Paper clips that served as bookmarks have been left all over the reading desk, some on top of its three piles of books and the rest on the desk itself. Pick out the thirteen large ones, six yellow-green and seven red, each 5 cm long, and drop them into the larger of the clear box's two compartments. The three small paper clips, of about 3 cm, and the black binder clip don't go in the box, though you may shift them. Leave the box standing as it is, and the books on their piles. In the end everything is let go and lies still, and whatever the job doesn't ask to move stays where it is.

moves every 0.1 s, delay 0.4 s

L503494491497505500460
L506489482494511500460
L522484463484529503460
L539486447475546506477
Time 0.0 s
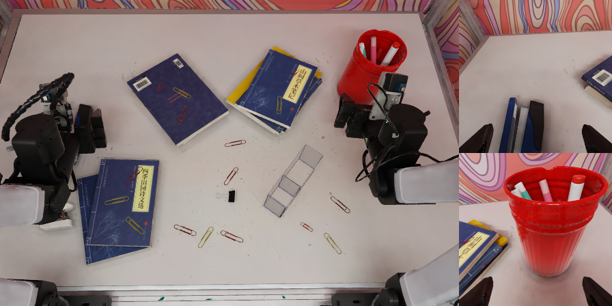C565 R576660358504534594600505494094 L420662347489541590599508509093

L558500435465559511486
L571512428459566515500
L576527420457568521500
L577532412458569525500
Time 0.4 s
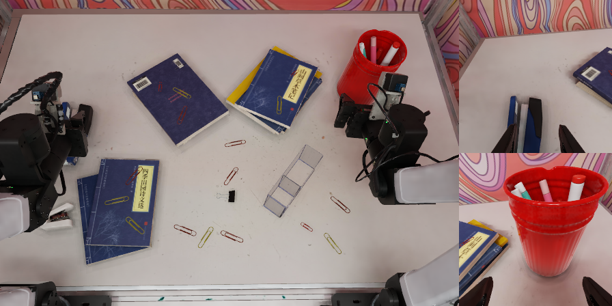C565 R576660358504534594600505494094 L421655342499545589600509496039

L571531411464567530500
L563527414470565533500
L555526422479561537500
L547526430486559540500
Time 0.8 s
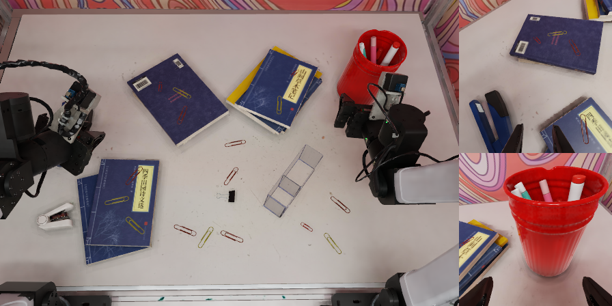C565 R576660358504534594600505494094 L444653325537576553571514431031

L537531442493552538500
L529534454499546536500
L513531473502528525500
L503524487502514515500
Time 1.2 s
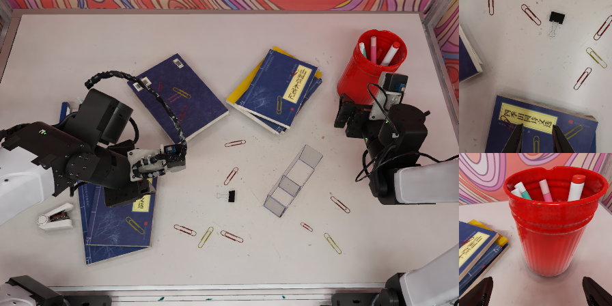C565 R576660358504534594600505494094 L470662301529596506504505400031

L495511499502504507500
L494504502501501504500
L493503498500501504500
L493503497499501504500
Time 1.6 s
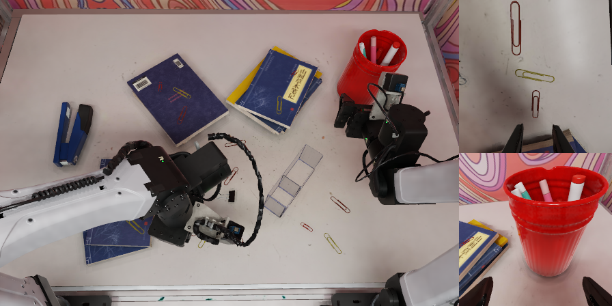C565 R576660358504534594600505494094 L480672289504600498465499406031

L493503496498501504500
L492504496498501504500
L493503495498501504500
L494502495498501503500
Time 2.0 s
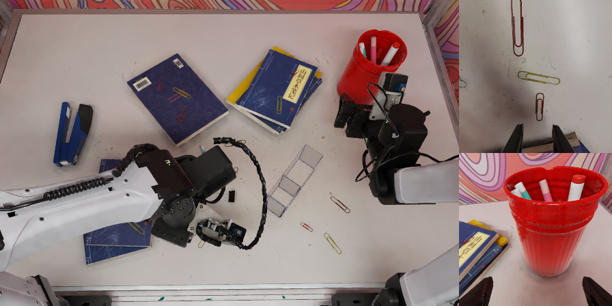C565 R576660358504534594600505494094 L480673290503600501464502407031

L494501496
L496501498
L498501498
hold
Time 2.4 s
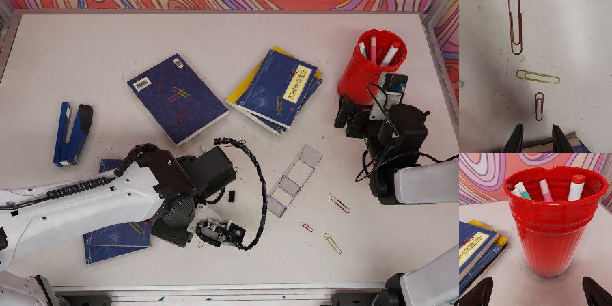C565 R576660358504534594600505494094 L479673290501600501464501407031

hold
hold
R496493493498498500460 L499490500500499500500
R492485487496496501460 L498479501500497500500
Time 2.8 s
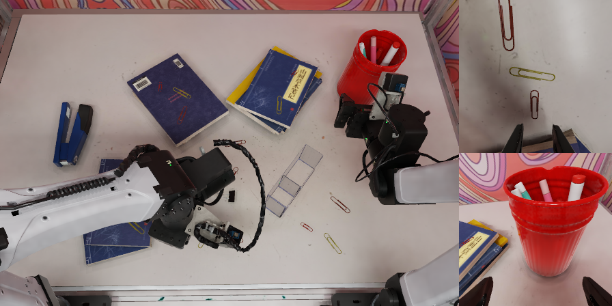C565 R576660358504534594600505494094 L478674289499600499463499407031

R474475471489488501460 L488457505500485499500
R458471458482481501477 L481436510502474498500
R440483447473475499486 L464428516503460497518
R431499442467471497500 L450432516502452498518
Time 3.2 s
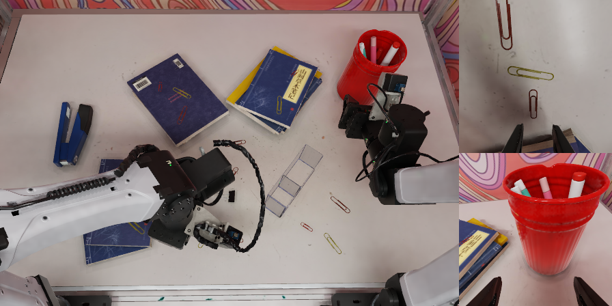C565 R575660357504536593600505494054 L477673288497600498464497407031

R429515439463471493500 L435448514500445500529
R432522435462471490500 L429459513498442501520
R434522435464472486500 L427468514499441500529
R437516437468473485500 L428473517500440500519
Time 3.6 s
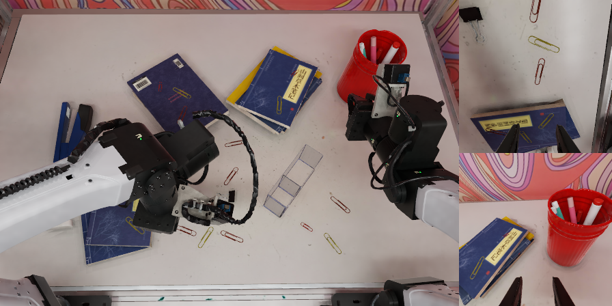C565 R560644346484545588599507515032 L469655294501600501494501400048

R438516439471474482500 L433482518502443499516
R442518441473475480500 L438489518503446499507
R444519443475476478500 L458497514503462499500
R446518447478477477500 L474501512504476499500
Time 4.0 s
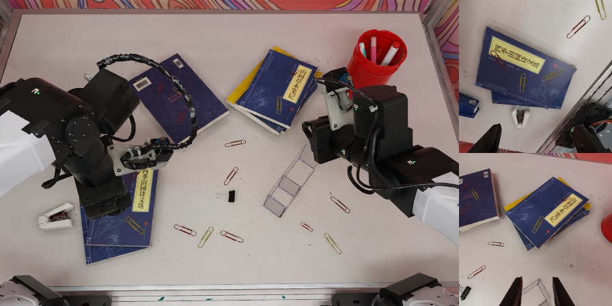C565 R534647330465572560590507544032 L444646300499600497554498416086

R447520449481477476500 L491501509504489499500
R448522450483477475500 L498501508504494499500
R451527451485477474500 L500500506503496499500
R453531453487477473500 L501499505503497499500
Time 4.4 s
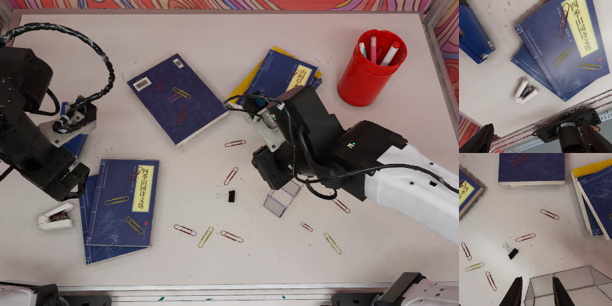C565 R510651313466590528573506569032 L426646304499600496586499449092

R463539460490480476500 L501499505503498500500
R472544466493482478500 L501499505502498500500
R491539477496489484500 L501499504
R501530487498494489500 L500499503
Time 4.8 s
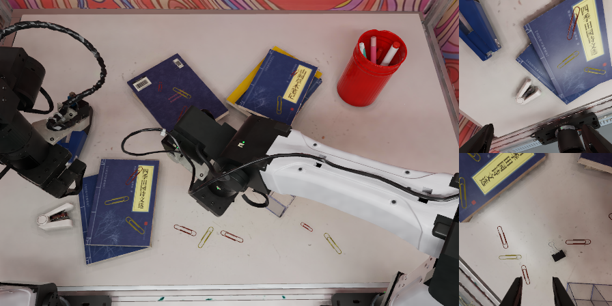C565 R491658300480598509555504583032 L425646304500600497587499451092

R507514495499497494500 L500499502
R507506498500498496500 L500498502
R507505498500498496500 L500499501
R508505497500498496500
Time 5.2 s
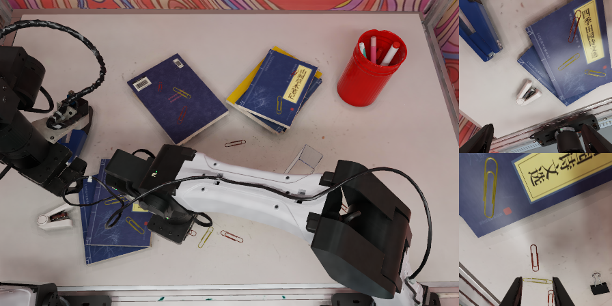C565 R478672291496600500542502591032 L425646305500600498588500453092

R508505497499498496500
R508505497499498496500
R507505497499498496500
R506504498499499496500
R505504498499499497500
R504503498
R502500499
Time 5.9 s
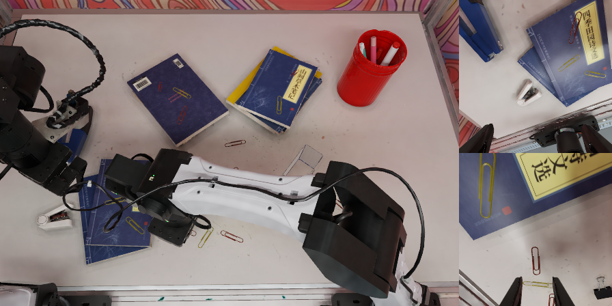C565 R479674290497600500541501591032 L425646305500600499588500453092

hold
hold
hold
hold
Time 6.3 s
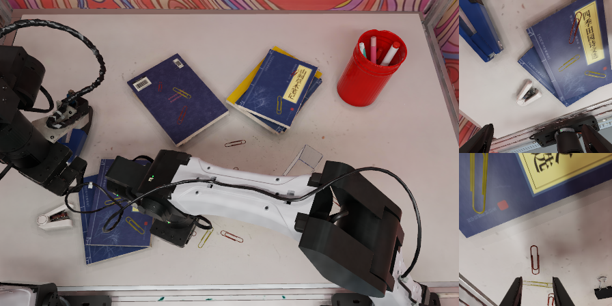C565 R480675290500600499540501592032 L425646305500600499588500453092

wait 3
R500508498500499500500
R500517497
R499520498
R495520499
R493518501501499502500
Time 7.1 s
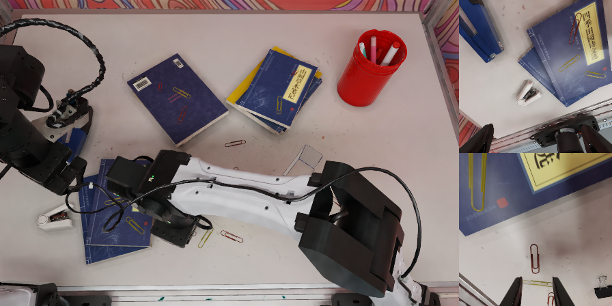C565 R480675290501600499540501592032 L425646305500600499588500453092

R493516501502499503500
R493515501501499503500
R495517500
R495519500500499502494
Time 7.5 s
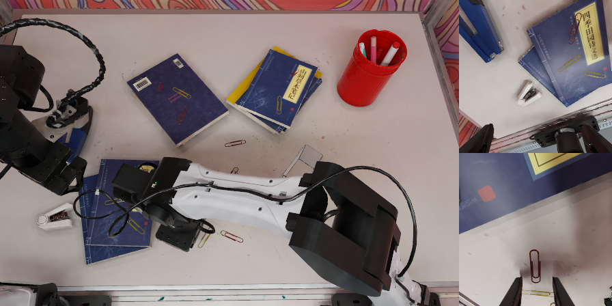C565 R482680289502600498539501592032 L425646305500600499588500453092

R495521500500499502494
R496521500500499501478
R495520500500499501481
R497520499500499501491
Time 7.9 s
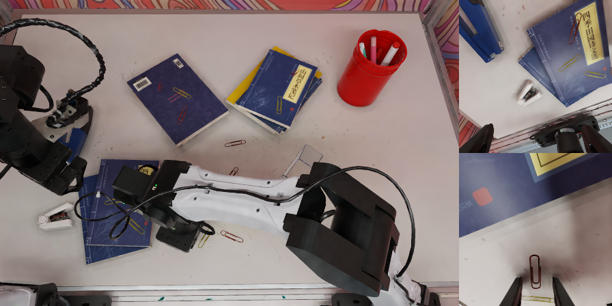C565 R482681289502600499539500592029 L425646305500600499588500453092

R498520499
R498520499
R498520499
R498503499
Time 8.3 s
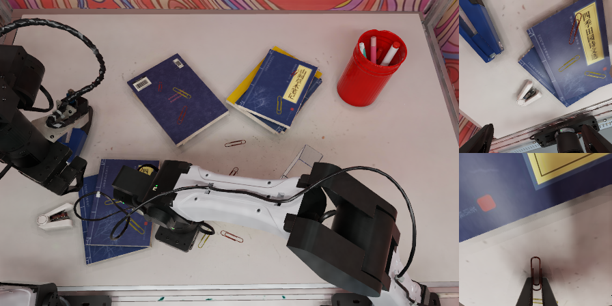C565 R481681289501600500538500592010 L425646305500600499588500453092

R498487499
R498477499
R496467500
R494470500
R495476500
R496482500
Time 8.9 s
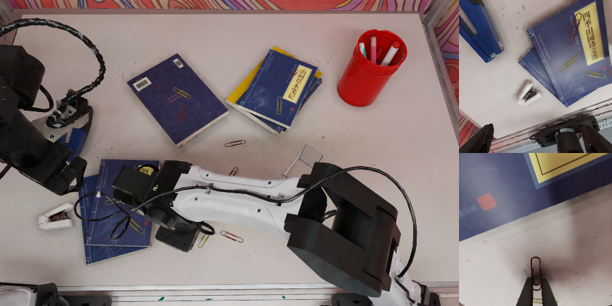C565 R482680289502600499538500592009 L425646305500600499588500453092

R494482500501500504500
R492483501501500504500
R492484502501500505500
R493488501501500504500
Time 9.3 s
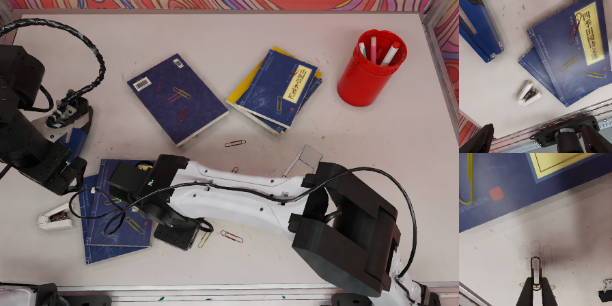C565 R482677289504600498538500592009 L425646305500600499588500453092

R497494500
hold
R500502500
R500502500
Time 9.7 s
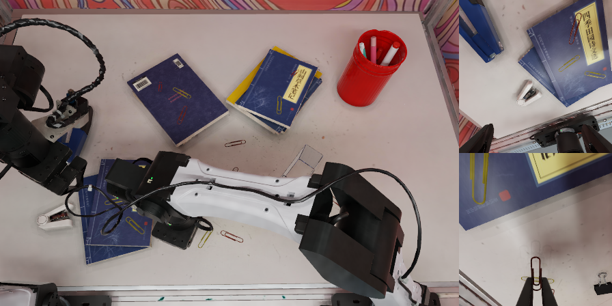C565 R481673289501600500538500593009 L425646305500600499588500453092

R500502500
R500502500
R500502500
R500502500
R500502500
R500502500
R500502500
R502493501500498500500
R504483502500496500500
R518466509500485500500
R532452517500474500500
R550447525500465500500
R561450532500460500500
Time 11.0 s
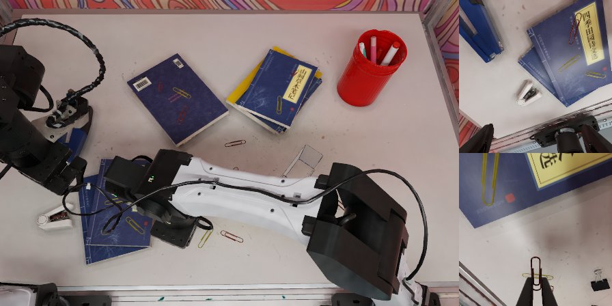C565 R480671289501600500537500593009 L425646305500600499588500453092

R570464531500456499500
R575478528499452496500
R575489526498450495500
R573492527498449496500
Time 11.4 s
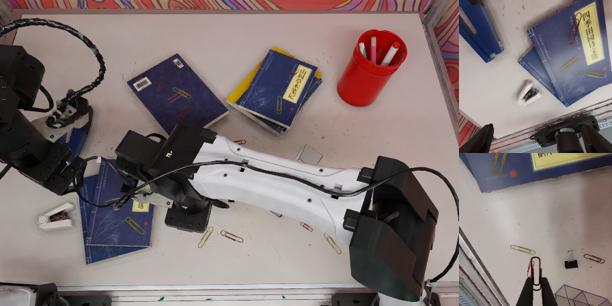C565 R488659295498600501516499599009 L425646305500600499588500453092

R573498527498448497500
R572502527499447497500
R566512523499450498500
R559521521499452498500
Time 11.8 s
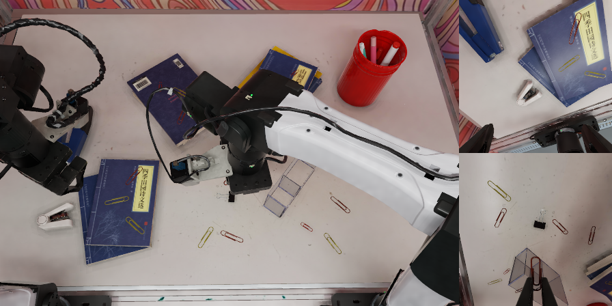C565 R513649308498600501472498596009 L425646305500600499588500453092

R539525513499465499500
R522524508500476500500
R507516502500485500500
R503510500500491500500
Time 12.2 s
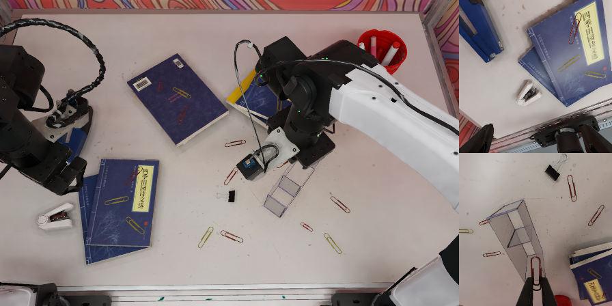C565 R532650317500600500439500579010 L425646305500600499588500453092

R503507499499496500500
R505507497
R505506495
R505506494
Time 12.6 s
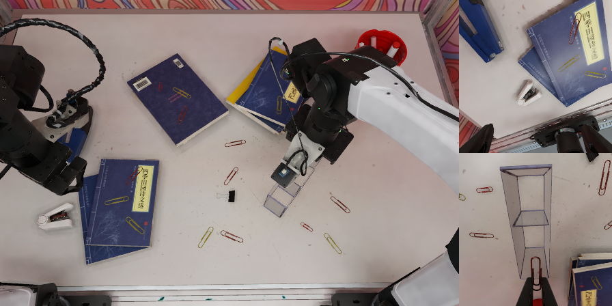C565 R539655321500600501422499562010 L425646305500600499588500453092

R504505495
R503504497
R502502498
R501501498
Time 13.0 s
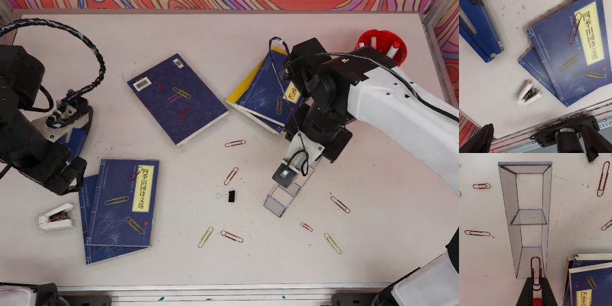C565 R539656321500600501421499561009 L425646305500600499588500453092

hold
hold
hold
R500500500500500500507
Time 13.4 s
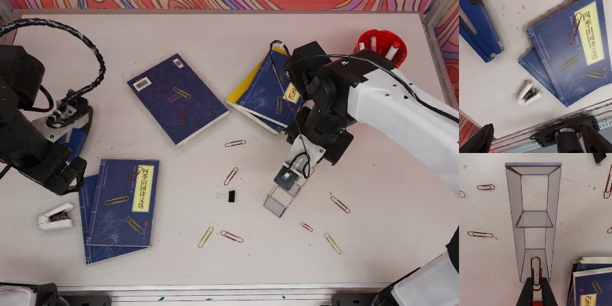C565 R540657320500600500421500561009 L425646305500600499588500453092

R500500500500500500507
R500500500500500500505
hold
hold
hold
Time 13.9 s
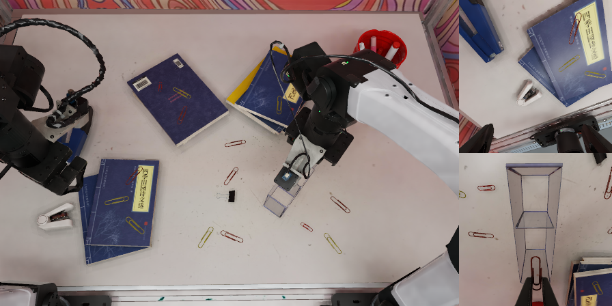C565 R540657320500600500421500561013 L425646305500600499588500453092

R503493498499505501500
R505487496498510502500
R513484489494529506500
R518482485493546510500
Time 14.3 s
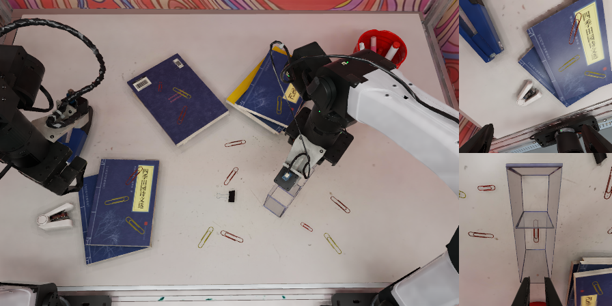C565 R540657320500600500421500561016 L425646305500600499588500453092

R522486481493558515515
R523495475492564517515
R521505474493566520508
R517509480497567521500
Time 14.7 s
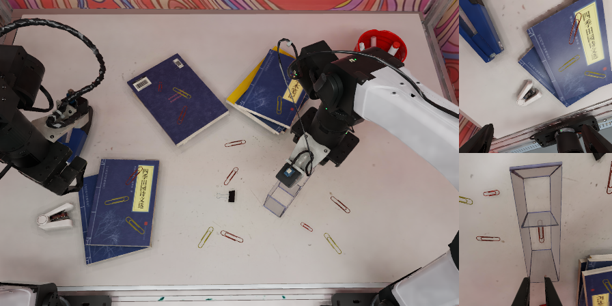C565 R544655319495600496434500576016 L425646305500600499588500453092

R516515486503567522500
R515519492507567522500
R514529498510562520500
R513535504512557517500
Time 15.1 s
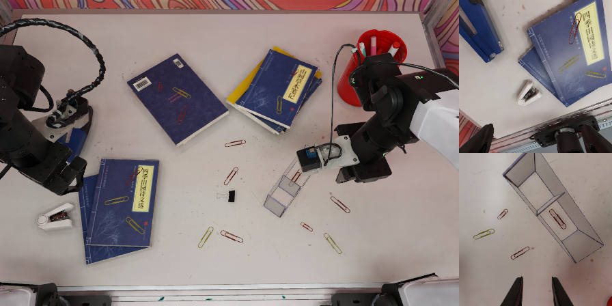C565 R554655309480598496486501599030 L425646305500600499588500453092

R507530513511538512500
R503521520510523508500
R500505526510511505500
R500498523509506503500
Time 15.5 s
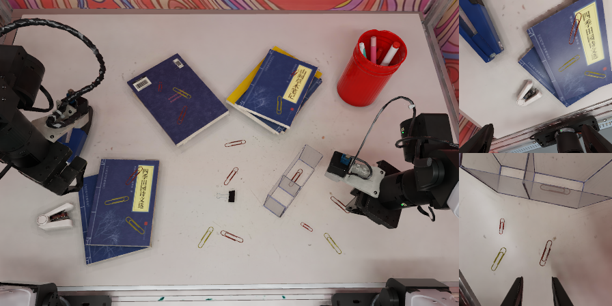C565 R561666299467593516549503587030 L425646305500600499588500453092

R499494518507504503500
R499495513505503502500
R499496510504502502500
R499496509503502502500
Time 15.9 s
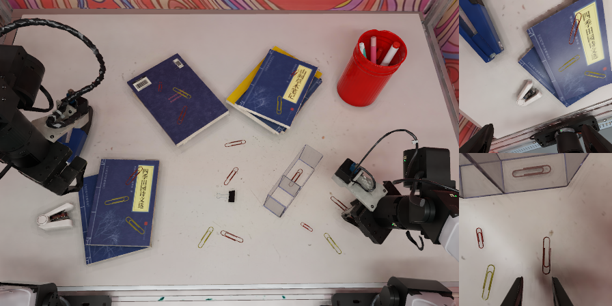C565 R563674299467590528569502573030 L425646305500600499588500453092

R499497507503501501500
R499498505
R499498503
hold
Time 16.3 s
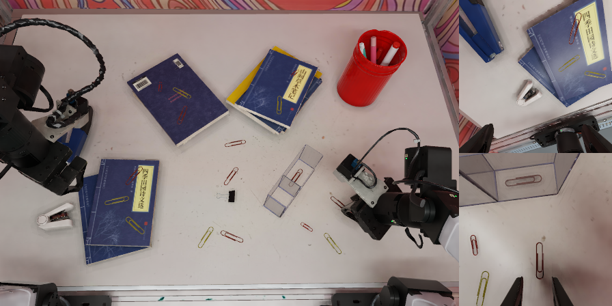C565 R563674301466589532570501571030 L425646305500600499588500453092

hold
hold
R499503500
R498507501
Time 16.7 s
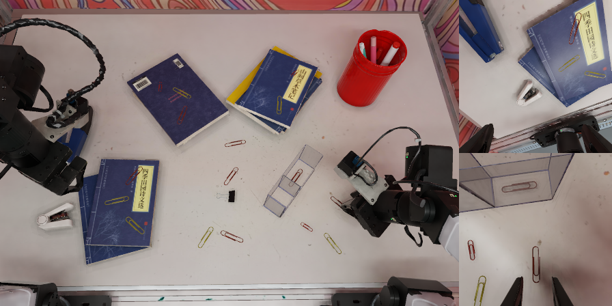C565 R563673303466588533571500571030 L425646305500600499588500453092

R497514500
R496520499
R498520499
R499517502
R500513503
R500512503
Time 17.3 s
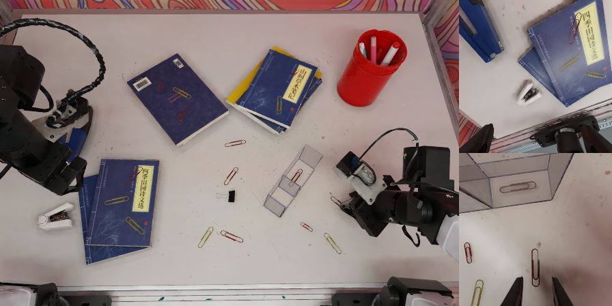C565 R562676302466588533571501571030 L425646305500600499588500453092

R500510502
R500512499
R501514495497499499495
R500500500500500500495
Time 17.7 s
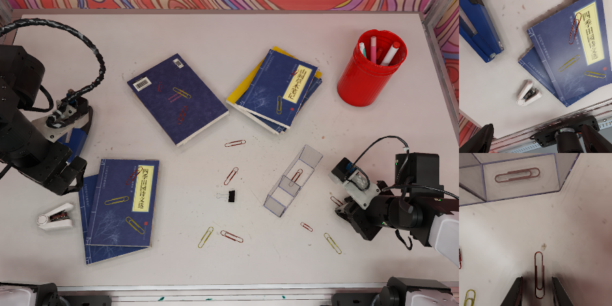C565 R562680303466588533571501570030 L425646305500600499588500453092

R500500500
R502496497
R502496497
R503498497
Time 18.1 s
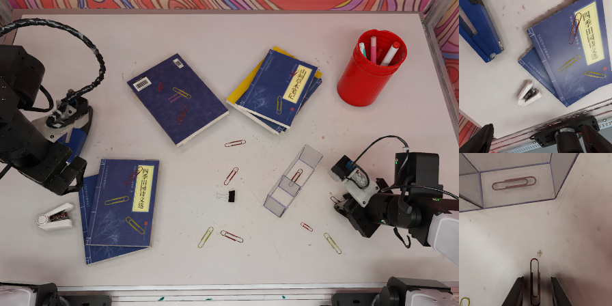C565 R561680305464586536571500571027 L425646305500600499588500453092

R503499498
R503499499
R503499500
R503499500
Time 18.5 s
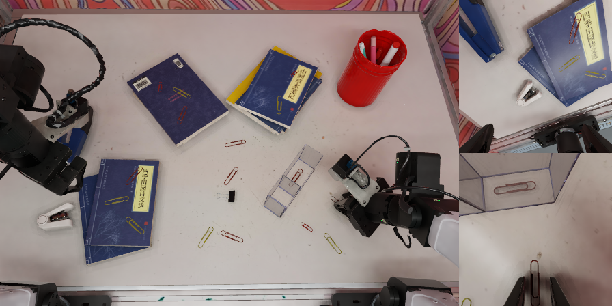C565 R561680304464586536571500570026 L425646305500600499588500453092

R503498501
R502498502
R501498502
R501499502
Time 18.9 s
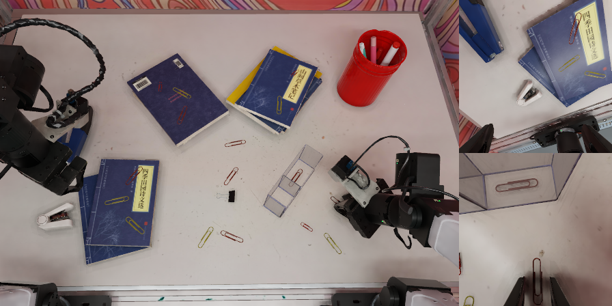C565 R561680304464586535571501570026 L425646305500600499588500453092

hold
hold
hold
R500506498499499500505
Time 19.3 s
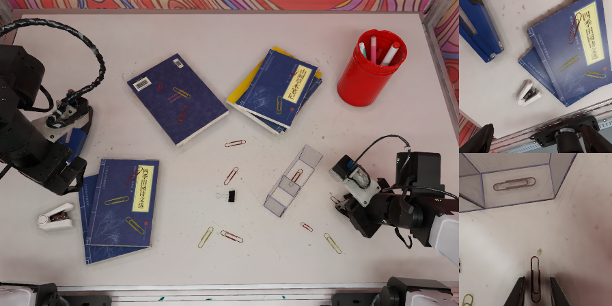C565 R562680304465587535571500570026 L425646305500600499588500453092

R500511495497498499505
R500513495497498499500
R500513496
R500513495499499499495
R500514493498499499495
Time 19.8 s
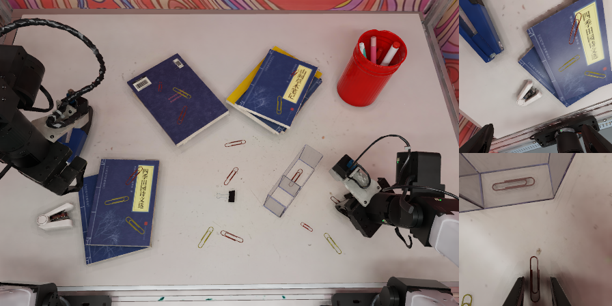C565 R562680304465587535571500570029 L425646305500600499588500453092

R500514491497499499479
R501514490497499498481
R502514488496499498491
R502513488496499498500
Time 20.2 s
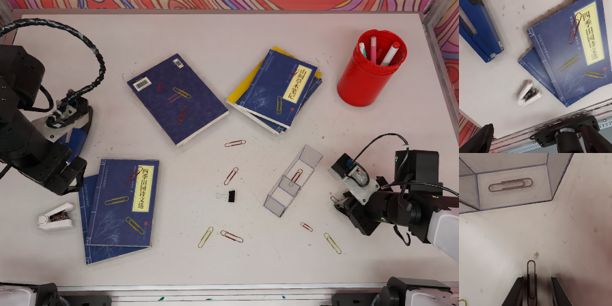C565 R562680306465586536571500570026 L425646305500600499588500453092

R501513487496499498500
R501514487496499498500
R501500487496499498500
R501487487496499498500
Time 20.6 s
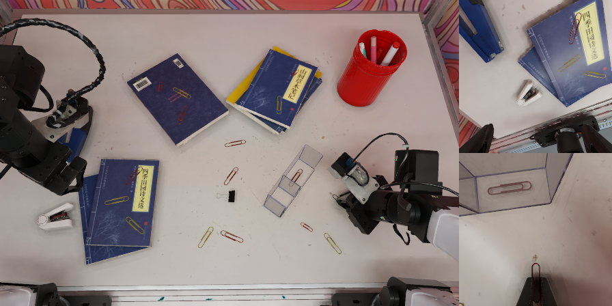C565 R562680306464586536571500571009 L425646305500600499588500453092

R501476488496499498500
R500468494
R499477496
R498490493496499501500
R498499491496499501500
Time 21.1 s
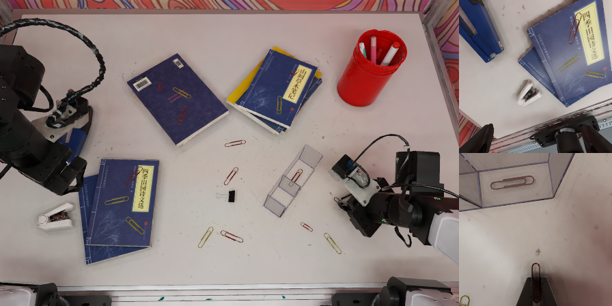C565 R562679304466587535571500570009 L425646305500600499588500453092

R498499495
R498498498
R498497500
R499497501
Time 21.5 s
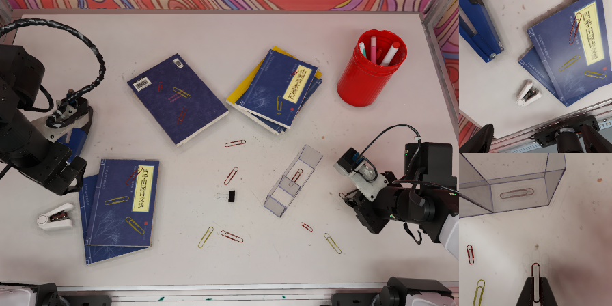C565 R562672304466588534571500570009 L425646305500600499588500453092

R499497502
R499497502
R499497502
R499498502
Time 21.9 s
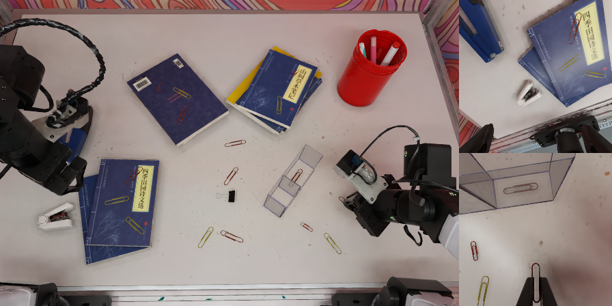C565 R562673302466588532571501570009 L425646305500600499588500453092

R499499501
hold
hold
hold
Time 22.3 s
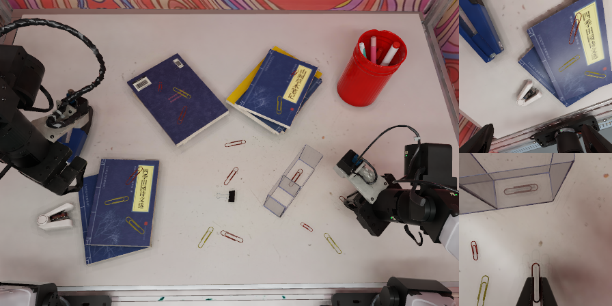C565 R562672303466588533571501571009 L425646305500600499588500453092

hold
hold
R499489501500504500500
R497478502500509500500
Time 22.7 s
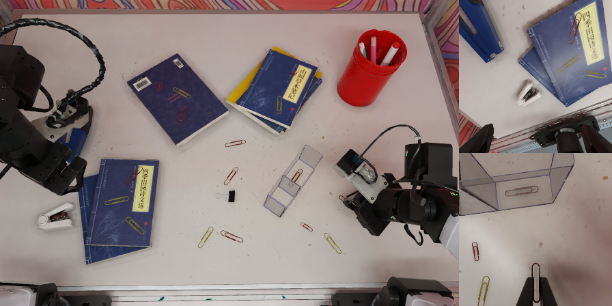C565 R562672303465588533570501571009 L425646305500600499588500453092

R489457510500529500500
R482445515498548499500
R478449519496566500500
R483459523494580501500
R487476525494590500500
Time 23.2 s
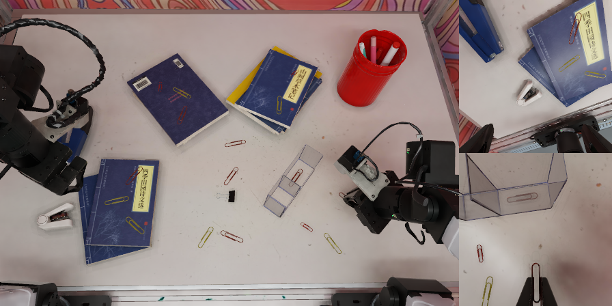C565 R560665305467587537574499568009 L425646305500600499588500453092

R484483529496597498500
R484501530501595497500
R484516530505592496500
R492526523508573495500
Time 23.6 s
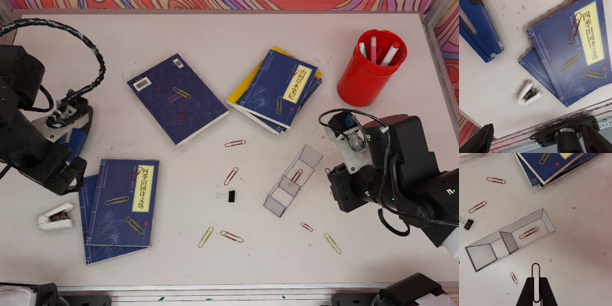C565 R548650309480587544593503537009 L425646305500600499588500453092

R500531514508554494500
R509520507509535495507
R514502505510520497507
R513496504509511496505
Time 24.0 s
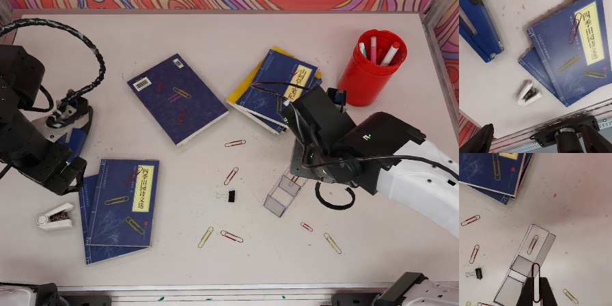C565 R539653318514592536594500465009 L425646305500600499588500453092

R512496503506507495500
R511497502505505495500
R511497502505503495500
R509498502504502495500
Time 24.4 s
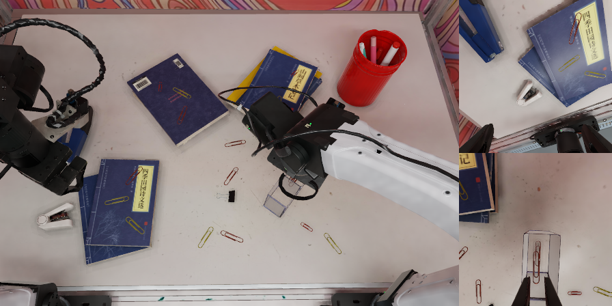C565 R538659319524591534581500442015 L425646305500600499588500453092

R507499500503501496500
R504499500502500497500
R503499499
hold
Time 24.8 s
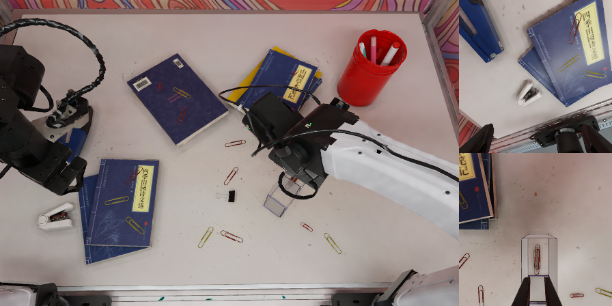C565 R540658320527589536579501439015 L425646305500600499588500453092

hold
hold
hold
hold
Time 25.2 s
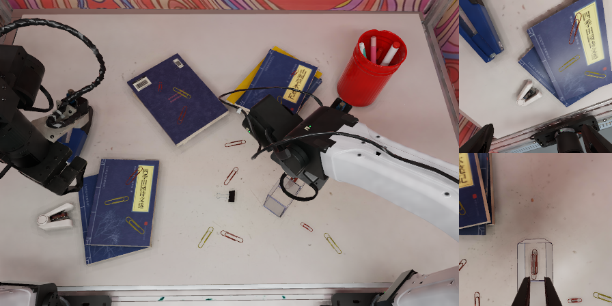C565 R541658320529588538579500439015 L425646305500600499588500453092

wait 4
R497492499499500501500
R495482499
R474476500492499507500
R451473503486499513500
R435493502479498516516
R431519495474498516516
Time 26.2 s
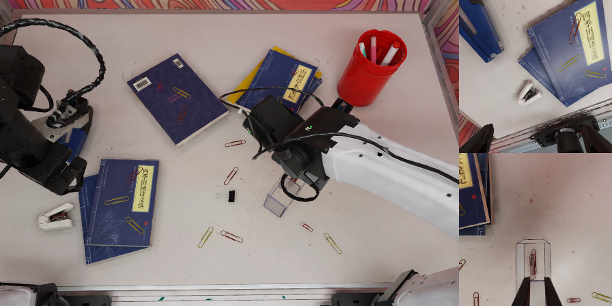C565 R541658319530588537579499439015 L425646305500600499588500453092

R436543487471498514508
R437550487473499515500
R443552491478500514500
R449552494482500514500
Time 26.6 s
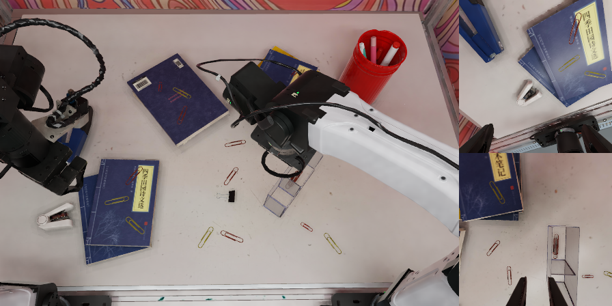C565 R524650323516595528581503442031 L425646305500600499588500453092

R463542498489501511500
R473532500494501509500
R481517502498502507500
R487511501498502505500
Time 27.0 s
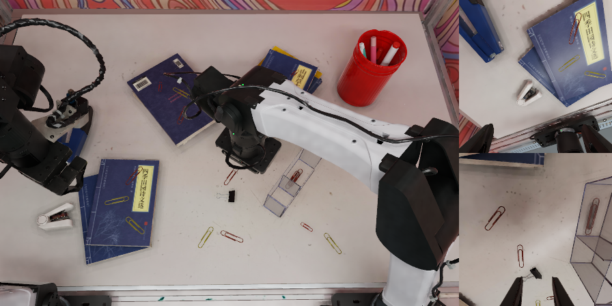C565 R509667320507600504583496444031 L425646305500600499588500453092

R492511499497502503500
R495511498497502501500
R496511497497502501500
R496511497497501500500
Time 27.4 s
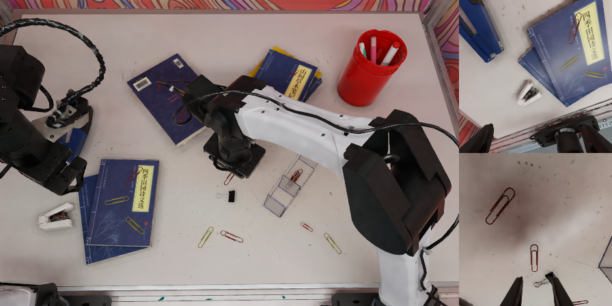C565 R504672321501600502583500444031 L425646305500600499588500453092

R497509497497501500500
R498506498
R498501500
R498498501
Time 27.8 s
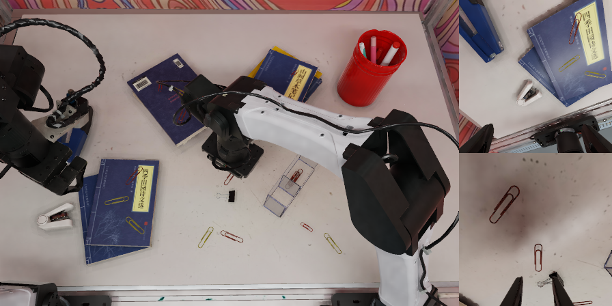C565 R503673321500600501582501443031 L425646305500600499588500453092

R499498502
R499498502
R499498502
R499498502
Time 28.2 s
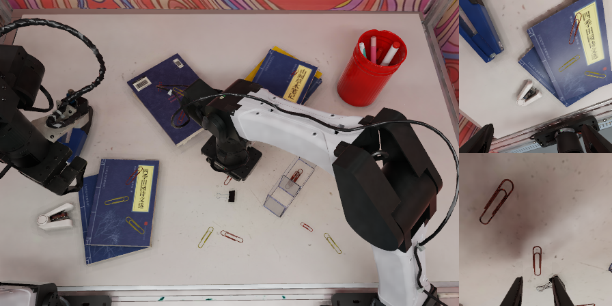C565 R503675320500600498582499443031 L425646305500600499588500453093

R499498502
R499499501
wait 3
R501507500
R501515499
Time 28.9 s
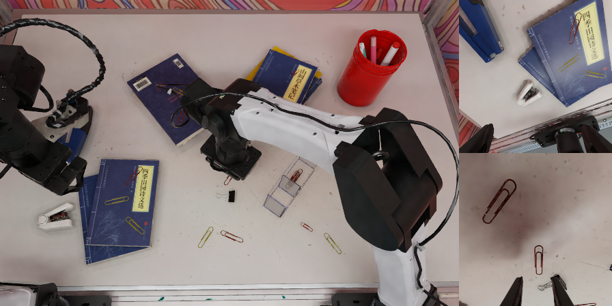C565 R502675320500600499582500443031 L425646305500600499588500453093

R502520498
R504524496
R504523496
R503520498
R502518498
R503517497
R504518496499500499495
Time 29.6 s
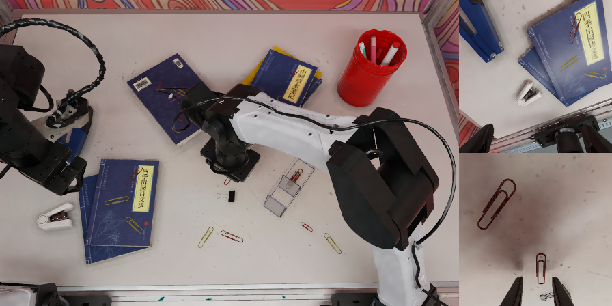C565 R502680320499600499582500443031 L425646305500600499588500453093

R505520496499500499495
R504520496499500499478
R503520496499500499481
R503520497499500499491
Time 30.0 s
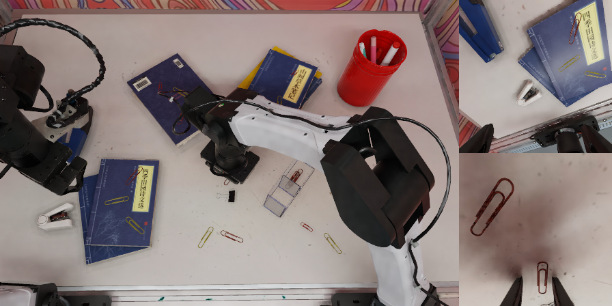C565 R502681320499600499582500443029 L425646305500600499588500453093

R503520496
R503520496
R503520496
R503503496
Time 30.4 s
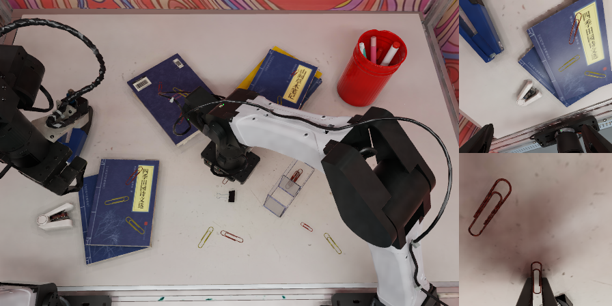C565 R502681320499600500582500443010 L425646305500600499588500453093

R503487496
R503477497
R502467498
R502472498
R504479496
R505485495
R503486497
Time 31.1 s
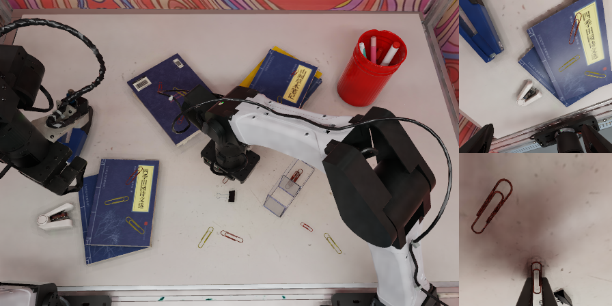C565 R502679320500600499582500443009 L425646305500600499588500453093

R502486498
R501488499
R500493499
hold
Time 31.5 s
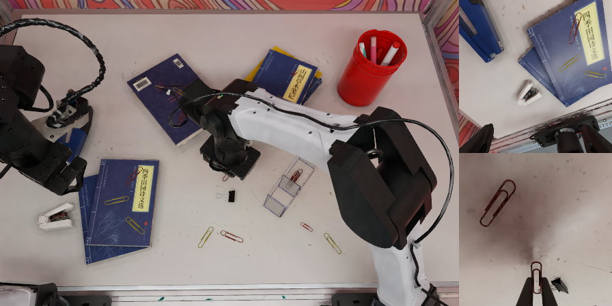C565 R503676320501600498582498443009 L425646305500600499588500453093

R501502499
R501503499
R500503499
R500503499
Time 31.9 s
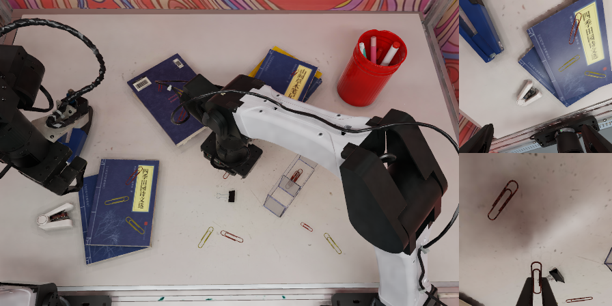C565 R503672320500600499582500443009 L425646305500600499588500453093

R500503499
R501503499
R501503499
R501502499
R501502499
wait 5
R501492501
R502483501
R513464501500501500500
R524446502
R541439503502502502500
R555441503502502502500
R567459500501502500500
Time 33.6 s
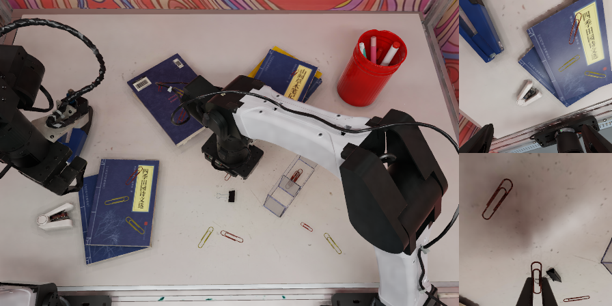C565 R504672319501600498582498443009 L425646305500600499588500453093

R573479495
R568502494497499497500
R560514496498497498500
R537518500500496499500
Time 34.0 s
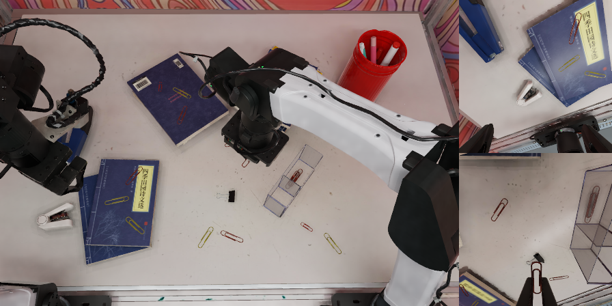C565 R517654321497600502578503438009 L425646305500600499588500453093

R518517504502495501500
R503508509504495502507
R500502508504496502507
R499497508504497502505
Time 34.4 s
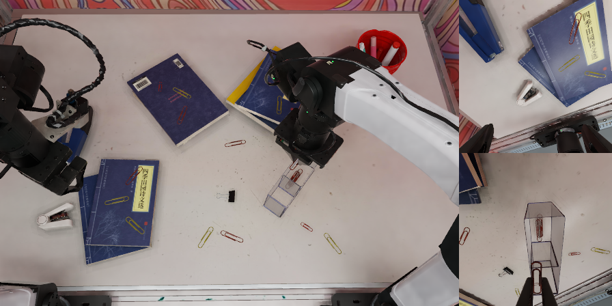C565 R537656317501600496576497435009 L425646305500600499588500453093

R501497506503498501500
R502497504
R502497503
R502497503
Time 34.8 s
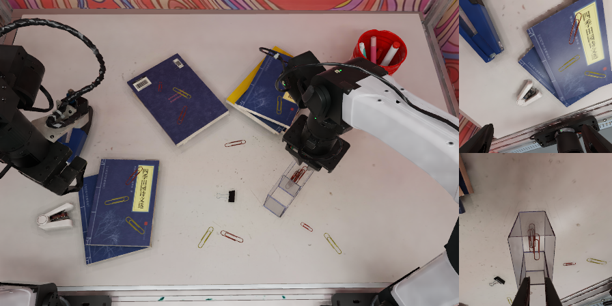C565 R539660318500600497578498437016 L425646305500600499588500453093

R502497502
R502498502
hold
hold
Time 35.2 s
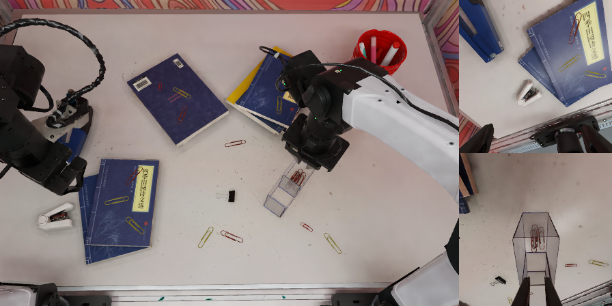C565 R539660318500600498579499438016 L425646305500600499588500453093

hold
hold
R501489498501498500500
R502479496501497499500
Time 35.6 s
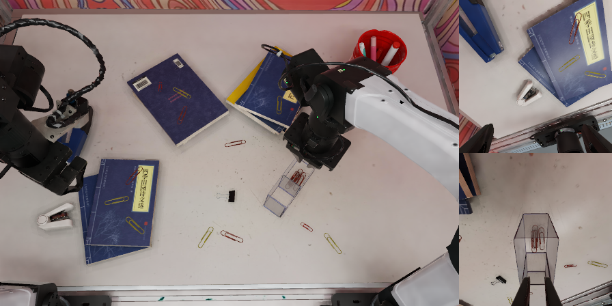C565 R539659319499600499579500439016 L425646305500600499588500453093

R510474478505478497500
R517473462509459495500
R524491445512444494515
R526509438513436494515
R525531442514434495509
R521541449516433498500
R512547462515439501500
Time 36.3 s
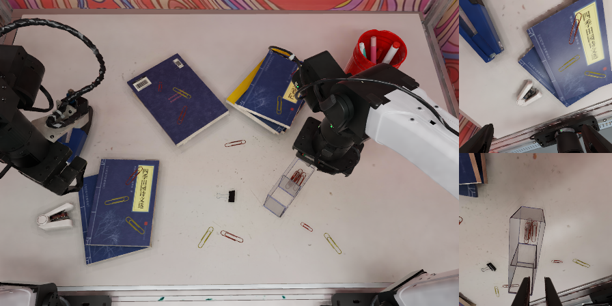C565 R543652312499600507590504457019 L425646305500600499588500453093

R506550471513446503500
R497540487509463503500
R492530497505477503500
R488512505504488504500
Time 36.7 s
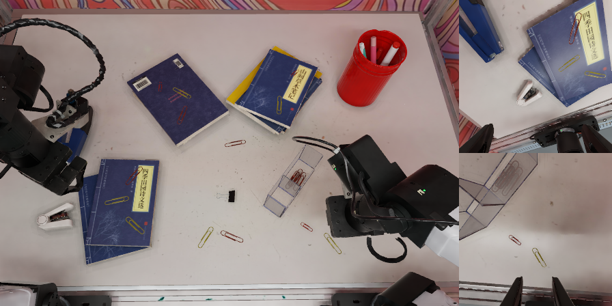C565 R555664286494598520597501525031 L425646305500600499588500453093

R488503507503493505500
R490500505502496504500
R492500503500497503500
R494501501500498503500
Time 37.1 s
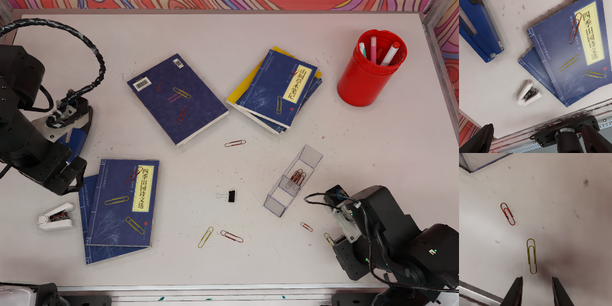C565 R557675281488596524586498552031 L425646305500600499588500453093

R494501501499499503500
R495501500
R497501500
hold
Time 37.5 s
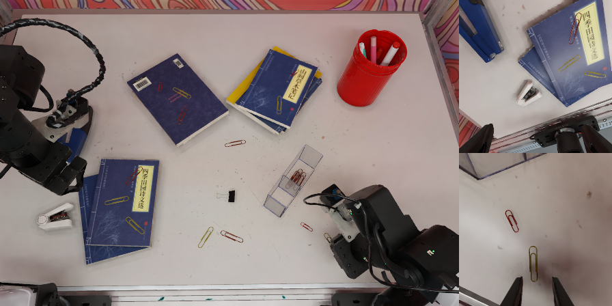C565 R556675283486596526584498554031 L425646305500600499588500453093

hold
hold
hold
hold
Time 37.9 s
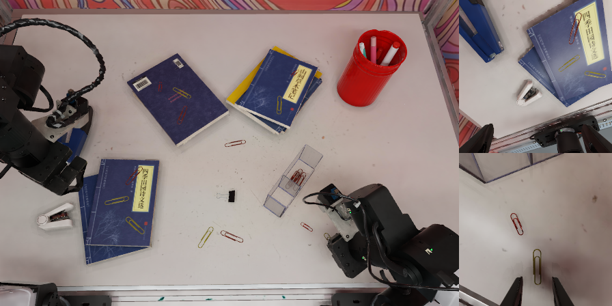C565 R555675283484595525584500555031 L425646305500600499588500453093

R501507499
R501514498
R501518498
R500516500
R498511504
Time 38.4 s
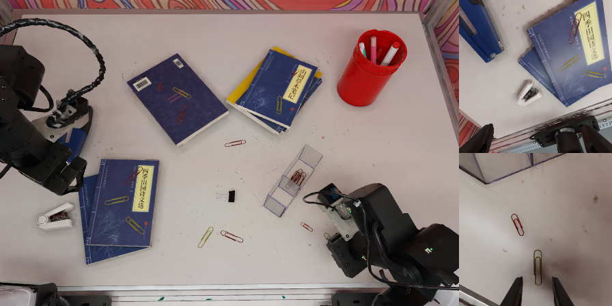C565 R555675283483595525584501555031 L425646305500600499588500453093

R497508505
R500500500500500500500
R500500500
R500497499
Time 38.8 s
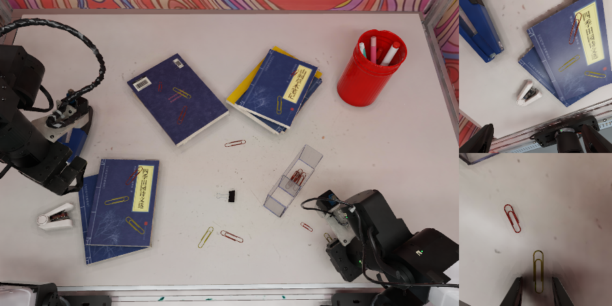C565 R556681281484596523584501555031 L425646305500600499588500453093

R500496500
R499495501
R499495501
R498499503502500501500
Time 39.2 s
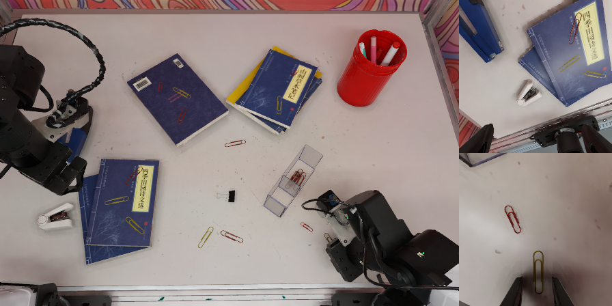C565 R555681281484596523584501555031 L425646305500600499588500453093

R497503506503500501500
R497505506
R498507504
R500509502501500500494
R501510499500500499494
R502510497499500499478
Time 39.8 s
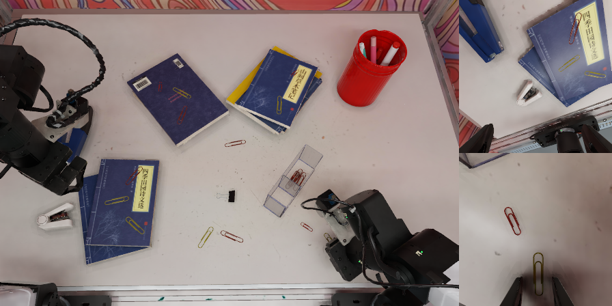C565 R555681282483595525584501555031 L425646305500600499588500453093

R504510495498500498482
R505510493497501497492
R506510491496500497500
R506510491496501497500
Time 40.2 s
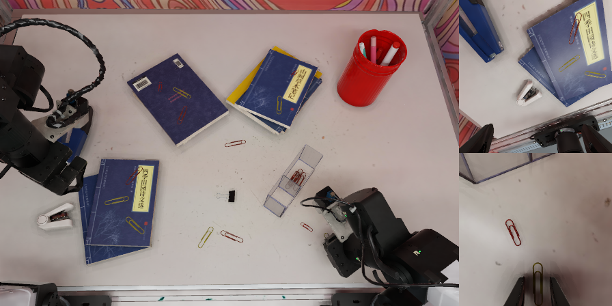C565 R554681284481594528584500555021 L425646305500600499588500453093

R506510491496501497500
R506497491496500497500
R507483491496501497500
R506473491496501497500
R504465495498500498500
R503474497
R504486496
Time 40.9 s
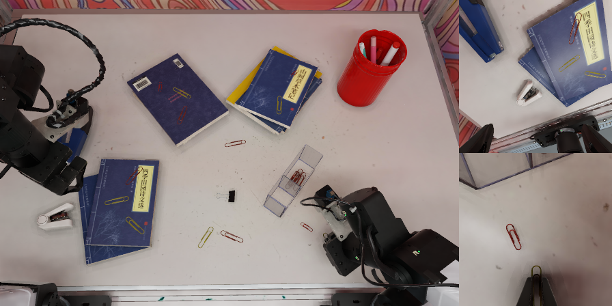C565 R554681284481594528584500555009 L425646305500600499588500453093

R504496494497500497500
R502496497
R501494500
R500494501
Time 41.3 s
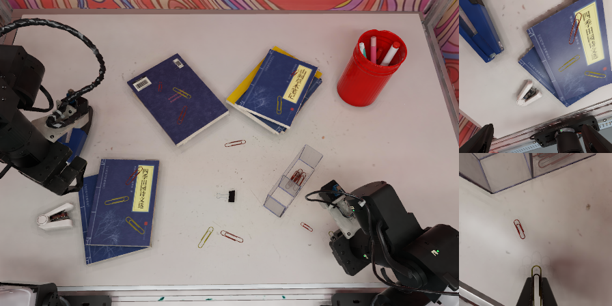C565 R554673284482594527584500555009 L425646305500600499588500453093

R499494502
R499496501
R500498501
hold
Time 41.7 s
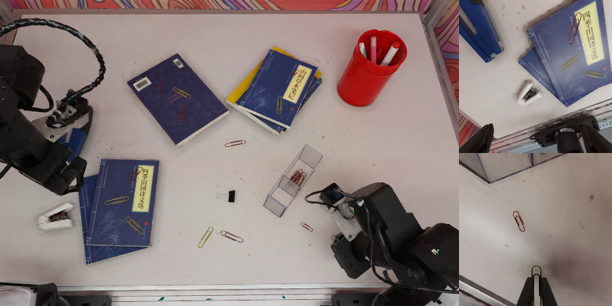C565 R555672282483596524584501555009 L425646305500600499588500453093

hold
hold
R499490503501504501500
R499480504501507501500
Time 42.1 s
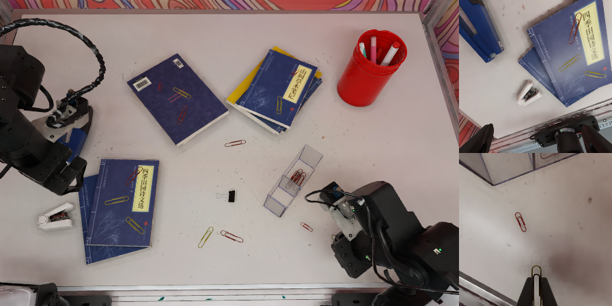C565 R555672282483595525583500555009 L425646305500600499588500453093

R493462518501522501500
R490451530501535501500
R486453545500550500500
R485461554501560500500
R485476559501567499500
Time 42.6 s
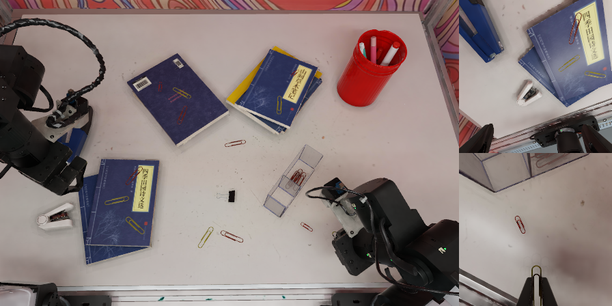C565 R554665285484595528587500550009 L425646305500600499588500453093

R486485562503570499500
R489503557504566499500
R492517551505560499500
R500526530504542498500
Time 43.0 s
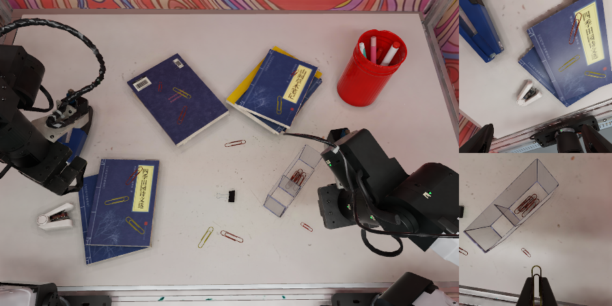C565 R546652299496595530599501511009 L425646305500600499588500453093

R505526516503526498500
R508514507504514499507
R509508503503508499507
R510508501501505497505
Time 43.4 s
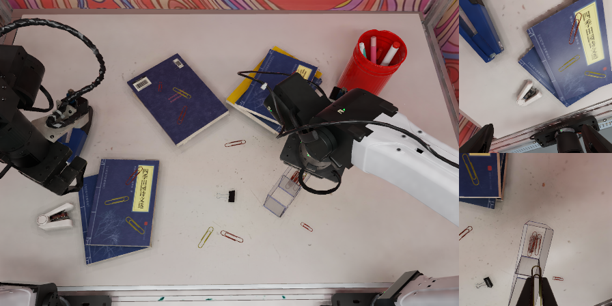C565 R539653318515595527588499453009 L425646305500600499588500453093

R511508499500503497500
R511507498499502496500
R511507498499502496500
R509506498499501497500
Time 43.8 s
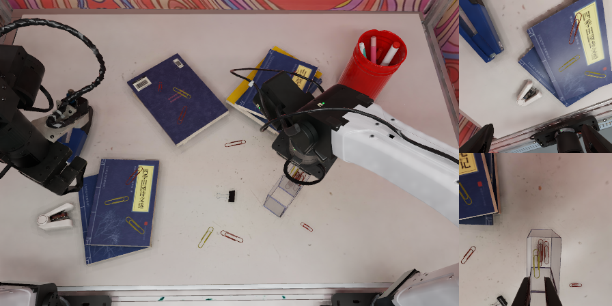C565 R538656321517595527580502440015 L425646305500600499588500453093

R506504498
R503502499
hold
hold
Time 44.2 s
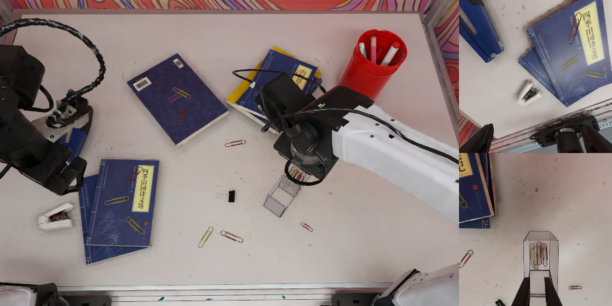C565 R540657321520594527579501439016 L425646305500600499588500453093

hold
R497492501500496500500
R494484503500492500500
R485480508499473501500
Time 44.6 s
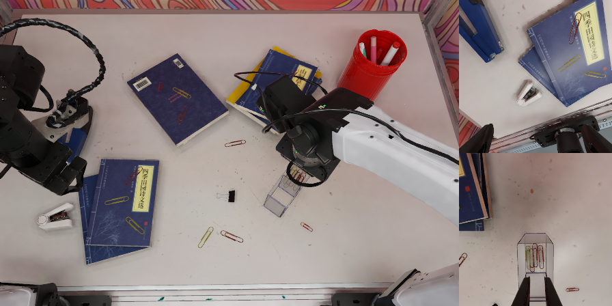C565 R541658320521594526579500438016 L425646305500600499588500453093

R476477514498455502500
R468483516497440502515
R462486518496432504515
R457490520497428504508
R454495521497425504500
R452503521496424503500
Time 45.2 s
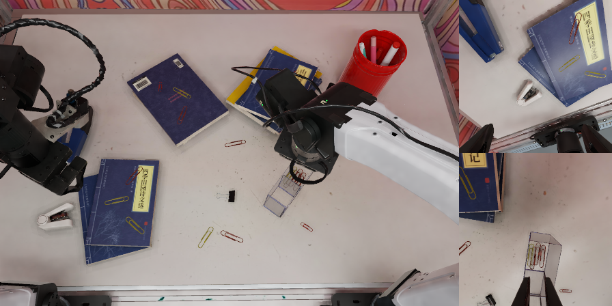C565 R539656322516595528591496459019 L425646305500600499588500453093

R452508519496423502500
R452510519496423503500
R453511517497423503500
R454515515497423503500
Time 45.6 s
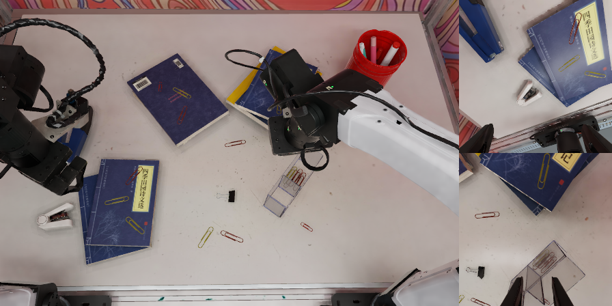C565 R529655328496597525595496530030 L425646305500600499588500453093

R457520511497423502500
R462526507497428501500
R465531504497432501500
R474528498497451502500
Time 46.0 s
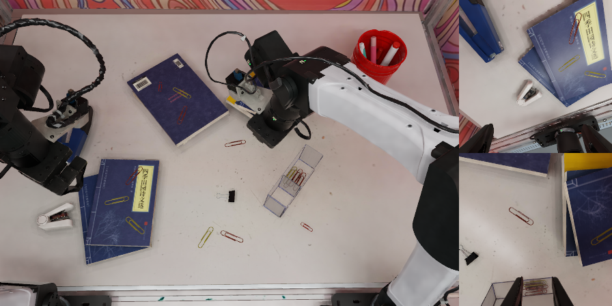C565 R517661336485598513553497585030 L425646305500600499588500453093

R479523493496469504500
R484511490497482505500
R485502492497490506500
R486500493497493506500
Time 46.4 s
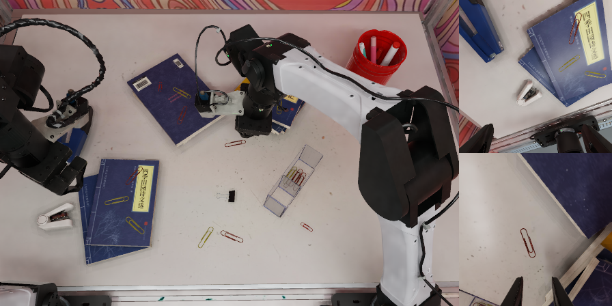C565 R510671342485599503501497600030 L425646305500600499588500453093

R486500492497495505500
R487500492497496505500
R487500492497496505500
R488500493497497505500
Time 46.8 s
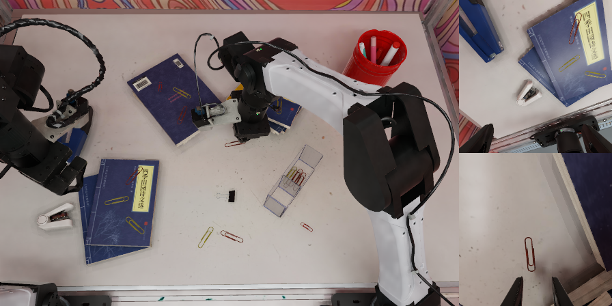C565 R509675342485599499483498599030 L425646305500600499588500453093

R492501496498498503500
R496501498
hold
R499498502
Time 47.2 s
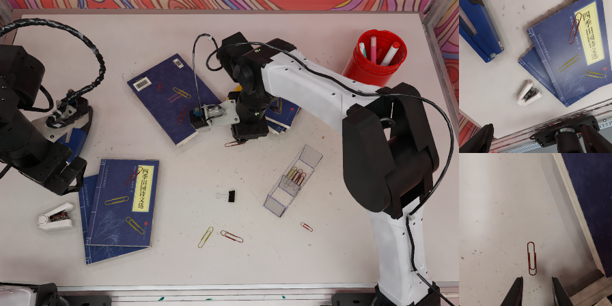C565 R507675341483599498481499598030 L425646305500600499588500453093

R500498502
R500498502
hold
hold
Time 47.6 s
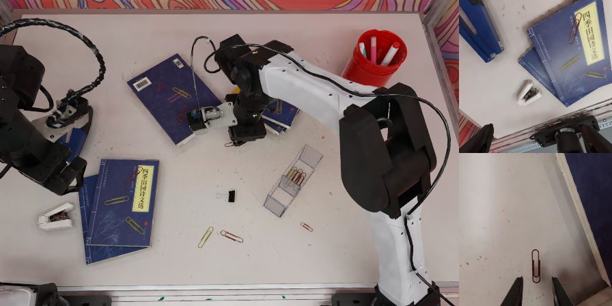C565 R505675340481598495479501598030 L425646305500600499588500453093

R502506499
R503513498500499500500
R503518497
R504522496
R503522497
R503522497
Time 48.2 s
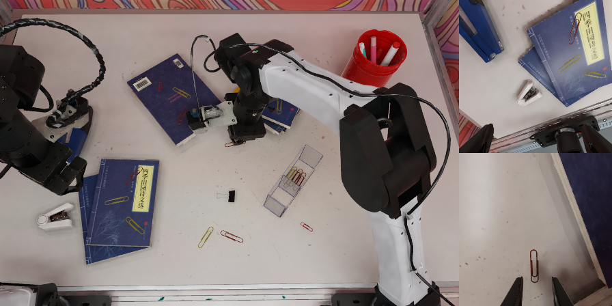C565 R505675340481598496479500598030 L425646305500600499588500453093

R503520497
R503519497
R504519496498500499495
R504521496498501499495
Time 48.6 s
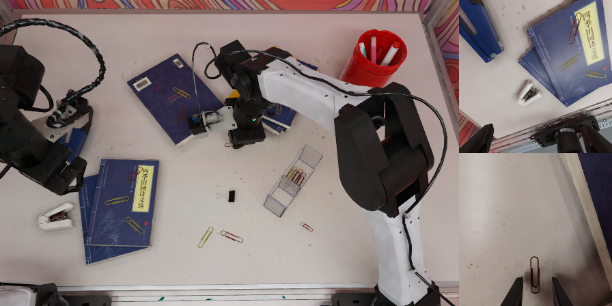C565 R505680340481598496479500598030 L425646305500600499588500453093

R504521496499501499479
R504520497499501499481
R500500500500500500491
R500500500
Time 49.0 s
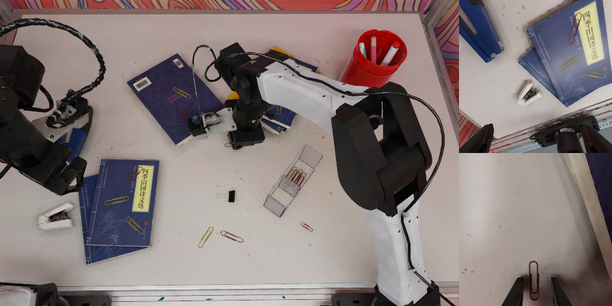C565 R505681340480598496478500598027 L425646305500600499588500453093

hold
hold
hold
hold
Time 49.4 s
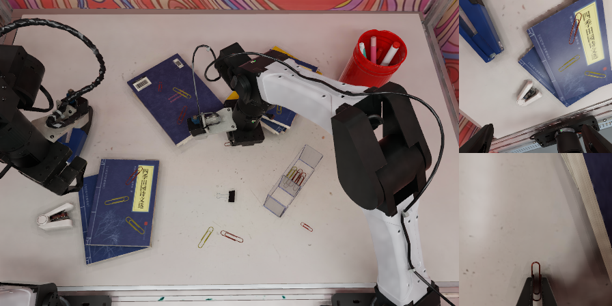C565 R505681340479598496478500598009 L425646305500600499588500453093

R504495496499500498500
R507490494498501497500
R506479495
R505469497
R503470501
R502476501
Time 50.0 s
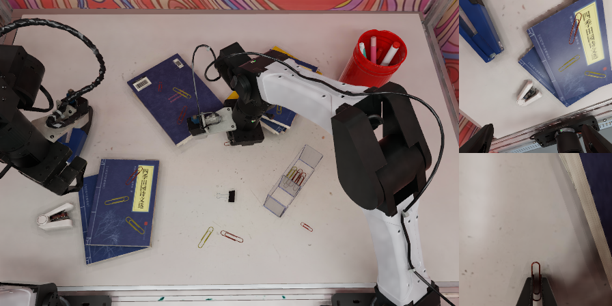C565 R505681340480598495478500598009 L425646305500600499588500453093

R503482499
R503483500
R502483501
R501483502503501501500
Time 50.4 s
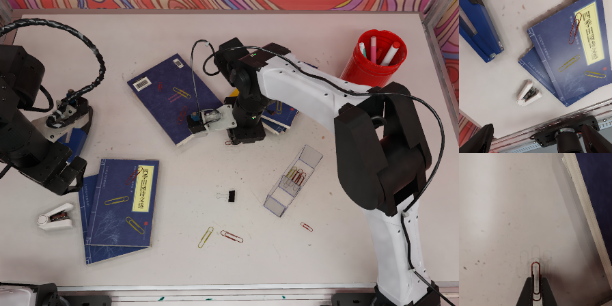C565 R505677339481598493478503598009 L425646305500600499588500453093

R501484503503500501500
R500489503
R501496501
R501501500
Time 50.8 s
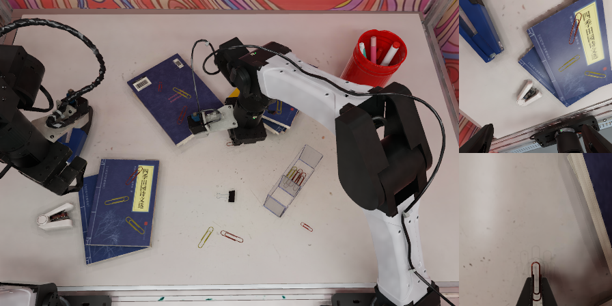C565 R506676338482598492478504598009 L425646305500600499588500453093

R502503499
R501503500
R501503500
R501502500
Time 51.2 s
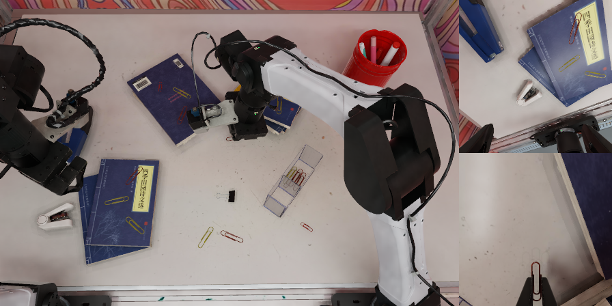C565 R506672339481598495478501598009 L425646305500600499588500453093

R501502500
R501503500
R501502500
R501502500
R501502500
R502493499
R503483498500498499500
R513465492501490497500
R523447487502482496500
R539442478504474494500
R552445472505468493500
R564463465505464491500
R570482459504462488500
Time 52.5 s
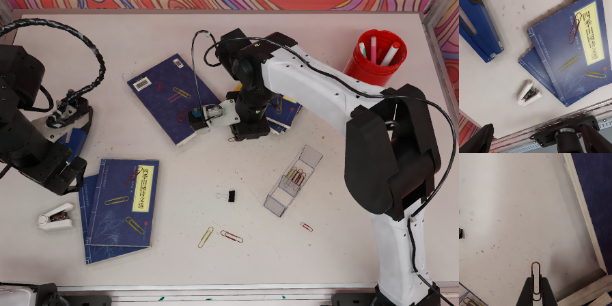C565 R508667337484598493472503596009 L425646305500600499588500453093

R565505462503463488500
R557517468504464490500
R536523484504474494500
R519522496504483497500
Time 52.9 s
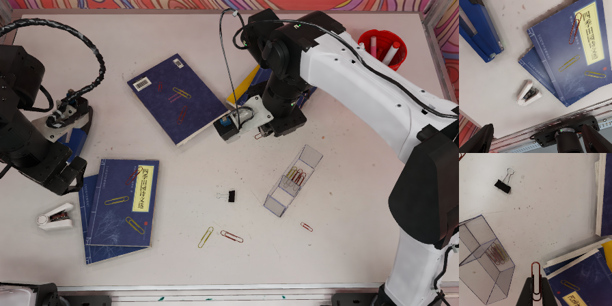C565 R525652328491600497445498583009 L425646305500600499588500453093

R505514506505490500507
R501508507504495500507
R501502505503497500505
R501500503
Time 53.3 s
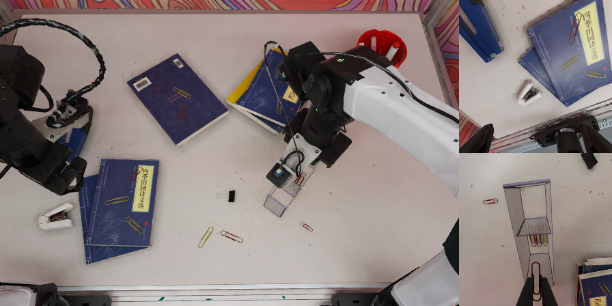C565 R540657318501600496425503566009 L425646305500600499588500453093

R502500501
R502500500
R502500500
R502500499
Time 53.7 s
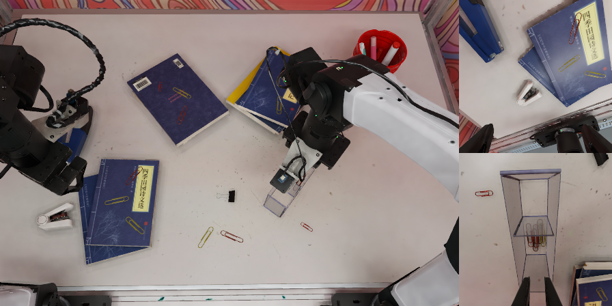C565 R539659319500600499422501563016 L425646305500600499588500453093

R502500499
hold
hold
hold
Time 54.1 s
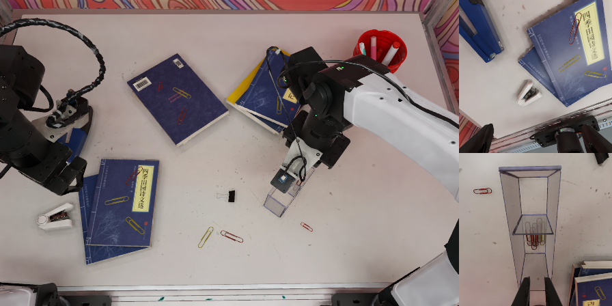C565 R540659320500600500421500562016 L425646305500600499588500453093

hold
R499492502499504500500
R499484505499508500500
R496479515500528500500
R494478523500547500500
R493487528498562500515
R494497528495570499515
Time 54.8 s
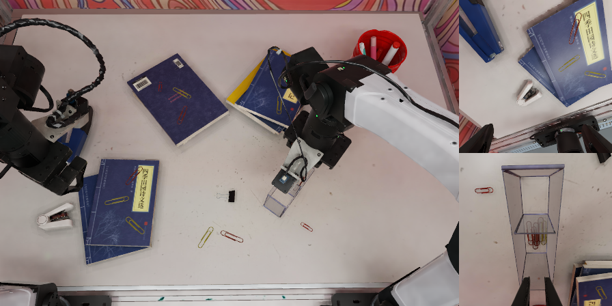C565 R540658320501600500422501563016 L425646305500600499588500453093

R493504528495574499508
R492506529495576500500
R492508530497577500500
R492510532497578500500
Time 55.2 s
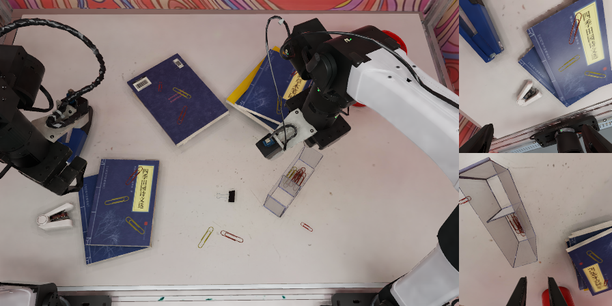C565 R538651328499600503452497588026 L425646305500600499588500453093

R491513533497578500500
R490515534497578500500
R491518533498578500500
R491520532498578500500
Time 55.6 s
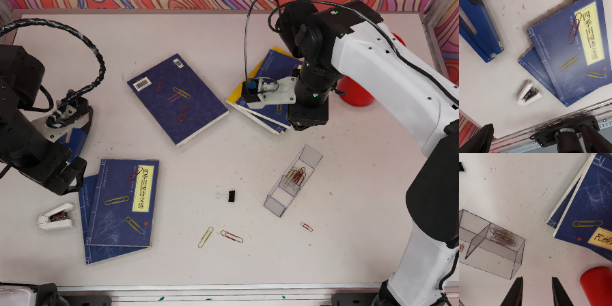C565 R535651339500600501529499596030 L425646305500600499588500453093

R492523530498575500500
R492525529498571500500
R494527521498554500500
R495527515498537500500
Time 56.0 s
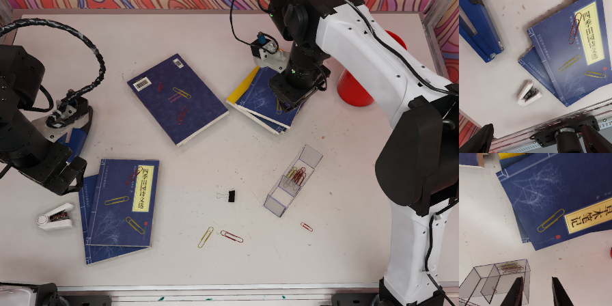C565 R533655350500600501585499553030 L425646305500600499588500453093

R496520508498522500500
R495514508500513501500
R495509507501507501500
R496508507501505501500
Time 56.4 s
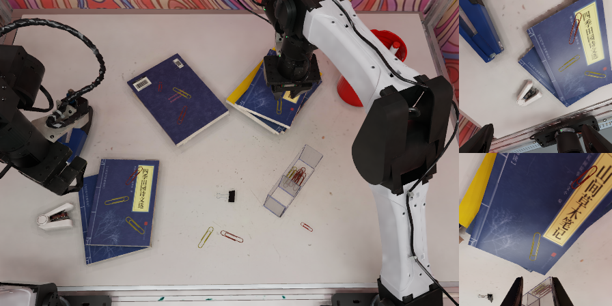C565 R532661357501600499600499500030 L425646305500600499588500453093

R496508506501504501500
R496508506500503501500
R497508505
R497507504
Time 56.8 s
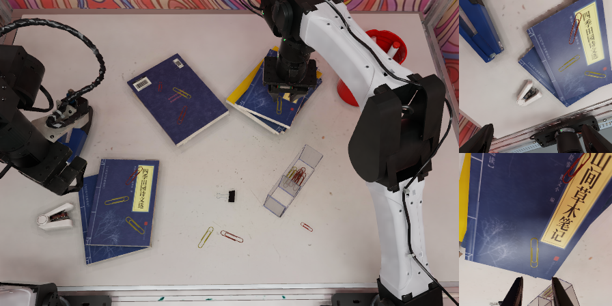C565 R531663357501600498600499492030 L425646305500600499588500453093

R499504502
R499499502
R500498501
hold
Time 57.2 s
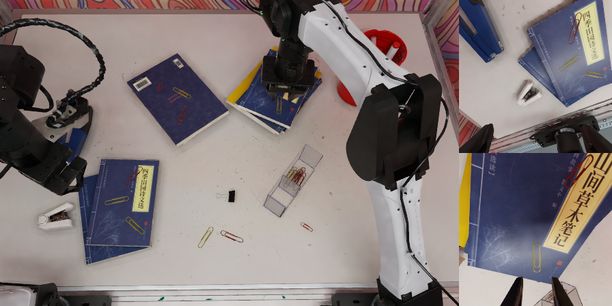C565 R530665358500600498599500489030 L425646305500600499588500453093

hold
hold
R501508498
R502515496500501499500
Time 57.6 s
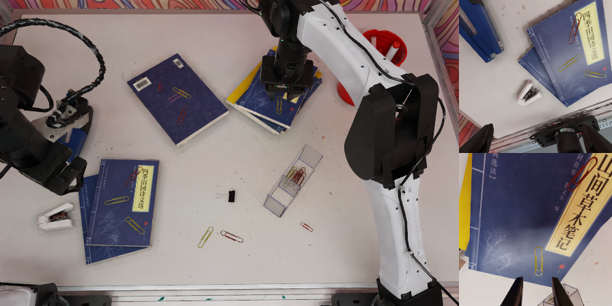C565 R530664359500600499599500489030 L425646305500600499588500453093

R502519496
R501516498
R499508504504500501500
R500511503503500501500
R500515502
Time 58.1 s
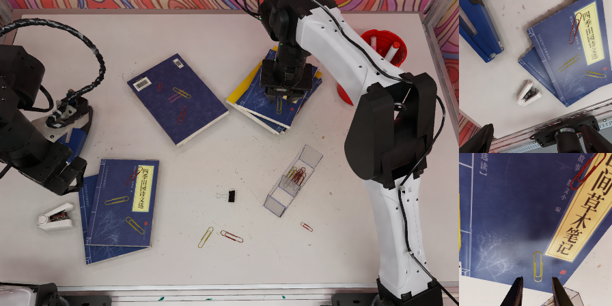C565 R531668358500600497599499489030 L425646305500600499588500453093

R500518502
R500520502501500500495
R500522502501500499495
R500522502500500499478
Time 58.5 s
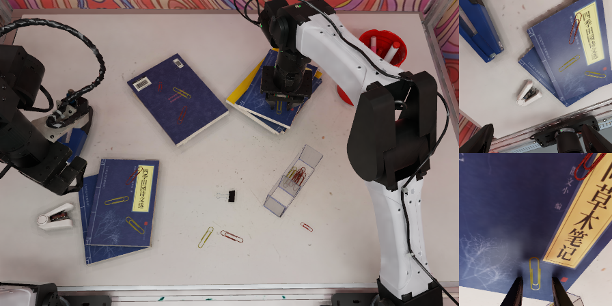C565 R531670357500600497599500488030 L425646305500600499588500453093

R499522502500500499481
R499520500499500499492
R499520500
R499520500
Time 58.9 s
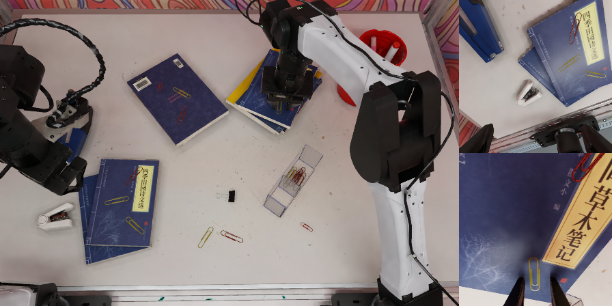C565 R531670358500600500599500488016 L425646305500600499588500453093

R499520500
R498503500
R498485500
R498475500
R500467498
R502476493
R503490490496500498500
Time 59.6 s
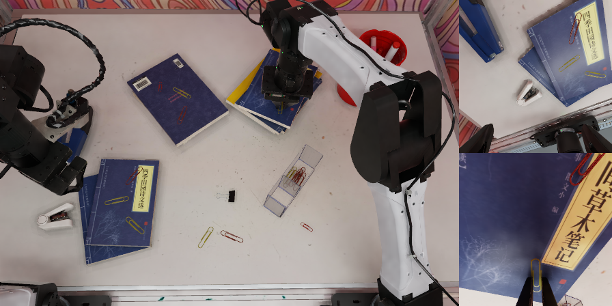C565 R531670359500600500599500488010 L425646305500600499588500453093

R502499489495500498500
R501500493497500499500
R500500496
R500501497
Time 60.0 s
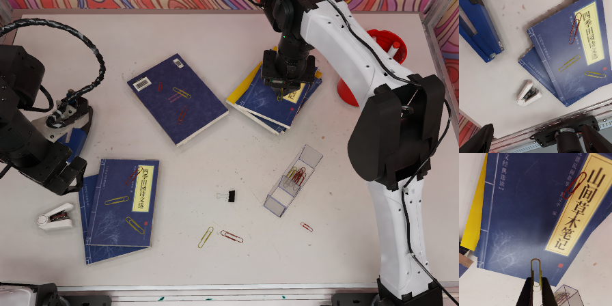C565 R530662360499600502599501488010 L425646305500600499588500453093

R500501497
R500501498
hold
hold
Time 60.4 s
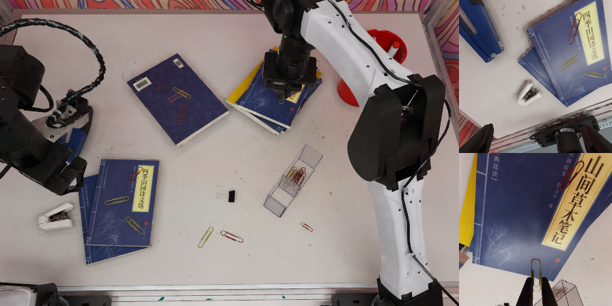C565 R531662359500600500599500488010 L425646305500600499588500453093

R502492493499503499500
R503483488499506499500
R508473465500516500500
R513464444501524500500
R515461427504529501500
R510461431509532502500
R508483438510532502500
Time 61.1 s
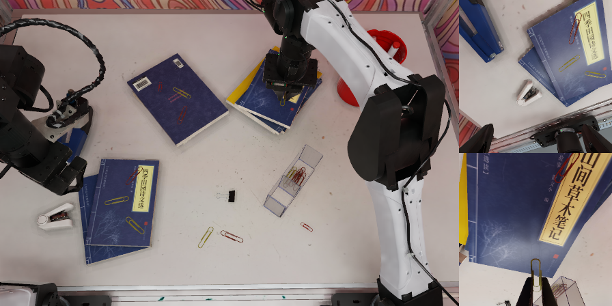C565 R532662355501600496598498482010 L425646305500600499588500453093

R507504445508531502500
R503517467506522502500
R498519487506514502500
R494509504508508503507
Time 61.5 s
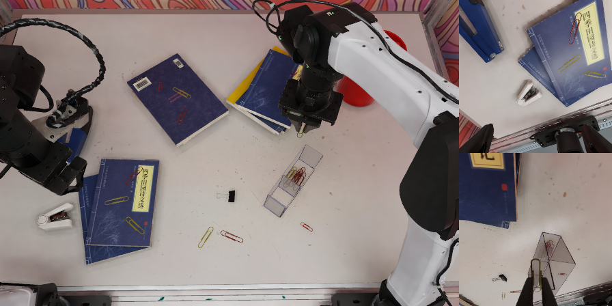C565 R539653328502600494589495455010 L425646305500600499588500453093

R494501508508504503507
R495495506506501502505
R496494504505500502500
R497493502504499502500
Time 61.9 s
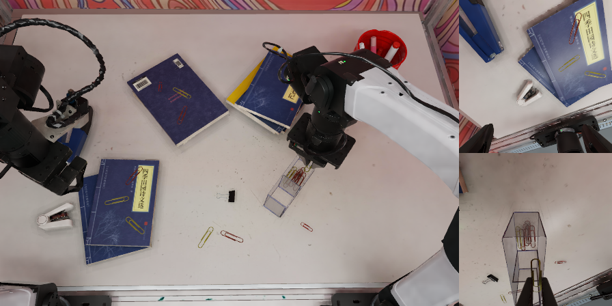C565 R541660318502600494579494439011 L425646305500600499588500453093

R497493502504499502500
R498494501504499501500
R498496500
hold
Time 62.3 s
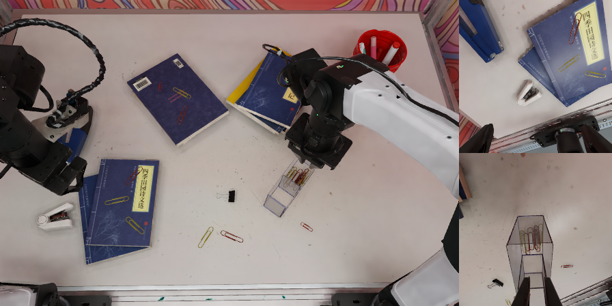C565 R541660319501600496578496438016 L425646305500600499588500453093

hold
R502502500
R502501500
R502501500
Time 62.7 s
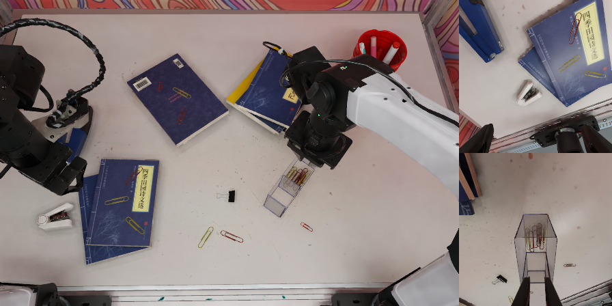C565 R539658319499600499579500439016 L425646305500600499588500453093

hold
hold
hold
hold
hold
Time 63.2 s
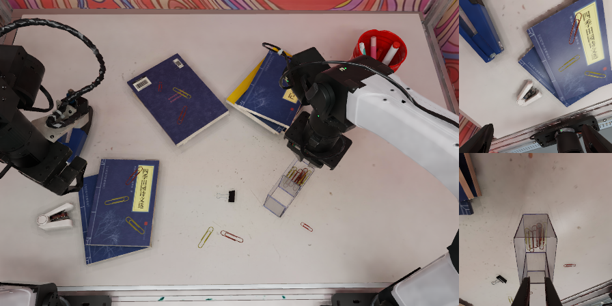C565 R540659319500600499579500439016 L425646305500600499588500453093

R498491498500498500500
R495482496500495500500
R484473486499476500500
R472466478500459501500
R464472468500444501515
R463481463499438501515
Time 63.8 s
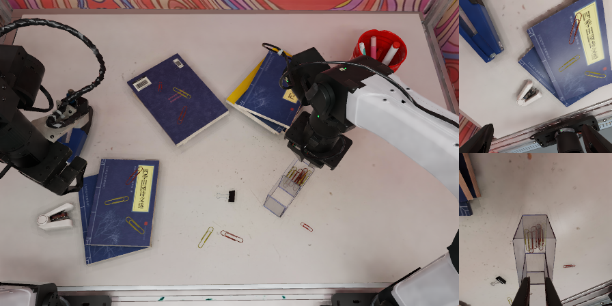C565 R540658318501600499579498439016 L425646305500600499588500453093

R464493462498435500508
R463500463498434500500
R461509464499433500500
R461516463499433500500
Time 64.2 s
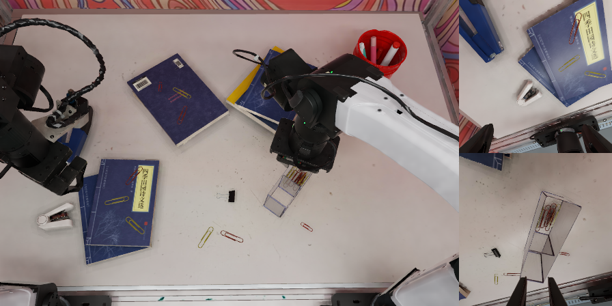C565 R530651312500600500596500472026 L425646305500600499588500453093

R461532465499434500500
R461544467499434500500
R466556475498446500500
R471561482499458501500
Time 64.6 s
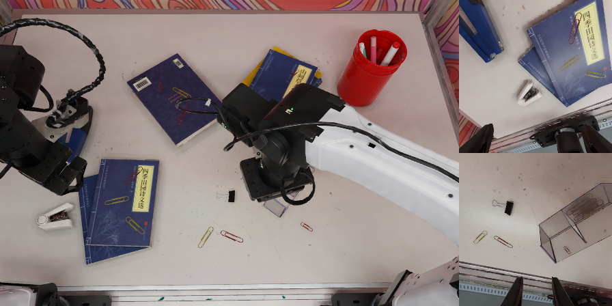C565 R516651297500600500590500544030 L425646305500600499588500453093

R479550493500475503500
R483538499500485504500
R486520503500492504500
R488511503500495503500
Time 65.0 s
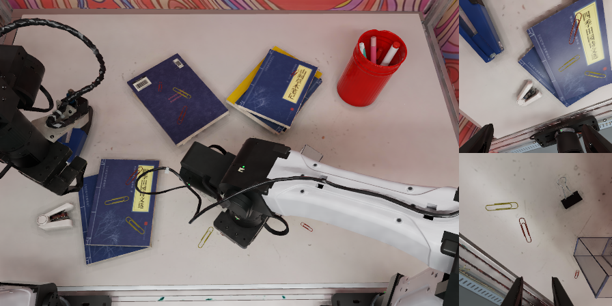C565 R509664287503600499556499583030 L425646305500600499588500453093

R493507500499496502500
R496507499499497500500
R498507498498497500500
R499507497498497499500
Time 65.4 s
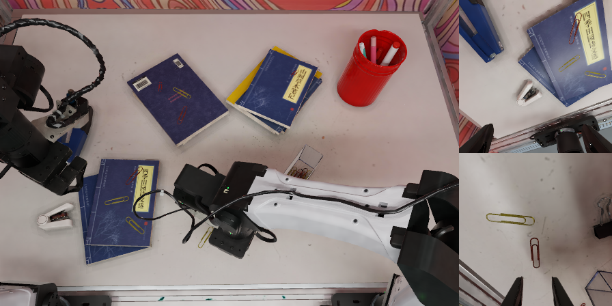C565 R505674286501600500543500590030 L425646305500600499588500453093

R499506497498498499500
R500504497
R499502497
hold
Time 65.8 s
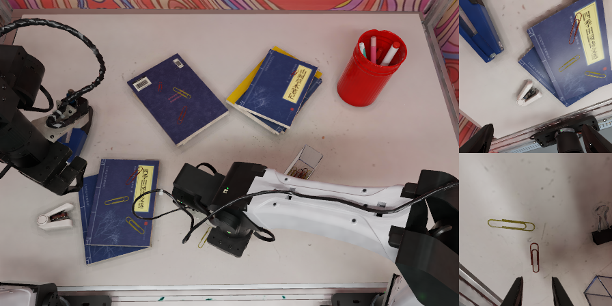C565 R504674286500600501542499591030 L425646305500600499588500453093

hold
hold
hold
hold
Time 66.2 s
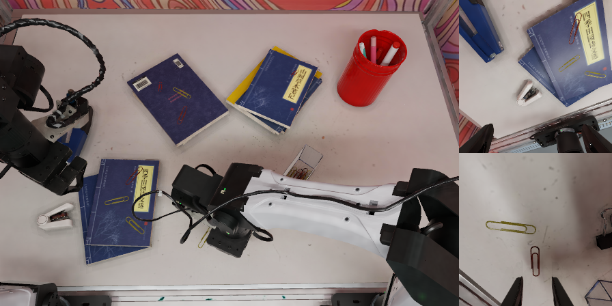C565 R504676286501600500541499591030 L425646305500600499588500453093

R501506499
R502512498
R502516498
R500517499
R497514500
R496512501
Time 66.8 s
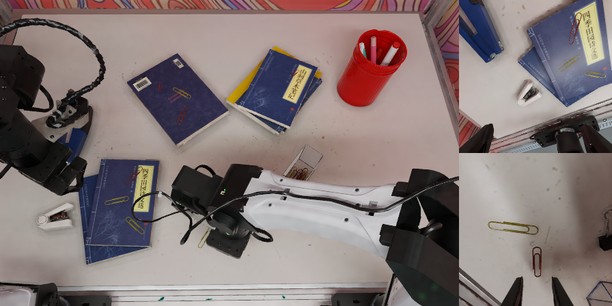C565 R504677286501600500541500591030 L425646305500600499588500453093

R497511501
R498513501
R498515501500500501495
R498516501500500501495
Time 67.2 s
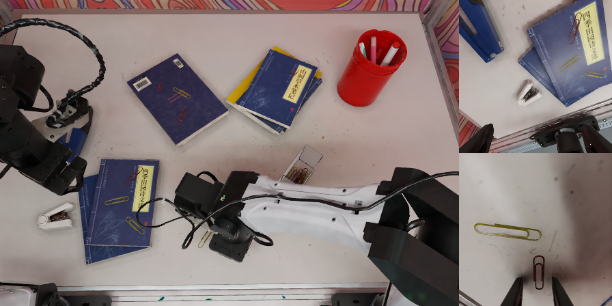C565 R505681285502600499540500591030 L425646305500600499588500453093

R498516501500500501478
R499514500500500501481
R500513500500500500491
R502513499
R502513499
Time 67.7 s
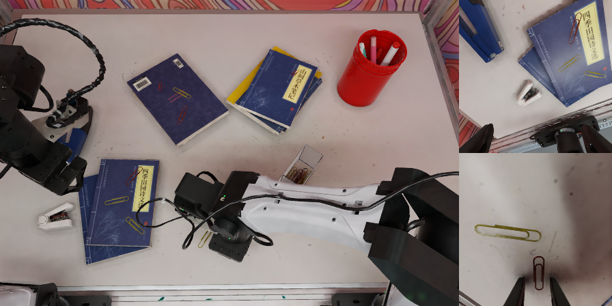C565 R505681285501600499540500591016 L425646305500600499588500453093

R502513499
R502499499
R502484499
R502474499
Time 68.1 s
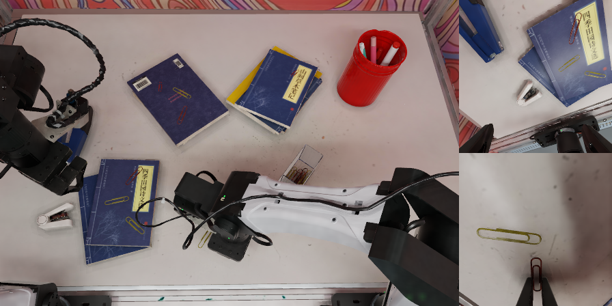C565 R504681285501600500540500591009 L425646305500600499588500453093

R500464500
R497466502
R497473502
R499483501
R499488500
R498488501
R496488502501500503500
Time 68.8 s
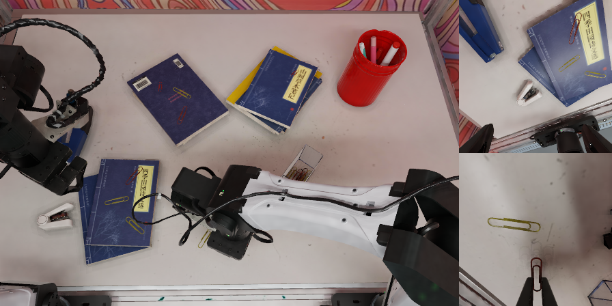C565 R505675285502600499540500591009 L425646305500600499588500453093

R496490503501500503500
R497495502
hold
hold
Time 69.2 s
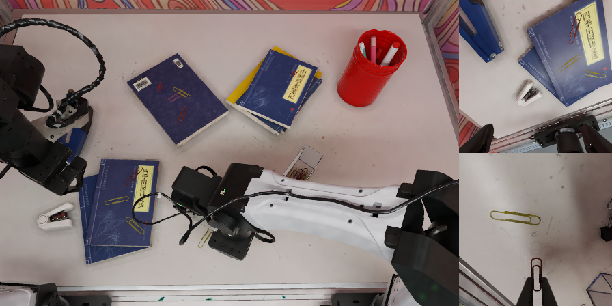C565 R505674285503600499540500592009 L425646305500600499588500453093

hold
hold
hold
hold
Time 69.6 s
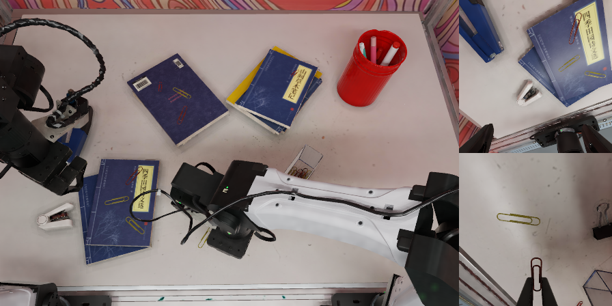C565 R504672285500600499540500592009 L425646305500600499588500453093

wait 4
R501492501500499500500
R502483501500497500500
R510463510500485500500
R517446519500474501500
R531443531501462501500
R543450535500452499500
R554467537499444496500
R557479539499439495500
R557490541499435496500
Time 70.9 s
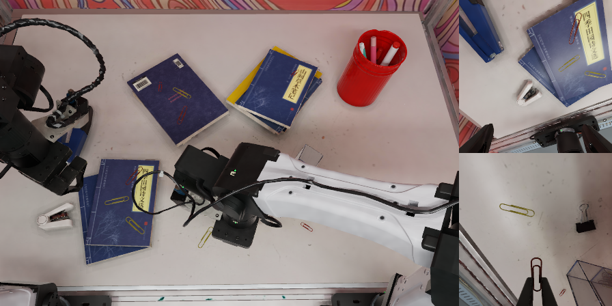C565 R506662290499600500527500596009 L425646305500600499588500453093

R555496542499433498500
R548507539500437499500
R541517536500441500500
R525524524500456499500
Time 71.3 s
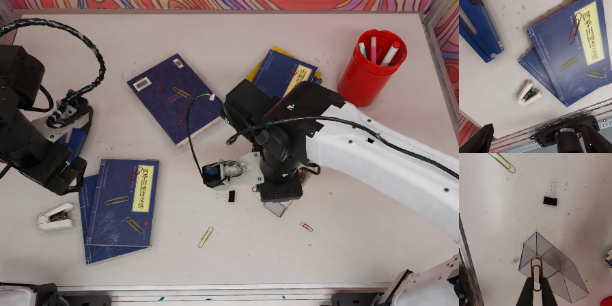C565 R525652306500600499476501597009 L425646305500600499588500453093

R513529512499471498500
R504523502498483498507
R502514501499491499507
R501508500499495499505
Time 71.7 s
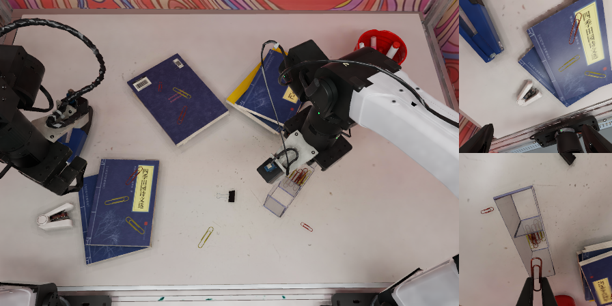C565 R540653319499600501432498573009 L425646305500600499588500453093

R502508498498497498500
R502508496497499498500
R503508496497500498500
R503507496497500498500
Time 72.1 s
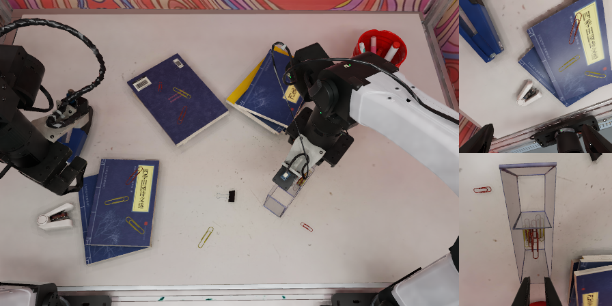C565 R540657320498600502422498563015 L425646305500600499588500453093

R502505497
R501502499
hold
hold
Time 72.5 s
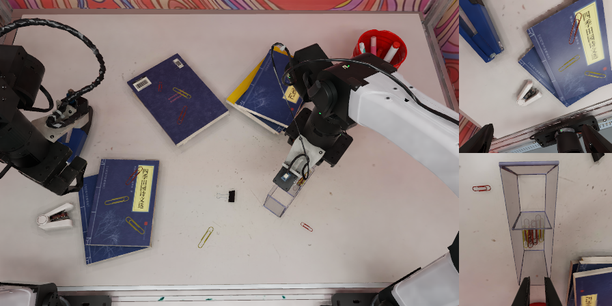C565 R540658320499600501421499562015 L425646305500600499588500453093

hold
hold
R498490501499502500500
R494480504499503500500
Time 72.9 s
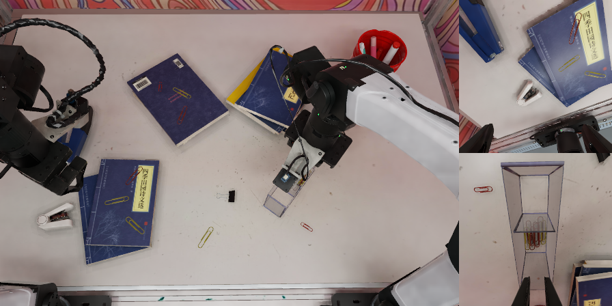C565 R540659320500600500421500562015 L425646305500600499588500453093

R474470519495518505500
R456464531493532509500
R439473538489544514515
R432483533486549517515
R429491531486552519509
R427494532488553521500
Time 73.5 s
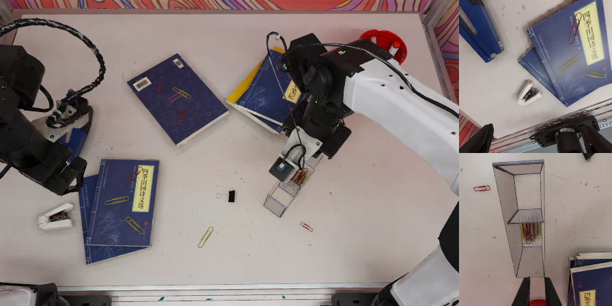C565 R537654325499600498426500567015 L425646305500600499588500453093

R425497536491554523500
R422499541494554524500
R420504547499554525500
R418507552502553526500
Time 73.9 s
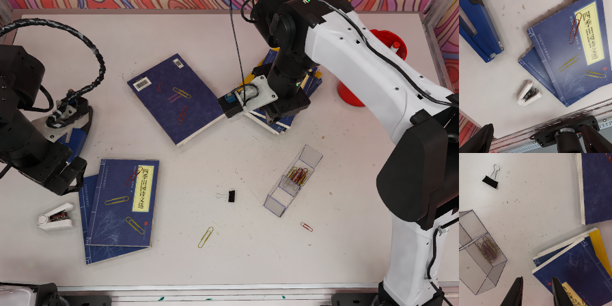C565 R518650340482598495462498592030 L425646305500600499588500453093

R422513552506550525500
R427516554509547524500
R447515545508534518500
R464513535507522513500
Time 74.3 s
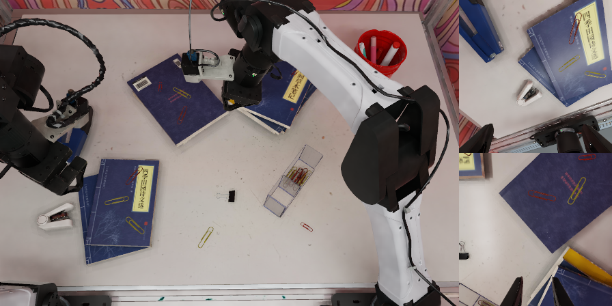C565 R496655352465593506517501599031 L425646305500600499588500453093

R480504525506513510500
R486493519506508508500
R488488515506505507500
R489488512505504506500
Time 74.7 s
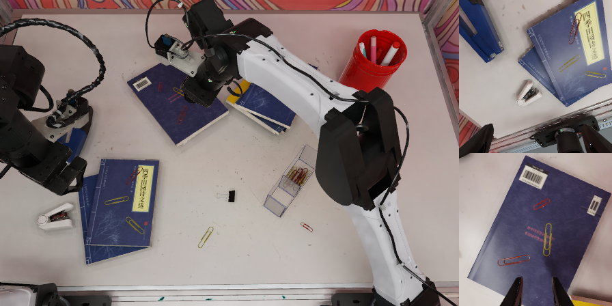C565 R480663360458588521547501588031 L425646305500600499588500453093

R490489510505503506500
R490489510504502506500
R491490508504501505500
R494492505503501503500
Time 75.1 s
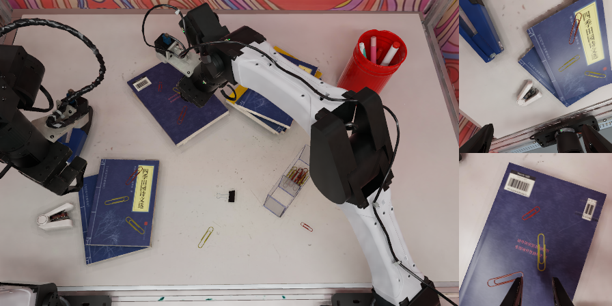C565 R479666364458587525553501585031 L425646305500600499588500453093

R495494503
R497495501
R498496500
R498497499
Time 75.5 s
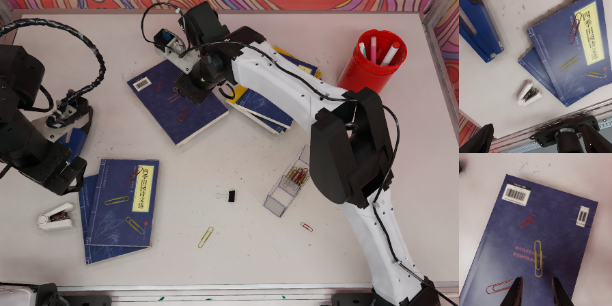C565 R477664366455585529555501583031 L425646305500600499588500453093

R499497499
R499497500
R500497500
R500497501
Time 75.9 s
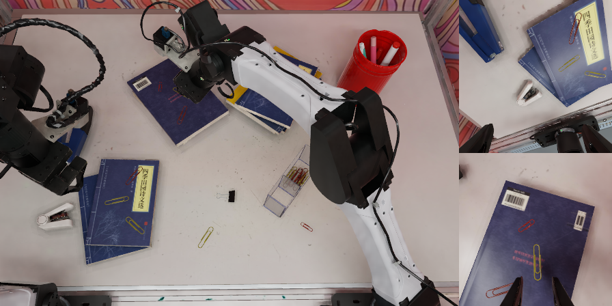C565 R477664366454584530556501583031 L425646305500600499588500453093

R500497501
R500498500
R501500499
R501501499
R501501499
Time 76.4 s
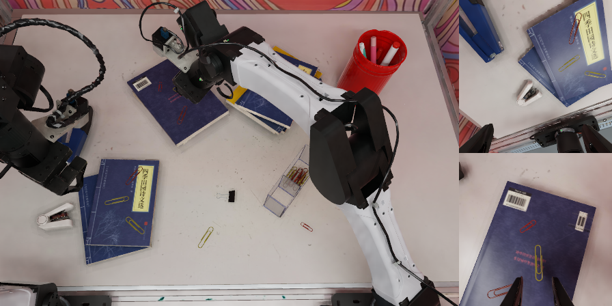C565 R476663366454584530556500583031 L425646305500600499588500453093

R501501499
R501501499
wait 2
R500505501500499500500
R498509503
R497517503
R497524504500498500500
R497529504
R498534502
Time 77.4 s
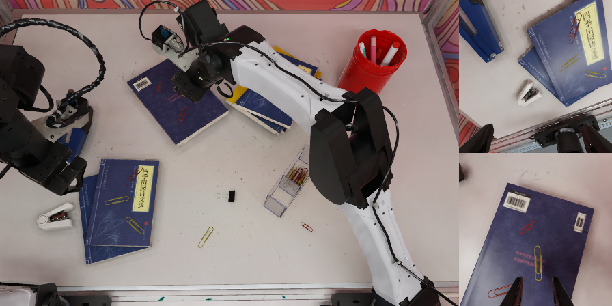C565 R476663366454583530556500583031 L425646305500600499588500453093

R500536500
R500535499
R500533499
R500531500
R500528500499499500495
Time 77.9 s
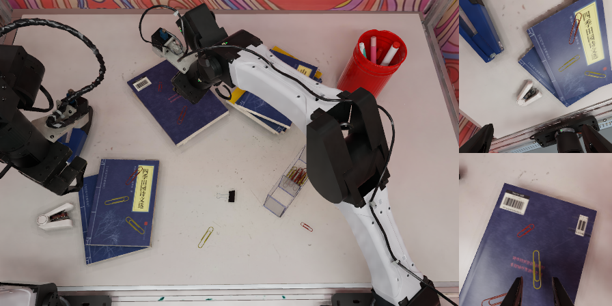C565 R475667367454583531555500583031 L425646305500600499588500453093

R500526500499498500495
R500523500499499500478
R501523499498499499481
R502523498497499499491
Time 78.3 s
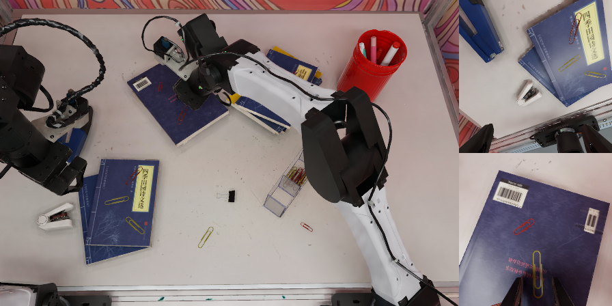C565 R475672367454583531555500583029 L425646305500600499588500453093

R503523497497499498500
R503523497497499498500
R503523497497499498500
R503504497497499498500
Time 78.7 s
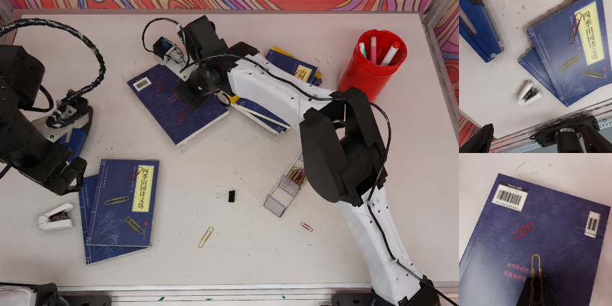C565 R475672368452582532555500583009 L425646305500600499588500453093

R504485496497499497500
R505475496497499497500
R505465496497499498500
R503468498
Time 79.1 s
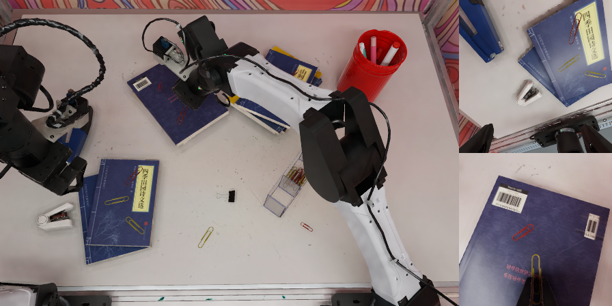C565 R474672368452581532555500584009 L425646305500600499588500453093

R502475499
R502485498
R502487499
R501485501
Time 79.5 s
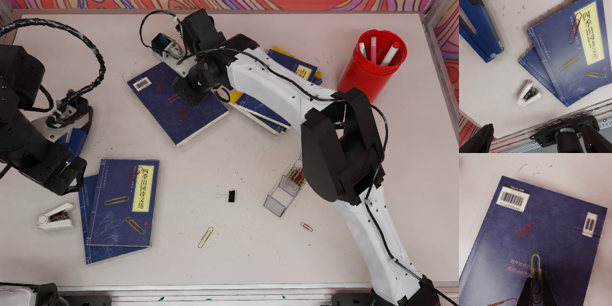C565 R475667368454584530555501584009 L425646305500600499588500453093

R499485502
R498486502502500502500
R498488501
R499490501
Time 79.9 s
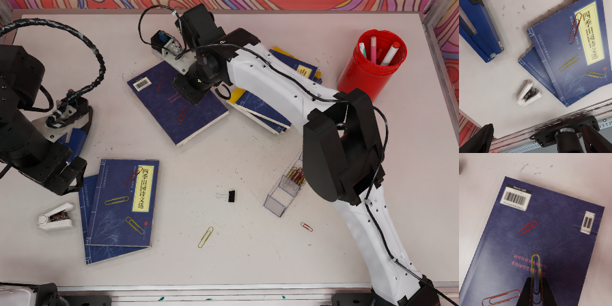C565 R475667366455585527554502584009 L425646305500600499588500453093

R500491501
R500491501
R499491501
R499491501
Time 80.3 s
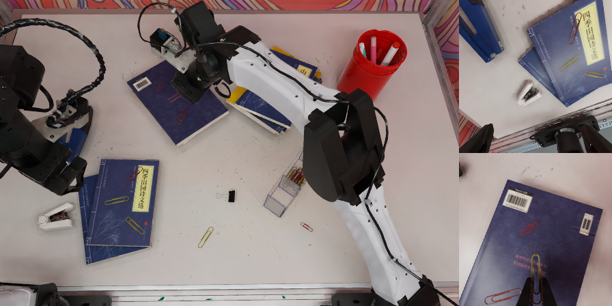C565 R475665367454585528554502584009 L425646305500600499588500453093

R500492501
R500493501
R500497501
hold
R500504500
R500504500
R500504500
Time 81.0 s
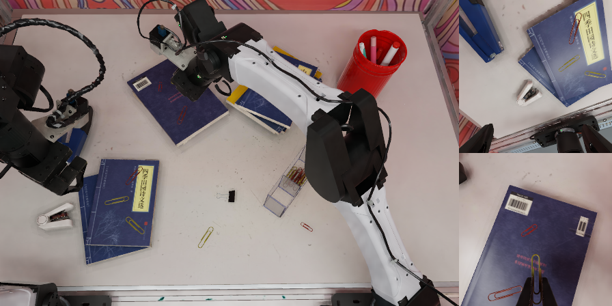C565 R475662367453583529554501584009 L425646305500600499588500453093

R500504500
R500504500
R500504500
R500504500
R500504500
R504494497500505499500
R508485495500509499500
R528473482500526499500
R544458470501540500500
R557454460503550501500
R557453463507555502500
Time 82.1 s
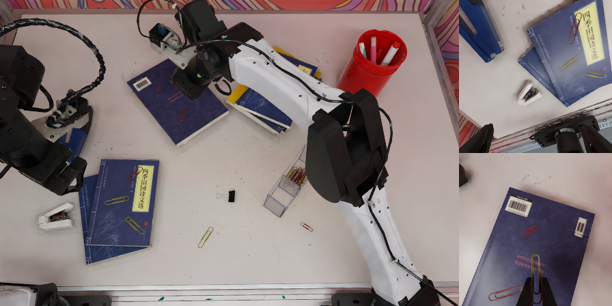C565 R475663367454584529555501583009 L425646305500600499588500453093

R563468464507558502500
R569485463505559500500
R575498459503559499500
R578501456503559498500
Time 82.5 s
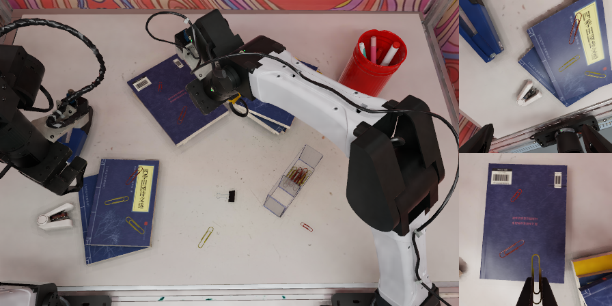C565 R490654354468586539580501561009 L425646305500600499588500453093

R580505453503559497500
R581507451503558496500
R577517453502554495500
R573524455502550495500
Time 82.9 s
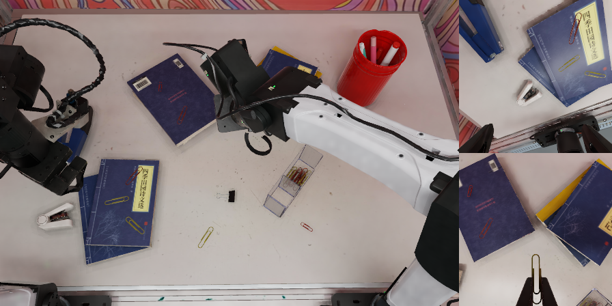C565 R511649338496585553600502505009 L425646305500600499588500453093

R554525467503535494500
R537522479503522494500
R521509491504511495507
R513501498504506496507
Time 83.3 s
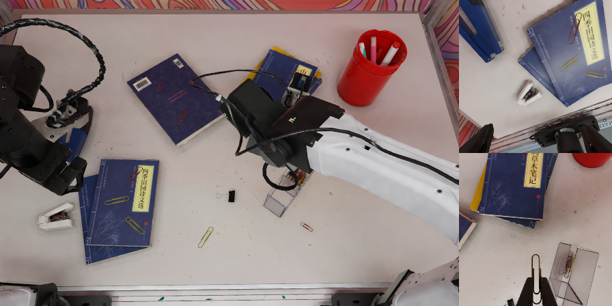C565 R531654324522586546589501455009 L425646305500600499588500453093

R510497500504503496506
R510496500503502495500
R511496499503502494500
R511497498502501493500
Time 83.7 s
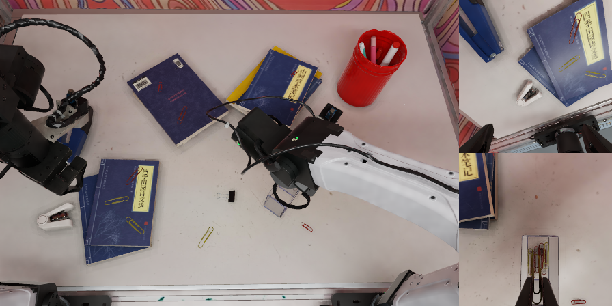C565 R538660319531586541580500440013 L425646305500600499588500453093

R510498498501501494500
R508498497500500495500
R504499498500500497500
R502500498
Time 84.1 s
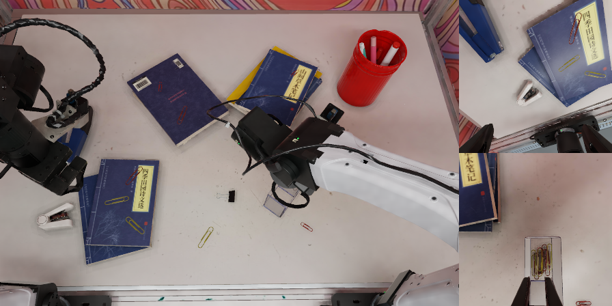C565 R538659320531585543579503439016 L425646305500600499588500453093

hold
hold
hold
hold
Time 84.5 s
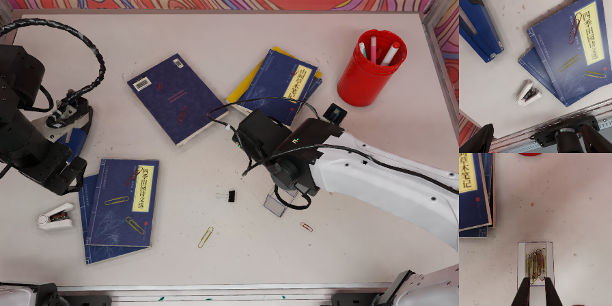C565 R540659319535583544579500438016 L425646305500600499588500453093

R502489499 L507494498501500499460
R505478498499499501500 L514488496501500499460
R526463493496494503500 L536488489501501500460
R544453490493490506500 L556488483501501499477
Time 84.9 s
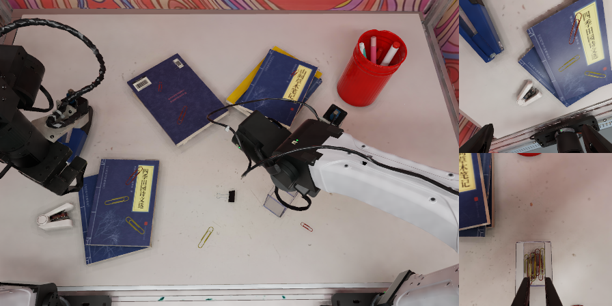C565 R540659319535583544579499438016 L425646305500600499588500453093

R564457484489485507534 L568496478501500499487
R573472475485480505534 L568503477501496499500
R574493470480474503536 L567511479501494499500
R570503471479470504519 L567519481501493499500
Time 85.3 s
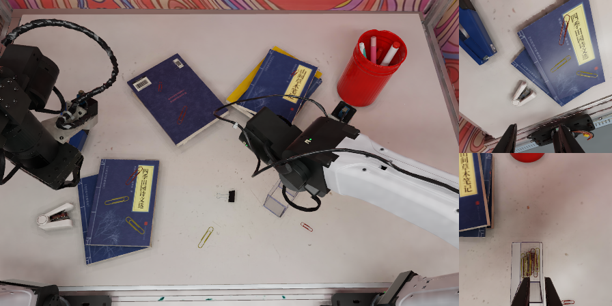C565 R547649318532584545579503439016 L435645303499600498585500448033

R560510476480468506529 L567529483500492500500
R551514480482465508519 L566534484500492499500
R529518489488467508517 L564541485501493499500
R512519497493471507507 L561545486502493498500
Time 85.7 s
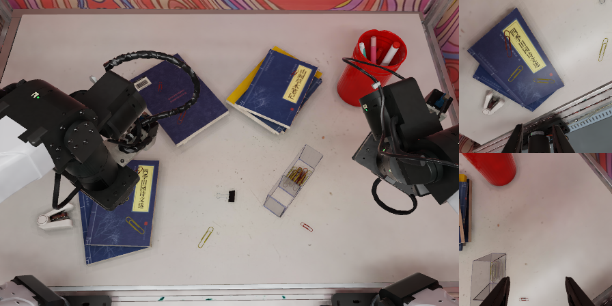C565 R574640311526588539582502442063 L456645296499600499582500442031

R496513505498477505500 L552551490502494498500
R493506510502484505500 L543555493502494497500
R495501512504490504500 L528546498502494497500
R496501512504493504500 L518535501502495497500
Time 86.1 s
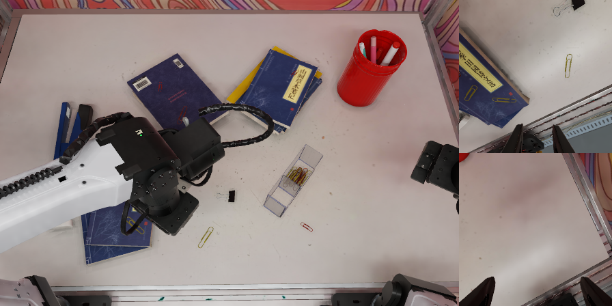C565 R595644301516596524591495458093 L479658288497600498581501442031

R497501511504495503500 L511519503502496497500
R497501510503496503500 L507510502501498497500
R498501509503498503500 L503506500
R499500506502499502500 L500506499
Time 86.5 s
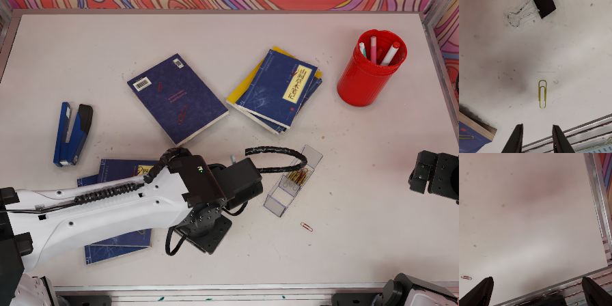C565 R594645301512596524595496468093 L488672285497600498583501444031

R500499504 L499505498
L498505498
L498505498
L498504498
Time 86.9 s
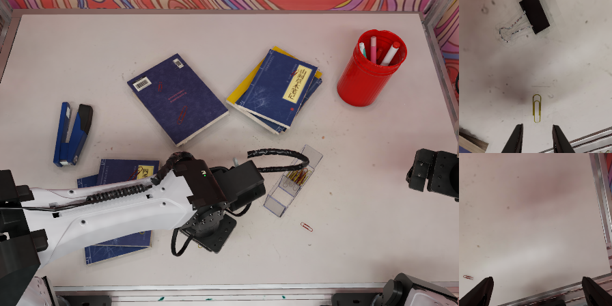C565 R593646303509596526596499471093 L490674286501600500584499446031

L499502499
hold
hold
hold
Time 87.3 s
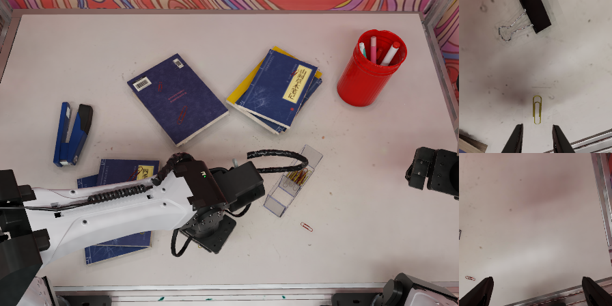C565 R593646304508596528596500472093 L490675286500600499584500446031

L500506499
L499511498501502500500
L499516497
L500516498
L503514501
L504512502
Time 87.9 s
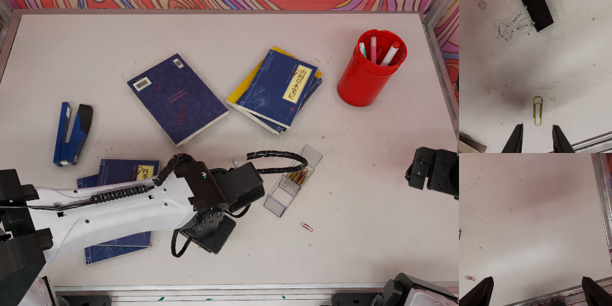C565 R593646304508596528596500472093 L490676286500600499584500446031

L504510502
L502512502
L502514502500500500494
L502515502500500500494
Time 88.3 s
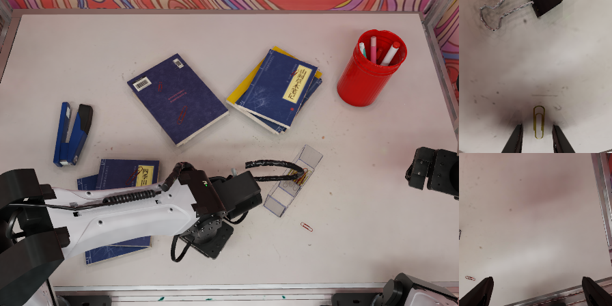C565 R593646304508596528596500472093 L489681285499600499584500445031

L502515502501501500478
L501515502501501500481
L500512501501501500491
L499512501
L499512500
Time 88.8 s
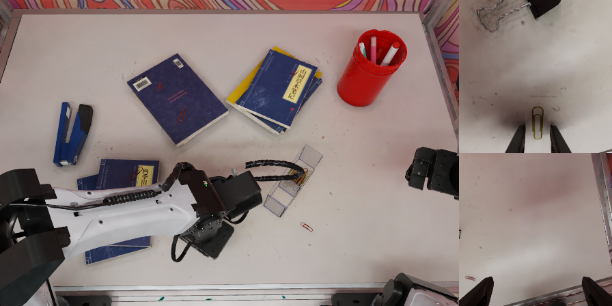C565 R593646304508596527596500472093 L489681285499600499584500445016

L499512500
L499497500
L499483500
L499473500
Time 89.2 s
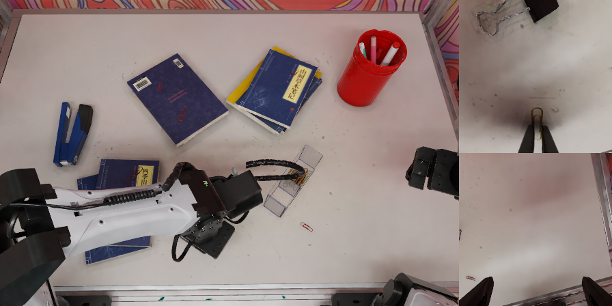C565 R593645304508596528596500472093 L489681285500600499584500445009

L501463501
L503466502
L503474502
L500484501
L500488501
L502488502
L503488502
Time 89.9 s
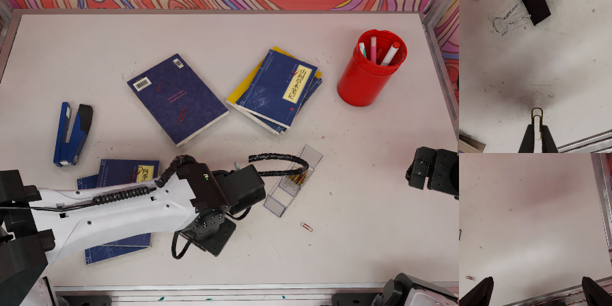C565 R593645304508596527596500472093 L490675285499600499584500445009

L504489502
L503491502
L502496502
hold
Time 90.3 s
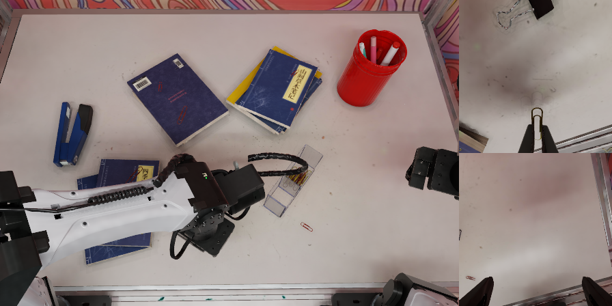C565 R593645304508596527596500472093 L489674284498600498584501445009

hold
hold
L501490502
L503480503502500500500
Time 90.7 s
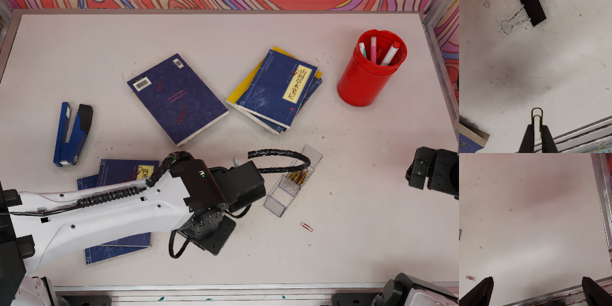C565 R593645304508596527596500472093 L490672285500600499584499445009

L518462513506501497500
L529449521510501494500
L543449531513502492500
L548458537514502493500
L552476541513502495500
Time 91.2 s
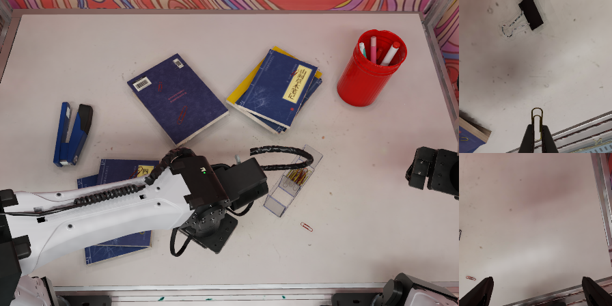C565 R593645304508596527596500472093 L491668286501600500584499445009

L555491543513502497500
L559502545514502496500
L563505547515502494500
L562514546515502493500
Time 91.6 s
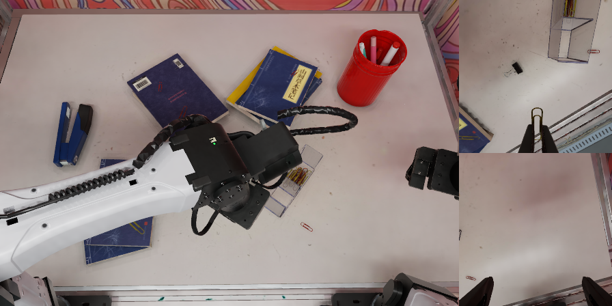C565 R593645304508596527596500472093 L507648296515598515582496443009

L561523545515502492500
L543529533511501494500
L529530523508501496500
L517520514505500497500
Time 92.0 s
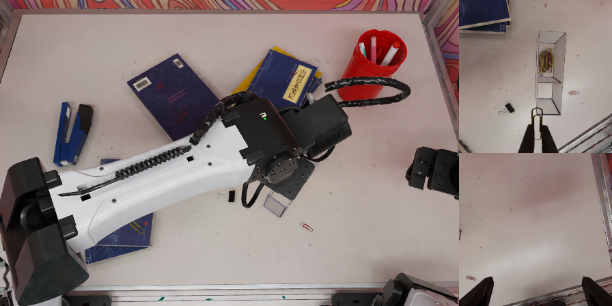C565 R593645304508596527596500472093 L526646309521594527581498442009

L511514510504500498500
L507515507
L504516505
L504517504
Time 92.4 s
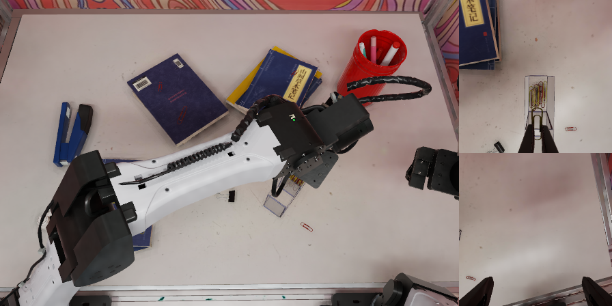C565 R593645304508596527596500472093 L537652318526590535580500440009

L503517504
L503516503
L501512502
L501505501
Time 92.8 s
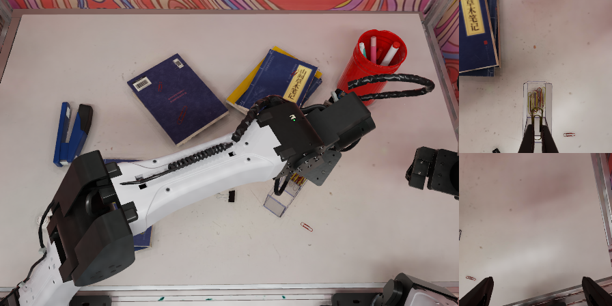C565 R593645304508596527596500472093 L539651319528588537580499440009

hold
L500498500
hold
hold
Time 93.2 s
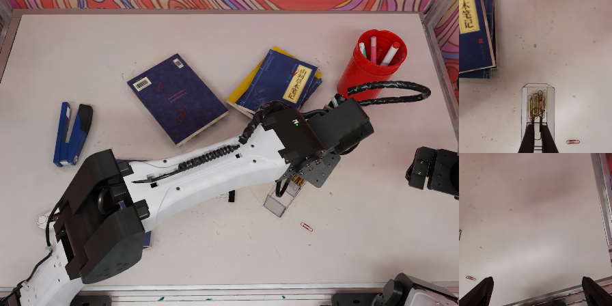C565 R593645304508596527596500472093 L539656320527589537580501440009

L499498500
L500498500
L500498500
L500498500
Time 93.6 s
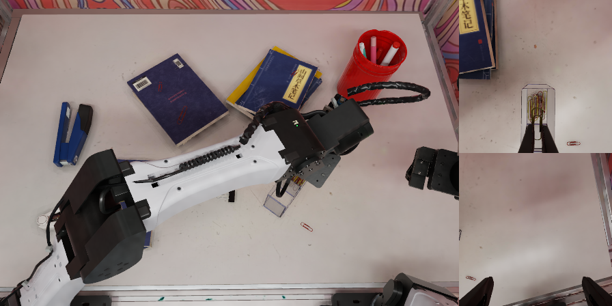C565 R593645304508596527596500472093 L539656320527589537580501440009

L500498500
L500498500
L500498500500500500507
L500498500500500500507
L500498500500500500505
L500498500
L500498500
L500498500
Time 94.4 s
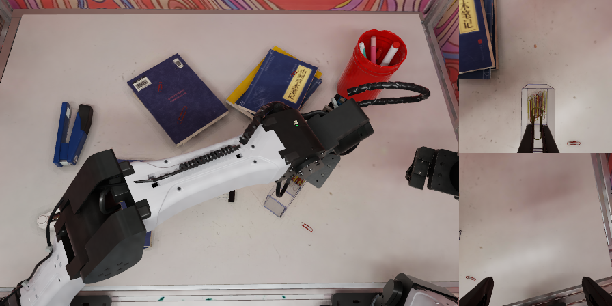C565 R593645304508596527596500472093 L539656320527589537580501440015

L496489503499499500500
L491481505
L471476516495495503500
L452477524490492506500
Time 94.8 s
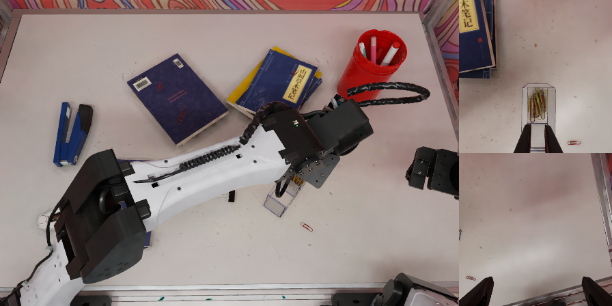C565 R593645304508596527596500472093 L539656320527589537580501440015

L433483533487490507516
L425488534485489508516
L424497527483490508508
L428499522483492507500
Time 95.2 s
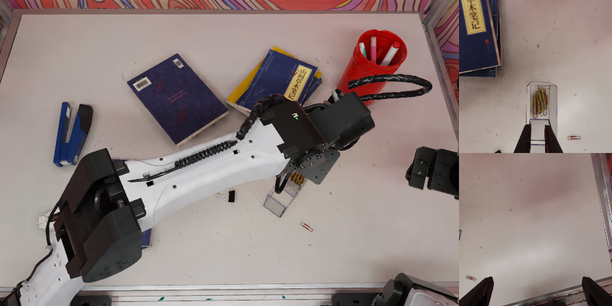C565 R593645304508596527596500472093 L536652321524590536581502441015

L432503521483493505500
L433507521483493505500
L435515522483493504500
L437524522482493505500
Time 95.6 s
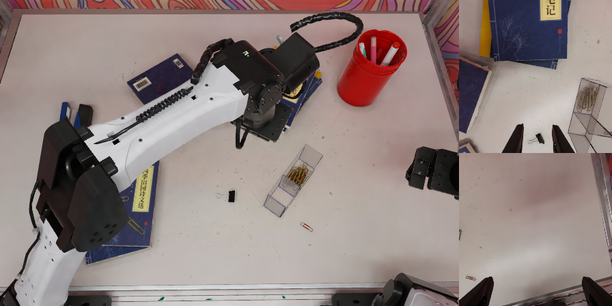C565 R593645304508596527596500472093 L510651337509596525590503456031

L444538517481494505500
L450545514482495504500
L468541504486498502500
L483532499491500500500
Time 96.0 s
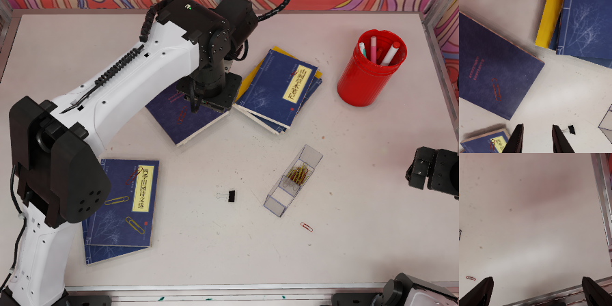C565 R593645304508596527596500472093 L488651348503599515594502466031

L496520495494501499500
L503515493496502498500
L503510494496501498500
L502510493496501499500
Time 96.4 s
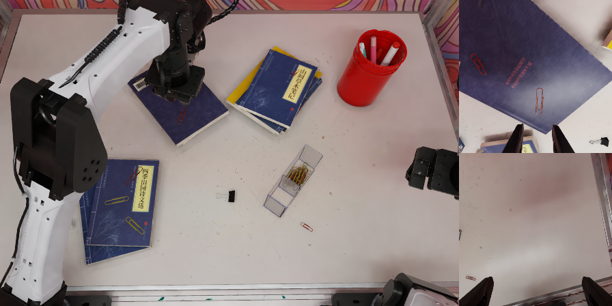C565 R593645304508596527596500472093 L473663355498600503596503472031

L502507493496500499500
L502507493496500499500
L501507494496500499500
L501506495497500499500
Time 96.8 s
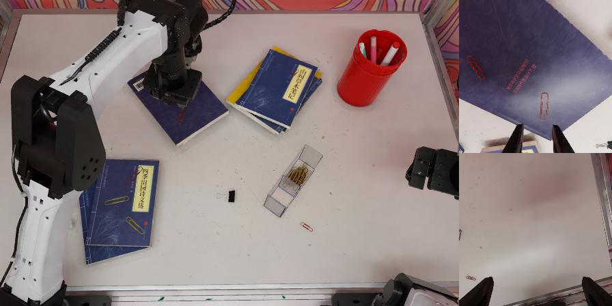C565 R593645304508596527596500472093 L473664354498600502596502471031

L500505496
L500504498
hold
hold
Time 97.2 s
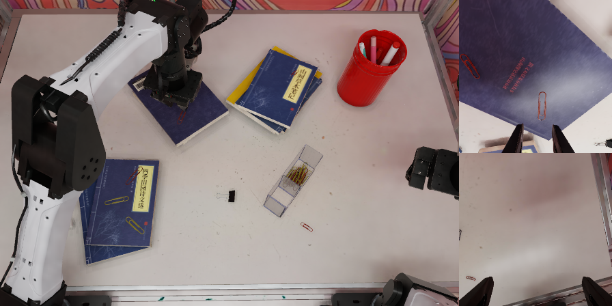C565 R593645304508596527596500472093 L474665353500600501596501471031

hold
hold
hold
hold
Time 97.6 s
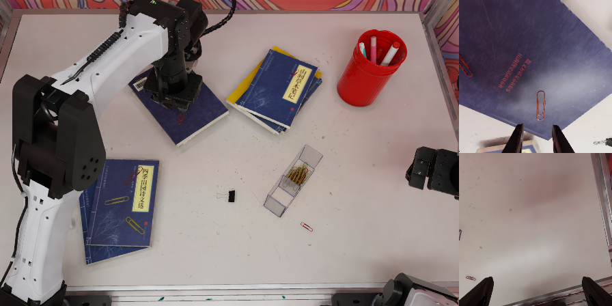C565 R593645304508596528596500472093 L474667352500600498596500471031

L500498502
L500498502
L500498501
L503505501501501500500
L505512501501502500500
L504517500
L502521498
L500522497
L500521498
L500519498
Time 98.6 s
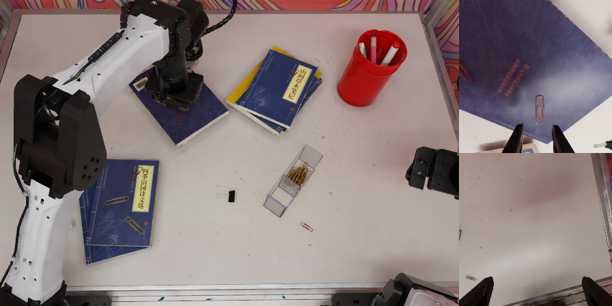C565 R593645304508596528596500471093 L474667353501600500595499470031

L500518498
L499517497499501501494
L499519496499501501494
L499519496498501501478
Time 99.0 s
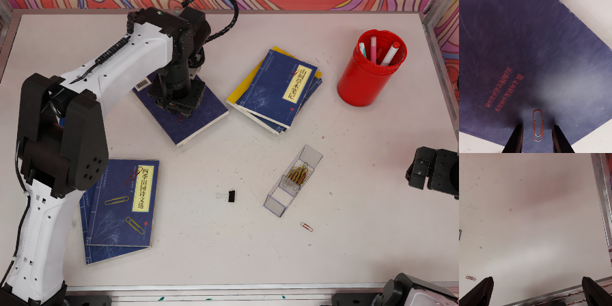C565 R593645304508596528596500471093 L475672353500600500595500469031

L499519496498500501481
L500500500500500500492
hold
hold
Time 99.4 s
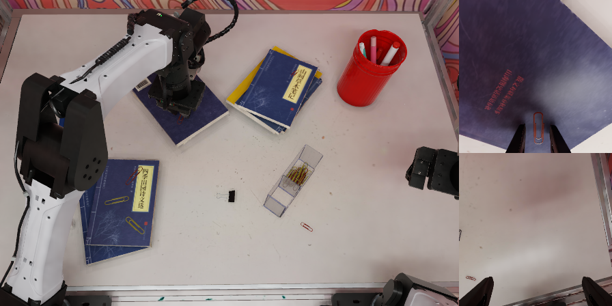C565 R593645304508596528596500471093 L475672354501600501595500469015

hold
L500494498499500501500
L499487496498500502500
L499477495
L498470494497500502500
L497478492497500502500
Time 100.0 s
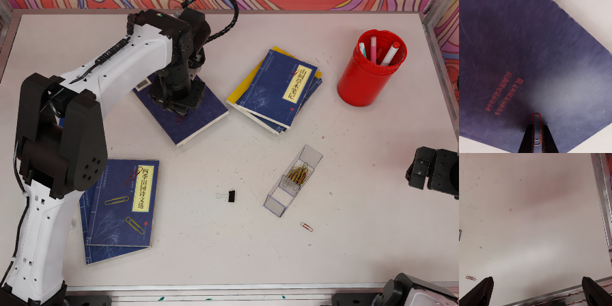C565 R593645304508596528596500471093 L475672354501600501595500469009

L496489491496500502500
L495500488495500502500
L497501490496500502500
L498501493497500501500
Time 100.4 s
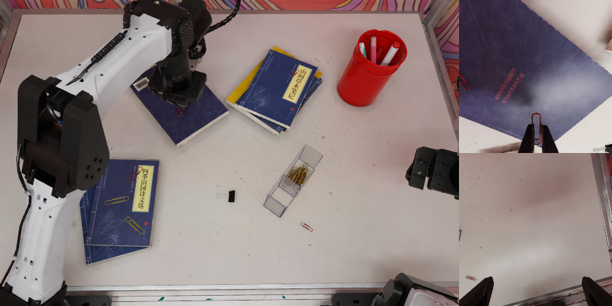C565 R593645304508596528596500471093 L476664356502600503595499469009

L497501494
L498501495
L499501496
L499501497
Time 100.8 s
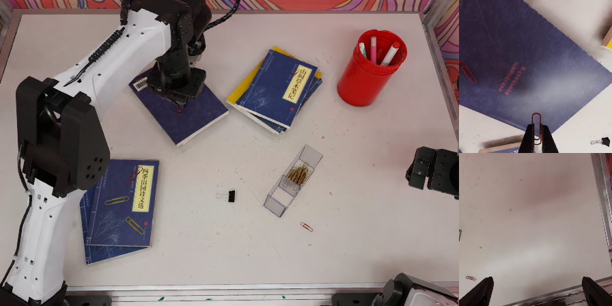C565 R593645304508596528596500471093 L475664354501600501595500469009

L499501498
hold
hold
hold
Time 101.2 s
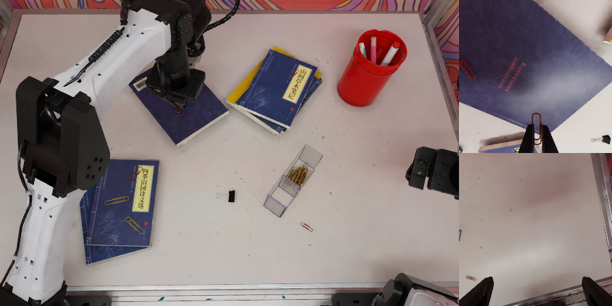C565 R593645304508596528596500471093 L475664353500600499595500469009

hold
L504489499502501500500
L507479497503502499500
L525465489508505497500
L542451483513507495500
L558445477517509493500
L566444473520509491500
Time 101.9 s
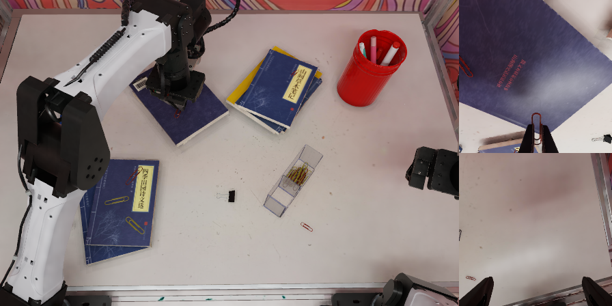C565 R593645304508596528596500471093 L475664352499600498595500468009

L566455474520507490500
L565467476519505490500
L566476479518504490500
L568479481519504489500
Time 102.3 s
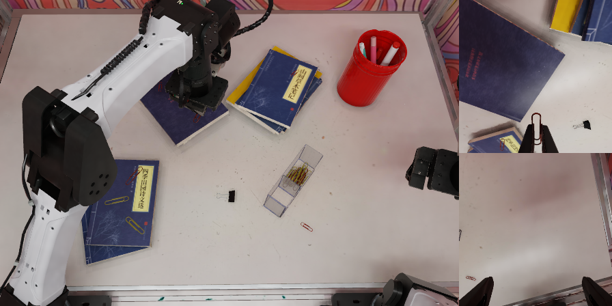C565 R593645304508596528596500471093 L489656344503600505591499458009

L570483481519504488500
L571489481519504487500
L564503486517503487500
L558517490516502488500
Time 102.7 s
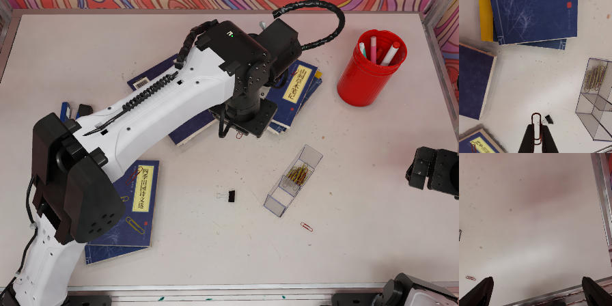C565 R593645304508596528596500471093 L514649330512598518583500445009

L539523501512499490500
L527519510509497492500
L517508516507496493507
L512500518506495494507
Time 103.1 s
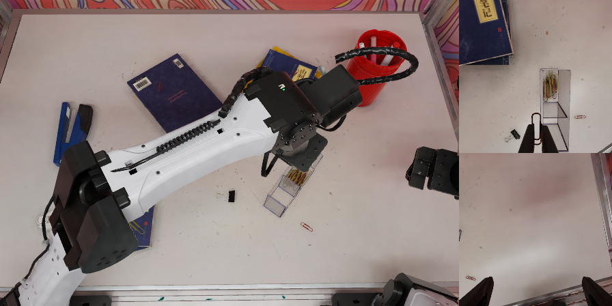C565 R593645304508596528596500471093 L532650319522593528578501437009

L508497515505496495505
L506497513504496496500
L505498512504496496500
L504499512504496497500
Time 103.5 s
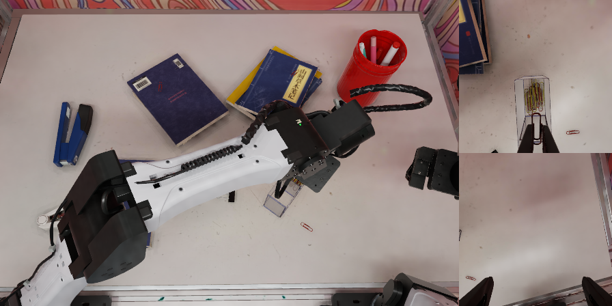C565 R593645304508596528596500471093 L539657317526591532576501435013

L503499510503497498500
L501500508502498499500
L500500505
L501499502
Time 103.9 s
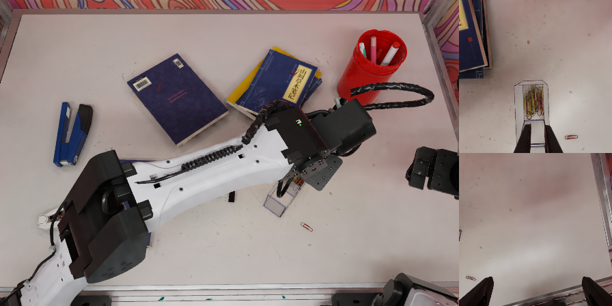C565 R593645304508596528596500471093 L540656318528590534577500436015

L501498500
L501498499
L501498499
L501499499
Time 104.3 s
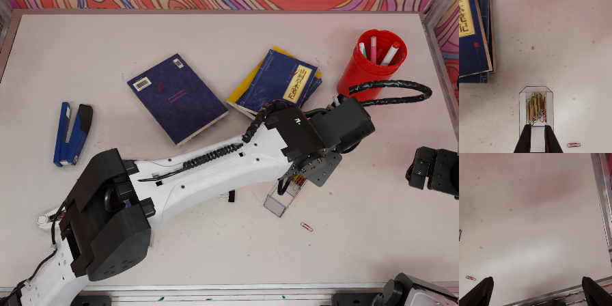C565 R593645304508596528596500471093 L540656320528589537579501438015

L501499499
L501498499
hold
hold
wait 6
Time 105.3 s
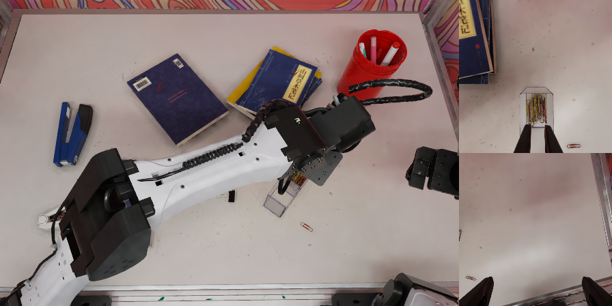C565 R593645304508596528596500471093 L541656321528588537579501438015

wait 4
L495492499
L489484499499500500500
L465478498495500503500
L442471497492499505500
L422470496490499506516
L413472494490500506515
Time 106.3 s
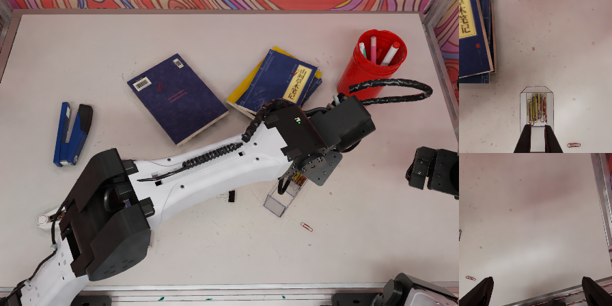C565 R593645304508596528596500471093 L540656320527589537579501438015

L414484490489501506508
L416496487488502507500
L418505486488503507500
L419508486488504507500
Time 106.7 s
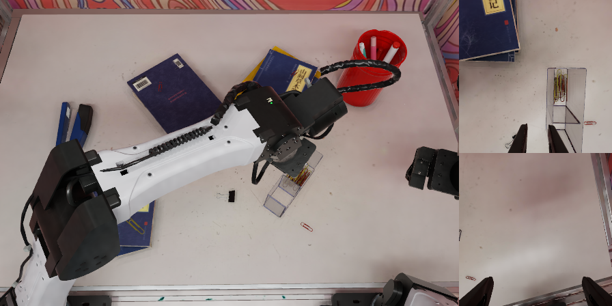C565 R593645304508596528596500471093 L520650322520594529581501442030

L420509487488504506500
L421510487489504506500
L423516486489504506500
L424521485489505506500
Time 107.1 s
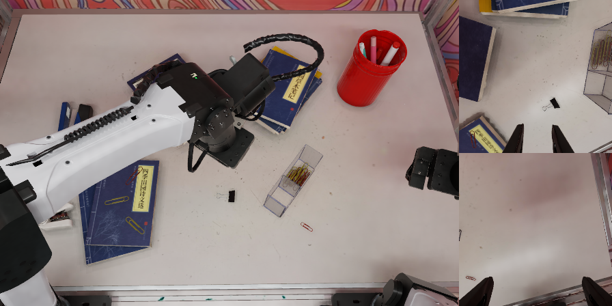C565 R593645304508596528596500471093 L493652321510598518583501444030

L433528486490505505500
L442532487491506504500
L464529489495506501500
L482523493499506498500
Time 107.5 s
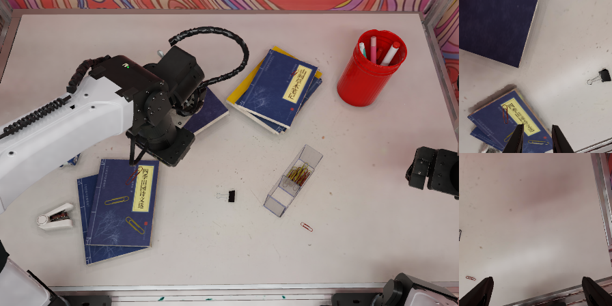C565 R593645304508596528596500471093 L466658320502600507584502446030

L495512496501505497500
L501505497501504497500
L502500497501503498500
L501500495
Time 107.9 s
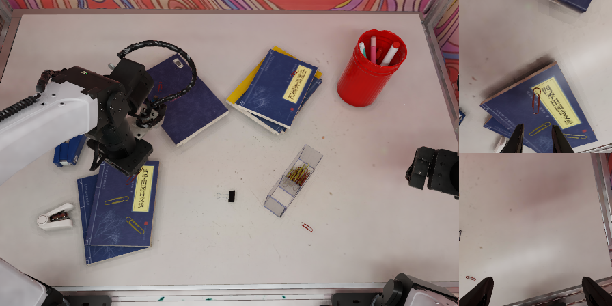C565 R593645304508596528596500471093 L451667318497600498584501445030

L501500493
L500500493
L500500493
L500498495
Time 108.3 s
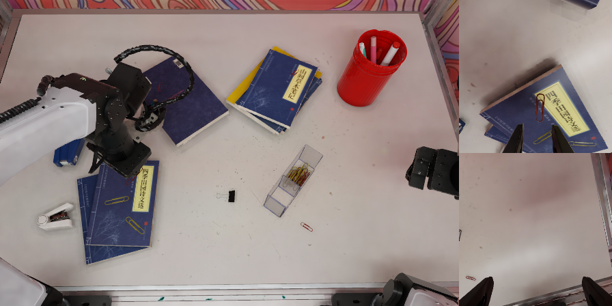C565 R593645304508596528596500471093 L451669319498600500582502443030

L500497497
L500497499
hold
hold
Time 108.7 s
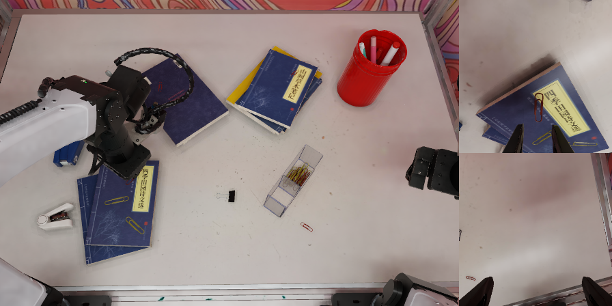C565 R593645304508596528596500471093 L450670317499600499581501442030

hold
L500510500
L500520500499501500500
L500524501
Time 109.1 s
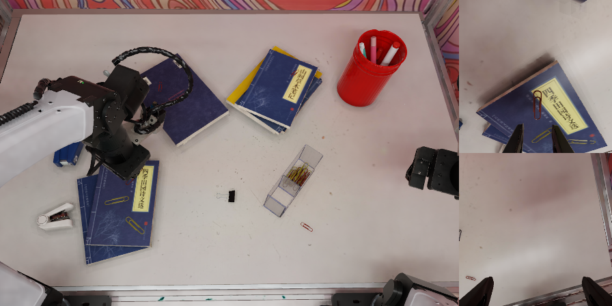C565 R593645304508596528596500471093 L451669317500600500581500442030

L500524502
L501521504
L501519504
L501517504
L501517503
L501515502499500500495
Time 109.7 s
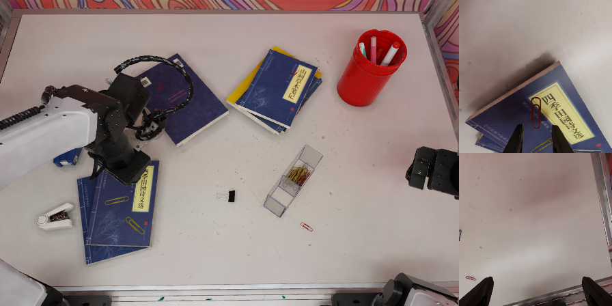C565 R593645304508596528596500471093 L450674316500600499581500441030

L500515501499500501495
L499515501499500501478
L499515500499500501481
L499513500498500501492
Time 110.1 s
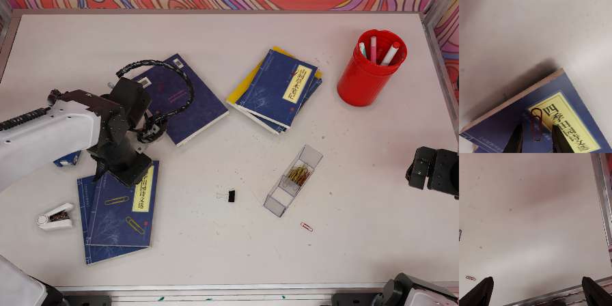C565 R593645304508596528596500471093 L451676317500600500580500441029

L498513499
L499513499
L499513499
L499499499
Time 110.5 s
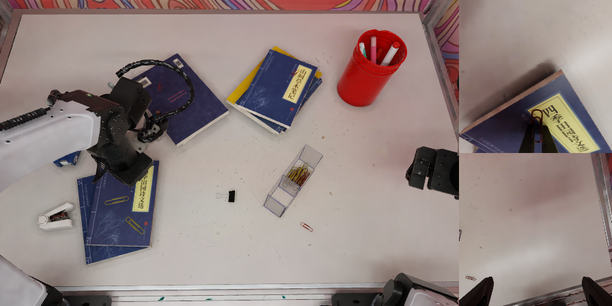C565 R593645304508596528596500471093 L451676317501600501580500440009

L499484499
L499474501
L500465502
L500472503
L499483500
L498494499
L499497500
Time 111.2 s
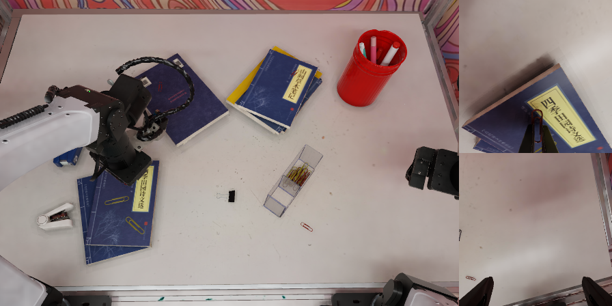C565 R593645304508596528596500471093 L451672317500600499580499440009

L500497502
L500497503
L501497504
L501498504
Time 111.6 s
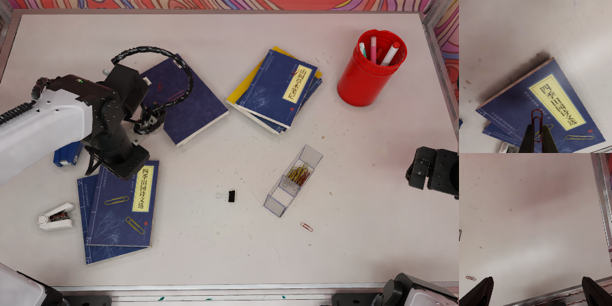C565 R593645304508596528596500471093 L451668316500600499580499440009

L500499503
hold
hold
hold
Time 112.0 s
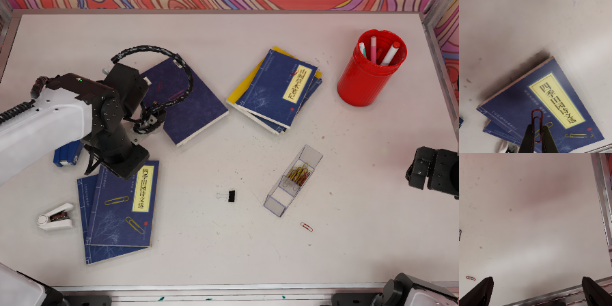C565 R593645304508596528596500471093 L451667317500600499580499440009

hold
L503491500501500500500
L507481500
L527466501505500497500
L545456501508500495500
L564457498510500493500
L571461497510498491500
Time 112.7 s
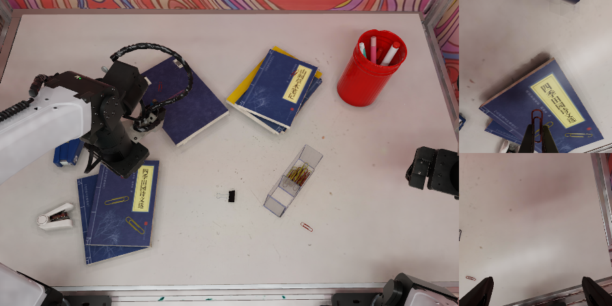C565 R593645304508596528596500471093 L451666317500600499580499440009

L574471498509496491500
L575480500509494492500
L577490502508494493500
L578496504509493493500
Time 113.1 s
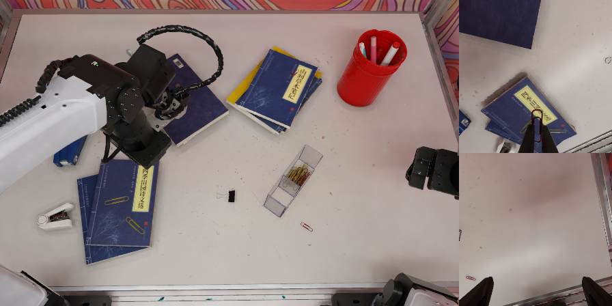C565 R593645304508596528596500471093 L466654319506600508577501436009

L580498507510493492500
L581498510512493491500
L583502511513494491500
L583507511513494491500
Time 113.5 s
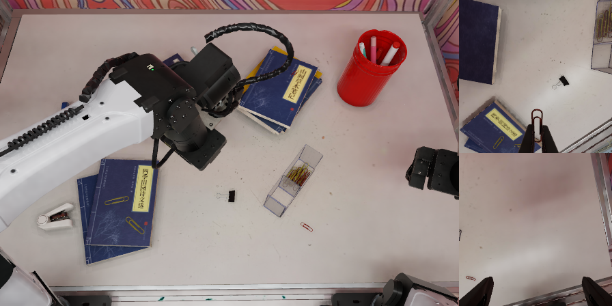C565 R593645304508596528596500471093 L492646317515598516576499435009

L577516511512494491500
L570523510511495492500
L547525510509495494500
L530523510507495495500
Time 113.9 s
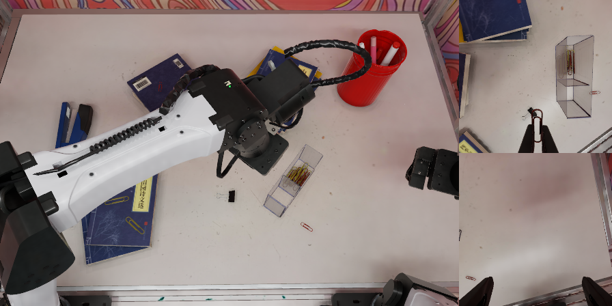C565 R593645304508596528596500471093 L521646318523594526576499435009

L515512509505495496507
L510506508505496497507
L506506505503497498505
L505507504503497499500
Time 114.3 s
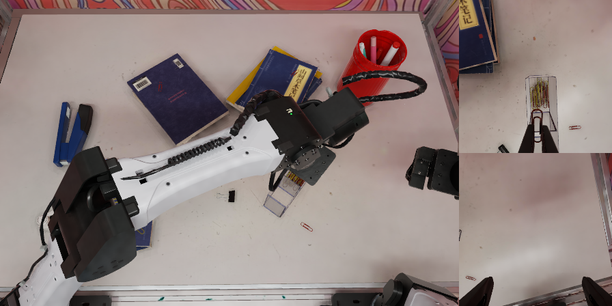C565 R593645304508596528596500471093 L538655319527591532577500436009

L504508503502497499500
L504508503502497500500
L503508502
L502508500
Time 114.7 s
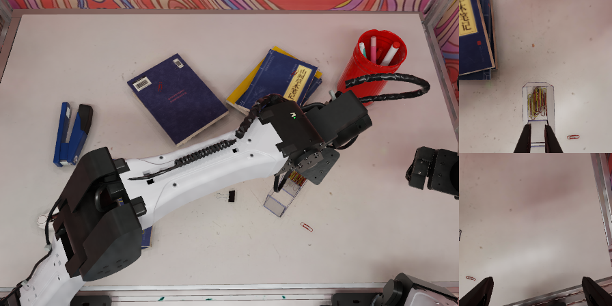C565 R593645304508596528596500471093 L539654320529590534578499437015

L501505499
hold
hold
hold
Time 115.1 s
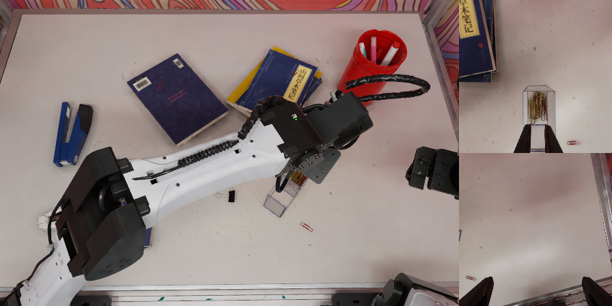C565 R593645304508596528596500471093 L540656321528589536579500439015

hold
hold
hold
hold
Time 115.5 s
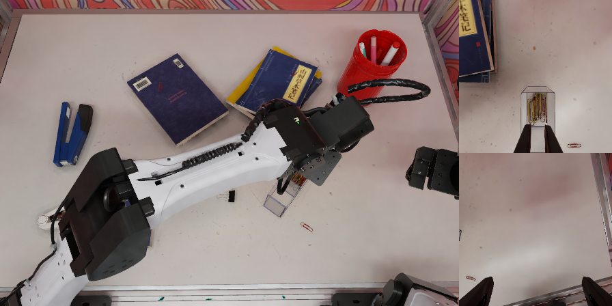C565 R593645304508596528596500471093 L540656321528589537579500439015

L495489498500499500500
L491480497500498500500
L467472489496484502500
L445463482492471504500
L425463475490460504515
L415468472489455503515
L408483470487453503509
L408494471486452502500
L410502472486452500500
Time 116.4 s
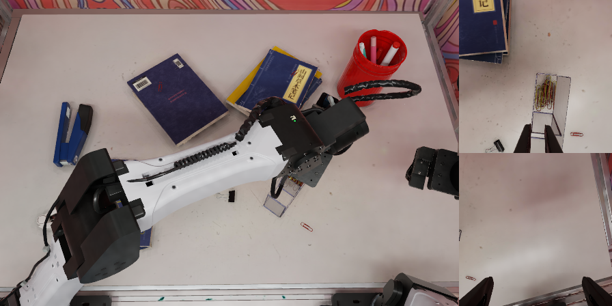C565 R593645304508596528596500471093 L529652317516592535590501456022

L414505472486452498500
L418508469486453495500
L423510469487454493500
L426517469487455491500
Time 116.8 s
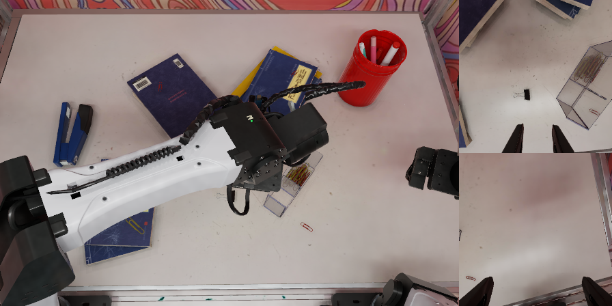C565 R593645304508596528596500471093 L502651308498596526600502499031

L432521471488456489500
L443529474490461489500
L453534477492467489500
L475530485496479491500
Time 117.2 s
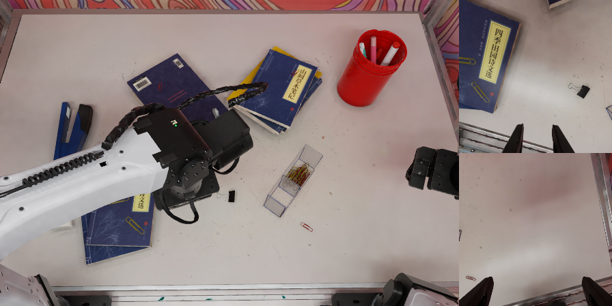C565 R593645304508596528596500471093 L474656299491599511590504544031

L491524493498489492500
L504510500501496494500
L506502501501498495500
L504498500500499496500
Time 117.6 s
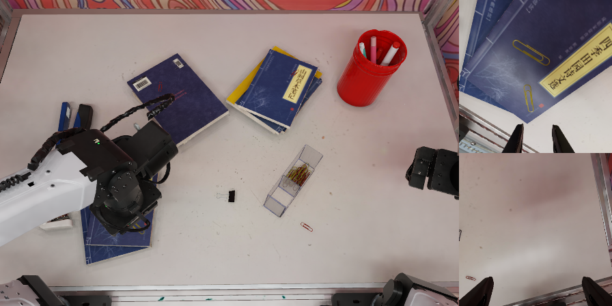C565 R593645304508596528596500471093 L455666292494600500569504572031

L501498497498499498500
L499498495497499498500
L498498494497499499500
L498498494
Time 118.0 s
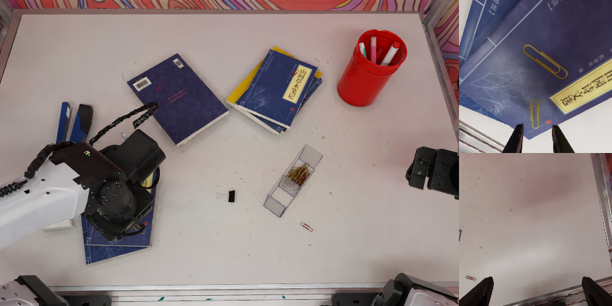C565 R593645304508596528596500471093 L455671292498600501565500576031

L498498495
L498498496
L498498498
hold
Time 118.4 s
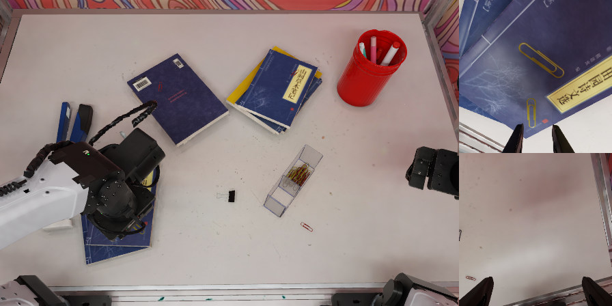C565 R593645304508596528596500471093 L455671292500600501565499576031

hold
hold
hold
hold
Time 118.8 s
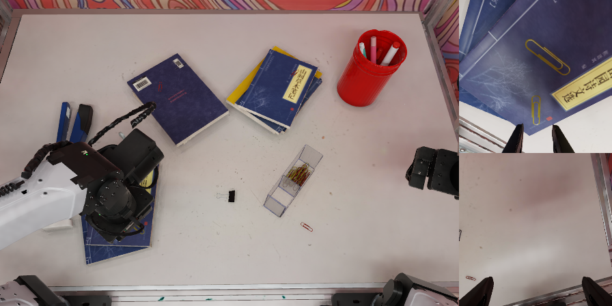C565 R593645304508596528596500471093 L455671291500600499565501576031

hold
L500506501
L500512501501502500500
L500517501
L500519501
L501518502
L501516503
L501514503
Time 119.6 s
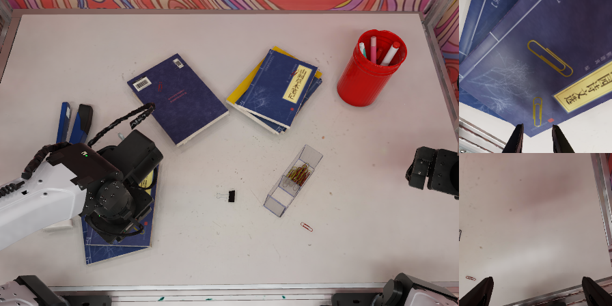C565 R593645304508596528596500471093 L454672290500600499565501576031

L501513503
L500512501500501500494
L500512501500501500494
L499512500500501501479
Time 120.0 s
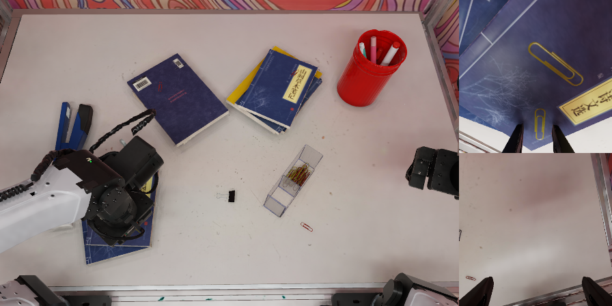C565 R593645304508596528596500471093 L454676290500600499565500576031

L499512499500501501481
L499512499499501501491
L499512499
L499512499
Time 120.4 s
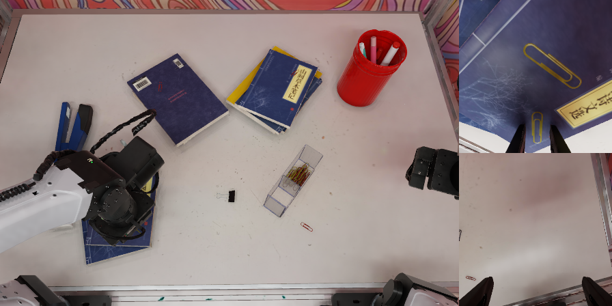C565 R593645304508596528596500471093 L455676291501600500565500576016

L499512499
L499499499
L499486499
L499476500
L500467501
L500475501
L498487498
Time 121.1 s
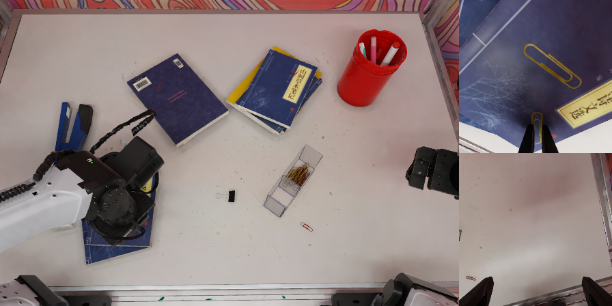C565 R593645304508596528596500471093 L454676291501600499565500576009

L497497496498501502500
L498499498
hold
hold
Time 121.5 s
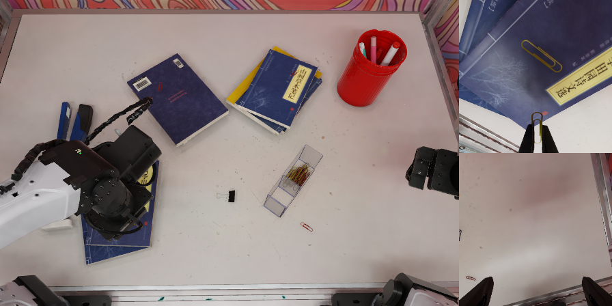C565 R593645304508596528596500471093 L455668291502600501565499576009

L501499502
L501499502
L501499502
hold
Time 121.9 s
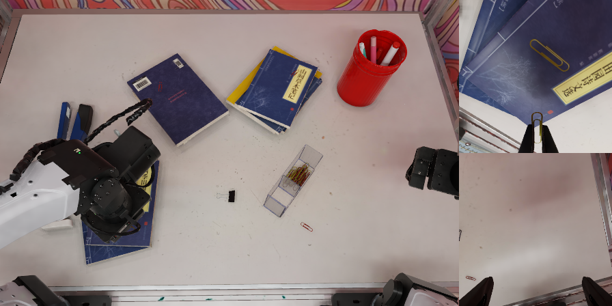C565 R593645304508596528596500471093 L454668290500600499565501576009

hold
hold
hold
L503490501501503501500
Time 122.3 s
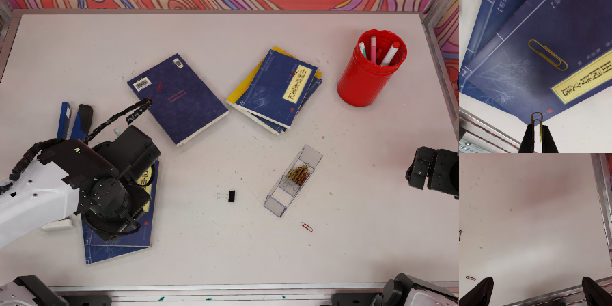C565 R593645304508596528596500471093 L454667291501600499565500576009

L506480502501506502500
L524465509504517505500
L540457513507528508500
L555461517509536510500
L559469519510539511500
L560479521511539511500
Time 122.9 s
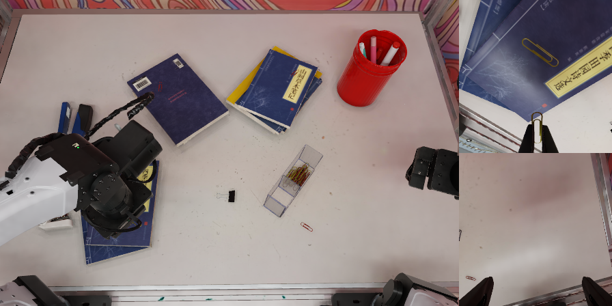C565 R593645304508596528596500471093 L457663292501600501568499574009

L562484524512540510500
L565488526514540508500
L568490527515541506500
L571494528515541504500
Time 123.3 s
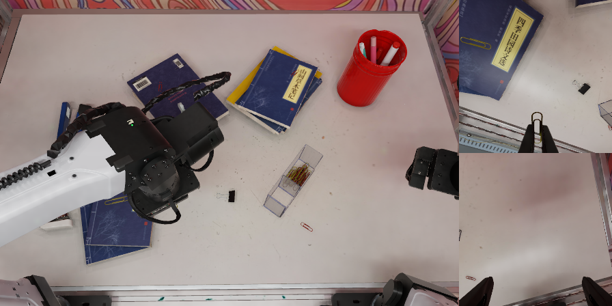C565 R593645304508596528596500471093 L478650299499599512590496544009

L576497530516542502500
L579502531516542499500
L582506531516543497500
L578515529515541496500
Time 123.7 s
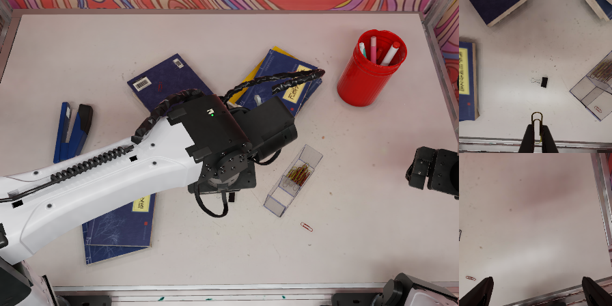C565 R593645304508596528596500471093 L503645307502597526600499499009

L576522527514539494500
L557524517510528495500
L541522510506517495500
L527511505504509495507
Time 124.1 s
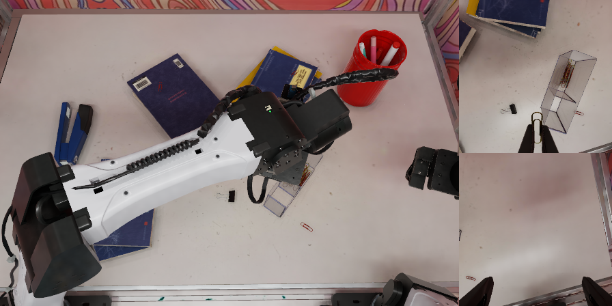C565 R593645304508596528596500471093 L523647315513593534593500464009

L520502502503505494507
L517498501502504494505
L515499500501503495500
L513500499501502495500
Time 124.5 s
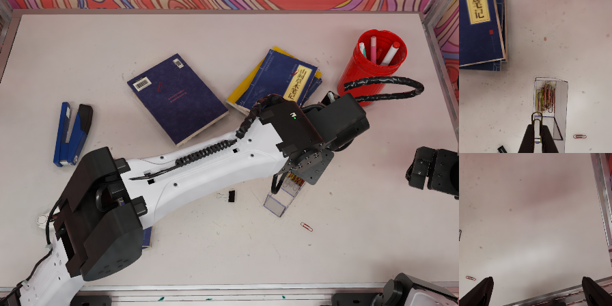C565 R593645304508596528596500471093 L535656320522591536581503442010

L513500499501502495500
L511500499501501496500
L507502499
L503503499
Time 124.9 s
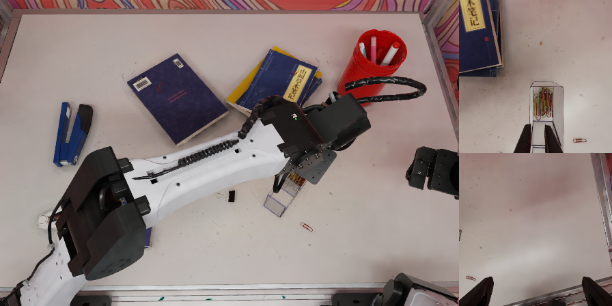C565 R593645304508596528596500471093 L537656321525590536580503440015

L500504500
L499504500
L498504500
L498503500
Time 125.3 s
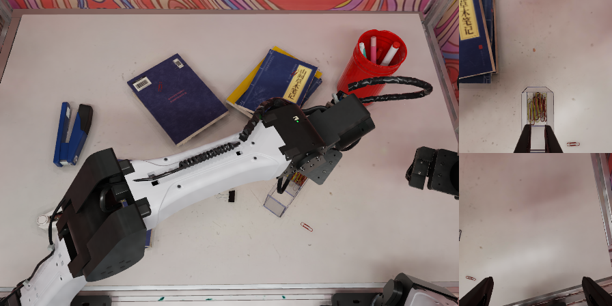C565 R593645304508596528596500471093 L540655321529588537579500439015

L498502500
L498502500
L498501500
L498501500
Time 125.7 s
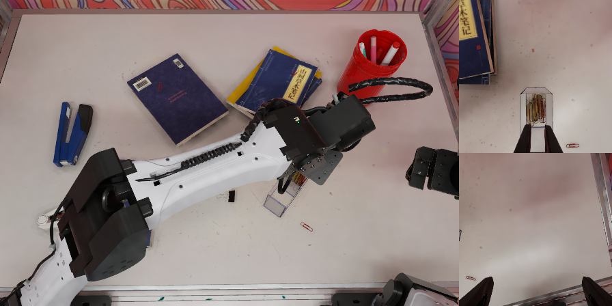C565 R593645304508596528596500471093 L541655321529588537579500439015

L498502500
L498501500
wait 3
L494492499499501501500
L489483498
L467477494496507503500
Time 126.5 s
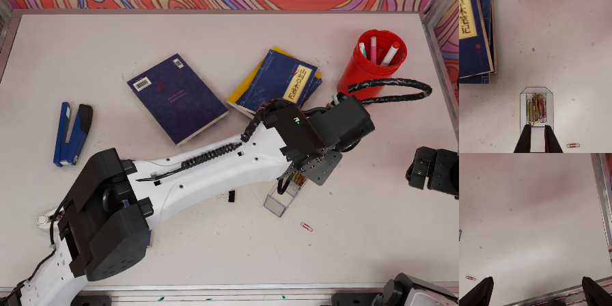C565 R593645304508596528596500471093 L541656321528588537579500439015

L447469490494512505500
L428466488493516505516
L424462489493518504516
L425471485494520504508
L427483482493522505500
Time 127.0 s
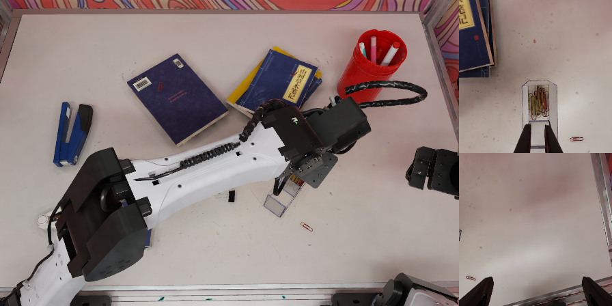C565 R593645304508596528596500471093 L536657319525591532577502436015

L426495479492523507500
L426498480493523507500
L427499481494523507500
L427500481495523507500
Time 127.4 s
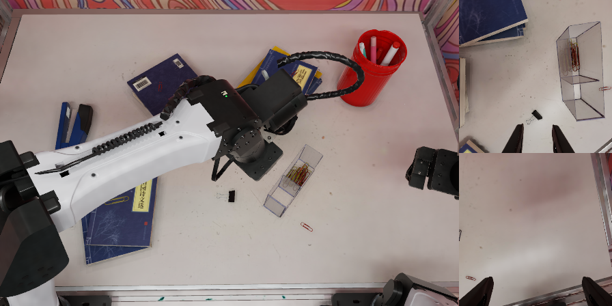C565 R593645304508596528596500471093 L510650317521595522569502427031

L428503481495523507500
L428507481495523507500
L429513481496523507500
L431517482496523507500
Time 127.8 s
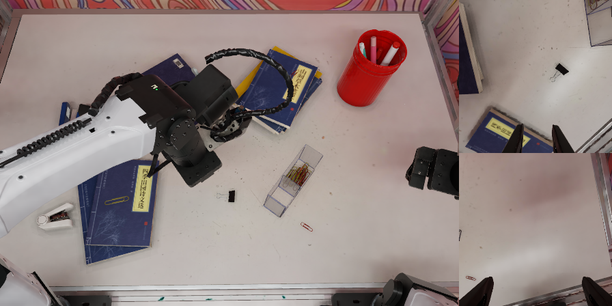C565 R593645304508596528596500471093 L482654312513599509554501416031

L440524484498522507500
L448529489500520506500
L467525496502516503500
L483519502504511500500
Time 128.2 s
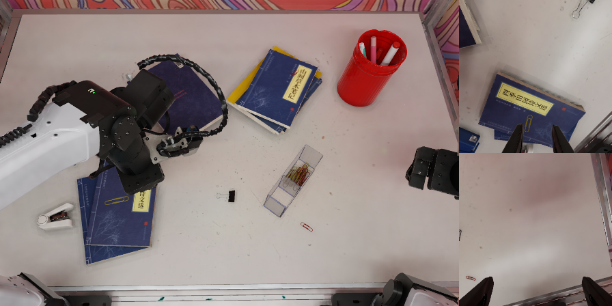C565 R593645304508596528596500471093 L457660307505600500539498408031

L496506508506508498500
L500500507505505498500
L501496505503503499500
L500495502502502499500
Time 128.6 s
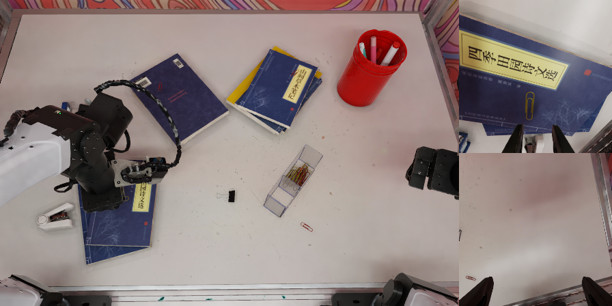C565 R593645304508596528596500471093 L444670302498600495529495404031

L499495501
L499495500
L500495500
L500495500
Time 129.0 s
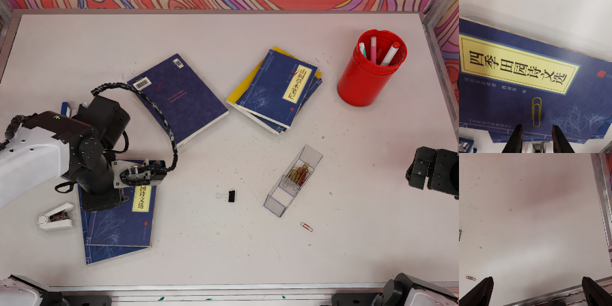C565 R593645304508596528596500471093 L443672304499600498524499403031

L500496500
L500497499
hold
hold
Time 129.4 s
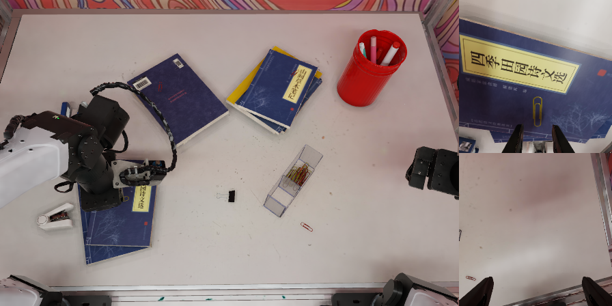C565 R593645304508596528596500471093 L443671304499600499523499403031

hold
hold
L501499502
L501499502
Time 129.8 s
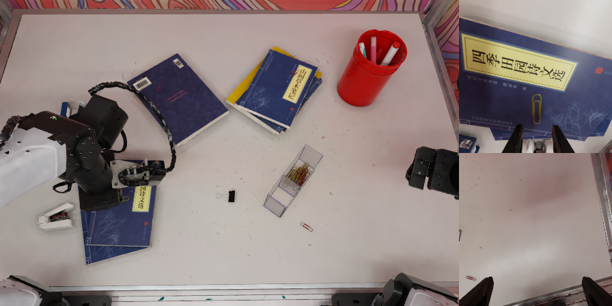C565 R593645304508596528596500471093 L443671303499600499523499403031

L501499502
hold
hold
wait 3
L500507501
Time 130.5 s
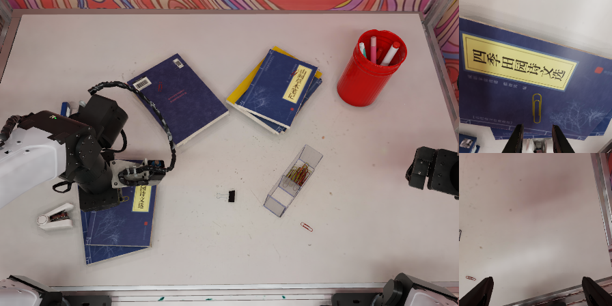C565 R593645304508596528596500471093 L443670304500600499523499403031

L501513501500502500500
L501517501
L500522498
L499523495
L499522495
L499519496
L499518496
L499516495498501501495
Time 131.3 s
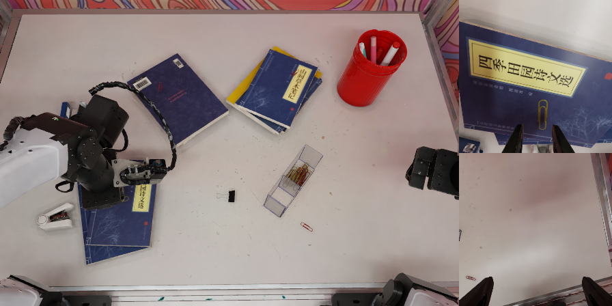C565 R593645304508596528596500471093 L443673305500600501522501402031

L498515495498500501495
L498513494498500501478
L498512494497500501481
L497512495498500502491
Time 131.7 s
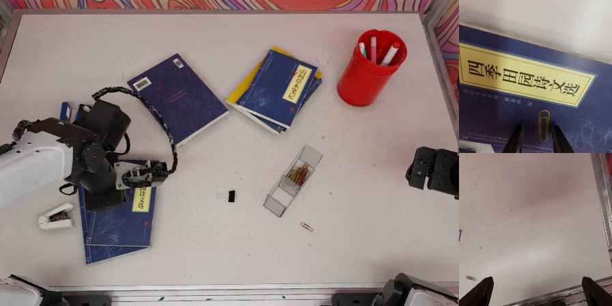C565 R593645304508596528596500471093 L444676305500600502522501402030

L497512496
L497512496
L497512496
L497498496
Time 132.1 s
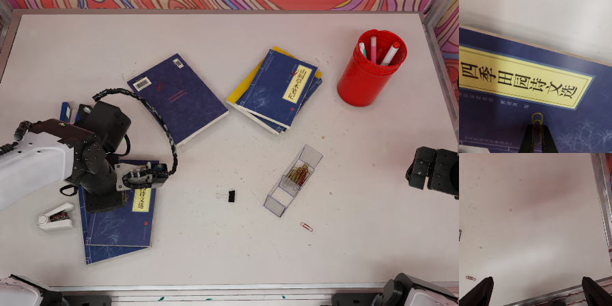C565 R593645304508596528596500471093 L444676305501600500522500402009

L497485496
L497475496
L498465497
L499469499
L498479497
L497489494
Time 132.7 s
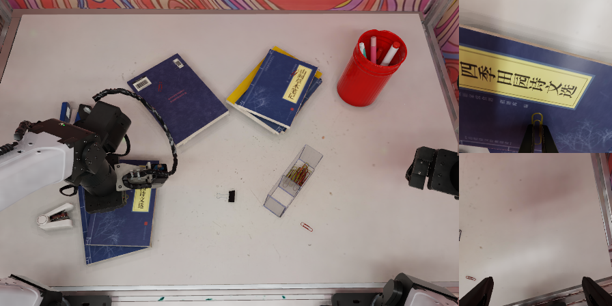C565 R593645304508596528596500471093 L443675304500600499522499402009

L497493494
L498493497
L499493498
L499493499
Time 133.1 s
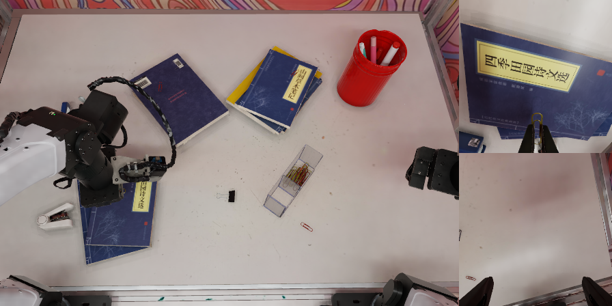C565 R593645304508596528596500471093 L444669305500600500522500402009

L500494501
L500496501
L500498501
hold
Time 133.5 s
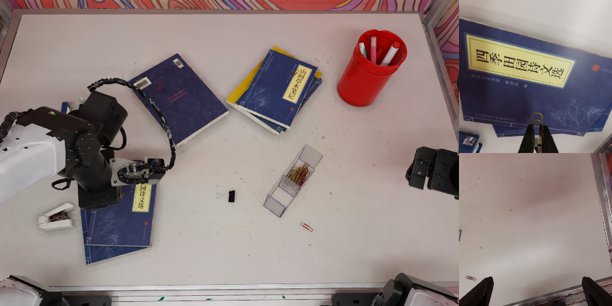C565 R593645304508596528596500471093 L443669304499600498522499402009

hold
L504490501501499499500
L506481502501498498500
L525466505502493494500
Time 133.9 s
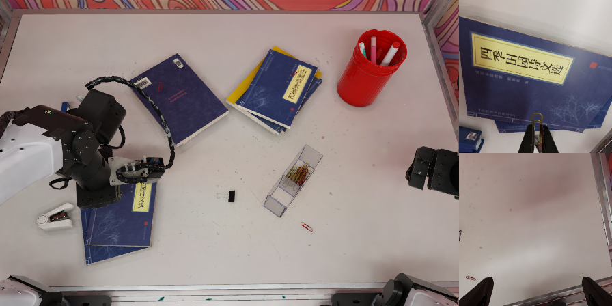C565 R593645304508596528596500471093 L443668304499600499522499402009

L543458505502489491500
L561461504501485489500
L569468502499482487500
L572481502497480488500
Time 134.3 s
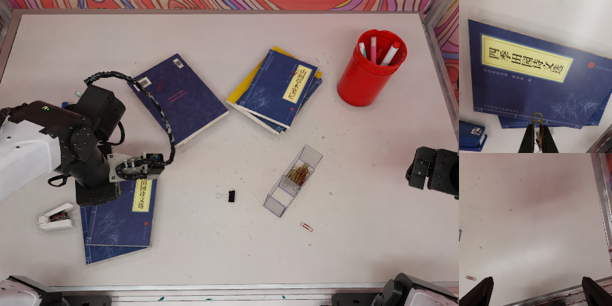C565 R593645304508596528596500471093 L445662306500600502524502403009

L574489505497478488500
L577493508499478489500
L579494511501478488500
L581496515503478488500
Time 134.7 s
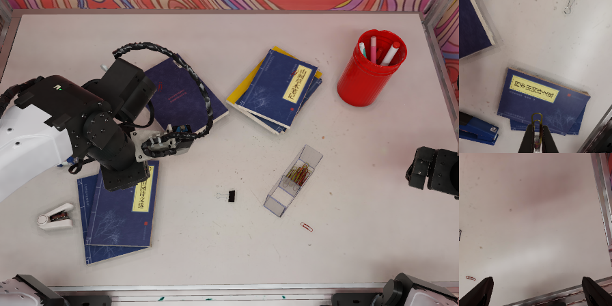C565 R593645304508596528596500471093 L463649309511599509533505406009

L581499518505477488500
L581503520506477489500
L581505521507478489500
L581510522508478490500
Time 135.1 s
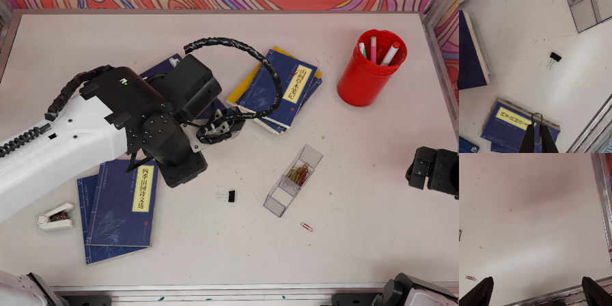C565 R593645304508596528596500471093 L487645310519597512548501412009

L581513522509478490500
L574522521509480491500
L567530520509481492500
L545532517507486495500
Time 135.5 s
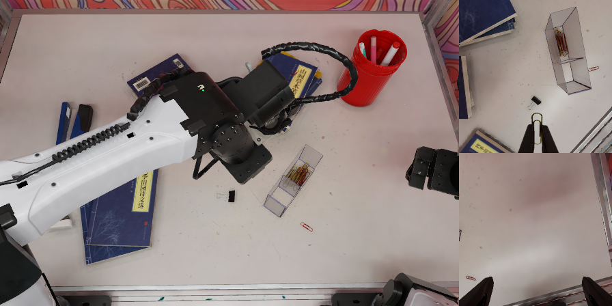C565 R593645304508596528596500471093 L515644314527594522565499424009

L528530515505490497500
L514519512504494498507
L510510510504496498507
L509507508504498498505
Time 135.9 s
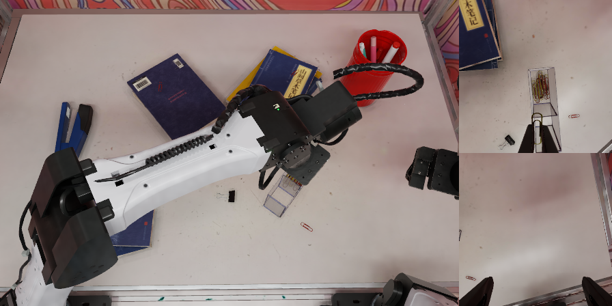C565 R593645304508596528596500471093 L537651317529590532576499435009

L508508507503499498500
L507508506503499499500
L507509506
L505510504
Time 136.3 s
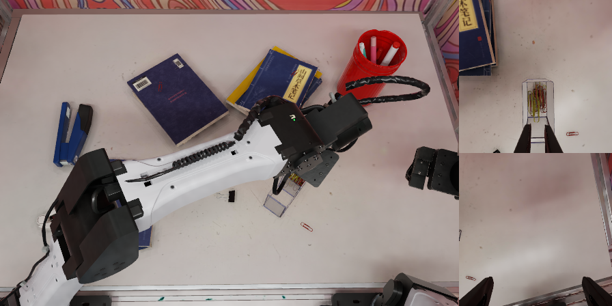C565 R593645304508596528596500471093 L538654319528590534579500438015

L503509502
L502505501
hold
hold
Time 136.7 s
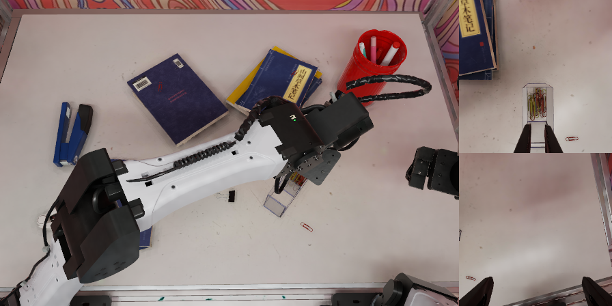C565 R593645304508596528596500471093 L539654320528589536579500439015

hold
hold
hold
hold
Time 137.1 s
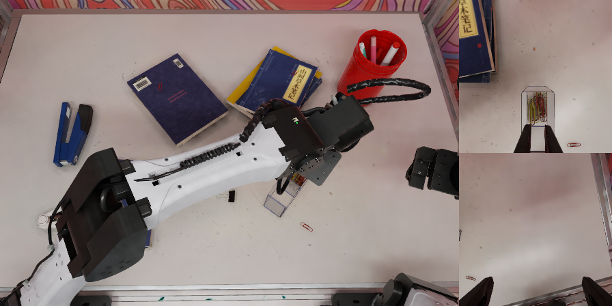C565 R593645304508596528596500471093 L540656321528588537579500439015

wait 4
L495492499
L492483498
L470470496498499501500
L451457494498498501500
L432451492498497500534
L422448492498497498534
L419458492498497498537
L420471490497498500520
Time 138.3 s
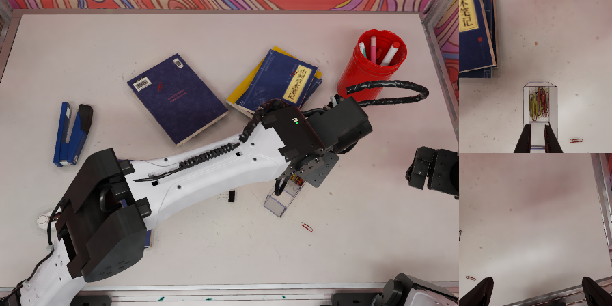C565 R593645304508596528596500471093 L535655318524591535579503439015

L421482487496499501529
L422487486495500501519
L421489485495500501516
L422489485496500500507
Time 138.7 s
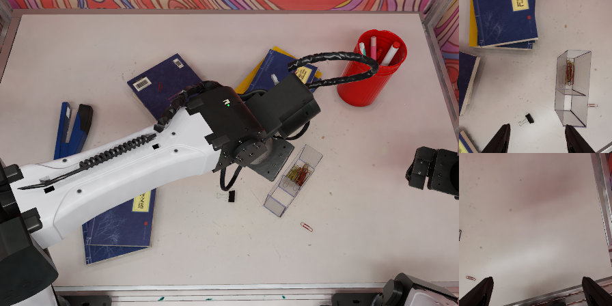C565 R593645304508596528596500471093 L509642317522591536583502445068

L422492483496501500500
L422495482496501500500
L423498482495502501500
L424501481495503501500
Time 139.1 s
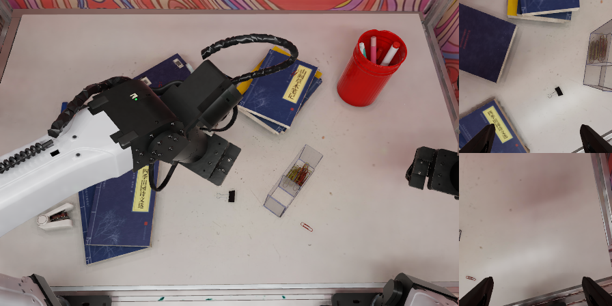C565 R593645304508596528596500471093 L484639315518593533586501449093

L426505479495504501500
L428508478494505500500
L435512478495506500500
L442515480496507499500
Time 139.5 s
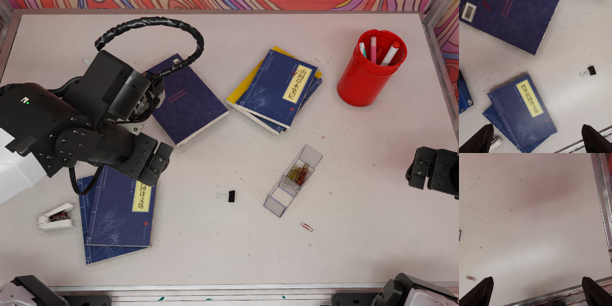C565 R593645304508596528596500471093 L460638313514594532589502455093

L464518482497509498500
L481516487499510498500
L499509491501510497500
L504502496503508496500
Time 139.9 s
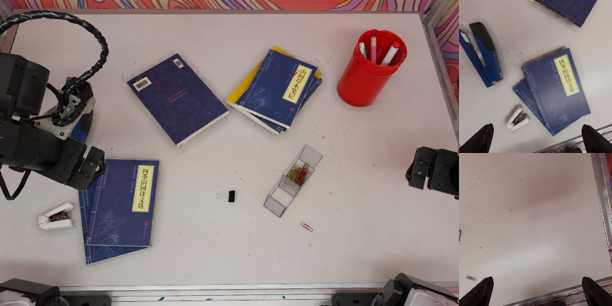C565 R593645304508596528596500471093 L431642309509596527592502461093

L505497498504505496500
L505497498503503497500
L505497497503503497500
L505497497503502497500
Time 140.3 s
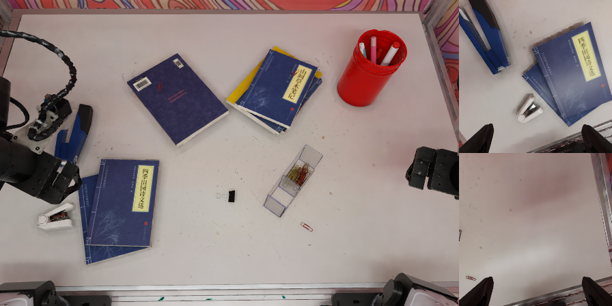C565 R593645304508596528596500471093 L425646306510597522590501457093

L504497497502502497500
L503499498
L501500499
hold
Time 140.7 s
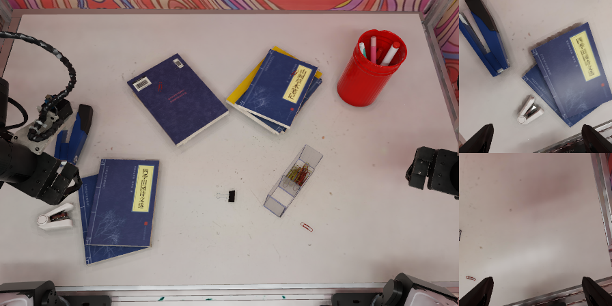C565 R593645304508596528596500471093 L425646306511597524589501454093

hold
hold
hold
hold
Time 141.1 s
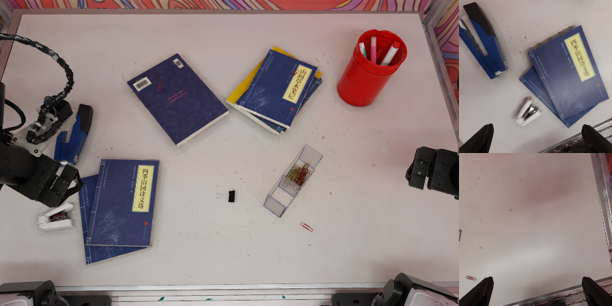C565 R593645304508596528596500471093 L426645306514596525588500453093

hold
hold
hold
hold
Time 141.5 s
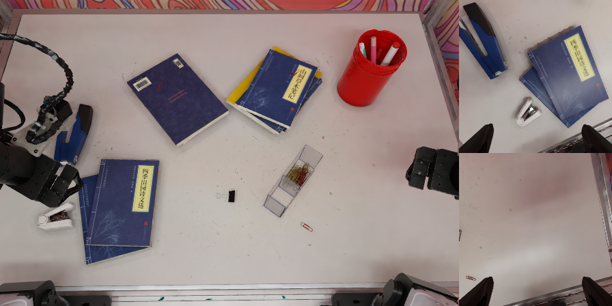C565 R593645304508596528596500471093 L426645306514596525588499453093

hold
hold
hold
hold
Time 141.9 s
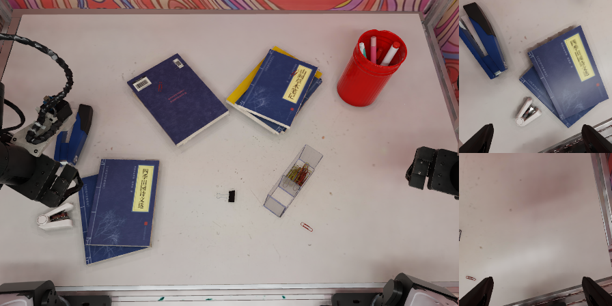C565 R593645304508596528596500471093 L426645306514596525588499453093

hold
hold
hold
hold
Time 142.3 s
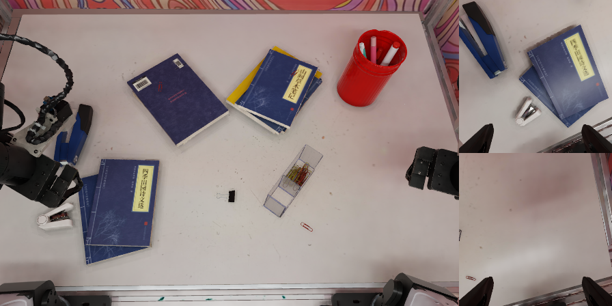C565 R593645304508596528596500471093 L426645306514596525588499453093

done
